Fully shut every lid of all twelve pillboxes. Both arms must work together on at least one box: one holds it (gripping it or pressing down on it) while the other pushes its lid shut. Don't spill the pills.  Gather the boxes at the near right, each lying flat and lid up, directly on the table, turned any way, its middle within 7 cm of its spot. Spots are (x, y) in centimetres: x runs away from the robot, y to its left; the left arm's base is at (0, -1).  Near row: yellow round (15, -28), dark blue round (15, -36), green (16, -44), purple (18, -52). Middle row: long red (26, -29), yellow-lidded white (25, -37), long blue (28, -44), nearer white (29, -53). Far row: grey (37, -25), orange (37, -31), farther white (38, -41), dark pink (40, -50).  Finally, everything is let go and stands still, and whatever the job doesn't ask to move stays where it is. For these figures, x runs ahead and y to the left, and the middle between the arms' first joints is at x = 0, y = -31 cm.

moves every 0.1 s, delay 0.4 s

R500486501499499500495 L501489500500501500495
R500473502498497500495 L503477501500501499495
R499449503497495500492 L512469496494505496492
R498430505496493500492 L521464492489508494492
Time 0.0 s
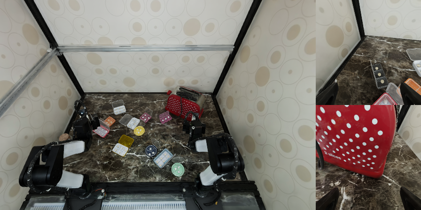C548 R560699387520545587598491482094 L385684385462532587593512536094

R496428499491491499492 L531471484480511491492
R493439490484490499492 L537486476471513490492
R479463477477487498492 L538501471463514489492
R468479468474485498492 L538509466459515488492
R456496457471484498492 L537509462459514489492
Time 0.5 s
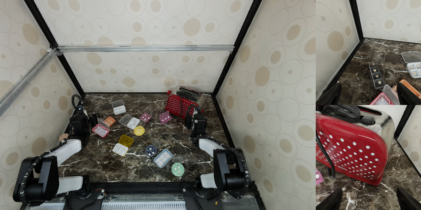C548 R559673391515544589599492488080 L390669385470539587595510529080

R447503450471483499492 L537507461460514489492
R443509448471484499492 L532508463465512491492
R444511447471485499492 L525506465471510492492
R444510448472486499492 L516508472479506495492
R445509449472486499492 L509507479486503497492
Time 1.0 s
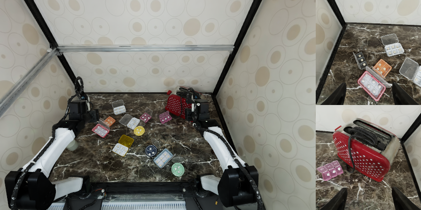C548 R546662383501563577599489508067 L403664379489569572599506510067

R452507452475488499492 L506505487492501498492
R459504456478490499492 L504501493496501498492
R472502466483493499492 L503498497498500498492
R480500473487496500492 L503497498499500499492
R491499483492499500492 L502497499500500499492
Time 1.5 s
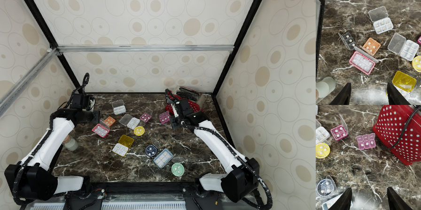C548 R520665366485584552593494536052 L408665371498584553600502501052

R497497489495500500492 L502496499500500499492
R500496495498501500492 L502496500500500499492
R500495497499501501492 L502496500500500499492
R499495498499501501492 L502496500500500499492
R499495498500501501492 L502496500500500499492
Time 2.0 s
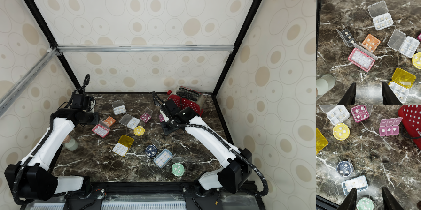C548 R511667356483591537590499544036 L409666370499585552600501501036

R499495498500501501492 L502496500500500499492
R499495499500501501492 L502497500500500499492
R499495499500501500492 L502498500500500499492
R500495499500500500492 L501500499500500499492
R500495499500500500492 L501500499500500500493
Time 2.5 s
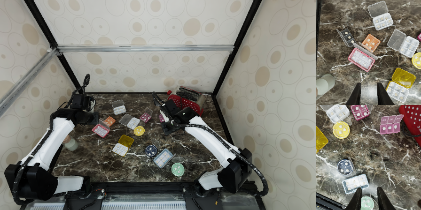C548 R511667356483592536590499543023 L409665370499585552600501501023

R500495499500500500494 L501500500500500500494
R500495499500500500495 L501500500500500500495
R500495499500500500495 L500500500500500500495
R499495499500500501495
R499497499
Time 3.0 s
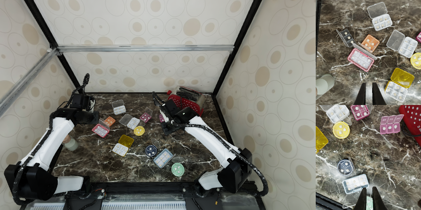C548 R511667356483592536590499543009 L409665370499585553600500501008

hold
hold
R500499499500500500506
R498510503500496500500 L504509508503494501500
R495520506500491500500 L509518516506489503500
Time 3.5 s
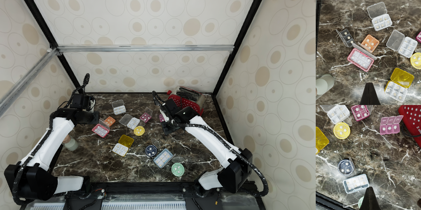C548 R511666356483592536590500543000 L409665370499585553600500501000

R491537512500483500500 L518529529512480504500
R488551517500475499500 L521537540517473506500
R486550520501474500500 L522535549523467506500
R483542520502473502500 L520528555528463506500
R484528515504480504500 L515518552529465505500
R488521509504486504500 L511510547528468503500
R493514504503492503500 L502503534523476502500
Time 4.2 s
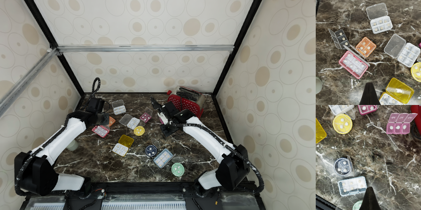C548 R510679359480593529582500558000 L420678378487581557599505515000

R496509503502495502500 L497500524519483500500
R498506502502497501500 L493497512513489500500
R500506500 L493497506509492501500
R501507499 L493500501505495502500
R502507499 L493502499503496503500
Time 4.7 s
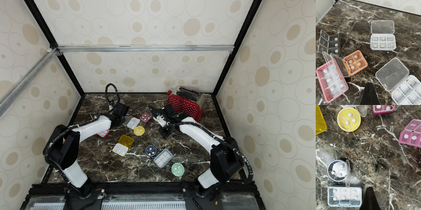C548 R506686362472592528571501570000 L428689392465566566590504544000

R502507498 L494504498501497504500
R502507498 L494505498501497504500
R502507498 L494505498500498504500
R502506498 L494505498500498504500
R502506498 L494504498500498503500
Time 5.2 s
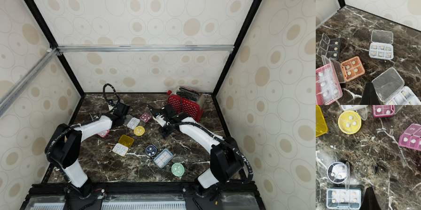C548 R505686363471591529571500571000 L428687395463562569588499548000

R502506498 L494504498500498503500
R502506498 L494504498500498503500
R502506498 L494504498500498503500
R501505499 L494504498500498504500
R500502500 L494504498500498503500
L495504498500498503500
L496504498
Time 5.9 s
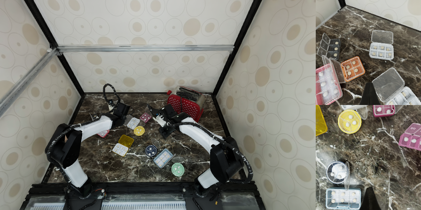C548 R506688362472592528570500571000 L427687395462562569587499549000

L496504498
L497504498
L497504498
L497504498
L497504498
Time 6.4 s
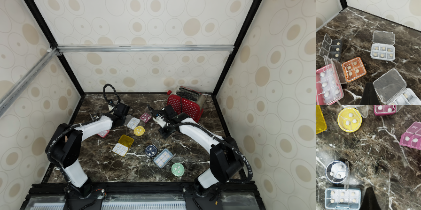C548 R506688362471592528570500571000 L427687395461561569587500549000

L497504498
L497504498
L498503498
L499501499
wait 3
R501512501 L496510508
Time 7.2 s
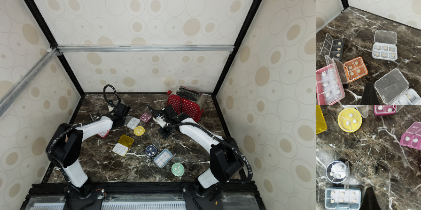C548 R506688362471592528570500571000 L426688394459561568586501550000

R501525502 L492519516499502500500
R500539502 L491532516
R498546503 L491539513
R491534500502501501500 L492526501501503498500
R485520498503502501500 L492509492503503497500
R477497494505502502500 L488495483504503497500
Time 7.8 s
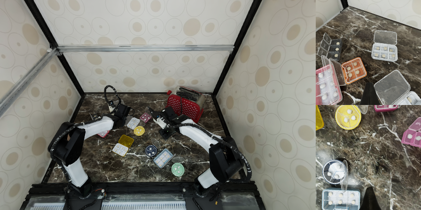C548 R507697361473593526570501571000 L424695397458561567586503551000

R473485487505503502500 L485484480505502496500
R474486480503504501500 L484481478506502496500
R476486478503505501500 L483485477505502496500
R477495477502505500500 L483492475503503497500
R478505477501506499500 L482496474502503498500
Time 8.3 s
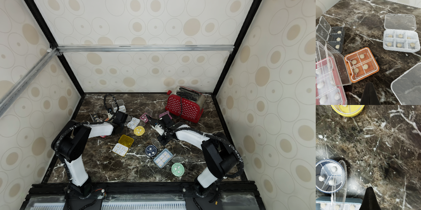C548 R500704356471592526568501573000 L418703388458561567586504550000

R480511479500506499500 L483496475502503498500
R481514482501507499500 L484497476503503497500
R487517490501507499500 L488507485502502498500
R493518496502506499500 L491516493501502498500
R497495504503505501500 L498498504501503498500
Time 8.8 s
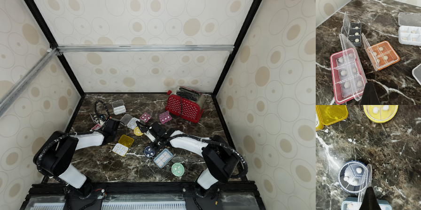C548 R490704345470592526567501574000 L410703375458561567586503551000

R497472508504504502500 L502478510503503497500
R508467504503496502500 L500460516501499494500
R518468500503490503500 L496452519497495491500
R535473495502478504500 L487453522488488487500
R546479490501469503500 L481462517478483484500
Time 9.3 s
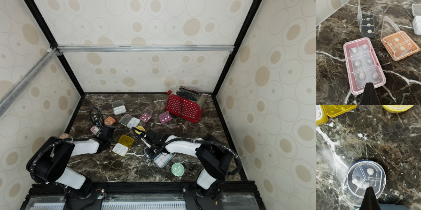C548 R488706342472592526569501572000 L406705371458561567586503551000

R549478487502462503500 L481477508475484485500
R544473486503456505500 L485493496474487487500
R542476482502453506500 L492514482477492490500
R543480477500451505500 L496522481483495493500
R541476476500449507500 L499518484489498495500
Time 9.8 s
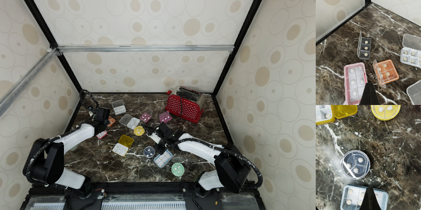C548 R501696344461589523555502584000 L401684386456568558576494564000

R540473475501449508500 L500509490494499496500
R533480473500453509500 L500504493496499496500
R526485471499458508500 L499503494497499497500
R513497472497469507500 L499503494497500497500
R504504477497478506500 L499502495497500497500
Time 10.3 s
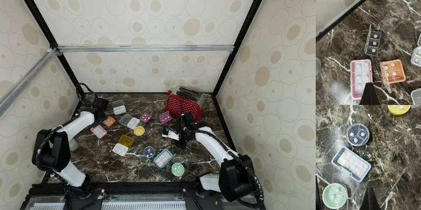C548 R524688345449586502506501600000 L399688383457580542571501570000

R499502482497487505500 L499502495497500497500
R497500485496493504500 L499502495497500497500
R497498487495496503500 L499502495497500498500
R497498487494498502500 L499502495497500498500
R497498487494499502500 L499502495497500498500
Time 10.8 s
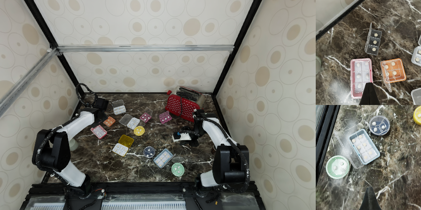C548 R530688341447584488475498597000 L399688383457580542571501570000

R497498487493500502500 L499502495497500498500
R497497488493500502500 L499502495497500498500
R497497488494500502500 L499501496498500498500
R497497488494500502500 L499501498
R497497488493500502500
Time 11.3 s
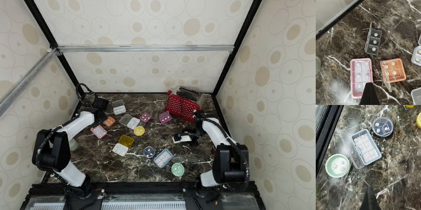C548 R530688340446584488473497596000 L399689383458581541571501570000

R497497488494500502500
R497497488494500502500
R497497488494500502500
R497497489494500502500
R497496489494500502500
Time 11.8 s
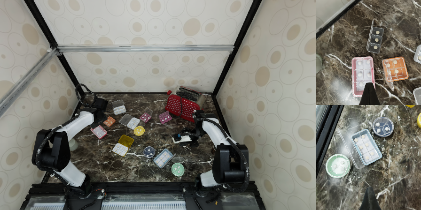C548 R530689340446584488473497596000 L399689382459582540571501571000

R497497490494500502500
R498497491495500502500
R498497491495500501500
R498497491495500501500
R498498492495500501500
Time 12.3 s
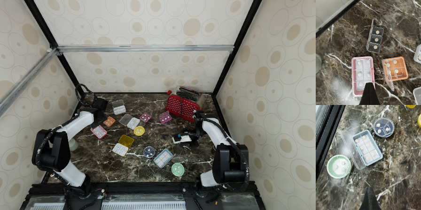C548 R530688340446583487473498596000 L399689382459582540571501571000

R498498492495500501500
R498498492495500501500
R498498492495500501500
R498498492495500501500
R499498493496500501500
R499498496
R499498498
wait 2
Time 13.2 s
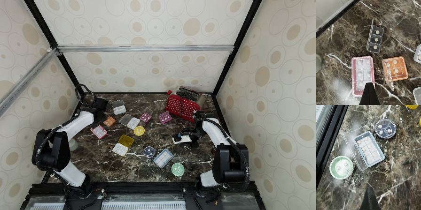C548 R530688338445582484473501596000 L399689382459582540571501571000

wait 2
R499511501 L499512498
R499523501499501500500 L499526497499500500500
R499539501 L499539498
R499548503 L501544503
R499538502504501500500 L507531516
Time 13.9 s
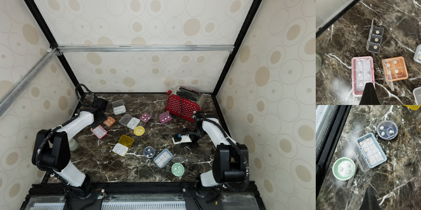C548 R530689337445582483473502596000 L399691381459582539571502571000

R498524500508501500500 L512517525502500501500
R498506488507501500500 L518501534503500501500
R497495477505501500500 L522491540505500500500
R496493469503501500500 L525494538503500501500
R496496464 L523502532
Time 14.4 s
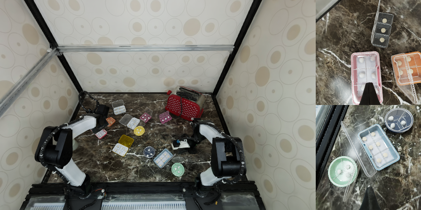C548 R529703333445581479473507596000 L399703380458584536571505571000

R496503460 L521513527498498502500
R497507460 L520519524498498503500
R497515470499501499500 L514527515498498503500
R497521479501501499500 L509532508498498503500
R498511492 L504507505500499502500
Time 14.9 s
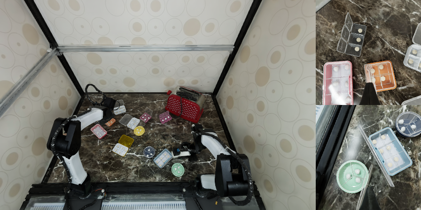C548 R528701322445582484473501596000 L408700396460582541572499570000

R498499503503502500500 L503480506
R498479510505499498500 L501457506502502500500
R497465510505496495500 L498442504501503500500
R491453511506489490500 L485451495499506499500
R489450509504484485500 L473467488496508498500
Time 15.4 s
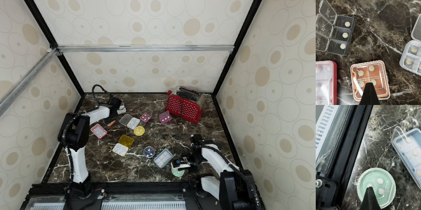C548 R528706312445582481473504596000 L411706399460583538571502570000

R491462505502484485500 L452488480492511497500
R496475504501488486500 L440502476489515496500
R503497500501494489500 L439507477489518496500
R505509500502497492500 L444503483492520495500
R506510502502500494500 L460502492496520495500
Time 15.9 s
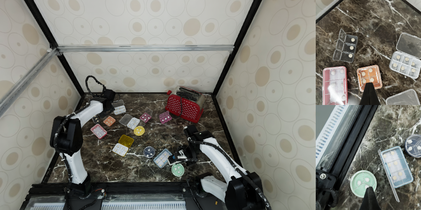C548 R521688317454586480455497589000 L403688399463583541574499568000

R505509503502501495500 L471504497497518495500
R504506505503501496500 L488510502499515496500
R503505505503501497500 L498516506500511497500
R503505505503500497500 L505515507501508498500
R503505504503500497500 L505511507501505499500
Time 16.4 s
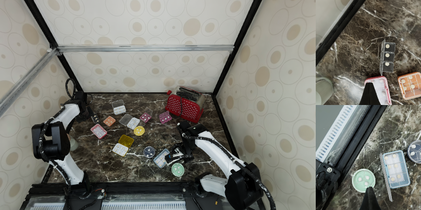C548 R521688316462589475449502586000 L376691389474591533582502557000

R502505504503500497500 L503508508501504499500
R502504505503500497500 L503507507501503500500
R502504505503501497500 L502507506
R503504505503501498500 L502507506
R503504505504501498500 L502507505
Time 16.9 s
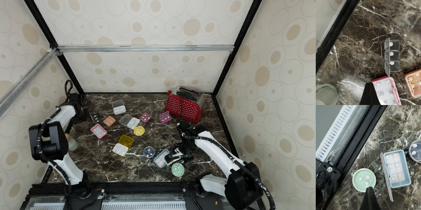C548 R521688316462589475449503586000 L376693389478591535585501552000

R503504505504501498500 L502507505
R502504505504500498500 L502507505
R502504505504501498500 L502507505
R503503505504501498500 L502507505
R503503505503501498500 L502507504
R503503505503501498500 L502507503
R503503505503501498500 L502505502
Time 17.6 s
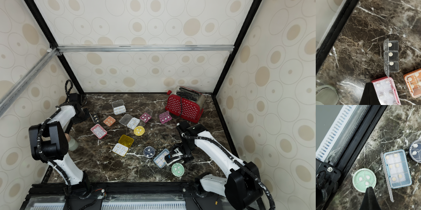C548 R521688316462589475449503586000 L376693389478591536586500551000

R502503504504500498500 L502503501
R502503504504500498500 L502501501
R502503504503500498500
R502503504503501498500
R502503503503501498500
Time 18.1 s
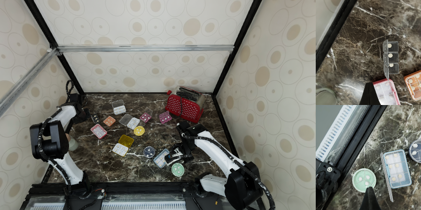C548 R521688316463589475449503586000 L376695390479591536586500550000

R502503503503501498500
R502502503
R502502503
R501502503
R501502503
R501502503
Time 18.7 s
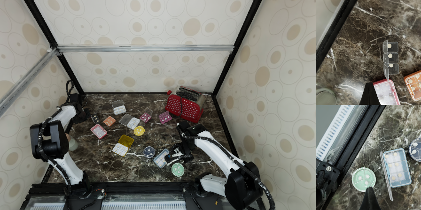C548 R521689317463590476450503586000 L376695390479591536586500550000

R502502503
R502502503
R501502502
R501501502
R501501502
R501501502
R501501502
R501501502
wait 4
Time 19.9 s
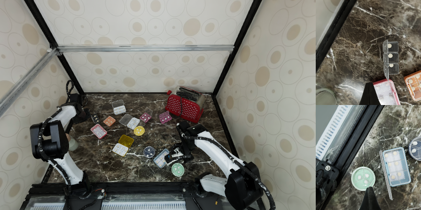C548 R522689317464591477450502587000 L376695390479591536586500550000

hold
R498512502501500501500 L501514498
R496523504502499501500 L502527497499499499500
R495535504 L503538498
R495539506503500502500 L504539503
R488527517504500502500 L510519513503499501500
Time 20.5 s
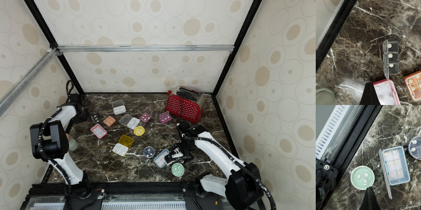C548 R522691317464591478450501587000 L376697390479591535586500550000

R481512527505500503500 L517499522505498502500
R473497536506501504500 L524489527506498502500
R470488538505501504500 L525487529505497502500
R469488538504501504500 L521495525504497502500
R469492535502501503500 L517503520503496502500
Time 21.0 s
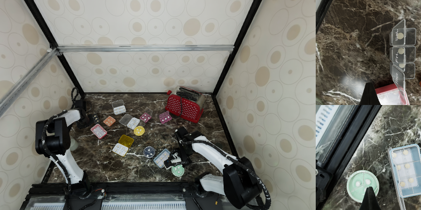C548 R521703317465591477449502586000 L380709389481593531587501550000

R471500532 L506502505502496502500
R471504531 L496496496502497502500
R477514523500501502500 L481488487503498502500
R484522516499501501500 L471485479503498502500
R489507510501501502500 L462481481504498501500
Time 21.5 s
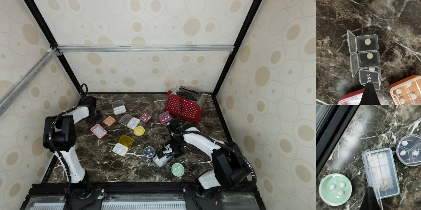C548 R509702331464591480449499586000 L390709397481592534587500549000

R491490509502501503500 L461479489506500501500
R492477506502504503500 L468486508505502501500
R491469507502507503500 L475493521503503501500
R487473506501518503500 L491491529502503502500
R484481505499527502500 L503491530501501502500
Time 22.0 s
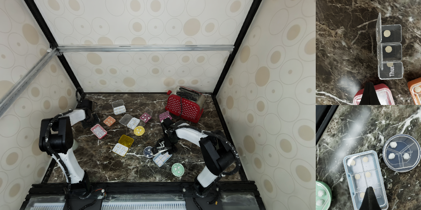C548 R505706335464591480450500586000 L379709389479592532585500553000

R482486506498534502500 L517491522
R481489508498539502500 L526492519
R480489512499541502500 L528498517500499501500
R478487515500543503500 L524503516
R476482519500544504500 L511504506500497502500
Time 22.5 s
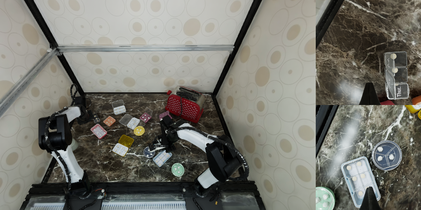C548 R501698336459591489467497594000 L376707399479591535586500551000

R475478521501544506500 L500501499501496502500
R478484520501543504500 L485493488502497502500
R479487520501542503500 L476488480
R485497518501533503500 L465484478503499501500
R490508517501523502500 L459481480504499502500
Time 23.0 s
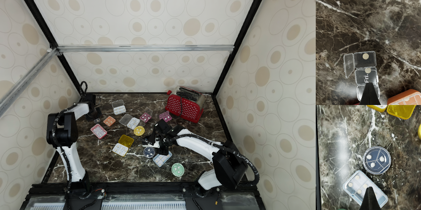C548 R494696336460591505513500599000 L387709404481592535587499549000

R495509514501514501500 L463485499503501501500
R498508509501508500500 L470490516502503501500
R497503507502505501500 L484489530503503501500
R495500507502503502500 L494493532
R495500507502502502500 L510495522499501501500
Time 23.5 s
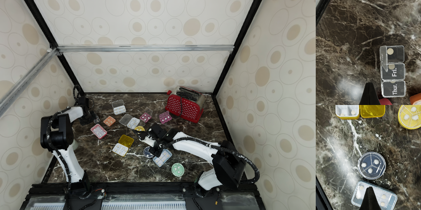C548 R490697338465592517546502589000 L375710395479592532585501553000

R495499507503501502500 L521494517
R495499507503501502500 L529495516
R495499507503500502500 L530498517
R495499507503500502500 L519504514500497502500
R495498507503500502500 L509507511501496502500
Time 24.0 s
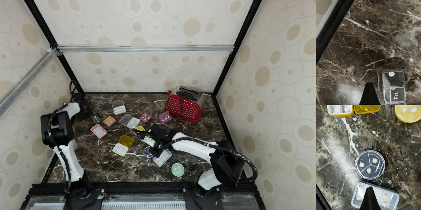C548 R491698338466593517549502587000 L372707406479591536586499551000

R495499507503500502500 L500489504501496502500
R495498506503500502500 L496469502502497502500
R495498507503500502500 L503462505503498503500
R495498507503500502500 L511463506504499503500
R495498507503500502500 L531470512506500504500
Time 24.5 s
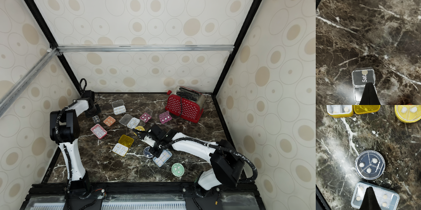C548 R491698338466593517549502587000 L383709411481592535587500549000

R495498507503500502500 L551473519508503504500
R495498507503500502500 L565471524510504505500
R495498506 L568471525510504505500
R497499504 L561475524509502505500
R498500503 L555482522508501506500
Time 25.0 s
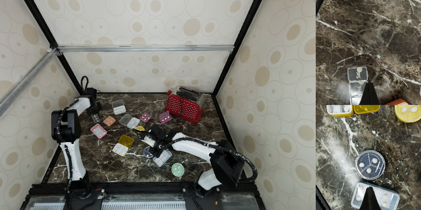C548 R490698338466592518549502587000 L394703415480590538589500545000

R499501502 L541492516506500505500
L531497513504500505500
L514504508503498504500
L503509507503497503500
L495507504502496503500
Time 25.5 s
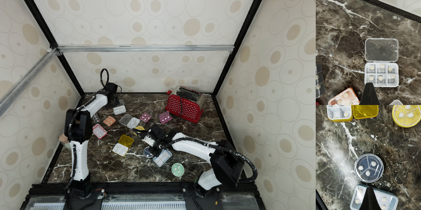C548 R489697339464591519550501587000 L421695424482585550593499536000

L494504504503497502500
L495502503502497502500
L495501503502497502500
L495499503502497502500
L495500503502497502500
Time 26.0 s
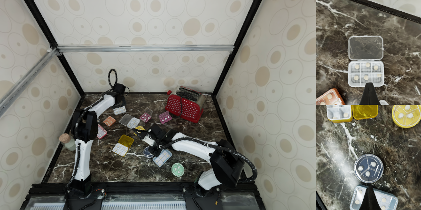C548 R489697339464591520550501587000 L426698425481584551594500535000

L495499503502497502500
L495500503502498502500
L496499503502498502500
L495500503502498502500
L495500502502498502500
L495500502501498502500
L495500502501498502500
L495499502501498502500
L495500502501498502500
R499503501500500500540 L492503507503497502540
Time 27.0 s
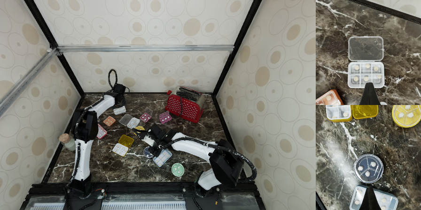C548 R489698340465591520550501587000 L426698426481583552594500535000

R497506502500500500540 L489506512504497502540
R496510503500500500540 L488510514504498502536
R496512503500500500540 L487513514503498502514
R496512503500500500540 L487512515503498502507
R496513502500500500527 L489510516503499502500
R496513502500500500511 L490511515503500502500
R496513501 L491511515503500501500
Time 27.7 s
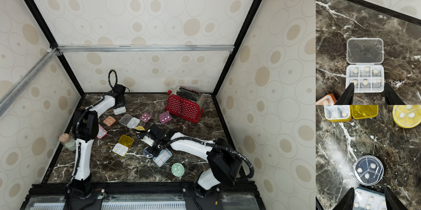C548 R488700340465592519550501587067 L425701428481583553593499536052

R495513501 L492514513503500501500
R495513502 L493518510
R494517501 L495517508
R494520501 L495515505
R494523500 L496511503500500501500
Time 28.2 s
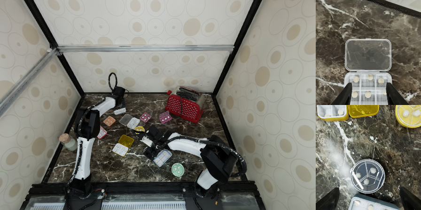C548 R487705342465592519550500587093 L423709430479583552593500537052

R494524500 L497507501
R495519500 L497504501
R496515500 L497502501
R496507500 L497501501
R497503500 L497501501
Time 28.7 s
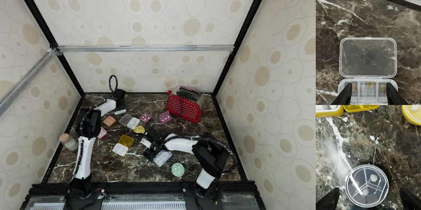C548 R485714342466592519549500587093 L423714431479583552593500536052

R498502498 L497501501
R499502497 L497502501
R500503497 L497501501
R501503497 L497501501
R501503496 L497501501
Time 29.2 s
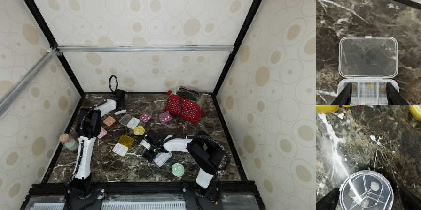C548 R484716343465591520549500587093 L423714431479583553593500536052

R501503496 L497501501
R501503496 L497501501
R501503496 L497501501
R501503497 L497501501
R501503497 L497501501
R501502498 L497502501
R501502498 L497502500
R501502498 L498502500
R501502498 L498502500
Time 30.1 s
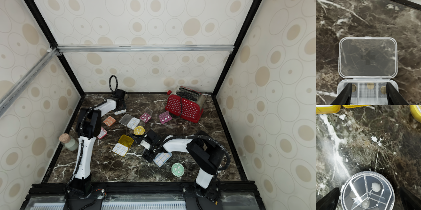C548 R484716343465591520549500587093 L423714431480582553593500536052

R501502499 L498501500
L498501500
R501501499499501500495 L498501500499500500495
R501501499499501500495 L498501500499500500495
R501501499499501500492 L497501500499500500492
R501501499499501500492 L498501500499500500492
R501501499499501500492 L499501500499500500492
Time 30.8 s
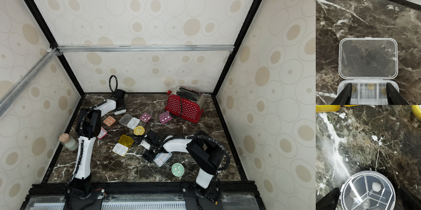C548 R484716343465592520549500587092 L422714432480582553593500536051

R501501499499501500492 L499501500499500500492
R500501499500501500492 L499500500500500500492
R500501499500500500492 L499500500500500500492
R500500500500500500492 L499499500500500500492
R500500500500500500492 L499499500500500500492
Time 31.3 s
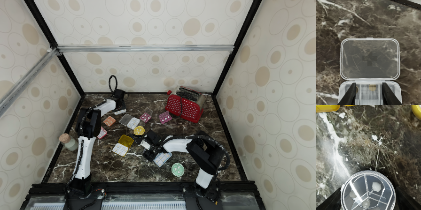C548 R484716342465592520549500587076 L422714432479582553593500536035

R500487500500500501495 L499499500500500500492
R499474501501501502495 L499499500500500500492
R497461498500504502506 L498480501500501500495
R493450497501507503500 L496461502501503500495
R484455489502517503500 L496446501501505500506
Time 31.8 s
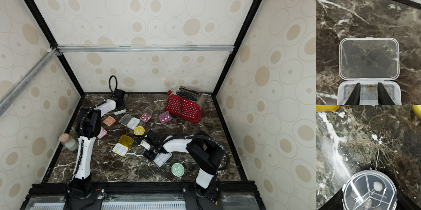C548 R485716342465592519550501587073 L422714432479582553593500536026

R481469480501525502500 L497430502503506500500
R484486473499532499500 L503418501504509499500
R488493475499538499500 L507411500505511499500
R494494481500542499500 L518420491504517499500
R500494483501544500500 L526433481501521499500
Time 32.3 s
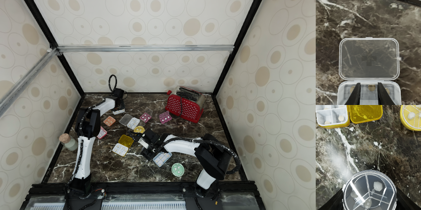C548 R479705335467591524560501580073 L420709431480584550595503532026

R512492484502545500500 L538449474501526499500
R520490484503544501500 L547460472502530499500
R529490484504543500500 L557471469502533499500
R534490483504542500500 L561474472504534498500
R530490488504536500500 L560473474506534497500
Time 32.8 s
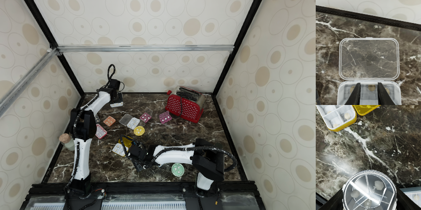C548 R476706324480593532585500552073 L423689430489583555599502516026

R525490492505529500500 L558471475507533496500
R517489500505520500500 L558469476507533496500
R511489503505512499500 L558468476507533495500
R506489506504507499500 L558471472506534495500
R504489506504504499500 L557475468504534496500
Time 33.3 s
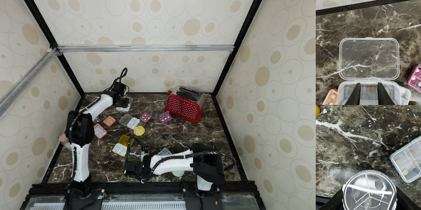C548 R486706315498593538600499509073 L444690416512586549596502473026

R502489506504502500500 L558475469504534496500
R502489506504501499500 L559475471504534495500
R502490506504501499500 L558475469504534495500
R502490506504501499500 L558475469503534495500
R501489506504500499500 L557479468502533495500
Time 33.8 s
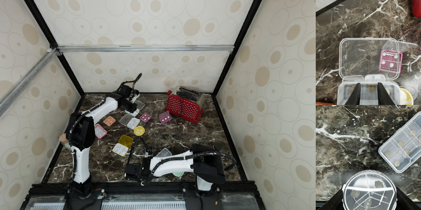C548 R487706314501592538600499501073 L463689406531586541579500438026

R501489506504500499500 L557484467501534496500
R501489506504500499500 L556491464499534497500
R501490506504500499500 L554494462498534498500
R501490506504500499500 L553494461498534498500
R501490506504500499500 L552493459498534498500
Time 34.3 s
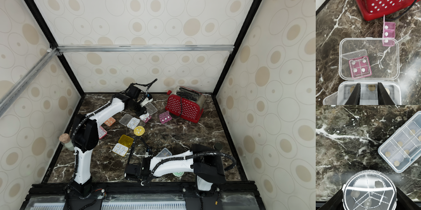C548 R487706314501592538600499500073 L481684397546583530552501415026

R501489506504500499500 L548499460498533498500
R501489506504500499500 L544507460497533498500
R501491505504500499500 L535518467497529498500
R501492504503500499500 L528526474498525497500
R501492504 L516534479497520498500
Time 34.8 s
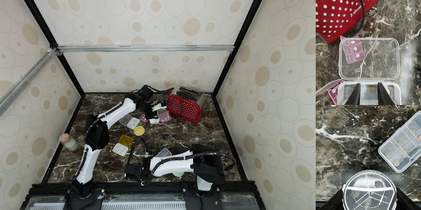C548 R488706315501592539600499500073 L501685387554584510515502401026

R501492504 L509537483496516498500
R501492504 L507538486496513497500
R501493504 L508538489497512496500
R500493504 L510531490498510495500
R500492504 L512523491499509494500
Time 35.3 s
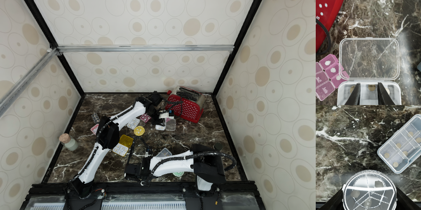C548 R488705315501592540600498500073 L509700380552585492486500401026

R500492504 L512513492499507494500
R500492504 L512507493498505494500
R501493504 L510502493498504495500
R501493504 L509499491497503496500
R501494503 L508499490496503496500
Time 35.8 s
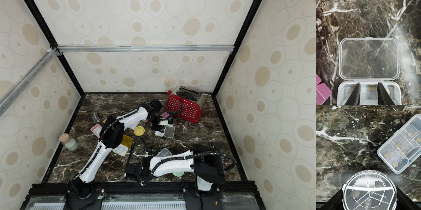C548 R488705315501592540600498500073 L509713379551585487478499402026

R501494503 L507499490496503497500
R500494503 L506499490496503497500
R500494503 L506499489496502497500
R500494503 L506499489496502497500
R500495503 L506499490496502498500
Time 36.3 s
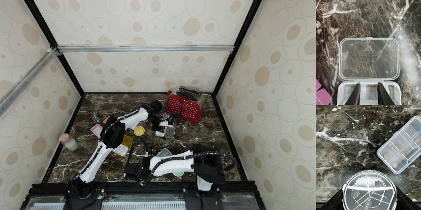C548 R488705315502592540600498500073 L510714379553584488476501403026

R500495503 L504499490496502499500
R500495502 L504498491496502499500
R501496502 L504499491496502499500
R501496502 L504499490496502499500
R500496502 L504499490496502499500
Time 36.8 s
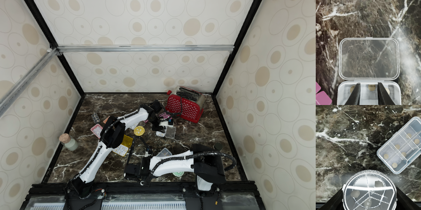C548 R488704316502591541600498500073 L511714379554583487476501403026

R500496502 L504499490496502499500
R500496502 L504498490496502499500
R500496502 L504499490496502499500
R500496502 L503499491496501499500
R500497501 L503499492496501499500
R500497501 L503499492497501499500
R501498500 L503499492497501499500
L502499492496501499500
L502499493496501499500
L502499493496501499500
L503499492496501499500
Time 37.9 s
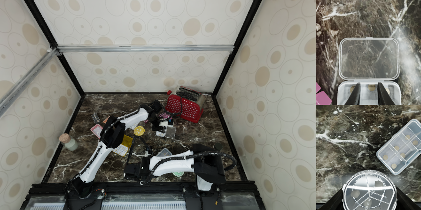C548 R488703316502591542600498500073 L511714379554583487476501403026

L503498492497501499500
L503499492496501499500
L503499492496501499500
L503499492496501499500
L503498492497501499500
R502511500 L503498492497501499520
R503522500 L502499493497501499520
R503530500 L502499494497501499513
R502534500 L502499494497501499500
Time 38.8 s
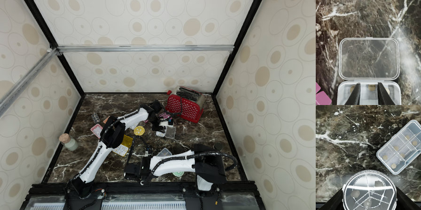C548 R488703316502591542600498500073 L511714379554583487476500403026

R499531500 L504480492497501498500
R498528500 L506461491497502497500
R499523500 L506448492497501497500
R500520500 L505441493498500497500
R500515500 L494458492498490498500
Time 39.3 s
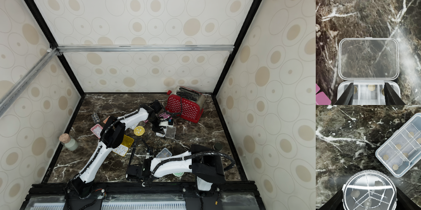C548 R489711316501591542600498500073 L511713378554583486476499403046

R499510500 L483474491499480498500
R500508500 L476479493501470497500
R501508500 L482469507508464493500
R501508500 L489461518513460490500
R501508500 L491460522514459488500
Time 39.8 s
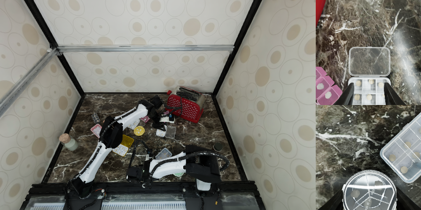C548 R488714316500591542600500500073 L508705375554583485481494402046

R501508500 L489464521513458489500
R501508500 L487467519512457489500
R500506500 L485468518512456489500
R500504500 L482467518512456489500
L481465518512456489500
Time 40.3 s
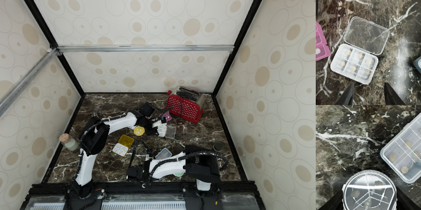C548 R488714316501591542600499500073 L496704372554583515528499404046

L478465518512455489500
L476466517512455489500
L474468514511455490500
L470471512511454491500
L467474510510454492500
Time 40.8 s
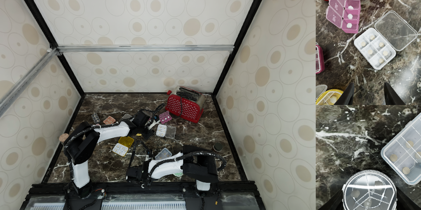C548 R488715316501591542600498500073 L487702373541580544569504428046

L466473509511454492500
L466472510511454492500
L463477507510455494500
L462480506510456495500
L470488506510467496500
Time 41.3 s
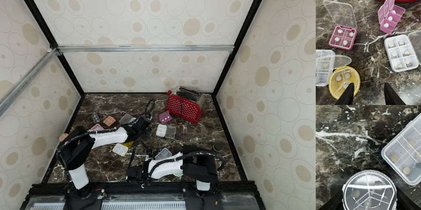C548 R488716316501591542600498500073 L479700374520575563593505465046

L477499505508477498500
L485502503506486499500
L489501501505490500500
L492496501505493500500
L494494502505494501500
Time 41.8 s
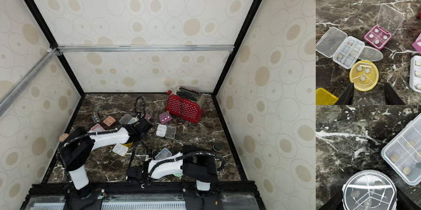C548 R488716316501591542600498500073 L469698376494570571600501507046

L494494502505495501500
L495494502505496501500
L495493501504496501500
L495493501504497501500
L495493501504497501500
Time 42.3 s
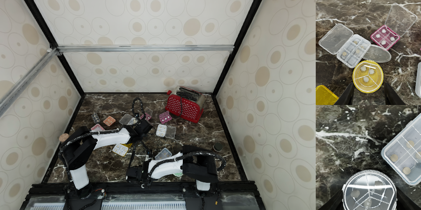C548 R488716316501591542600498500073 L467699376492570571599501511046

L495493501504497501500
L495493501504497501500
L495493501504497501500
L496494501504497501500
L498494501503498500500
L499494501503498499500
L500495501
L500495501
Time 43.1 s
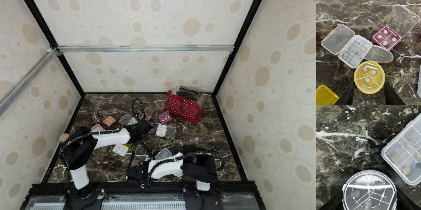C548 R488716316501591542600498500073 L466699376489569572599502513046

L501495501
L501495501
L501495501
L501495501
L501495501
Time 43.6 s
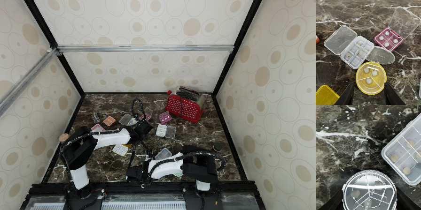C548 R488716316501591542600498500073 L466699376488568573599502514046

L501496501
L501496501
L501496500
L501497500
L501497500
L500497500
L500497500
L501497500
L501496501
L501496501
R500500500500500500519 L500500503501502500540
R500500500500500500519 L500504504501504500540
R500500500500500500512 L500509505501506501529
L501513506500507501509
R498484501500500501500 L502515508500508500505
R496467501500500502500 L503518509499508499500
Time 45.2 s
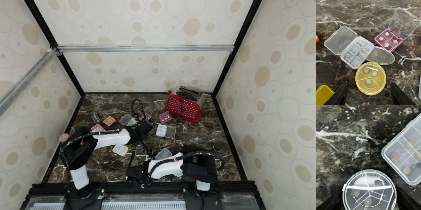C548 R488716316501591542600498500091 L466700376489567573599502513087

R497455501 L503524509498507499500
R495446502500499504500 L504529508498507499500
R507459510498499508500 L504531507498505499500
R520476518496499510500 L504531506498504499500
R534485535495499518500 L504524506499503498500
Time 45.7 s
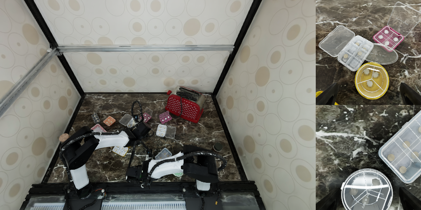C548 R487709316501591542600499501091 L465705377493566575600502508094

R536486546494498526500 L504519505499503498500
R532481553495495533500 L503513504499503499500
R523476556497492538500 L502509504
R517474559498488539500 L501508503
R515473560499485539500 L500508502498502500500
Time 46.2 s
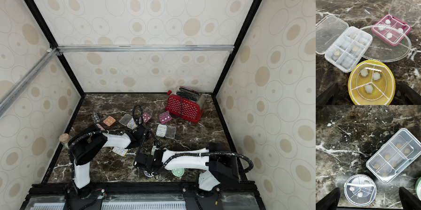C548 R502702328488593535598516492091 L466713378495566575600501506094

R515472557500483540500 L500509502497502500500
R515470555501483542500 L499509501497502501500
R514463557504485543500 L499509501497502501500
R516460556506486542500 L499509501497502501500
R511466543506488535500 L499509501497502501500
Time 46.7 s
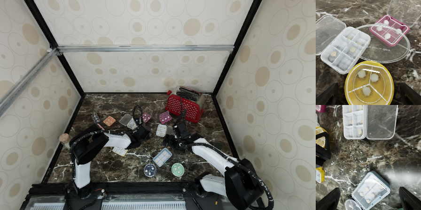C548 R521700353453584526582552478091 L467713379496565576600500505094

R507473530505490529500 L499509501497502501500
R498485513505492520500 L500508501498502501500
R493494505504494515500 L501504501
R493494502505496510500 L502501501
R494492503504497507500
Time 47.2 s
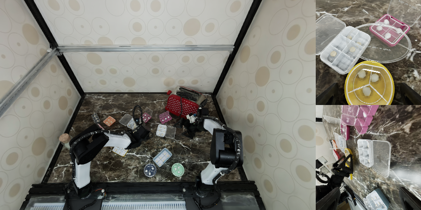C548 R532695374423560522557580479091 L466715379496567574600501505094

R495491503504498506500
R495491503504498505500
R496491503504499505500
R496491503504499505500
R496491503504499505500
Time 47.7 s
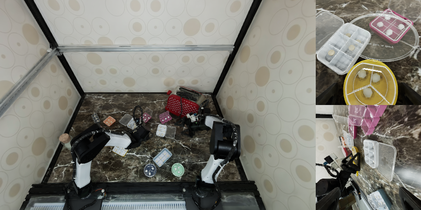C548 R531696374419555519552583481091 L466715379496567574600502503094

R496492502503499505500
R496492502503499504500
R496492502503499504500
R496492502503499504500
R496492502503499504500
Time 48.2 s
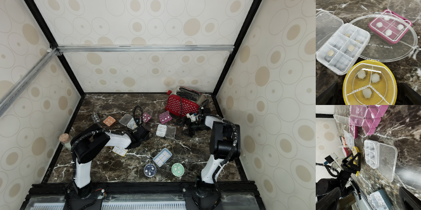C548 R531696374419555520552584482091 L466715379497567574600501503094

R497492502503499504500
R497493502503499504500
R497493502503499504500
R497493501502499503500
R497494501502499503500
R498494501502499503500
R498494501502499503500
R498494501502499503500
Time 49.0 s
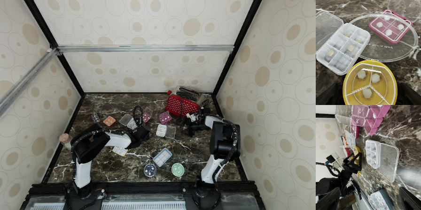C548 R530695374418553520551584483091 L466715379497567574600501503094

R497494501502499503500
R497494501502499503500
R497495501502499503500
R498495501
R498496501
R499496501
R498496501
R498496501
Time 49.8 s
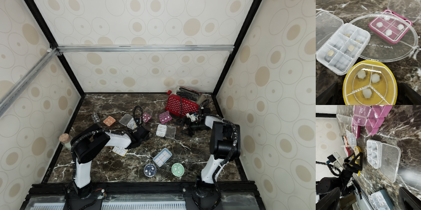C548 R530695374417552520550585483091 L466715379497567574600501503094

R498496501
R499496501
R499496501
R499496501
R498496501
R498496501
R499501505501498502500
R500505509501496503500
R497516509501497502500
R494522508502497501500
R493519505503498501500
R494517505503499501500
R494513504503499501500
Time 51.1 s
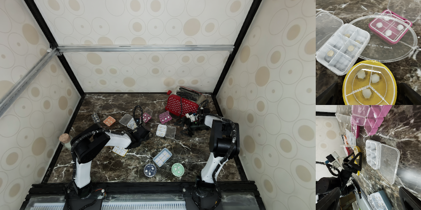C548 R530698375416552517549585484091 L466715379497567574600501503094

R496509504
R497505503
R497502502
R497500501
R497500500
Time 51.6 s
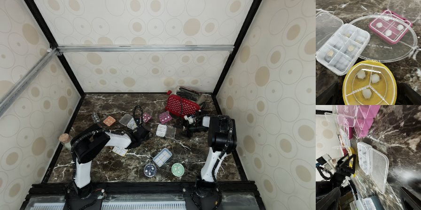C548 R529705376416552517550585486091 L466715379497567574600501503094

R497500499
R497500499
R497500499
R497500499
R497500500
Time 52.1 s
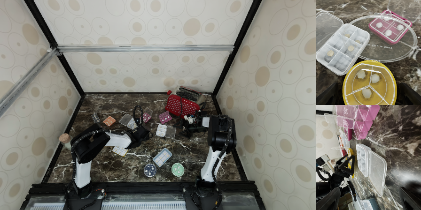C548 R529706377416552518550586487091 L466715379497567574600501503094

R497500500
R498499500
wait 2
R492499504501501500500 L500500500500500500495
R484499508503501500500 L500500500500500500495
R479493509503501500500 L500500500500500500492
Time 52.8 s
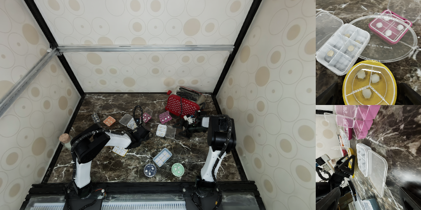C548 R529706376416551518549586486091 L466715379497567574600501503094

R479486511504501500500 L500500500500500500492
R487473514504502499500 L500500500500500500492
R494463514505503499500 L500500500500500500492
R496457514505503498500 L500500500500500500492
R494454513505502498500 L500500500500500500492
R487458513504502498500 L500500500500500500492
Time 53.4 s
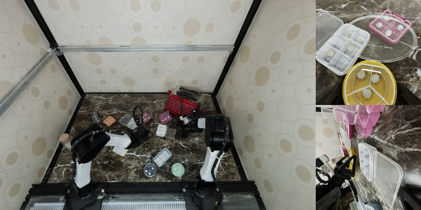C548 R521706377415550516548586486091 L466715379497567574600501503081

R482462513504502498500 L500500500500500500492
R476474514503502498500 L502482501500500498495
R473482516503503498500 L504463503501499497495
R472494516502504497500 L506451497502500497506
R473504516502505497500 L506442490504500497500
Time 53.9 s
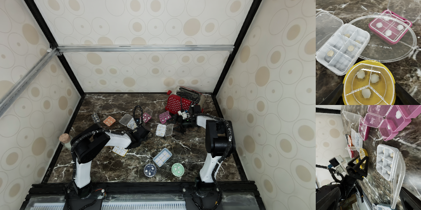C548 R514693379414549516547587488091 L466715379497567574600501503072

R476512517502505497500 L507459470502502498500
R479520518502505497500 L507481454500504501500
R488519516502505497500 L508496443499506503500
R495513515504505498500 L504502441499506503500
R504487514507504499500 L499498444500505502500
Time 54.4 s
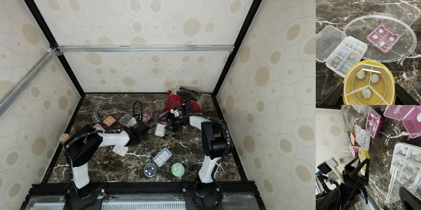C548 R501694380414549514548587487091 L470701377501566576600498501072

R508465514509503499500 L496492447502504500500
R504462508511497500500 L488490448503504499500
R497460503514492502500 L481492449503504499500
R490471494518482504500 L472494451503504499500
R485484484519475505500 L467495454503503499500
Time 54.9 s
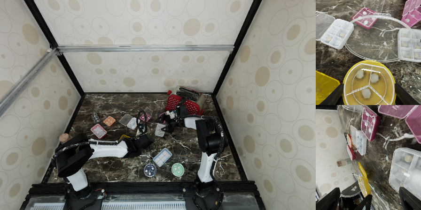C548 R499698381415550514548586484091 L475703356508568573599501488072

R482488480521470507500 L466498458503503500500
R478491476522467508500 L466500461502503500500
R478492473522466509500 L473515473
R479490472523466509500 L479529483502500501500
R480489471523466510500 L486534494502498502500
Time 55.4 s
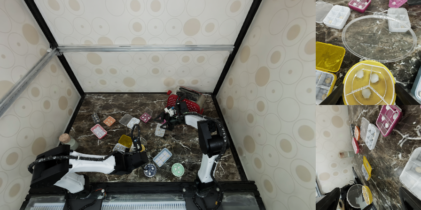C548 R495690377410544501544589510091 L467702334519567572597499476072

R480490470523466510500 L492531498
R482493467522465509500 L500518501503498497500
R484494466521465508500 L502510501503499495500
R485494464519465508500 L501503501503499495500
R487493463519465508500 L498501500503499497500
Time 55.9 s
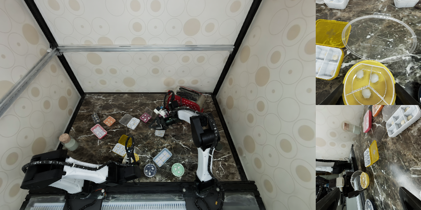C548 R486689369411538476525586544091 L461713328516570570596504473072

R489496463517466507500 L495501500
R492499463515468505500 L494501499
R499507471509476502500 L493501499
R505513480505484500500 L493501499
R509511489502492498500 L493501499
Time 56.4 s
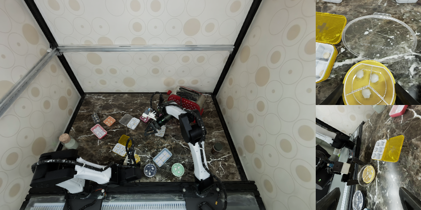C548 R476688358423537449490572568091 L463715328519568571596500474072

R508506494501495498500 L493501499
R507501496500497497500 L492501499
R507501496500498497500 L493501499
R507501497499498496500 L493501499
R508500497499498496500 L493501499
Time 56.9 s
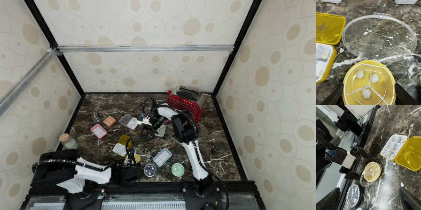C548 R474691351432539438473565571091 L463715328520568571596500474072

R507500497499498497500 L493501499
R507500497499498497500 L494501499
R507500497499498497500 L494501499
R507500497498499496500 L494501499
R507500497498499496500 L494501499
R507500497498499496500 L494501499
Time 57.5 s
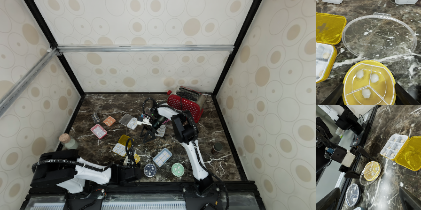C548 R474692351432539438472564571091 L463715328520567571596500474072

R507500497498499496500 L494501500
R507500497498499496500 L495501500
R506500497498499496500 L497501500
R506500497498499497500 L497501499
R504499498 L497501499
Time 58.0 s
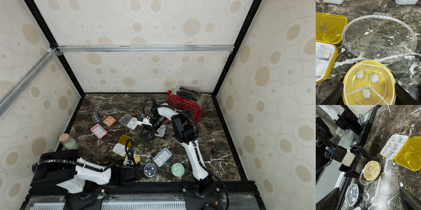C548 R474692351432539438472564571091 L462715328519566572597500474072

R504499499 L497501499
R503499500 L497501499
R503500500 L497501499
R503500500 L497501499
R503500500 L498501499
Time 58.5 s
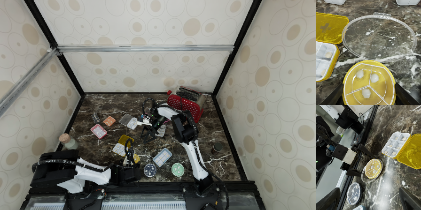C548 R475692350434540437473566570091 L462715328519566573597500475072

R503500500 L498501499
R503500500
R503500500
R503500500
hold
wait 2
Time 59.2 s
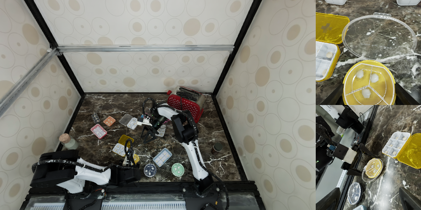C548 R475692350434540436473566570091 L461715328519566573597500475072

hold
hold
hold
hold
R494503499499500499460
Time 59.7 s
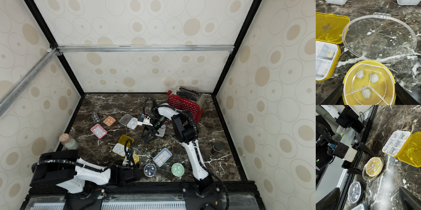C548 R476692350434540436473566570091 L461715328518566573597501475072

R490506497498501499460
R486510495498501499460
R484514495499501500460
R484518493499501500460
R486520494499501501477
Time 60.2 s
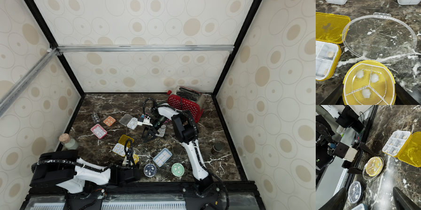C548 R475692350434540436474567570048 L461715328518566573597501475072

R488521494499502501495
R490521495499502502500
R487514490500502503500
R484508487501502504500
R480501481501502504500
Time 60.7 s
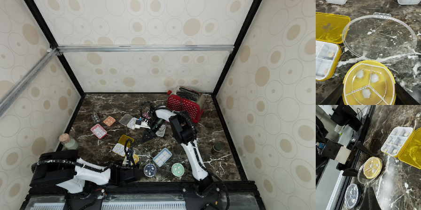C548 R473699347436542436475568569000 L461715328518566573597501475072

R477492479503502506500
R475487480504502507500
R475487481504502508500
R477498486504502507500
R480508488503502506500
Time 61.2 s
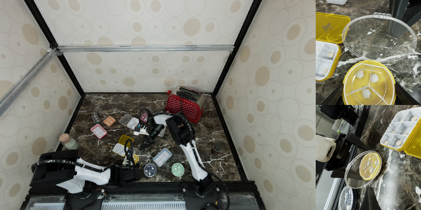C548 R471707339438542434477571567000 L461715328518566573597501475072

R483509494503502506500
R485506498503502506500
R487500502502502507500
R490497502502502506500
R492497501502501504500
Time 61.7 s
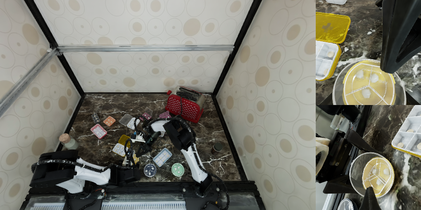C548 R466711331438543435477569568000 L461715328518566573597501475072

R494497500502500503500
R494497501502500503500
R494497500502500503500
R494497501502500503500
R494497500502500503500
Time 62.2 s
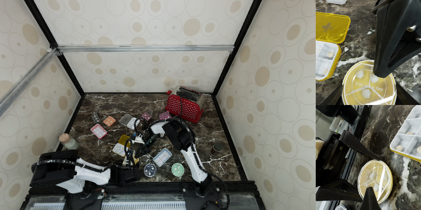C548 R464711331435541436476568569000 L461715328518566573597501475072

R494497500502500503500
R494497500502500503500
R494497500502500503500
R495497500502500503500
R496498500502500502500
R497498500
R497497500
R497497500
R497498500
R497497500
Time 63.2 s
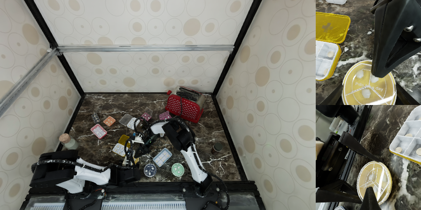C548 R464711331435541436475568569000 L461716328518566573597501475072

R497498500
R497497500
R497498500
R497497500
R499488509503500503506 L500500500500500500520
R501478519505499504500 L500500500500500500520
R509472534505499504500 L500498502501500500512
R517469545505499503500 L500497503
R522478538 L502483503
R522486522498498498500 L505469503502499500500
R509487510497501495500 L505457504
R494483509498504494500 L504451505502499499500
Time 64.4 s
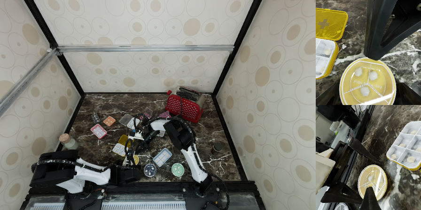C548 R464703341433542439472562573000 L461716327519568570596500473091

R478478522497514489500 L489467512500501503500
R466473536497522485500 L476484520498503506500
R458472547496529482500 L463492537496506508500
R455471553496532480500 L458494547495511508500
R463476547495530482500 L459490554493515507500
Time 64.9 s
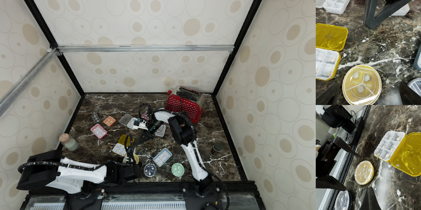C548 R466700351432546443484567573000 L463703329522568570596497473091

R472484539493527483500 L466488555492520506500
R485505524492520487500 L472486556492524505500
R492520515493513490500 L476482558494526503500
R496520508496508494500 L475482559495526503500
R495513505499504497500 L471484558494526503500
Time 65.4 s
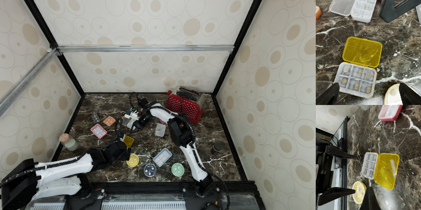C548 R453691366428559462521570569000 L440702349515579559597501475091

R495505504 L468485558494525503500
R494502504 L466486558494523503500
R494502504 L466488553494521503500
R494502504 L466490549494520503500
R494501504 L472493537494517503500
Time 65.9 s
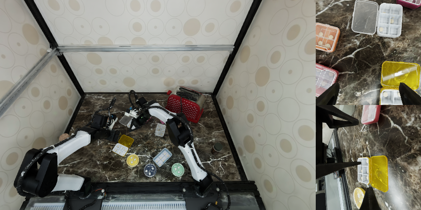C548 R453696368431563464533572562000 L423697374522587545591499458091

R494501504 L477496527495514503500
R495501503 L488507511496510502500
R495500504 L494516503497507501500
R495500504 L498513500499504501500
R496499503 L498507502
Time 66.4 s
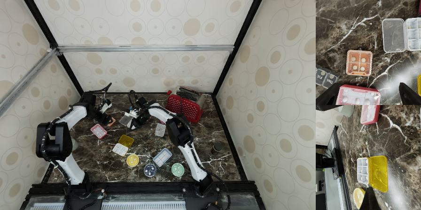C548 R453696368431563464533572562000 L410694393526590534582498443091

R496499503 L498503503
R496499503 L498502504
R496499503 L498502504
R496499503 L498502504
R496499503 L498502504
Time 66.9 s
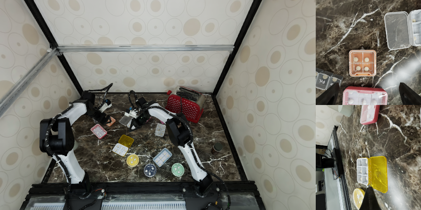C548 R453696368431563465533571562000 L410697393526591531580497440091

R497500502 L498502504
R498499502 L498502504
R498500502 L498501504
R498500502 L499501503
R498500502
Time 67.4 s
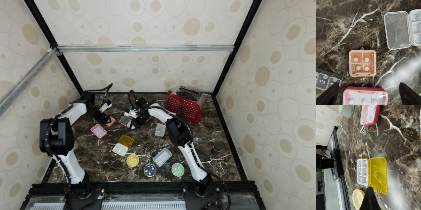C548 R452696369430563465533571562000 L410697393526591531580498440091

R498500501
R498499501
R498499501
R498499501
R498500501
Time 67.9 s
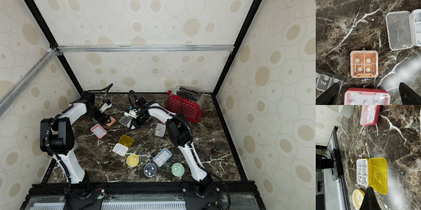C548 R452696369430563465533571562000 L409698394526591532580498440091

R499499502
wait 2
R495498503502500502540 L500509504501498500500
R490497505503500503540 L501520508501497501500
R487499504503500502540 L501531511500497501500
R486502503502500502540 L501538513499496501500
R489508499500500501540 L501534513500497501500
R492514497499501500527 L501528512501497502500
R494515496499501499511 L501520509502498502500
R495516495 L501516507502498502500
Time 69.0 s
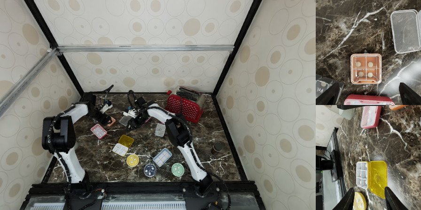C548 R449697369429562466531570564075 L409707397526591531580497441091

R496517495 L502514504
R497517495 L502513502
R499518495 L502508501
R499517495 L502503501499499501500
R499516497 L502501500
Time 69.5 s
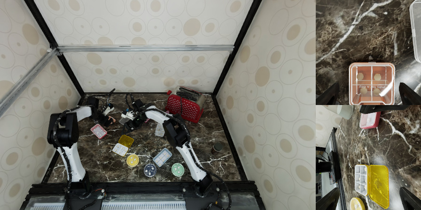C548 R446701368429562466532570563093 L409714400526591533581498441091

R499515499 L502501500
R499511500
R501509499
R501506499
R501505498
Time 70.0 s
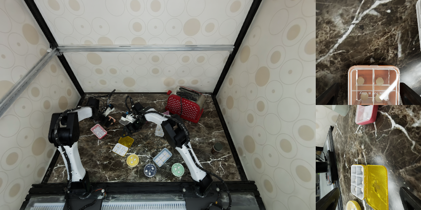C548 R445706366430562466532571563093 L409716400526591533581498441091

R501504498
R501505498
R502505498
R502505498
R502505498
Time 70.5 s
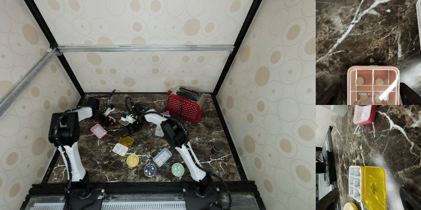C548 R445707366429562467532570563093 L410716400526591533581498442091

R502504498
R502504498
R502505498
R502504498
R503506497
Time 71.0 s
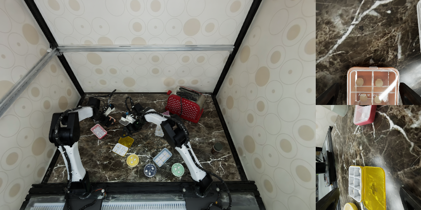C548 R445707366429562467532570563093 L410716400525591533582499442091

R504509496
R504508496
R502505498
R500499500
R499496501
R499497501
R499497501
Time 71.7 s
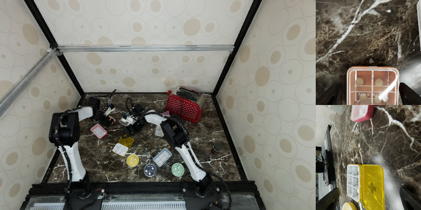C548 R446709365430563466533571563093 L410716400525591533582499442091

R499497501
R499497501
R499497501
R499497501
R499498501
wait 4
R497502492 L500500500501500500495
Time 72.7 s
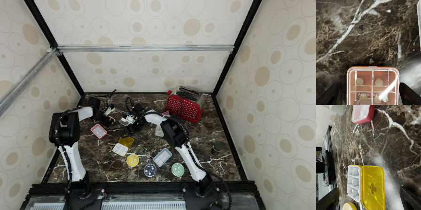C548 R446708366430562466532570563093 L410716400525591533582499442091

R494504486 L500500500501500500495
R491499480 L500500500500500500492
R491492478 L500500500500500500492
R493478483 L500500500500500500492
R496466489 L500500500501500500492
R498457492 L500500500501501500492
R498449492502501502500 L500500500500501500492
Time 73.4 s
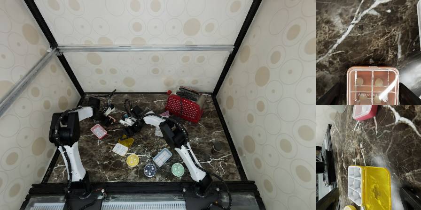C548 R443709361430562465532571563093 L410716400525591533582499442081

R498451485503501503500 L500500500500500500492
R498457477503500503500 L500500500500500500492
R495470470502500503500 L500500500500500500492
R492481467 L500500500500500500495
R488493470502501502500 L500500500500500500495
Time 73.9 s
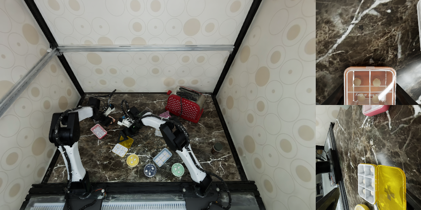C548 R441700355432564464534571562093 L410716400525591533582499442067

R487499473502502503500 L500500500500500500506
R488506479503502503500
R488512483503503503500
R490498495504502505500
R492483504505502506500
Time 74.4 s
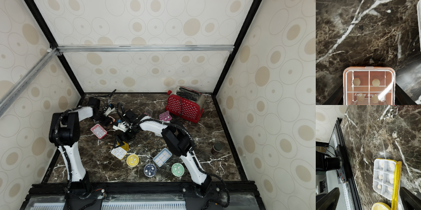C548 R438699342434564462534571561093 L410716400525591533582499442067

R496466510505501507500
R500455512505501507500
R511458509507496506500 L501482502502501500500
R523465504509491505500 L501463504503501500500
R543475501514482505500 L504448503503501500500
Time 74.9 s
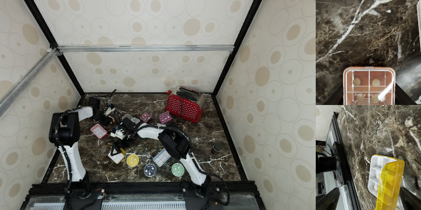C548 R436704336434565462535571561093 L410716400525591533582499442067

R556483497518475505500 L506437500504501500500
R567487494521469505500 L520441494504502500500
R572490491523465504500 L532451488502502499500
R573492489523463504500 L551473481500503499500
R574494487524462504500 L563488478499503499500
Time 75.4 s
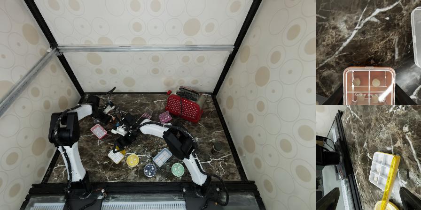C548 R447696340437568462524563574093 L410705402525591534581500442067

R575495486524461504500 L568493477500502500500
R575495487524461503500 L568493479501501500500
R575495488524461503500 L567489487504499499500
R575495488524461503500 L567486493505498499500
R575496487523461502500 L566487492504498499500
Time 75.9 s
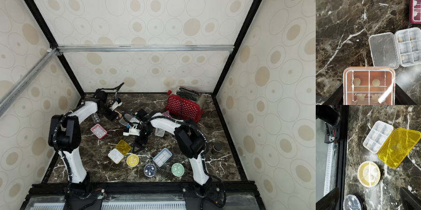C548 R469695339449575458492544590093 L432699396528591529575498434067

R574497487523461502500 L566489491503498499500
R563499489521466501500 L562495491502498500500
R553501490518470501500 L557501489500497501500
R535508492512478500500 L543506493500496501500
R523514492507485500500 L530509495500496501500
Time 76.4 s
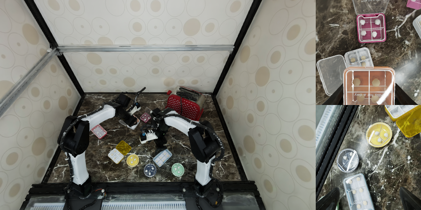C548 R497694339464586465449513585093 L465697388531591529570499428067

R514512492503491499500 L513515499500495501500
R509507494502495500500 L502520504501495501500
R507501496501497500500 L499513507502496500500
R507500494 L498508506502497500500
R507500493 L498504504502497500500
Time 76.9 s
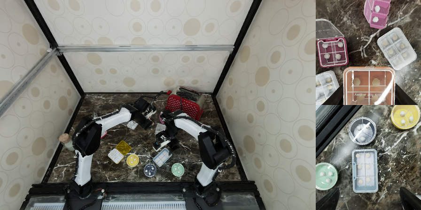C548 R507697338470590469432502573093 L482701383530592526568498427067

R507500493 L497503504502498500500
R507500493 L497503504
R507500493 L497503503
R507500493 L497504502
R506500493 L497504502
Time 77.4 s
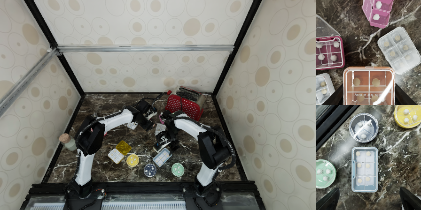C548 R507697338470591470431501572093 L483703384530591527569498428067

R504498494 L497504502
R502497496 L497504502
R502498497 L496504502
R502498497 L497503502
R502498497 L497502502
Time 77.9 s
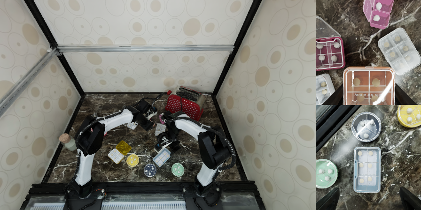C548 R508698337471591469430502572093 L483703384530591527569498428067

R502498496 L497502502
R502498496 L497502502
R502498497 L497502502
R502498497 L497501502
R502498497 L497501502
R502498497 L497501502
R502498497 L497502502
R502498497 L497501502
R501499497 L498501502
R501499498 L498500502
L498501502
L498500502
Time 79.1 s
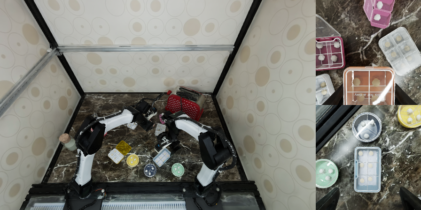C548 R509698337471591469430502572093 L482704384530591527570499428067

L498500502
L498500502
R497511495500501501500 L498508502501498500500
R494522491 L498515502501497500500
R490532490500502501500 L498524502
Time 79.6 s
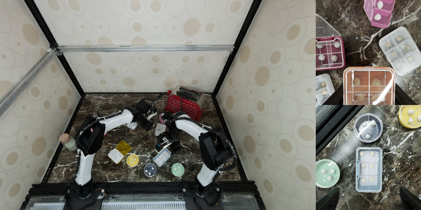C548 R509698336471590469430502572093 L482704384530591528570499428067

R484534494501503502500 L499529502501499500500
R482531500502503503500 L500526502
R483530503502503503500 L501521503
R486527505501502503500 L502513505
R487523504501502503500 L503509505
R489519503 L502506503
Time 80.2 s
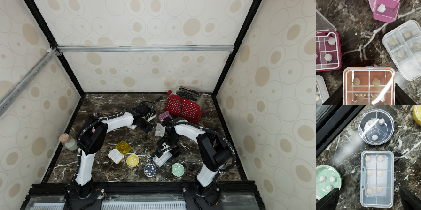C548 R509708331472591468431504572093 L481713383528592527571499429067

R490516502 L500504502
R492511503 L499503501
R493506505500501501500 L499503501
R493504503 L499503500
R494503503 L499503500
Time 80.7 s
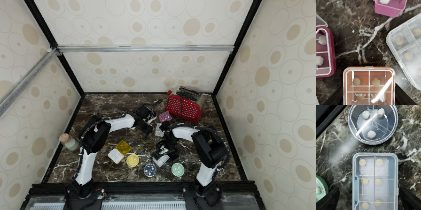C548 R507715332471591470431502572093 L482715384530591529571499429067

R494503503 L499503500
R494504503 L499503500
R494504503 L499503500
R494503503 L499503500
R494503503 L499503500
R494504503 L499503500
R494503503 L499503500
R494504503 L499502500
R494504503
R494504503
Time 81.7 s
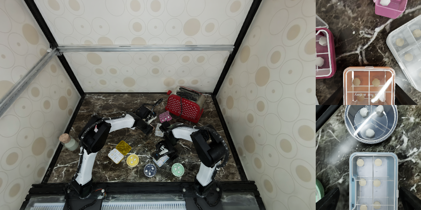C548 R507715332471591471431501572093 L482716384530591529571500429067

R494503503
R494503503
R494502503
R494501503 L499502499
R494501503 L499502499
R494501503 L499502499
R495500502 L499502499
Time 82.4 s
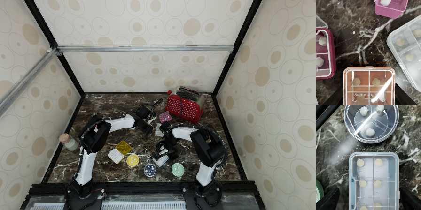C548 R507716332471591470431502572093 L482716384530591529571500429067

R497499501 L499502499
R498499500 L499501499
R498499500 L499501499
R498499500 L499501499
R498499500 L499502499
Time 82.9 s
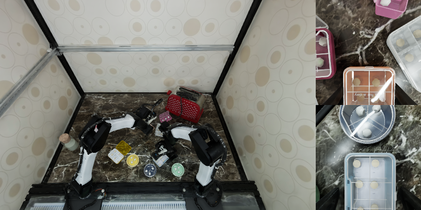C548 R506716333471591471432502573093 L482716385530591530571500429067

L498502499
L499501499
L499501499
L498501499
L499502499
R500500500500499500495 L499502499499500501518
R500500500500499500495 L499501499499500501518
R500500500500500500492 L499501499499500500511
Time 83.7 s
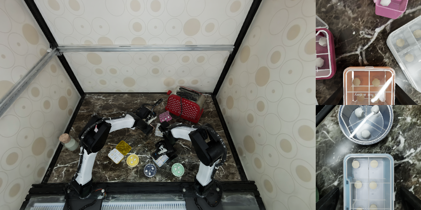C548 R505716333470591470432501573093 L482716385530591530571500429067

R501500499500500500492
R501500499500500500492 L500497499
R501500499500499500492 L500497500
R501500499500500500492 L500497500
R501500499500500500492 L500497500
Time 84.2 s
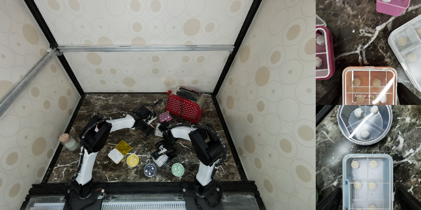C548 R505716333470591470432501573083 L482717384529591529571500430084

R501500499500500500492 L500497500
R501500499500499500492 L500497500
R501500499500499500492 L500497500
R501500499500500500492 L500497500
R501500499500500500495 L499497500
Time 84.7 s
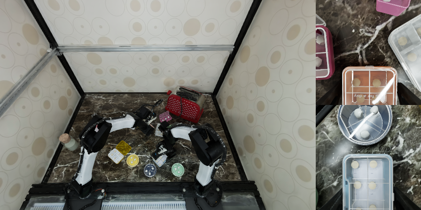C548 R505716333470591470432501573069 L482717384529591529571500430084

R501500499500500500495 L499497500
R501500499500500500506 L499497500
L500497500
L500483501
L501469501
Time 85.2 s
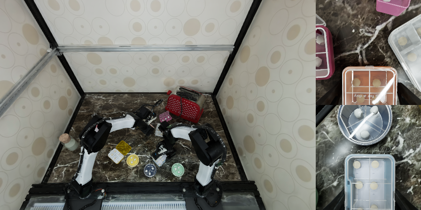C548 R505716333470591470432501573065 L482717384529591529571500430084

L501456501
L503444504501501498500
L492448507498500492500
L480458509494499488500
L461470516487496481500
L452476522482494475500
L450473523480494470500
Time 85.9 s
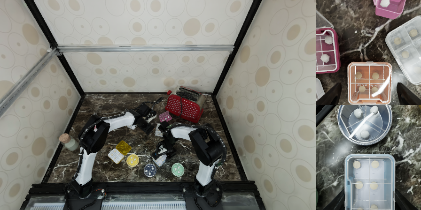C548 R505716333470591470432501573065 L480707386530592526572496431084

L454469523480495466500
R500487500 L459473519479497465500
R499473501499499500500 L461480514477498464500
R500461504499506500500 L461482510476498464500
R499453508499512501500 L461479509477498464500
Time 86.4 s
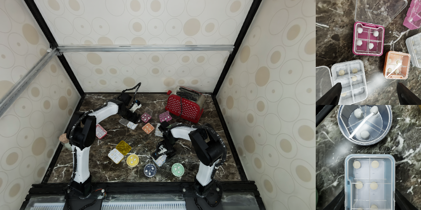C548 R505716333470591470432501573065 L455699399553583516577461449084

R503466508499523501500 L471478504480499468500
R506482506497531500500 L480478499483499472500
R508495509497537499500 L496490490487501480500
R507501512498539498500 L506500487490502485500
R504499518500540499500 L511500487494503490500
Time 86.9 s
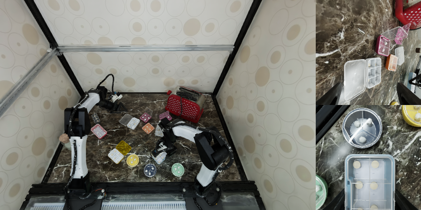C548 R505705334466590474438499578065 L434696411577564508562429468084

R503497523502541499500 L511496491497502493500
R504497525503542499500 L510496493498502495500
R504498526503542499500 L509495494498502495500
R505498526503542499500 L509492497500502496500
R504498527503543499500 L509492497500502496500
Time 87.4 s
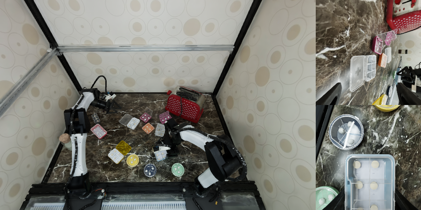C548 R508705335459590487478504597065 L430695410584553503552418476084

R504497528504543499500 L509492497500502496500
R505496529505544499500 L508492497500502496500
R505496528505543499500 L509492497500502496500
R506495529506544499500 L508492497500502496500
R507497529505544499500 L508492498500502496500
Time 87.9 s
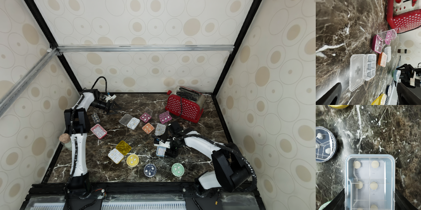C548 R511706339461592505526506596065 L430696409585553502552418477084

R507500528505544498500 L508492498501502496500
R507509527506539499500 L508493498501502496500
R506518525506533499500 L509494497500502496500
R505522521506523499500 L509494497500502496500
R501519520508515500500 L509494497500502496500
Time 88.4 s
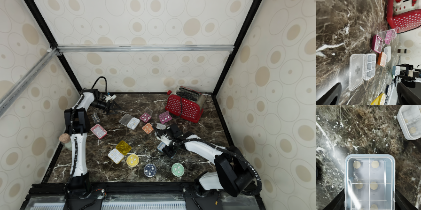C548 R513707344473593522571504570065 L430696409585553502552418477084

R497510521509509501500 L508494497500502496500
R497508519509506501500 L509494497500502496500
R499504515507504500500 L508494498500501496500
R500501511506503500500 L508495498500501496500
R501501509504503499500 L507495498500501496500
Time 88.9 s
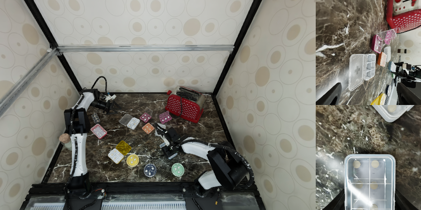C548 R514716347479593529585503553065 L430695409585553502552418477084

R501501508504503499500 L507495498500501497500
R502501507503503498500 L507496498500501497500
R502501507503502498500 L507496498500501497500
R502501507503502498500 L507496498500501497500
R502501507503502498500 L507496498500501497500
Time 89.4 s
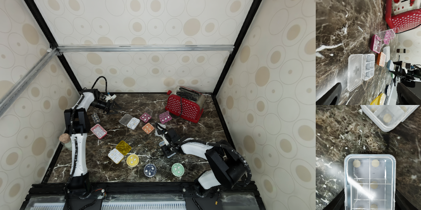C548 R514716348478592532585503552065 L430695409585552502551417477084

R502501507503502498500 L507496498500501497500
R502501507503502498500 L506496498
R502501507503502498500 L504496499
R502501507503502498500 L501497500
R501501506503502499500 L500497500
R501501503 L499497500
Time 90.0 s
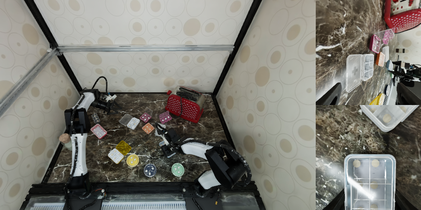C548 R514716348478592532585503552065 L432695408586551501550416477084

R502501502 L499498500
R502501501 L499498500
R502501501 L499498500
R502501501 L499498500
R502501501 L499498500
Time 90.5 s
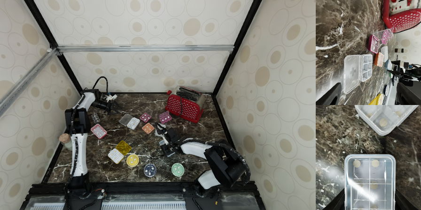C548 R514716350478591534586501551065 L432695408586550501549416477084

R502501500 L499498500
R502501500 L499498500
R502501500 L499498500
R502501500 L499498500
R502501500 L499498500
R502501500500500499517 L502503501501502500510
R502501499500500499517 L505508501502503500510
R500500500500500499511 L508515499501503500506
R497496502 L511523496
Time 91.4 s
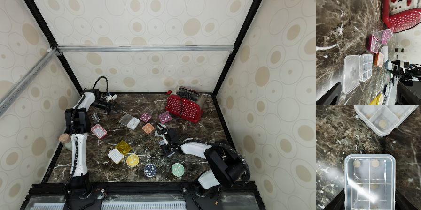C548 R514716350478591535586501550065 L432695408587550501549416476084

R495478504 L510527496
R494462506502499502500 L508524498
R493449506502499503500 L504518502501499500500
R492441507503498504500 L501517503
R492454515502498503500 L499513503
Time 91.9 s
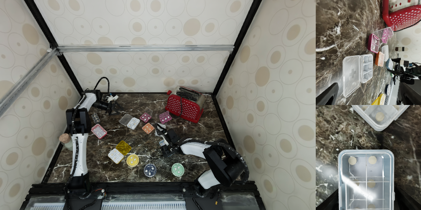C548 R516717349483592534587498550081 L435700406587550498548416475094

R493470523 L498510504
R488476542500498501500 L498507503
R483474558502497502500 L499506502
R476466569504496505500 L500506501
R474462572506495507500 L499506501
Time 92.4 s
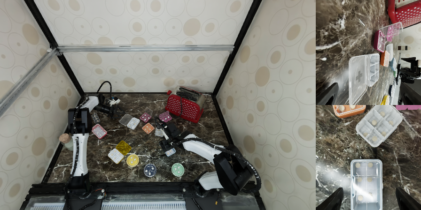C548 R513702354481591537587498549081 L436704406587550498548416474094

R474462571506495507500 L499506501
R474465569505495507500 L499506501
R475465568505495506500 L500506500
R475465567504495506500 L500506500
R477466563504495506500 L500506500
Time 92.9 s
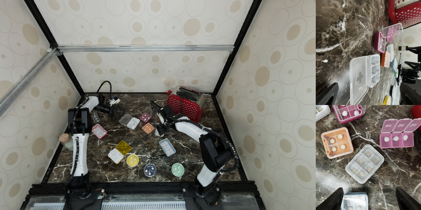C548 R507695382482589541588496548081 L436704407587550499548416473094

R479468559503495506500 L499505500
R482476544502496505500 L499505500
R483484532500496505500 L499505500
R488497514499496504500 L500505500
R491505505499496504500 L500505500
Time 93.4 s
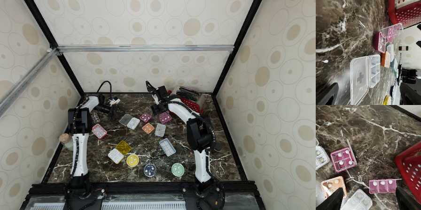C548 R497684414477584549588496548081 L436704407587550499548416473094

R495503500499496504500 L500505500
R494499501500497504500 L500505500
R494493503501497505500 L500505500
R494492503502497504500 L500505500
R494492503502497504500 L500505500
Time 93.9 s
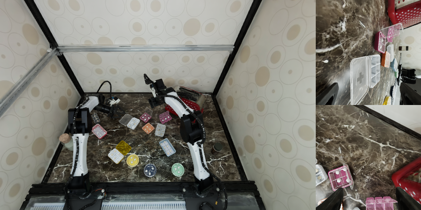C548 R495687419477585547588497548081 L436704407587550499548416473094

R494492503501497504500 L500505500
R494492503501497504500 L500505499
R494492503501497504500 L499505499
R494491503502497504500 L500505499
R494491503502497504500 L500504499
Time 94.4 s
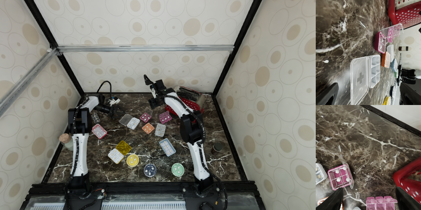C548 R495687419477585547588497548081 L436704407587550499548416474094

R495491503502497504500 L500504499
R495491503502497504500 L500504499
R496491504502498504500 L500504499
R496491504502498503500 L500504499
R497491504502498503500 L499504499
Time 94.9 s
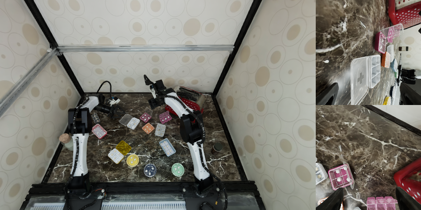C548 R494687419476585546587498549081 L436705407587550499548416474094

R497491504502498503500 L499504499
R494490510504497504460 L500504499
R491490517506496506460 L500504499
R490496521506497506460 L500504499
R490501522505497505460 L500503500
R490505520504497504467 L500503500
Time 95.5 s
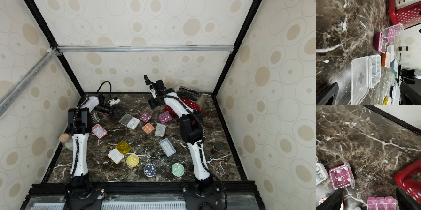C548 R494687420475585546587499549053 L436705407587550499548416474094

R490506518504497504491 L500503500
R492511513503497503500 L500502500
R494515510502497503500
R493515506503498503500
R492517502503499503500
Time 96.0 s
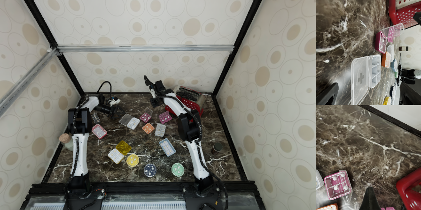C548 R492693424474584547587500550000 L436705407587550499548416474094

R485508492503499503500
R479493488505499504500
R471482482506499504500
R465471479507500505500
R465465480509500506500
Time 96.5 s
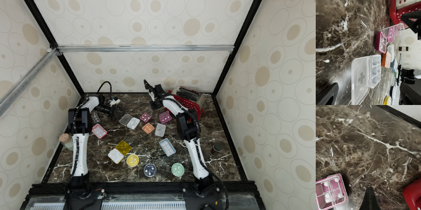C548 R492704424474585545587500550000 L436705407587550499548416475094

R467466482509501507500
R472474482507502506500
R474480483506503506500
R480493488505503505500
R485503493504503504500
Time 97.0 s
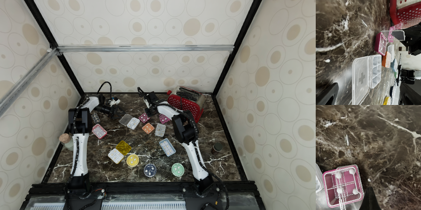C548 R480707411473586544585499553000 L436706407587550499548416475094

R491479503506502505500
R494455509507502506500
R491448504504500508500
R488444498500498510500
R480445481492492515500
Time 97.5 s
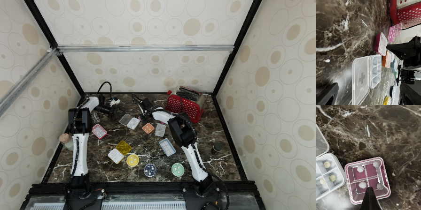C548 R475712405474586544585499552000 L436706407587550499548416475094

R474451465483488518500
R470462451475484520500
R468470443470481521500
R467472438468480521500
R467472436467479522500
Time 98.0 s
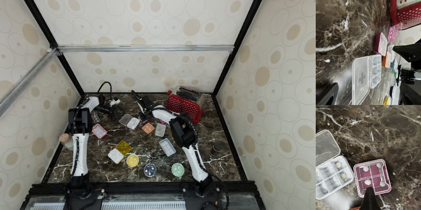C548 R471703400464587534582512556000 L436706407587550499548416475094

R467475435466479522500
R467480432465478521500
R468480430464478521500
R468476430465478522500
R473478438468482520500
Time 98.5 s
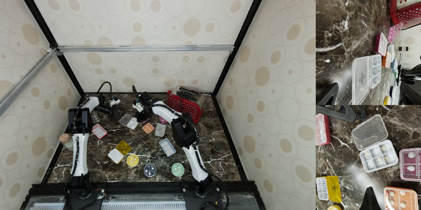C548 R460696382442581494563550559000 L436706407587550499548416475094

R479482446471485517500
R486491462478490513500
R492498475485493510500
R495495486491496508500
R497491490494497507500
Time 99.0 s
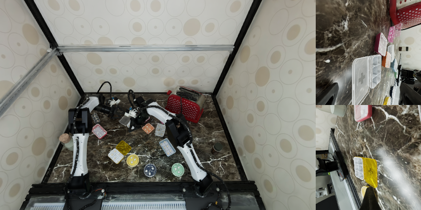C548 R451695361435561455542579546000 L436706407587550499548416475094

R497490492495498505500
R498491492495498505500
R498492492496498504500
R498492492496498504500
R498492492496498504500
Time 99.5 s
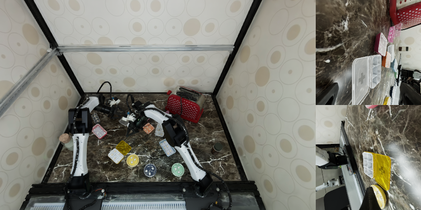C548 R450696359434555449537583542000 L436706407587550499548416475094

R498492492496498504500
R498492492496498504500
R498493493496498504500
R499495495497499503500
R499497497
R500498498
R500498499
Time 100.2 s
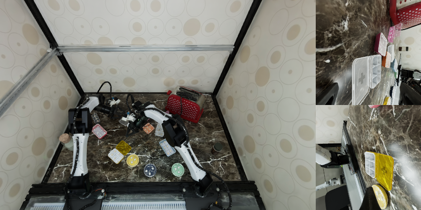C548 R449695357433552447534585540000 L436706407587550499548416475094

R500498499
R500498500
R500498500
R499497500
R499497500
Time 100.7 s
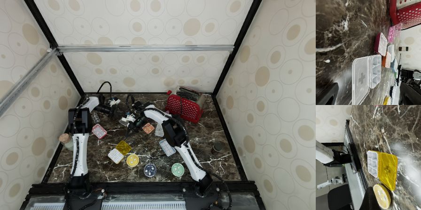C548 R449695357433551446534586539000 L436706407587550499548416475094

R500497500
R500497500
R499497500
R499497501500499501540
R498497502500499501540
R497500502500498501540
R497503502501498501540
R497508500500498501540
R497512499500499501528
R496512498500499501512
R496512498
R496513497
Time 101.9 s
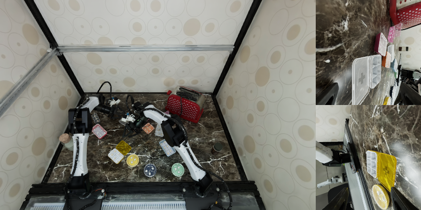C548 R449697357434551445533586539086 L436706407587550499548416475094

R496514497
R496513498
R495512499
R496511500
R497512501
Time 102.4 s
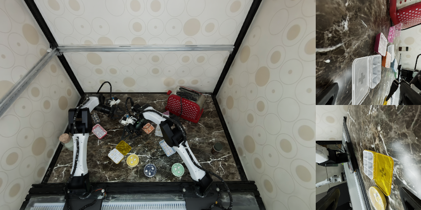C548 R448702355435551444533586539093 L436706407587550499548416475094

R498509501
R498506502
R498503501
R499501501
hold
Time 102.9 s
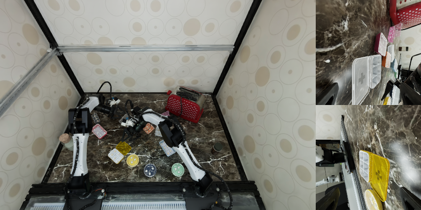C548 R448705355434551444532586541093 L436706407587550499548416475094

hold
hold
hold
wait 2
R495502494500501500500
R490504488501501500500
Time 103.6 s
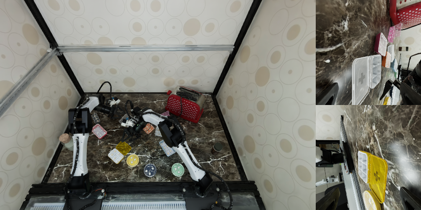C548 R447706355434551444532586540093 L436706407587550499548416475094

R487496483
R484485484505500500500
R486474489506500499500 L508501495
R490463497507501499500 L517502491502501500500
R492454501507502500500 L521495488
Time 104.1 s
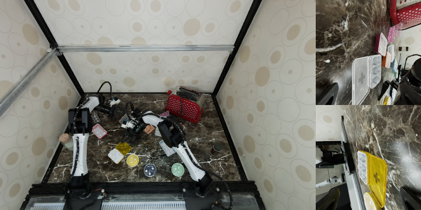C548 R445707350433548443532588536093 L436706407587550499548416475094

R492446501508502502500 L525488488503501502500
R489448494508502502500 L520477494503501503500
R486455485507501502500 L511465499504500503500
R482467479506501502500 L506460499504499503500
R480479476505501501500 L506457494503499503500
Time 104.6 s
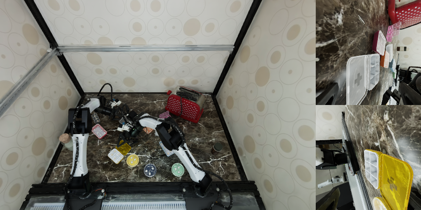C548 R442701346435549442534587536093 L442706402588547497545414477094

R479490479506502501500 L511458489504499503500
R478495483507503502500 L516464483504499502500
R480504488507504502500 L524477480504499503500
R480510492507504503500 L528486483504499503500
R484493503508503505500 L528497488505499503500
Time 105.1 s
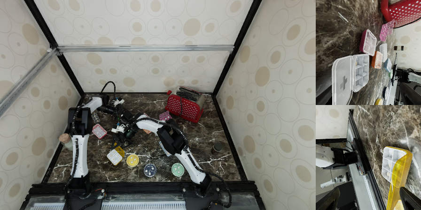C548 R436696335437549440535587535093 L445697401588548498546415476094

R488475512510503507500 L527503492506498503500
R493462517509503507500 L522509495507498502500
R496451518509503506500 L519512497507497502500
R507455513511506502500 L510498505509498501500
R519463509512511498500 L502484511510498501500
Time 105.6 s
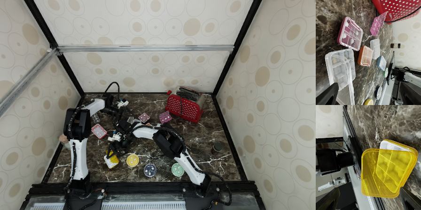C548 R432702327437550440536586535093 L456695391587549495547414478094

R541475501515518491500 L496468515511498501500
R554486497517524486500 L494459514510498502500
R561490499520528483500 L494464508515498509500
R561488505523530482500 L493475502519498516500
R562490506524531480500 L491486499524497524500
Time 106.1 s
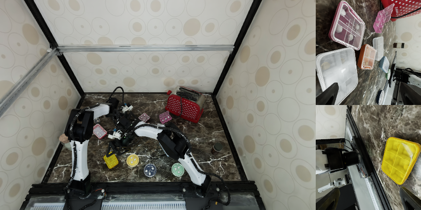C548 R439695326436555446542583536093 L461700389587550495548415479094

R567494504523532478500 L490495500527496529500
R571498503522533477500 L490499503530496532500
R575501504521534475500 L488498507532495533500
R577501504521535475500 L485496511534494533500
R580500505521535475500 L483493514535494533500
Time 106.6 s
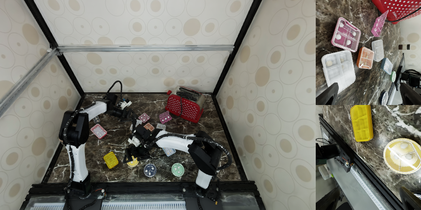C548 R469694318445581481575558531093 L459693387574566507564432465094

R584500504522536474500 L483493516534493532500
R586499504522536474500 L483492518533493531500
R587498504522536474500 L484497519527494524500
R588497505522536474500 L485502520521494517500
R575495507521531478500 L487498519516495510500
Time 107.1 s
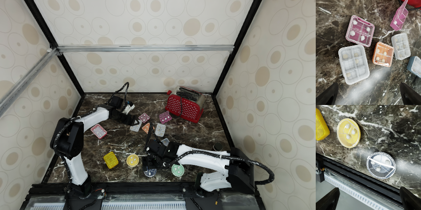C548 R497695312470595512595529511093 L458696384545584530583473451094

R563492508519526481500 L490493517513496505500
R543497511516519488500 L494490515511497503500
R529503513514513492500 L495490512510498502500
R518502514512508496500 L496491510509498502500
R510497513510504498500 L496491509508498502500
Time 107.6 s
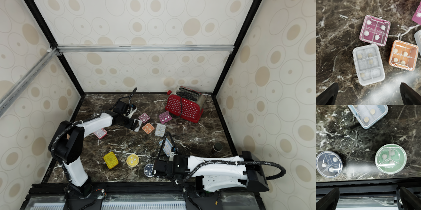C548 R519697308502595530599503485093 L455699386530586541587494450094

R504492513510502500500 L496491509508498501500
R503492513509500500500 L496491509508499501500
R503492513509500500500 L496491509508499501500
R504492513509500500500 L496491508507499501500
R503492513509500500500 L497491508507499501500
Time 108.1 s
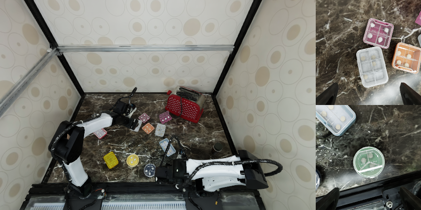C548 R526699308512594533597497474093 L455699387529585543587495451094

R504492513509500500500 L497491508507499501500
R504492513509500500500 L497491508507499501500
R503492512509500500500 L497491508507499501500
R504492512509500500500 L497491508507499501500
R504492512509500500500 L497492507507499501500
R504492513509499500500 L498492505505499500500
R504492513509499499500 L499491504504499500500
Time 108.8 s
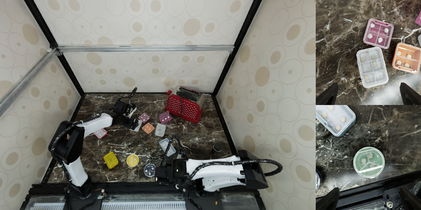C548 R526699308512594533597497474093 L455699387529585544587496451094

R504492513509499499500 L500491503504499499500
R503492512509499500500 L500491503503499500500
R503492512509499500500 L499492502503499499500
R503492512508499500500 L499492502
R504492513508499500500 L499492502
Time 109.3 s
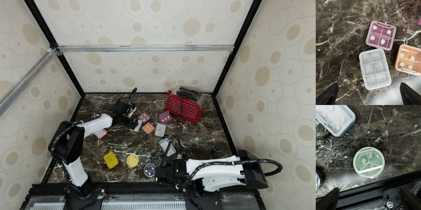C548 R526699308512593533596497474093 L454699388527584547587499451094

R504492513508499500500 L500492502
R503492512508499500500 L500493502
R503492512509499500500 L500493501
R503492512509499500500 L500493501
R504492512508499500500 L500493501
R504492513508500500500 L500493501
R503492513508500500500 L500493502
R503492512508499500500 L500493502
R503492512508499500500 L500496501
R503492512508499500500 L500498501
R503492512508499500500
R503492512508499500500 L500498501
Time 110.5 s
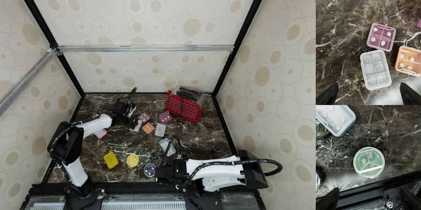C548 R526699308512593534597497474093 L454698389528583548587499451094

R503492512508499500500
R503492512508499500500
R503492512508499500500 L499498501
R503492512508499500500
R503492511508499499500
R503494509506499499500
R503496506505500499500
R503497505503500499500
R503497504
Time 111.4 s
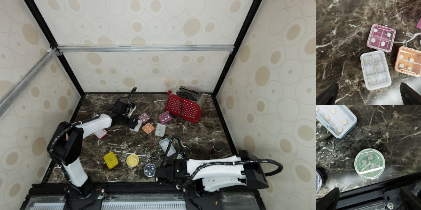C548 R526698310511592537597499474093 L454697389528583549587499451094

R503497504
R502497503
R502497503
R502497503 L504512496499495501495
R502497503 L507525493498489501495
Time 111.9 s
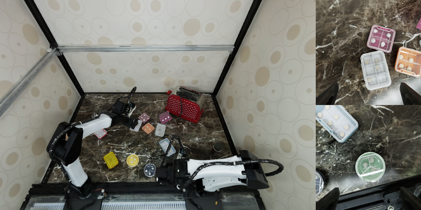C548 R526698310511592539597499474093 L454697389528582549588500452093

R502497503 L509535489498483501492
R502498502 L511542488498480500492
R501498502 L506543495498482500495
L501542501498485500500
L498534505499490500500
L498529506500494500500
L498525504500496501500
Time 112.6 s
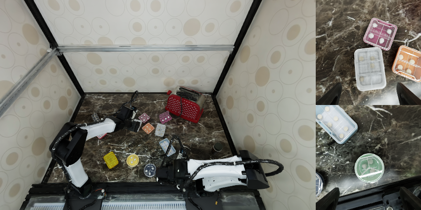C548 R527698311512591540597498475093 L458706384520583552593500464083

L498524502499497501500
L497517501499498502500
L497512500499499502500
L497511499
L497512498
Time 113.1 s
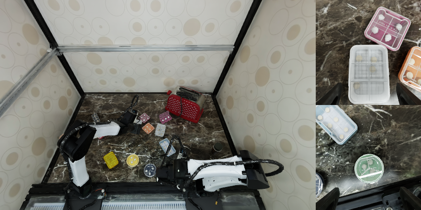C548 R527697311512591540597499475093 L459712386517582555596499471083

L496512498497500502500
L496513497497500502500
L497512497497500502500
L497512497497500502500
L498512497497500502500
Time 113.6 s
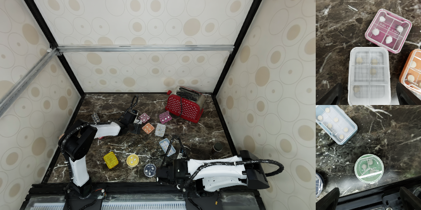C548 R527697311512591540597499475093 L459713387517581556596499471083

L498512497497500502500
L498512497497500502500
L498512497497500502500
L498512497497500502500
L498510498
L498506498
L499502499
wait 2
L499501500500500500495
L499501500500500500495
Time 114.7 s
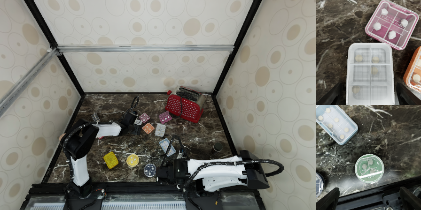C548 R527697311512591540597499475093 L458715386516582554596500471083

L499501500500500500492
L499501500500500500492
L499501500500500500492
L499501500500500500492
L499500500500500500492
L500500500500500500492
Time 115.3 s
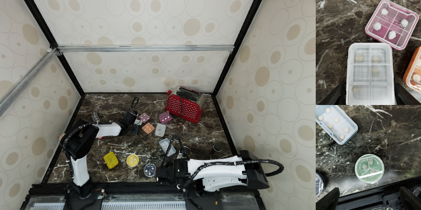C548 R527697311512591540597499475093 L458715386516582554596500471072

L500500500500500500492
L500500500500500500495
L500500500500500500495
L499500500500500500506
hold
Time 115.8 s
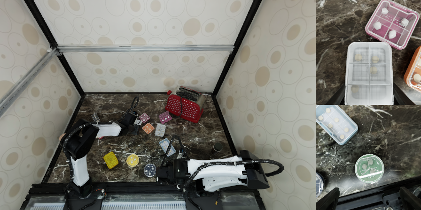C548 R527697311512591540597499475093 L458715386516582554596500471063

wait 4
L502482502
L503464504501500499500
L507447502501501499500
L510433500503503498500
L525435495503507497500
L536448487502511497500
L556473476499517499500
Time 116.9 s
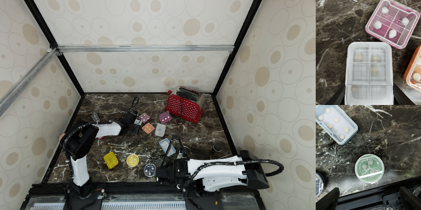C548 R527697311512591540597499475093 L458713386515584552596501471063

L567491468497521501500
L575495468498523501500
L577498470498523501500
L576496470499523500500
L575493471499523499500
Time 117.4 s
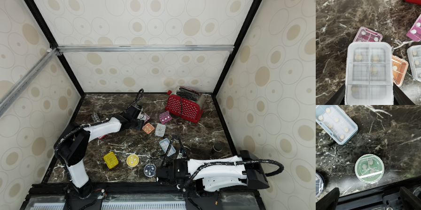C548 R527697311512591540597499475093 L472697382524582552591499459063

L576491471500523499500
L576492470500523499500
L574494469499523500500
L571495468499523500500
L560502474499520500500
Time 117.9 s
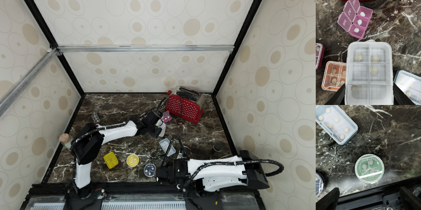C548 R527697311512591540597499475093 L506698370539582541573499432063

L549509478500517499500
L527527484499512501500
L511539489499508502500
L505537495500505500500
L504531498501503499500
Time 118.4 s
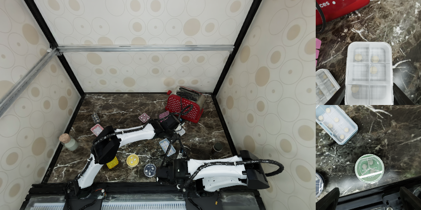C548 R527697311512591540597499475093 L529700362548582532556500417063

L508518500501503497500
L511508500502502496500
L510502500501502496500
L508502498500502497500
L507501498
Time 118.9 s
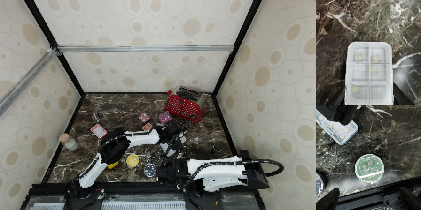C548 R527697311512591540597499475093 L529715359545585528552501415063

L506501497
L505501497
L505501497
L505501497
L505501497
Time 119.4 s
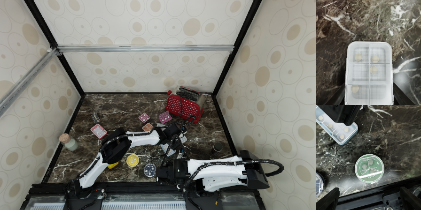C548 R527697311512591540597499475093 L531715360547583529552501414063

L505501497
L505501497
L505501497
L505501497
L505501497
L504501497
L504501497
L504500498
L504501498
L504500498
L504500497
L504500498
L504500498
L504500498
L503501497
L504500498500501499520
L503500498500501500520
L503501498500501500512
L502501498
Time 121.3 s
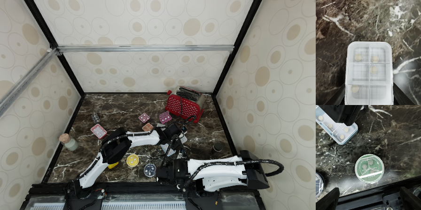C548 R527697311512591540597499475093 L531715360548583529551500414063

L502501498
L502500498
L503500498
L503500498
L505486497
L506473496500502500500
L506453497501503499500
L504437498502504499500
L498430501503504498500
L494423505504504496500
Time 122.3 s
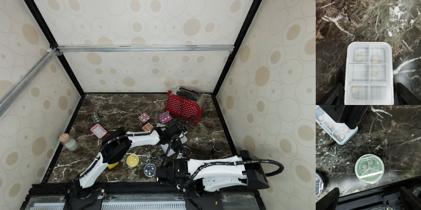C548 R527697311512591540597499475093 L531715360548583529551500414082

L486435518506506494500
L477451532508506493500
L466468549510507492500
L461479558512509491500
L464484561513511489500
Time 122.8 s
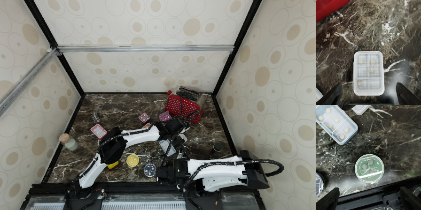C548 R527697311512591540597499475093 L531697363551581529546502411082

L470482561514514487500
R502508505501499499500 L477470562517515485500
R504516510 L480464563519516484500
R505527514 L481471559518516485500
R506536514502498499500 L481479556516516487500
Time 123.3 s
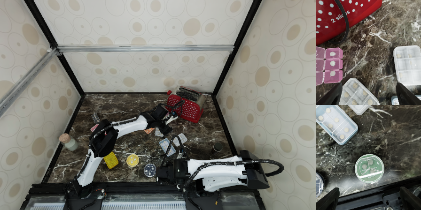C548 R527697311512591540597499475093 L513700385556577532543507410082

R501536511501497500500 L486486543513514489500
R496535508500497502500 L490488531511512491500
R493529506500497503500 L499497513507510493500
R493525504500498503500 L505504503505508495500
R494520502500498503500 L508498499503506496500
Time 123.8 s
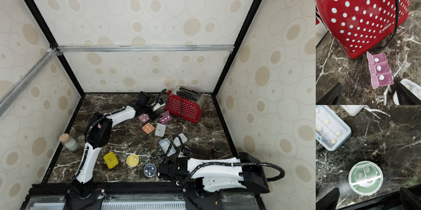C548 R530707315515590540596496473093 L499695412570561537534517408082

R495518500 L507492498502504496500
R498513499 L506491497501503497500
R499510499 L506492497501503497500
R500507499 L505492497501503497500
R502507498 L505492497501503498500
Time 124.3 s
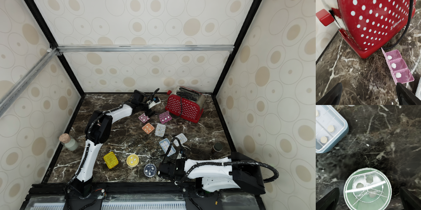C548 R529714317513591541597498474093 L497696415574557536531520407082

R503507498 L506493496501503498500
R504507498 L506494496501502498500
R504507497 L505493496500502498500
R504507497 L504493497
R504507497 L504494497
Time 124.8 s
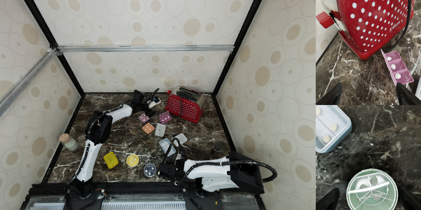C548 R528715317511591541597500474093 L498696415575556536530520407082

R504507497 L505493496
R504507497 L505493496500502498500
R504505498 L505494496
R502503499 L504493497
L504494497
L505494496
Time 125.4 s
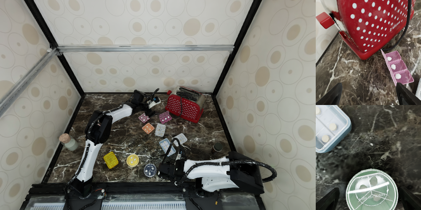C548 R528716317512591541597499474093 L498696415575556536530521407082

L505494496
L505494496
L504493497
L504493497
L504494497
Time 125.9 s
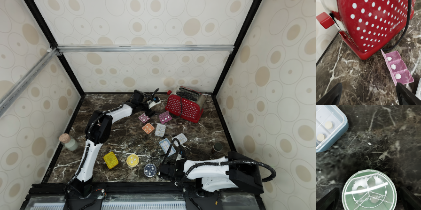C548 R529716317512591541597499475093 L498696415575556536530520407082

L506497495500502498460
L508499492500503497460
L507506492500503497460
L506512491499502498460
L506512493500502498467
L506512495500502498489
L506513496
L506515496
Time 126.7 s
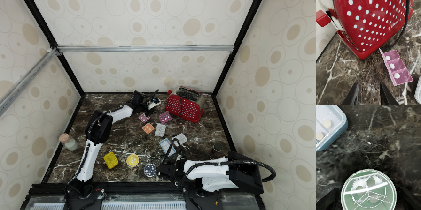C548 R529716316512591540597499475093 L498698414575555536529520407011

L508516493
L509517490499501499500
L515506481
L521495474501500498500
L523490471
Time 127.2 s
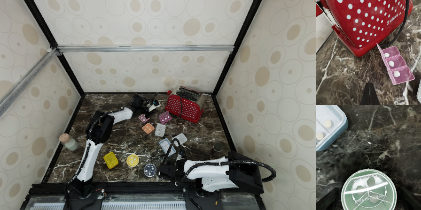C548 R529716316512591540597499475093 L498704413576555536529521407000

L524482472503499497500
L520480482504498496500
L515485490505497496500
L503472504506497495500
L494459515506498495500
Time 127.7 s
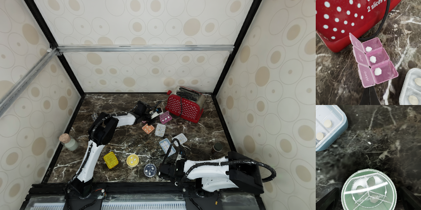C548 R529716316512591540597499475093 L504713400575559530525517405000

L486461527505499496500
L479467537504499496500
L482471542503500497500
L488481538
L508494525
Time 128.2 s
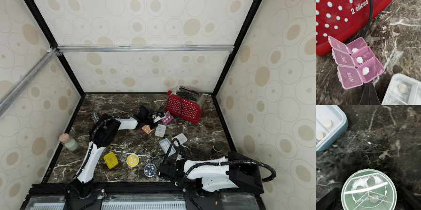C548 R529716316512591540597499475093 L504711401576556533527519406000

L523507513495502502500
L527507494495502502500
L527500479496501501500
L525497468
L521494467
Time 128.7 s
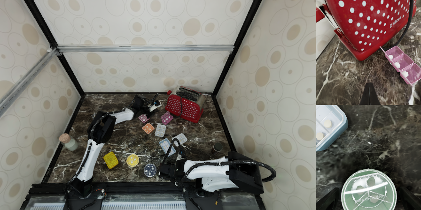C548 R529716316512591540597499475093 L503704417577552538530523407000

L518486474501498498500
L518476482505497495500
L510467496507498494500
L503466505507498494500
L492465520505498495500
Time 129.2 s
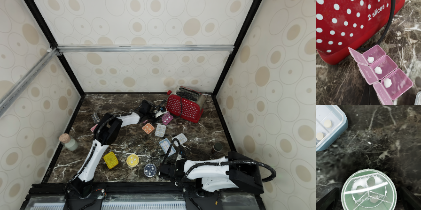C548 R529716316512591540597499475093 L510714404575559530525517405000

L484466530504499496500
L480467540503499497500
L479470545503500497500
L497484535501500499500
L514503522497501501500
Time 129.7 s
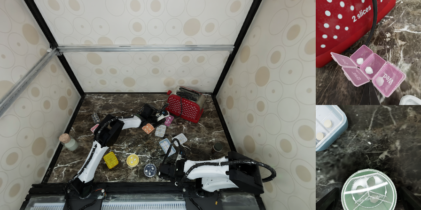C548 R529716316512591540597499475093 L510711405576556533527519406000

L524514505494502503500
L529513492494502503500
L527503478496501502500
L524493472
L521493470
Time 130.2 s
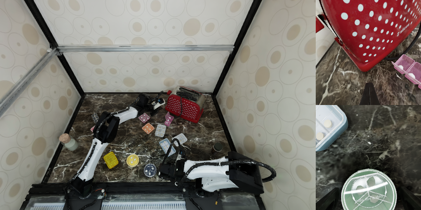C548 R529716316512591540597499475093 L509704421577551538530523408000

L518487471
L516479482504497496500
L514475492505497494500
L511454503506497493500
L508436508506497494500
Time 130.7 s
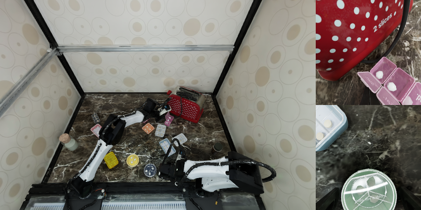C548 R529716316512591540597499475093 L517715408574560530525517405000

L498435504501494497500
L489437499497491499500
L473440491489485503500
L459450484481480506500
L457465482479479508500
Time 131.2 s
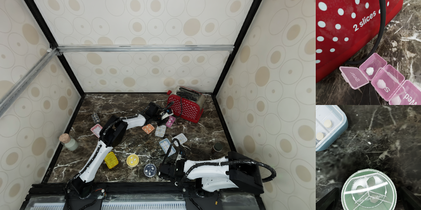C548 R529716316512591540597499475093 L519710405574558533528517406000

L460477484480480508500
L469495490485485507500
L476508493489489506500
L484507495493493504500
L489499497496495502500
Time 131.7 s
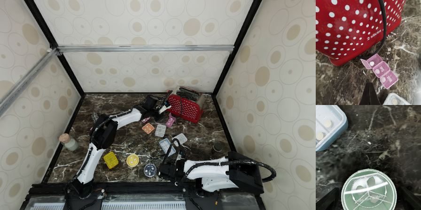C548 R529716316512591540597499475093 L510695400565568535544504410000

L493492500498496500500
L494490501499497500500
L494490501499497500500
L494490501500497500500
L494490501500497500500
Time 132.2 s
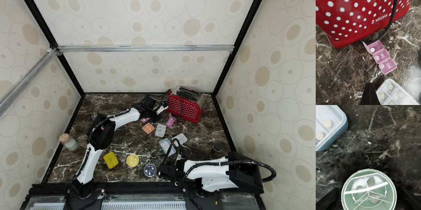C548 R529716316512591540597499475093 L506699399560573533548500412000

L494490501500497500500
L495489502500497500500
L495488502500497499500
L495488502
L495488501
L496488501
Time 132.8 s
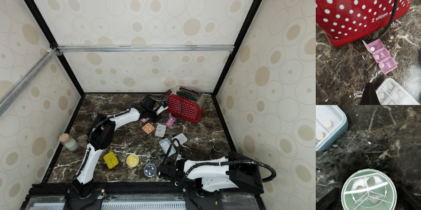C548 R529716316512591540597499475093 L506700398560573533549499413000

L497487501
L497485502
L497485502
R500500500500500500495 L509481501502490498540
R500500500500500500495 L521476500502482497540
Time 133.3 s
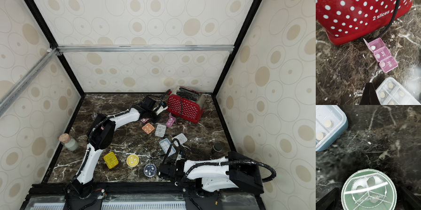C548 R529716316512591540597499475093 L505701398559574532549499413000

R500500500500500500492 L529478498502473498540
R500500500500500500492 L539478493502470498529
R500500500500500500492 L538485495502468498521
R500500500500500500492 L530501499500466500508
R500500500500500500492 L515523507498471501500
R500500500500500500492 L506535511498477502500
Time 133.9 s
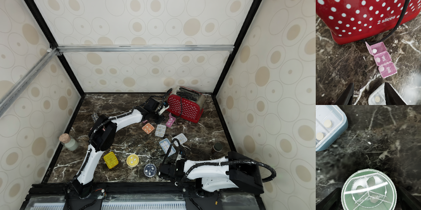C548 R529716316512591540597499475083 L513696396553573544564500423060

R500500500500500500492 L495541513498484503500
R500500500500500500492 L494539514499490502500
R495484501501500502495 L497532511500494501500
R490469502501500505495 L498529511501496500500
R485458503501497504506 L498524510502496500500
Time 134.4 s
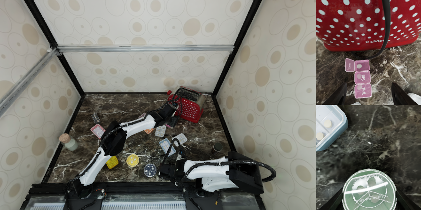C548 R529716316512591540597499475073 L524701396540572556582499443068

R483455505500494503500 L497522508502497500500
R474473507499485499500 L496516506501497501500
R464489510499477497500 L497511505501497501500
R467511509499477496500 L497508506501497501500
R472524507499480497500 L497507506501497500500
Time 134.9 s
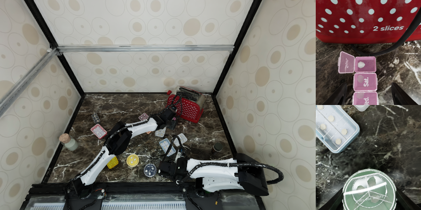C548 R524706318505591542597506476073 L524711397538573557583499445068

R480528505500487500500 L497507505
R488528503500492501500 L497507505
R490521502500496503500 L496508505
R489514502501497504500 L496508504
R490507502501498503500 L496509504
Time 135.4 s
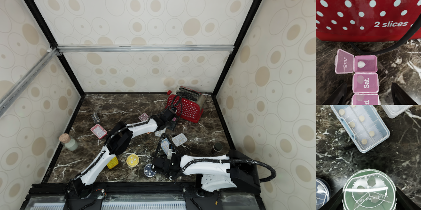C548 R517711320503591541600497498073 L524712397538573557583499445068

R494504502 L496509504500497501500
R496502502 L496509504
R497501501 L496508504
R497501501 L496508504
R497500500 L496508504
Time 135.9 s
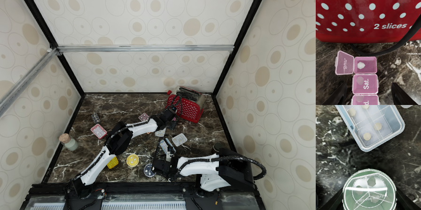C548 R516716320502591541600498500073 L524712397538573557584499445068

R497500500 L496509504
R497500500 L496509504
R497500500 L496508504
R497500500 L497506504
R497500500 L497505504
R498500501 L497505504
L497505504
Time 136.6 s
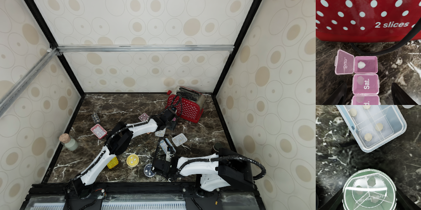C548 R516716321502591541600498500073 L524713397538573557584499446068

L497505504
L497505504
L498504503
L499502502
hold
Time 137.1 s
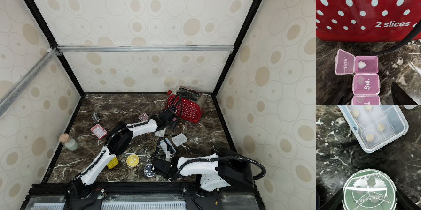C548 R515716321501591541600499501073 L523713398537573557584499446068

L500499501
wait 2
R500501500500500499519 L500500501501500500495
R500500500500500499519 L500501501501500500495
R500500500500500499512 L500502501500500500492
L499503500500500501492
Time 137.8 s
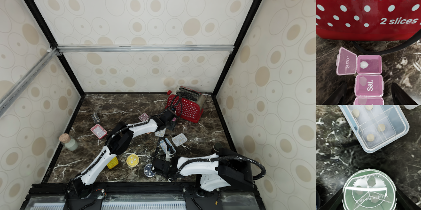C548 R515716321501591541600499501076 L523714398536573558585500447067

R497485500 L499504500500500501492
R496470501501500501500 L499505500500500501492
R495449501501502502500 L499504499500500501492
R499436501500505502500 L499504500500500501492
R506427499499507499500 L499504500500500501492
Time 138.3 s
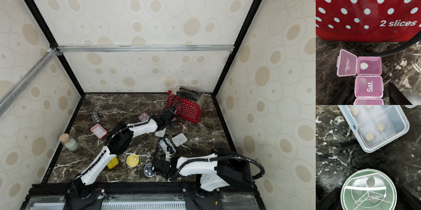C548 R515715321502591541600498501091 L523714398537573558585500447054

R513426496497508496500 L499504499500500501492
R519427496496508494500 L499504499500500501492
R523430496495509493500 L500503499500500501492
R536441501494509494500 L500503499500500501492
R548451507494510494500 L500503499500500501495
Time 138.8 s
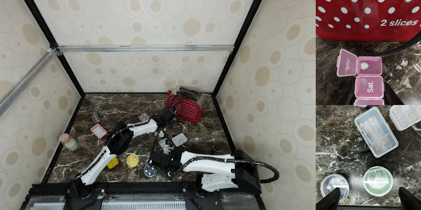C548 R510689323497591542600505497091 L523714399536573558585500447039

R565473515493511494500 L499491497500500501495
R571487520492509496500 L499479494500500500506
R575495519492508498500 L499466485500501500500
R571500516492504498500 L499454477500503500500
R568503508492501499500 L505451464501507500500
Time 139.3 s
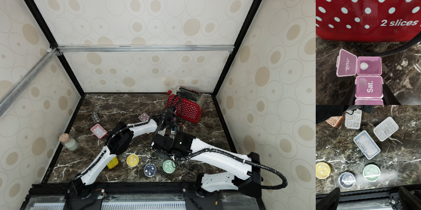C548 R520668328504592538598503482091 L523714399536573559585500447037

R566503503492499500500 L515449454503511497500
R565501497493498502500 L523457444504513496500
R563498494494497503500 L525465441504515496500
R557497492496496503500 L525469443504515495500
R552496494498495503500 L523469447504515494500
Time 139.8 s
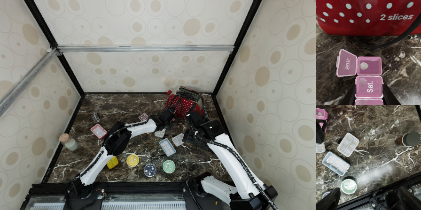C548 R558667336514596525589499454091 L522709389536575555583501444037

R538495497501493502500 L523466448504515493500
R527493500503492501500 L525464448504515493500
R511493503504491500500 L526464445504516493500
R502494504504493500500 L526466443503516493500
R497494505504494500500 L524468442503516493500
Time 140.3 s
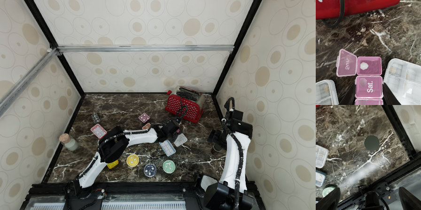C548 R582669330513598515583498444091 L527709369542576549574502433037

R497494505504496500500 L524469443502516493500
R498494505504498500500 L522471445502515493500
R498494505504499500500 L521473447502515493500
R498494504504499500500 L516489459501512495500
R498494504504499500500 L512504471501509496500
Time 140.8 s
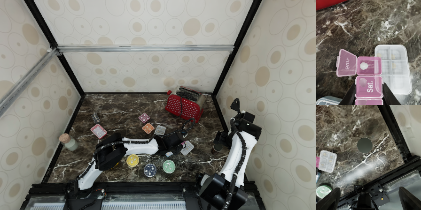C548 R585669330511598516586498450091 L534708347551575542562502421037

R498494504504499499500 L507511483501506496500
R498494504504499499500 L503519489500505498500
R498494504504499499500 L501521492500504500500
R499494504504499500500 L498525492499504502500
R499494504504500500500 L494522491498504505500
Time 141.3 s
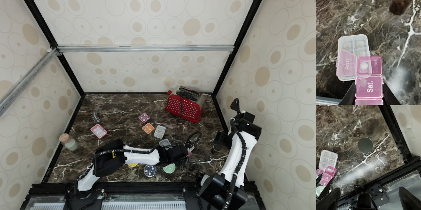C548 R585669330511598516587499450091 L539709334559572537553500415038

R499495504503500500500 L490520492497503507500
R499495504503499500500 L489520490497503508500
R499495504503500500500 L489520489497504508500
R499495503503500500500 L489520489497504508500
R499495504503499500500 L489520489497504508500
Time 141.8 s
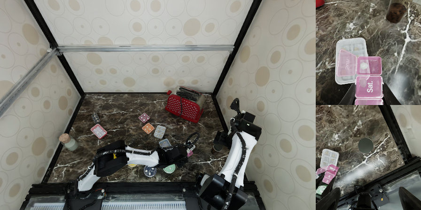C548 R585669330511598516587499450091 L541709335563567539553499415038

R499495504503500500500 L489520489497504508500
R499495504503499499500 L489520488497504508500
R499495504503500499500 L489520490497503508500
R499495503503500499500 L489520491497503508500
R500495503 L488520491497503508500
R499495503 L488520491497503508500
R499495503 L489520491497503508500
R500495503 L489520491497503508500
R500496503 L489520491497503508500
R500495503 L489519491497503508500
R500496503 L489520491497503508500
R499496503 L489519491497503508500
R499496502 L489519492497502508500
R500500500500500500500 L500500500500500500500
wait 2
L500501498
L501488498499504502500
L502476498498507503500
L502468496498513505500
L501460495497518505500
L499465493498526503500
L497469489499533500500
L500471486500538497500
L505472484500541495500
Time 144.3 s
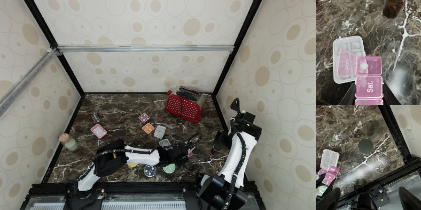C548 R585668330511598517587499450091 L540708333560573531545501411038

L506472481500542494500
L506471480500543493500
L508473481500544492500
L506479482500544492500
L503490483500539493500
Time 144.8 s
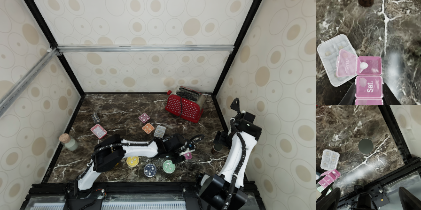C548 R585668330511598517587499450091 L537708331563578502507497400038

L500499483500535494500
L499508486499525495500
L501512490500516494500
L503509495500509493500
L506505499500505492500
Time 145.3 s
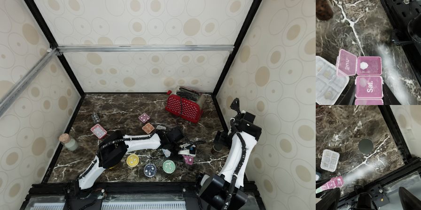C548 R585668330511598517587499450091 L538709325558576470459495409038

L507504501500503493500
L506506501500502495500
L504503502501501497500
L503500502
L502500501
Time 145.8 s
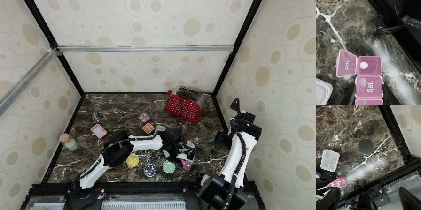C548 R585668330511598517587499450091 L538714323557574464451496413038

L502500502
L502500502
L502500502
L502500502
L502501501
L502500502
L502500502
L502500501
L502500501
L502500501
L502500501
L502500501
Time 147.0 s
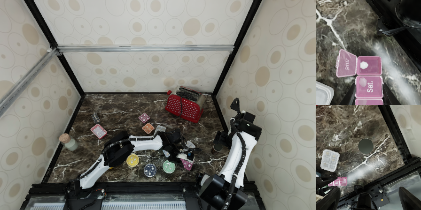C548 R585668330511598517587499450091 L538714323558573464450497413038

L502500501500500499519
L502501501500500499519
L502498501500500499512
L503492502
L502491502
L502491502
L502492502
L502492502
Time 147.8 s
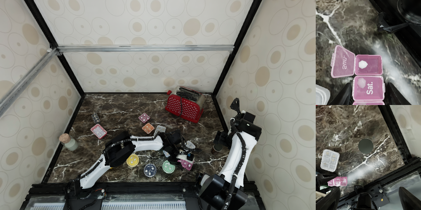C548 R585668330511598517587499450091 L538716323557574464450496414055

L504475504501500496500
L506459506502500495500
L505441506502498496500
L505424507502496496500
L496424505501489496500
L487427504500484496500
L472442502499474497500
L464457504498467498500
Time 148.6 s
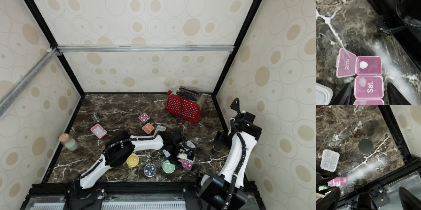C548 R585668330511598517587499450091 L539712324556574464450495413056

R490507504500503500500 L460467506497461498500
R481513507501505499500 L465467510498459496500
R463525513501510500500 L468464513500457494500
R454531516501516499500 L469463514500456493500
R449537521501521499500 L467465512500456494500
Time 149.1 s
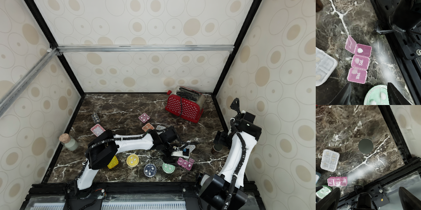C548 R583669331510598517587499451091 L521703322558579480481489402056

R450539524500525499500 L464468511499456495500
R452539525502529498500 L460472511499456496500
R452538527503529498500 L457475510499456497500
R460530524505527498500 L455477509499455498500
R467524522506525498500 L452480508498455499500
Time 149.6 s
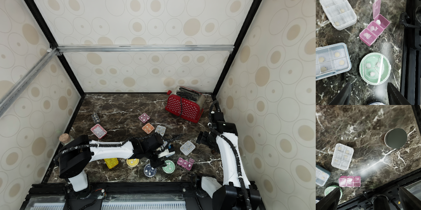C548 R559683337510599512585498448091 L503700323557582508531488406056

R482520516507520498500 L449483508498455499500
R493520510505514498500 L445485508498455500500
R503514505504510498500 L443486507498454501500
R506508503503506497500 L442487506499454501500
R506504502502504497500 L440488505499454501500
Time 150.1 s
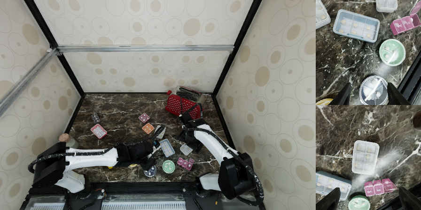C548 R543694344513599510573498432091 L488697324546584529568487428056

R506502501501503497500 L438490505499455502500
R507503499500503496500 L438488505499455501500
R507503498500502496500 L439487505499455501500
R507503498500502496500 L439486504500455501500
R507503498499502496500 L438485505500455502500
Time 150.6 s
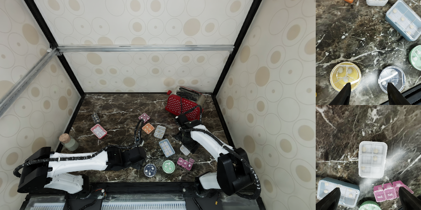C548 R542697346512598513569501427091 L469696325522588543595489472056

R507502498499502496500 L438486503500455502500
R508502497499502496500 L438486501499456502500
R507502498500502496500 L442488499500460503500
R507502498500501496500 L446490497500465504500
R507502498500501496500 L461497496501476504500
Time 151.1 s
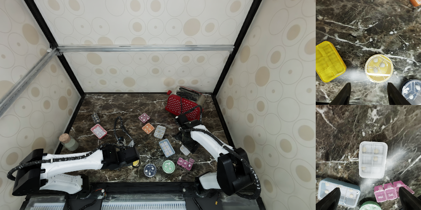C548 R542697346512598513568501427091 L450696326495591542597495522056

R507502498500501496500 L473504496502484503500
R507502498499501496500 L482503497502491502500
R507502498499501496500 L487499499503494501500
R507502498499501496500 L492495501503496500500
R507502498500501496500 L493495501503497500500
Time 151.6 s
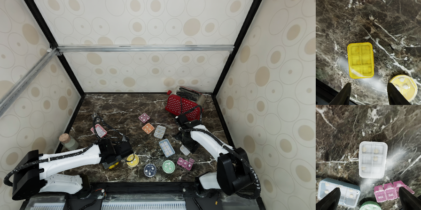C548 R542697346512598513568501427091 L435697325477591533583501556056

R507502498500501496500 L493495501503497500500
R506502498500501496500 L493494501503497500500
R506502498499501497500 L492494501503497500500
R505502498499501497500 L492494501503497500500
R505502498499501497500 L492494501503497500500
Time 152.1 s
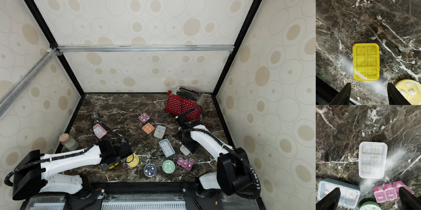C548 R542697346513598513568501427091 L433698325475591532581502559056

R505502498499501497500 L493494500503498500500
R505502498 L493494500503498500500
R505502498 L493494500503498500500
R505501498 L493494500503498500500
R505501498 L493494500503498500500
R504501498 L493494500503498500500
R503501497 L493494500503498500500
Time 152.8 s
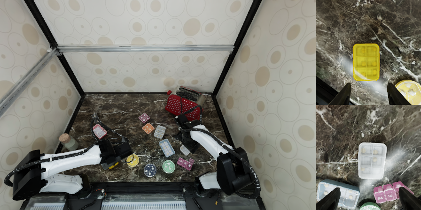C548 R542698346513598513568500427091 L433699325475591532581501559056

R503501497 L493494501503499500500
R503501497 L494494501503499500500
R503501497 L494494501503499500500
R502501497 L494494501503499500500
R503501497 L494494501503499500500
R502501497 L494494501503499500500
R502501497 L494494501
R502501497 L494496500
R502501497 L495499500
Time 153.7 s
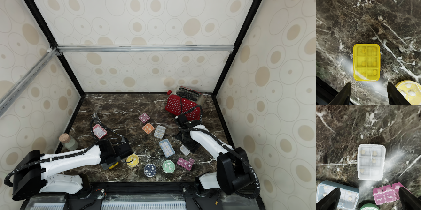C548 R543698346515598513568500426091 L433698325475591533580500560056

R502501497 L496500499
R502501497 L497500499
R501501498 L497499500
L497499500
L498499499
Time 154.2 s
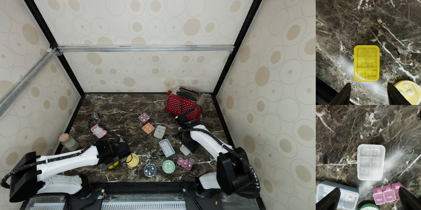C548 R543698346515598513568499426091 L432697325476591534580499560056

L498499499
L498499499
L498499500
L498499500
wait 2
R503509502 L496506502500501502538
R506518504500501500500 L493512505499501504538
R508528508500502501500 L492519506499501504520
R508532514502502501500 L494522509500502502500
R505529517504501502500 L497523509500503501500
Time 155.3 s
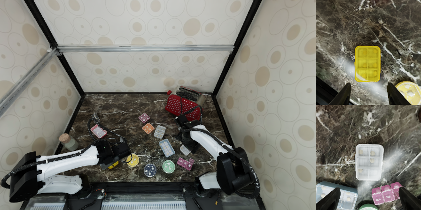C548 R544698345516598512567498426091 L431697325474590534579499561074

R501526517505500502500 L499523511501503500500
R499520517506499502500 L503523511501503498500
R498517515506499502500 L505525510502503496500
R498513513505498502500 L507523509502503495500
R498510511504498502500 L509521509502503495500
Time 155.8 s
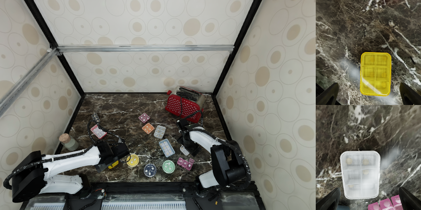C548 R548712345518598507564494423091 L426706327469590532578505562093

R498505510504498502500 L510517508502502496500
R498502508503498502500 L509515506502502497500
R499500507502499501500 L508510505501502497500
R499500506 L507506504501502498500
R499500505 L507503504501502498500
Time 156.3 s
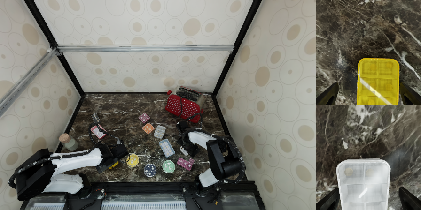C548 R547717347517598510564497423091 L425713328471590533578503562093

R499499506 L505503503
R499498506 L504503502
R499498506 L504503501
R499498506 L504503501
R499498506 L503503501
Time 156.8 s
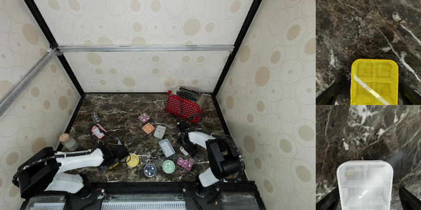C548 R547717347517598510564497423091 L426715329472590534579501562093

R499498506 L503502501
R498499506 L503503501
R498499505 L503503501
R498499504 L503503501
R498499503 L503502501
R499498503 L503502501
R499499503 L503502501
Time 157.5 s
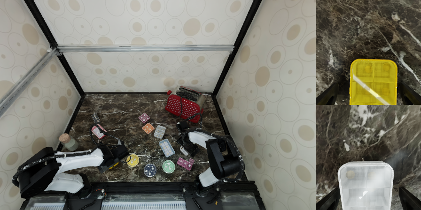C548 R548717348517598511564497423091 L426715329473590534579500562093

R499499503 L503502501
R498499503 L503502501
R498499503 L503502501
R498499503 L503502500
R498499503 L502502500
R498498503 L502501500
R498498503
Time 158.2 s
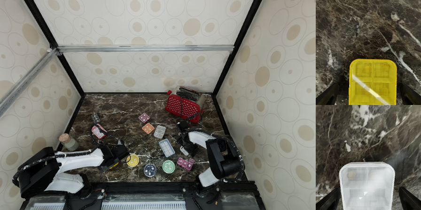C548 R548717348517598511564498423091 L426715329473590534579500562093

R498498503
R498498503
R498498503501499501495 L501501500499501500495
R499499502501499501495 L501501500499501500495
R499499501501499501492 L501500499499501500492
R499499500500500501492 L501500499500500499492
R499500500500500501492 L501500499500500499492
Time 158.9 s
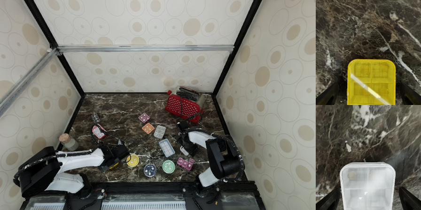C548 R547717349517598512564498423088 L427716329473590535579500561090

R499500500500500501492 L501500500500500499492
R499499500500500501492 L501500500500500499492
R499500500500500501492 L501500500500500499492
R499500500500500501492 L501500499500500499492
R499499500500500501492 L501500499500500499492
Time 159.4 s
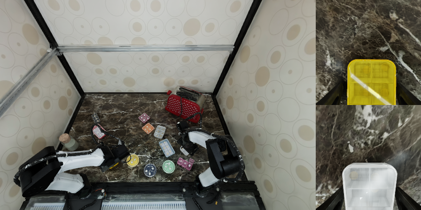C548 R547717349517598512565498424075 L427716329473590534580501560077

R499500500500500501492 L501500499500500499492
R499500500500500501492 L501499500500500499492
R499499500500500501495 L501499499500500499492
R499499500500500501495 L501499499500500499495
R499500500500500501506 L501499499499500499495
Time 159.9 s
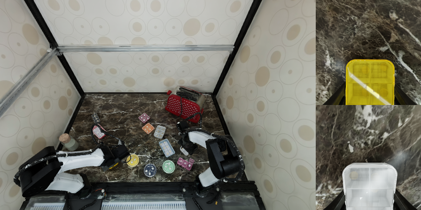C548 R547717349517598512565498424063 L427716329473590535580501560063

L500499500500499499506
hold
hold
hold
hold
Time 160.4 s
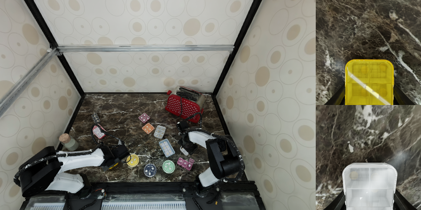C548 R547717349517598512565498424063 L427716329473590535580500560063

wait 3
R499483501501500501500
R498467503502500502500
R493458507502495502500
R490457509501489501500
R484477516498479499500 L504485503500501499500
R479495523497471498500 L508470506502501497500
R481517518496472497500 L510455507502503497500
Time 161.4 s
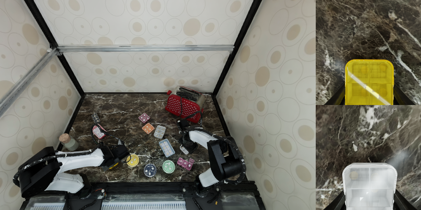C548 R546710352514598515565503424063 L427716329474590535580500560063

R486531512496476497500 L508448507501504498500
R493532506498485498500 L512458511499511501500
R497531503500491498500 L517470517497517503500
R499525500501495499500 L528484529498526504500
R499519501501497499500 L538492539499533504500
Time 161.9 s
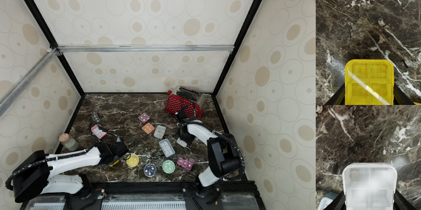C548 R540708359511598515583500444063 L431704332480590538580492560063

R499511501 L547496543501539503500
R499507500 L555495546503541500500
R500505498 L561493541504543498500
R500505496 L565492535505543497500
R501505495 L568492524505544497500
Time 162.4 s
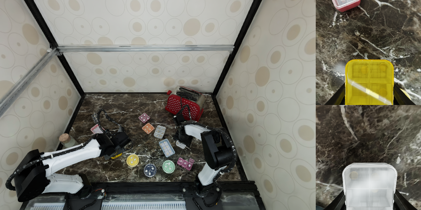C548 R540716361510598516586499450063 L438698341485591539593499536063

R501506495 L570492515505543497500
R501506495 L574492503505543497500
R501506495 L576492495505543496500
R501506494 L576493489504542496500
R501506494 L575494486504540495500
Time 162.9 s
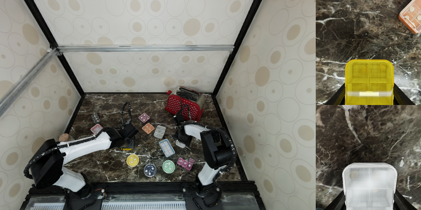C548 R540716361510598517587500450063 L459698350507591540599500484063

R501505495 L563506487503535496500
R500503496 L551519487502529497500
R500503496 L534529493502520497500
R500503496 L525534498503513496500
R500503496 L518532501503509495500
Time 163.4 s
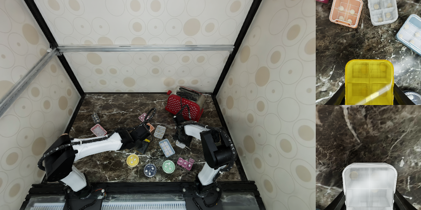C548 R540717361510598517587500450063 L480699344523591533582500443063

R500503496 L517527503503506495500
R501503496 L519517505503505494500
R501502497 L519511506503504494500
R501502497 L515506505503502495500
R501502497 L510505503503501497500
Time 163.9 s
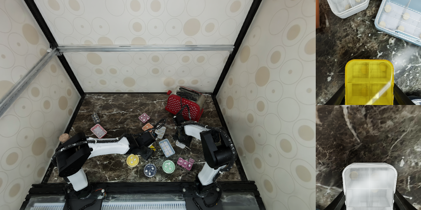C548 R540717361510598516587499450063 L483713341525593528572501431063

R501502497 L508504502502501498500
R501502498 L508503503502501498500
R501502497 L509503503502501497500
R501502498 L509502503502501497500
R501502498 L509502503502501497500
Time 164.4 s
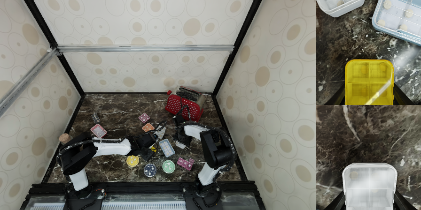C548 R540717361510598517587499451063 L484715341527592528572500430063

R501502498 L509502503502501497500
R501502498 L510502503502501497500
R501502498 L510502503502501497500
R501502498 L510501503502501497500
R501502498 L510501504502501497500
R501502498 L510502504502501497500
R501502498 L510501503502501497500
R501502498 L510502503502501497500
R501502498499501500519 L510502503502501497520
R501502498499500500519 L510502503502501497520
R500499500500500500512 L510502503502501497512
R498498502 L510502503502501497500
R498498502 L508502503
R498498502 L506501502
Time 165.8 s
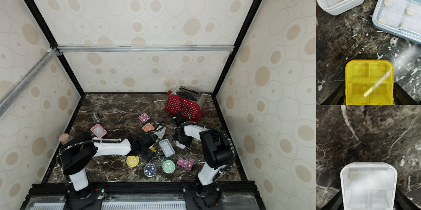C548 R540718360512598515587498450081 L484715341527592528572500430082

R498498502 L504500501
R498498502 L504501501
R498482503502500502500 L508485502502501498500
R497466505503500502500 L512470504503502497500
R497446506504499502500 L512450504503500497500
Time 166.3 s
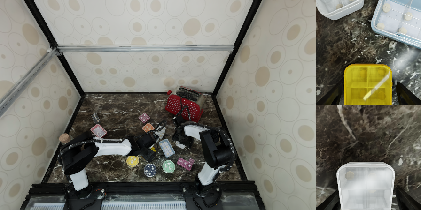C548 R540718360512598515587498450081 L486715342529591529572500430082

R497429509506497502500 L511432503503498497500
R494428510507493502500 L499431505503492497500
R492435506506489501500 L485441506501487499500
R478457512505482500500 L457470509498478503500
R465473523507476501500 L439490512497471505500
R451483536510470502500 L425498521498463504500
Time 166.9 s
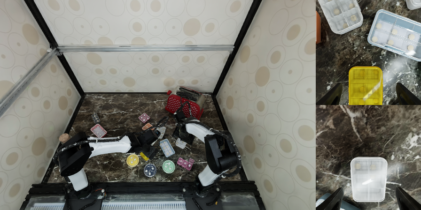C548 R539700363509597521588502453081 L490698344532589533573499432082

R443488545513466502500 L421499524499460503500
R438486551516464503500 L425495526500459501500
R435483556518463504500 L427493527501459500500
R434480558519463505500 L427493526502459500500
R432480558519462506500 L426495524502459500500
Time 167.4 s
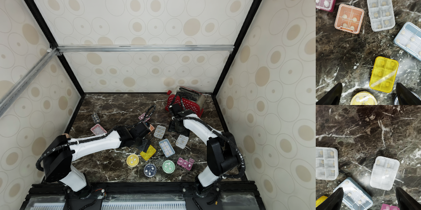C548 R527695368503597525598502479081 L470695350517591538591501459082

R431480556519462506500 L428494526502460500500
R431479555519461506500 L430494528502460500500
R432478553519462506500 L430494527502460501500
R434478550519462506500 L430493527501461501500
R444483540516467505500 L431494527501461501500
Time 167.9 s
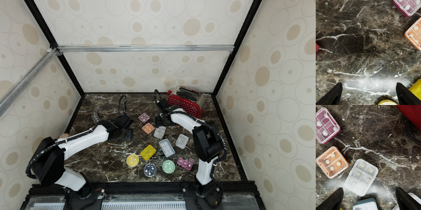C548 R503697386486593535597505525081 L442694361495591541599500511082

R453488530513472504500 L431495526501462501500
R468495518509481504500 L443497519501468502500
R479499512508487504500 L453498514500474502500
R486494509507492504500 L471506506500483502500
R488490509506495504500 L483514502500489502500
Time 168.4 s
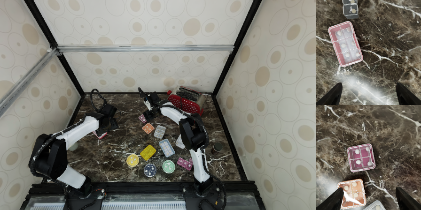C548 R482698402467587537577502564081 L411694374474591533578499562082

R490490508505497504500 L492510497499494501500
R491490507504497504500 L494506495499497501500
R491489507504498504500 L495501497
R491489507504498504500 L495500497
R491489507504498504500 L495499498
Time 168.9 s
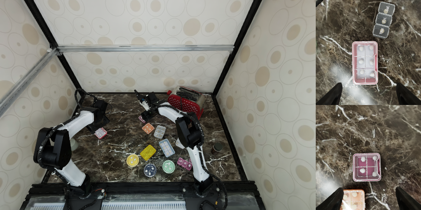C548 R480700403464586536573501569081 L402697376469591528566500575082

R491489507504498504500 L495499498
R491489507504498504500 L496498498
R491489507504498504500 L496498499
R492489507504498504500 L496498499
R492489507504499504500 L496499498
R494490506504499503500 L496498498
R495491505503499502500 L496498499
R496492504503499502500 L496498499
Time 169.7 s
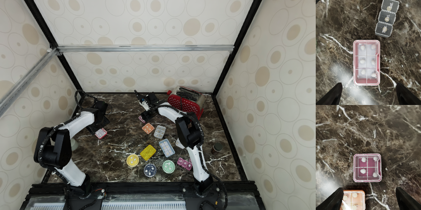C548 R479700403463585536572501570081 L402697375469591527566501575082

R496492504 L496498499
R496492504 L496498499
R497493503 L496499498
R497493503 L496498499
R497493503 L496498499
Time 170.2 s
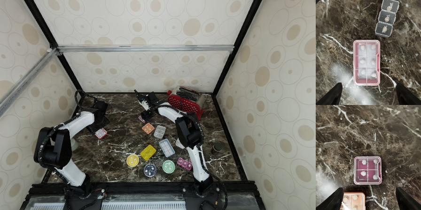C548 R478700404462585537571501570081 L402697375469591527566501575082

R497493503 L497498499
R497493503 L497498499
R497493503 L497498499
R497493503 L497498499
R497493503 L497498499
R497493502 L497499499
R497493502 L498499499
R498494502 L499499499
R497494502
R497494502
R498494502
R498494502
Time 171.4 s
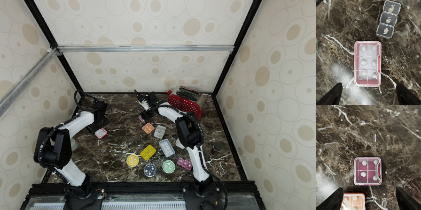C548 R478699404461584538571501570081 L401697375467591527565501576082

R491497507502499502513 L497508501500501500512
R485500512504498503513 L495516504500502500512
R481510515504497503507 L491527507500502500506
R479519515503497502500 L489535511500503500500
R485527511502498501500 L491538512500503500500
R491529509501499501500 L494536512501504499500
R496523506 L498528512502504499500
R498519505501499501500 L500523512503503499500
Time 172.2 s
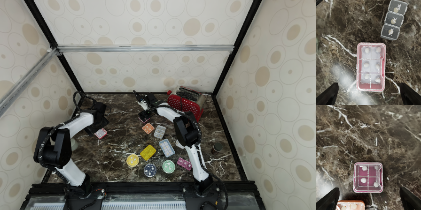C548 R474706407460584537570501572093 L397704375466591525563502577094

R499515503 L502519510502503499500
R500513503 L503518507501503499500
R501508502 L502513505501503499500
R501505501 L502510504500503499500
R502503501 L502508503500503499500
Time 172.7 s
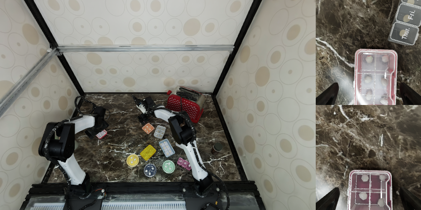C548 R472714408460584537569501573093 L395712377466590526564502577094

R502503501 L503507503499503499500
R502504500 L503508502499503499500
R502504500 L503508502499503499500
R503504500 L503508502499503499500
R503504500 L502508501499503499500
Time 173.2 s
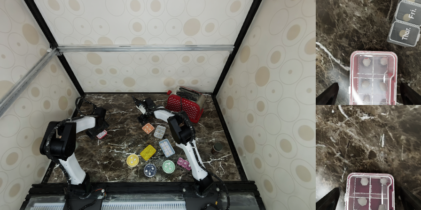C548 R472715409459583537568501573093 L395714378466590527564501577094

R503504500 L502508501499503499500
R503504500 L503508501499503499500
R503504500 L503508501499503499500
R503504500 L503507501499503499500
R502504499 L503508501498503499500
R501503499 L502507501498502499500
L502507501498502499500
L503507501498503499500
L503507501499503499500
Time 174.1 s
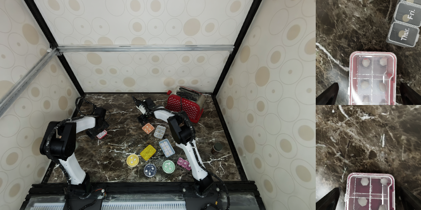C548 R472716408459583537568501573093 L395714378466590528564501577094

R500500500500501500495 L503507501499503499495
R500501500500501500495 L503507501499503499495
R501500500500501500492 L503507501499503499492
R501500501500501500492 L503507501499502499492
R501500501500501500492 L503507501498502499492
R501499501500501500492 L503506500498502498492
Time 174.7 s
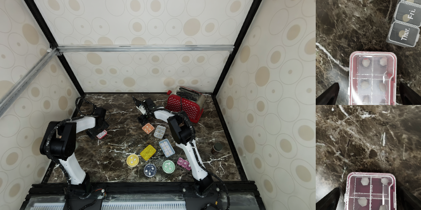C548 R472716408459583537568501573088 L395714378466590528564501577088

R501499501500501500492 L502504501499502498492
R500499501500501500492 L502502501500501498492
R500499500500501500492 L502502501500501499492
R500499501500501500492 L502502501500501499492
R501499501500501500492 L502502501500501499492
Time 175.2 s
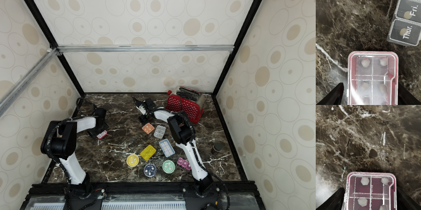C548 R472717408459583537568501573075 L395715378466590527565502576075

R501499501500501500492 L502502500500501499492
R501500501500501500495 L502502500500501499495
R501500501500501500495 L502502500499501499495
R501500501500501500506 L502502500499501499506
L502502500
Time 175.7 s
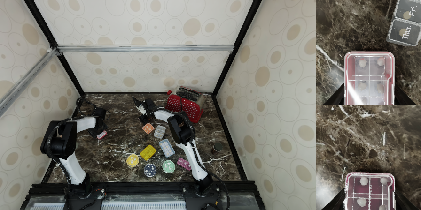C548 R472717408459583537568501573067 L395715378466590527565501576065

L502502500
L502502500
L502502500
L502502500
L502502500
L502502500
L502502500
L502502500
R501485499 L502502500
R502470498500502499500 L502502500
R506455498500503499500 L503487504501501498500
R509440499500504499500 L504473508502502498500
R521436497502507500500 L507460506502504498500
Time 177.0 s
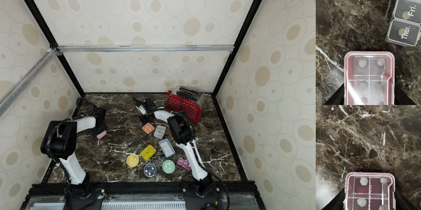C548 R472717408459583537568501573067 L395715378467590528566501576065

R530437495504510502500 L508449504503505500500
R550450489504515502500 L522454496504512501500
R565467486503519501500 L535464489504519502500
R573478485503521501500 L553477484504528502500
R572479488505521501500 L559487481503533502500
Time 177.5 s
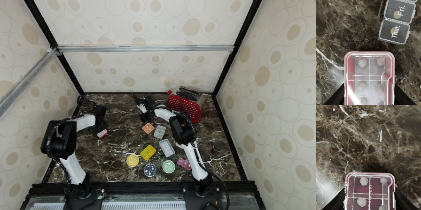C548 R475707406462585536571502570067 L398710380471592526568500573065

R568475490507521502500 L561490482503535502500
R566472492509521503500 L562487488506535500500
R563473493509520502500 L564485491508535499500
R560478492508519502500 L564484491508535499500
R546493495507515501500 L567484493508536498500
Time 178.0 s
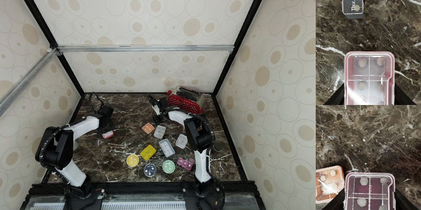C548 R505706396475588540587502550067 L417705373482593533589501545065

R534508497506512501500 L569484495508536498500
R517519501505507500500 L570484495508536497500
R506522505505504500500 L571485495508536497500
R499519511506502501500 L567487496508533496500
R499516511506502501500 L562488496507531496500
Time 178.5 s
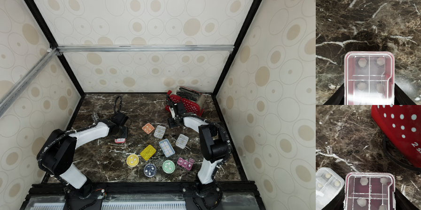C548 R529708390486587547596501527067 L446705365503593537600500492065

R498508510506501501500 L543501498506522497500
R499505508505501500500 L528513499505515498500
R498501506503500500500 L514517501505508498500
R496498506502498500500 L507518503505503498500
R497499503 L506510505506501497500
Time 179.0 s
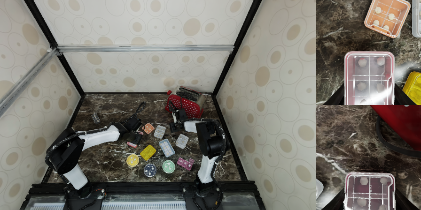C548 R530716392486585551597501525067 L467708359518593533589499454065

R497499502 L508504508507501496500
R497499501 L505499505506500497500
R498499501 L501497503504499499500
R498499501 L500496501503498500500
R498499501 L499496501503498500500
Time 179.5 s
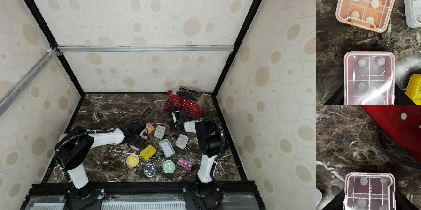C548 R529716393485583553597501525067 L469715359520592533586499450065

R498499501 L499496501503498500500
R498499501 L499496501503498500500
R498499501 L499496501503498500500
R498499500 L499496501503498500500
R498499499 L499496501503499500500
L499496501
L499496501
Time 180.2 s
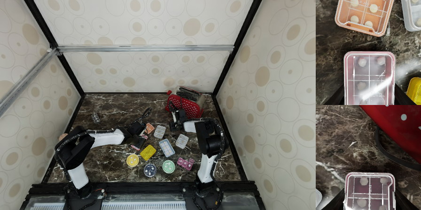C548 R529716393485583554597501525067 L469715359521592534586499449065

L499496501
L499496501
L499496501
L500496501
L501496501
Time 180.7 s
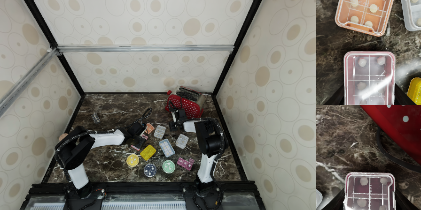C548 R529716393485583553596501526067 L469715359520591535586500449065

L501496501
L501496501
R501499500500500500517 L502496501501500499518
R501499500500500500517 L502496501501500499518
R500498501501500500511 L502496502501500499511
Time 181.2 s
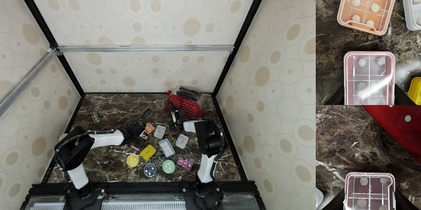C548 R528716393485583553596501527067 L469715359520591536587501450065

R500497503 L502496502
R500496504 L502496502
R500496504 L502496502
R500496504 L502496502
R500496504 L503495502
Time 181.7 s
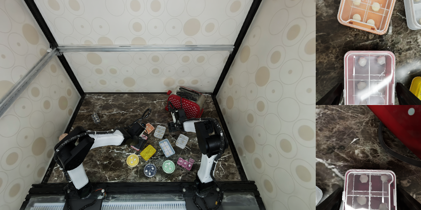C548 R529717392485585551596500527083 L468715359520591535587501450082

R499478507504501501500 L504478504502499498500
R499461508505501502500 L506461506502499497500
R499439507504499501500 L505444506502498497500
R498423507503496501500 L504435507503496498500
R501424498499493498500 L492444505501493500500
R506436486494491496500 L482458504498491502500
R515466459486487492500 L461483507495486504500
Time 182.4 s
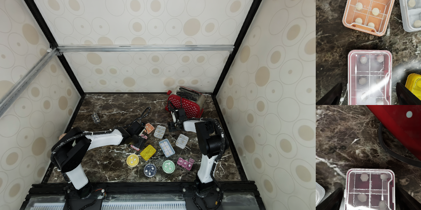C548 R528708394485584553596500528083 L470704361522590539587499451082

R521487440482483490500 L445499513494481505500
R528500423479479488500 L432504523495476504500
R531504417479475487500 L428504527497474503500
R532507412479473487500 L430502531498474502500
R532508411478472486500 L433500535499474501500
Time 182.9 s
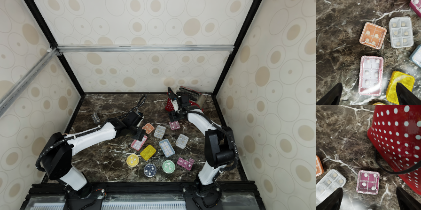C548 R530687390483586548592496539083 L463690364518589541593499462082

R532507411479471486500 L433499535500474501500
R532505411478471486500 L434499536500474500500
R531505416480473487500 L434501537499474500500
R530505422480475487500 L434503536498474501500
R523514441484480490500 L433504535498474501500
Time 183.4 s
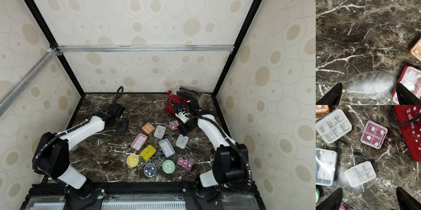C548 R542686362488596524575493566083 L434691376501590543600500498082

R517523457487485492500 L432504534498474501500
R510529473490491495500 L434504532498475500500
R507530485493495497500 L436505531498476500500
R504519494498498498500 L449508524498481500500
R503511498 L461511518497485500500
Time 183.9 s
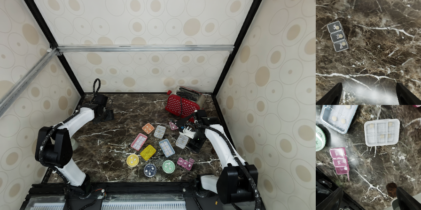C548 R551690337498600502552499585083 L404690392484590541593500537082

R503505498 L477520509496491500500
R503503497 L487526505497494500500
R503503494 L494523502497498500500
R502503493 L497519503
R502503493 L497514503
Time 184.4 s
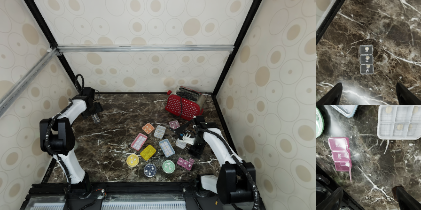C548 R552696336500600501549500587083 L388691400476590537583499556082

R502503493 L496513503
R503503493 L497513502
R503503493 L497514502
R502503494 L496514502
R502502494 L497514501
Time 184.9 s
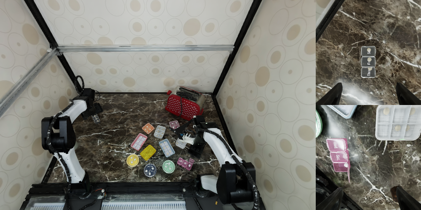C548 R552696336500600501549499587083 L388693400476590536583499556082

R502502494 L497514501
R502502494 L497514501
R502502494 L496513501
R502502494 L496513502
R502502495 L497513502
R501501496 L497513502
R501500497 L497513502
R500499498 L497513502
R500499498 L497513502
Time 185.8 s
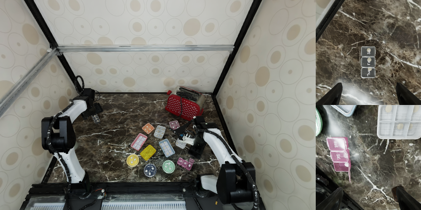C548 R553697335500600500550500587083 L388693400476590536583499556082

R500499498 L497511501
R500499498 L497505502
R500499498 L497499502
R500499498 L497498502
R500499498 L497498501
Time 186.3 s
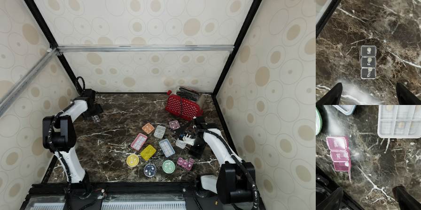C548 R553697335500600499550500587083 L388697400476591534583501556082

L497498501
L497498501
L497498501
L497498501
L497498501
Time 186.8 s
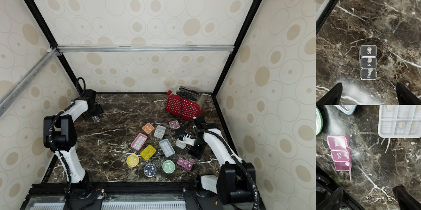C548 R553696335500600499550501587083 L388697400476591534583501556082

L497498501
L497498501
L498499501
L499498501
L500499501
hold
R500500500500500500460 L497512504499501499486
R500500501500500500460 L494524507498502499486
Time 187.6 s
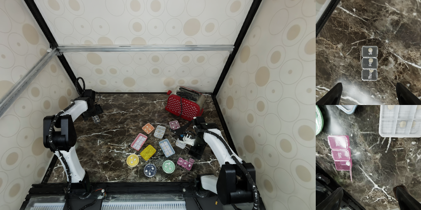C548 R553696334500600499550501587083 L387697400476591534582501557082

R500506500499500500460 L492535510498502499493
R501513500498500500460 L493540512498502498500
R501518500498500500466 L496534512500503498500
R501520501498500500488 L499530510501503498500
R500518504 L501523507501504499500
R500517505 L502520505501504499500
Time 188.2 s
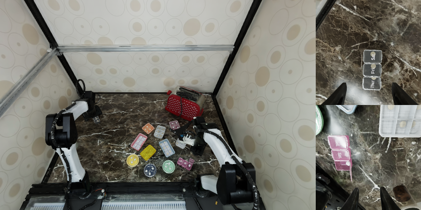C548 R553698334500600498550502587006 L383707403475592531581502558069

R500517505 L503517503501503499500
R500518504 L503516501500503499500
R499519502 L504508501501502499500
R498519501 L504501501
R493512491 L504499500
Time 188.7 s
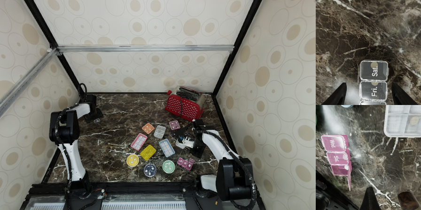C548 R553704333500600496550503587000 L382715405475591533581501558069

R488503483 L504499500
R484498476 L504499500
R483496472 L504499500
R484502470499504500500 L504499500
R485507470498504500500 L504499500
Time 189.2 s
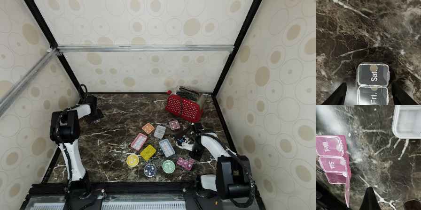C548 R551709330501600497548502588000 L382716406475591533581501558069

R490508479498505500500 L503499500
R493507488499505500500 L503499500
R497497496500505500500 L503499500
R498488499500503500500 L503499499
R499488500 L502499499
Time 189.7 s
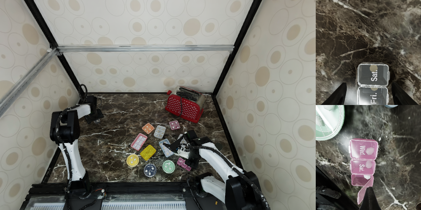C548 R545709320500600499547501588000 L382716406475591533582501558069

R498490502 L502499499
R498494502 L502499499
R498496502 L502499499
R498496504 L502499499
R498496504
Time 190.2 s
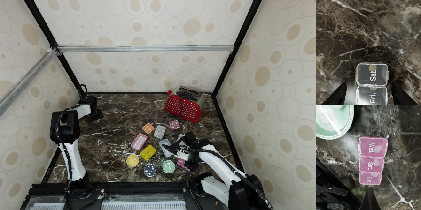C548 R545707319501600498549501587000 L383716406476591534582500557069

R498496504
R498496505
R498496505
R498496505 L500498500
R498496505 L500498501
R498496505 L500498501
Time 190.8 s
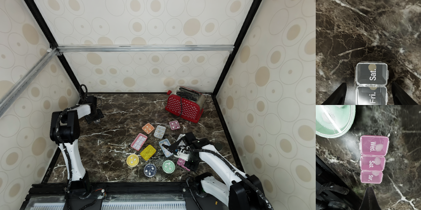C548 R545707318501600498549502587000 L383716405476591533582501557069

R498496504 L500497501
R498498502 L500497501
R499499501 L499497501
L499497501
L500497501
R500490500500500500540 L500497501501500501495
R500480500500500500540 L500497501501500501495
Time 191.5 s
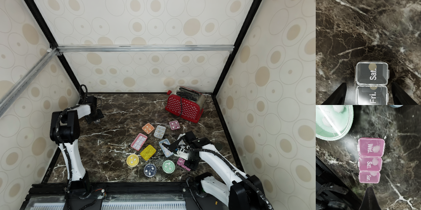C548 R545706319500600499549501587000 L383716405476591533582501557069

R502469508499500500540 L499497501501500501492
R505463513497500499521 L499497502501499501492
R509462520496499499513 L498496502501499501492
R511464524496498499500 L498496502502499501492
R512465524497497499500 L498496502501499501492
R511464524498496500500 L498496502501499501492
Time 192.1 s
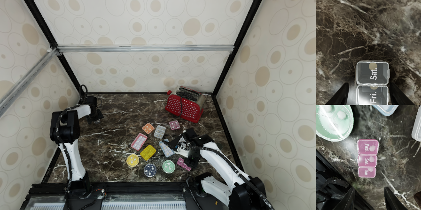C548 R544697323500600501551499586057 L383717405476591533582501557058

R509471518498496500500 L498496502502499501492
R507479511497496500500 L498496502502499501492
R504491501496496500500 L498496502501499501492
R502498497496496500500 L498495503502499501492
R501501496497497500500 L498495502501499501492
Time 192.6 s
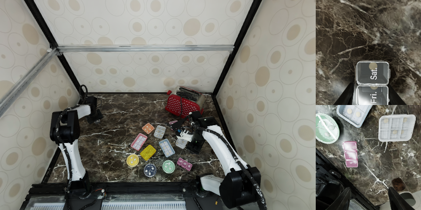C548 R548680338500600502552499585059 L383717405476592533582501557043

R500502497498498500500 L498495502501499501492
R500502498 L498476505503499501495
L498456507504499501495
L506446505504502501506
L513440505505505501500
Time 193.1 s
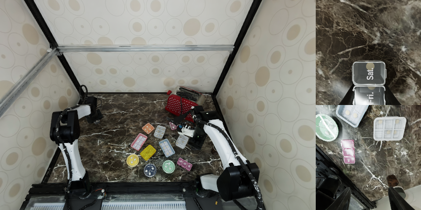C548 R549678338500600500551500586059 L383717405477591533582501557037

L533459494504514501500
L551481485501521501500
L566497477499528500500
L573502478499532500500
L574497482502534500500
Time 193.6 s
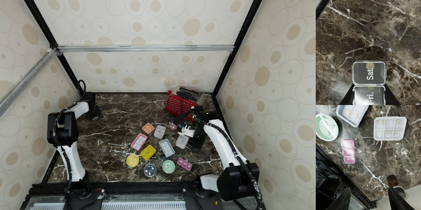C548 R549678338500600500550500586059 L386703406477590538585499553037

L574491486505534499500
L574489487506534499500
L575490486505534499500
L575494485504534499500
L575496483503534499500
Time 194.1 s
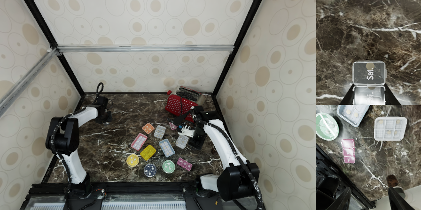C548 R549678338500600499549500587059 L415705393493592538599501514037

L570495486504532498500
L565494491504529498500
L545508494503521498500
L530522496501514499500
L515532501500507499500
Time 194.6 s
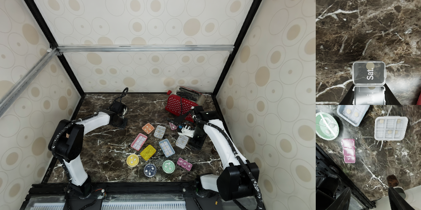C548 R549679337500600499549501587059 L445705384512592538595501469037

L505538501499503500500
L502530503
L504520506
L506510508503501498500
L505506507502501498500
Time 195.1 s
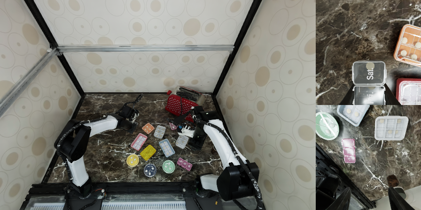C548 R549679337500600499549501587059 L456713380519592534587501451037

L504506505
L503506503
L502507503
L502507503
L502507503
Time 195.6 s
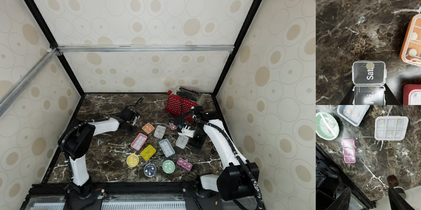C548 R549679337500600499549501587059 L456715381520591536587501450037

L502507503
L502507503
L501506502
L501502502
L501499503
L501498502
L500498502
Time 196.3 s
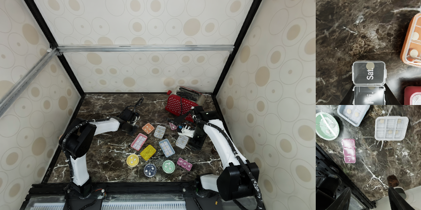C548 R549679337500600499549501587059 L457717381520591535587500450037

L500499502
L500499502
L500499502
L500499502
L500499502
L500499502
hold
L500499502
hold
L500499502500499500520
L500499502501499500520
L500498502501499500512
L500499501
hold
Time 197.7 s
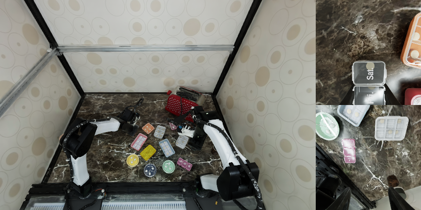C548 R549679337500600499549501587059 L457717381520591535587500450050

hold
hold
hold
L500487501
L500474503
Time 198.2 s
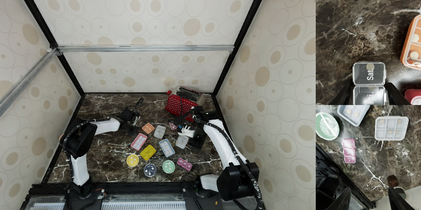C548 R549679337500600499549501587059 L457716382521591536587500450056

L497458497
L494445492
L487436480
L483434474
L481440470
L480448468
L482460473497499501500
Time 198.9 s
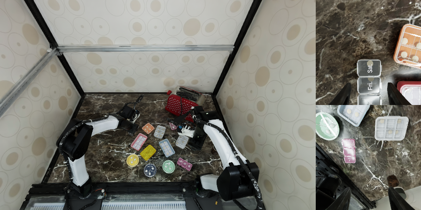C548 R549679337500600499549501587059 L457705381521591537587500450056

L484469477497499501500
L489482484497500501500
L493490488
L496493492
L497492495
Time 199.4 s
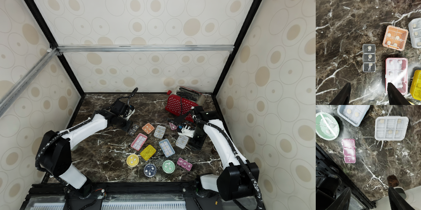C548 R549679337500600499549501587059 L451686372522590538587500450056

L498491495
L498491496
L498491496
L498491496
L498491496
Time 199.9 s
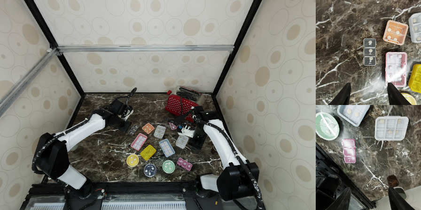C548 R549679337500600499549501587059 L450686370520591536587500450056

L498491496
L498491496
L498491496
L498491496
L498491496
L498492497
L499494498
L500497499
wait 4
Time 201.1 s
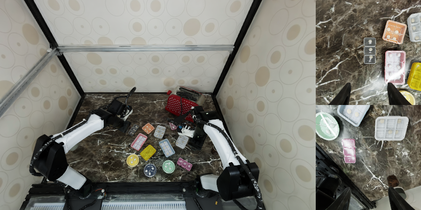C548 R549679337500600499549501587059 L450684369521591536587500451056

hold
hold
hold
hold
hold
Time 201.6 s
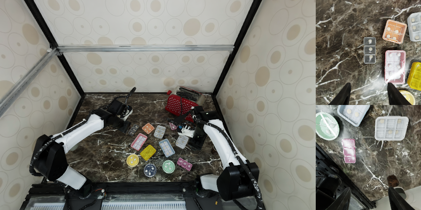C548 R549679337500600499549501587059 L450684369520591536587500450056

hold
hold
hold
hold
hold
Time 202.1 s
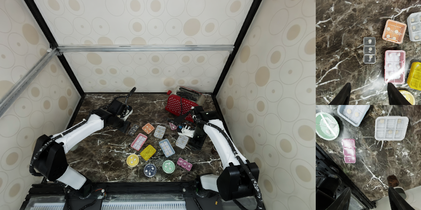C548 R549679337500600499549501587059 L450684369521591536587500450056

hold
hold
hold
hold
hold
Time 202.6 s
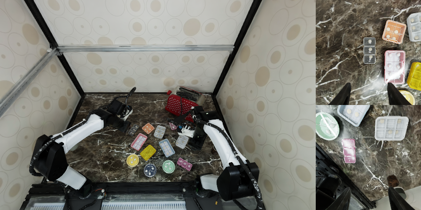C548 R549679337500600499549501587059 L450684369521591536587500450056

done
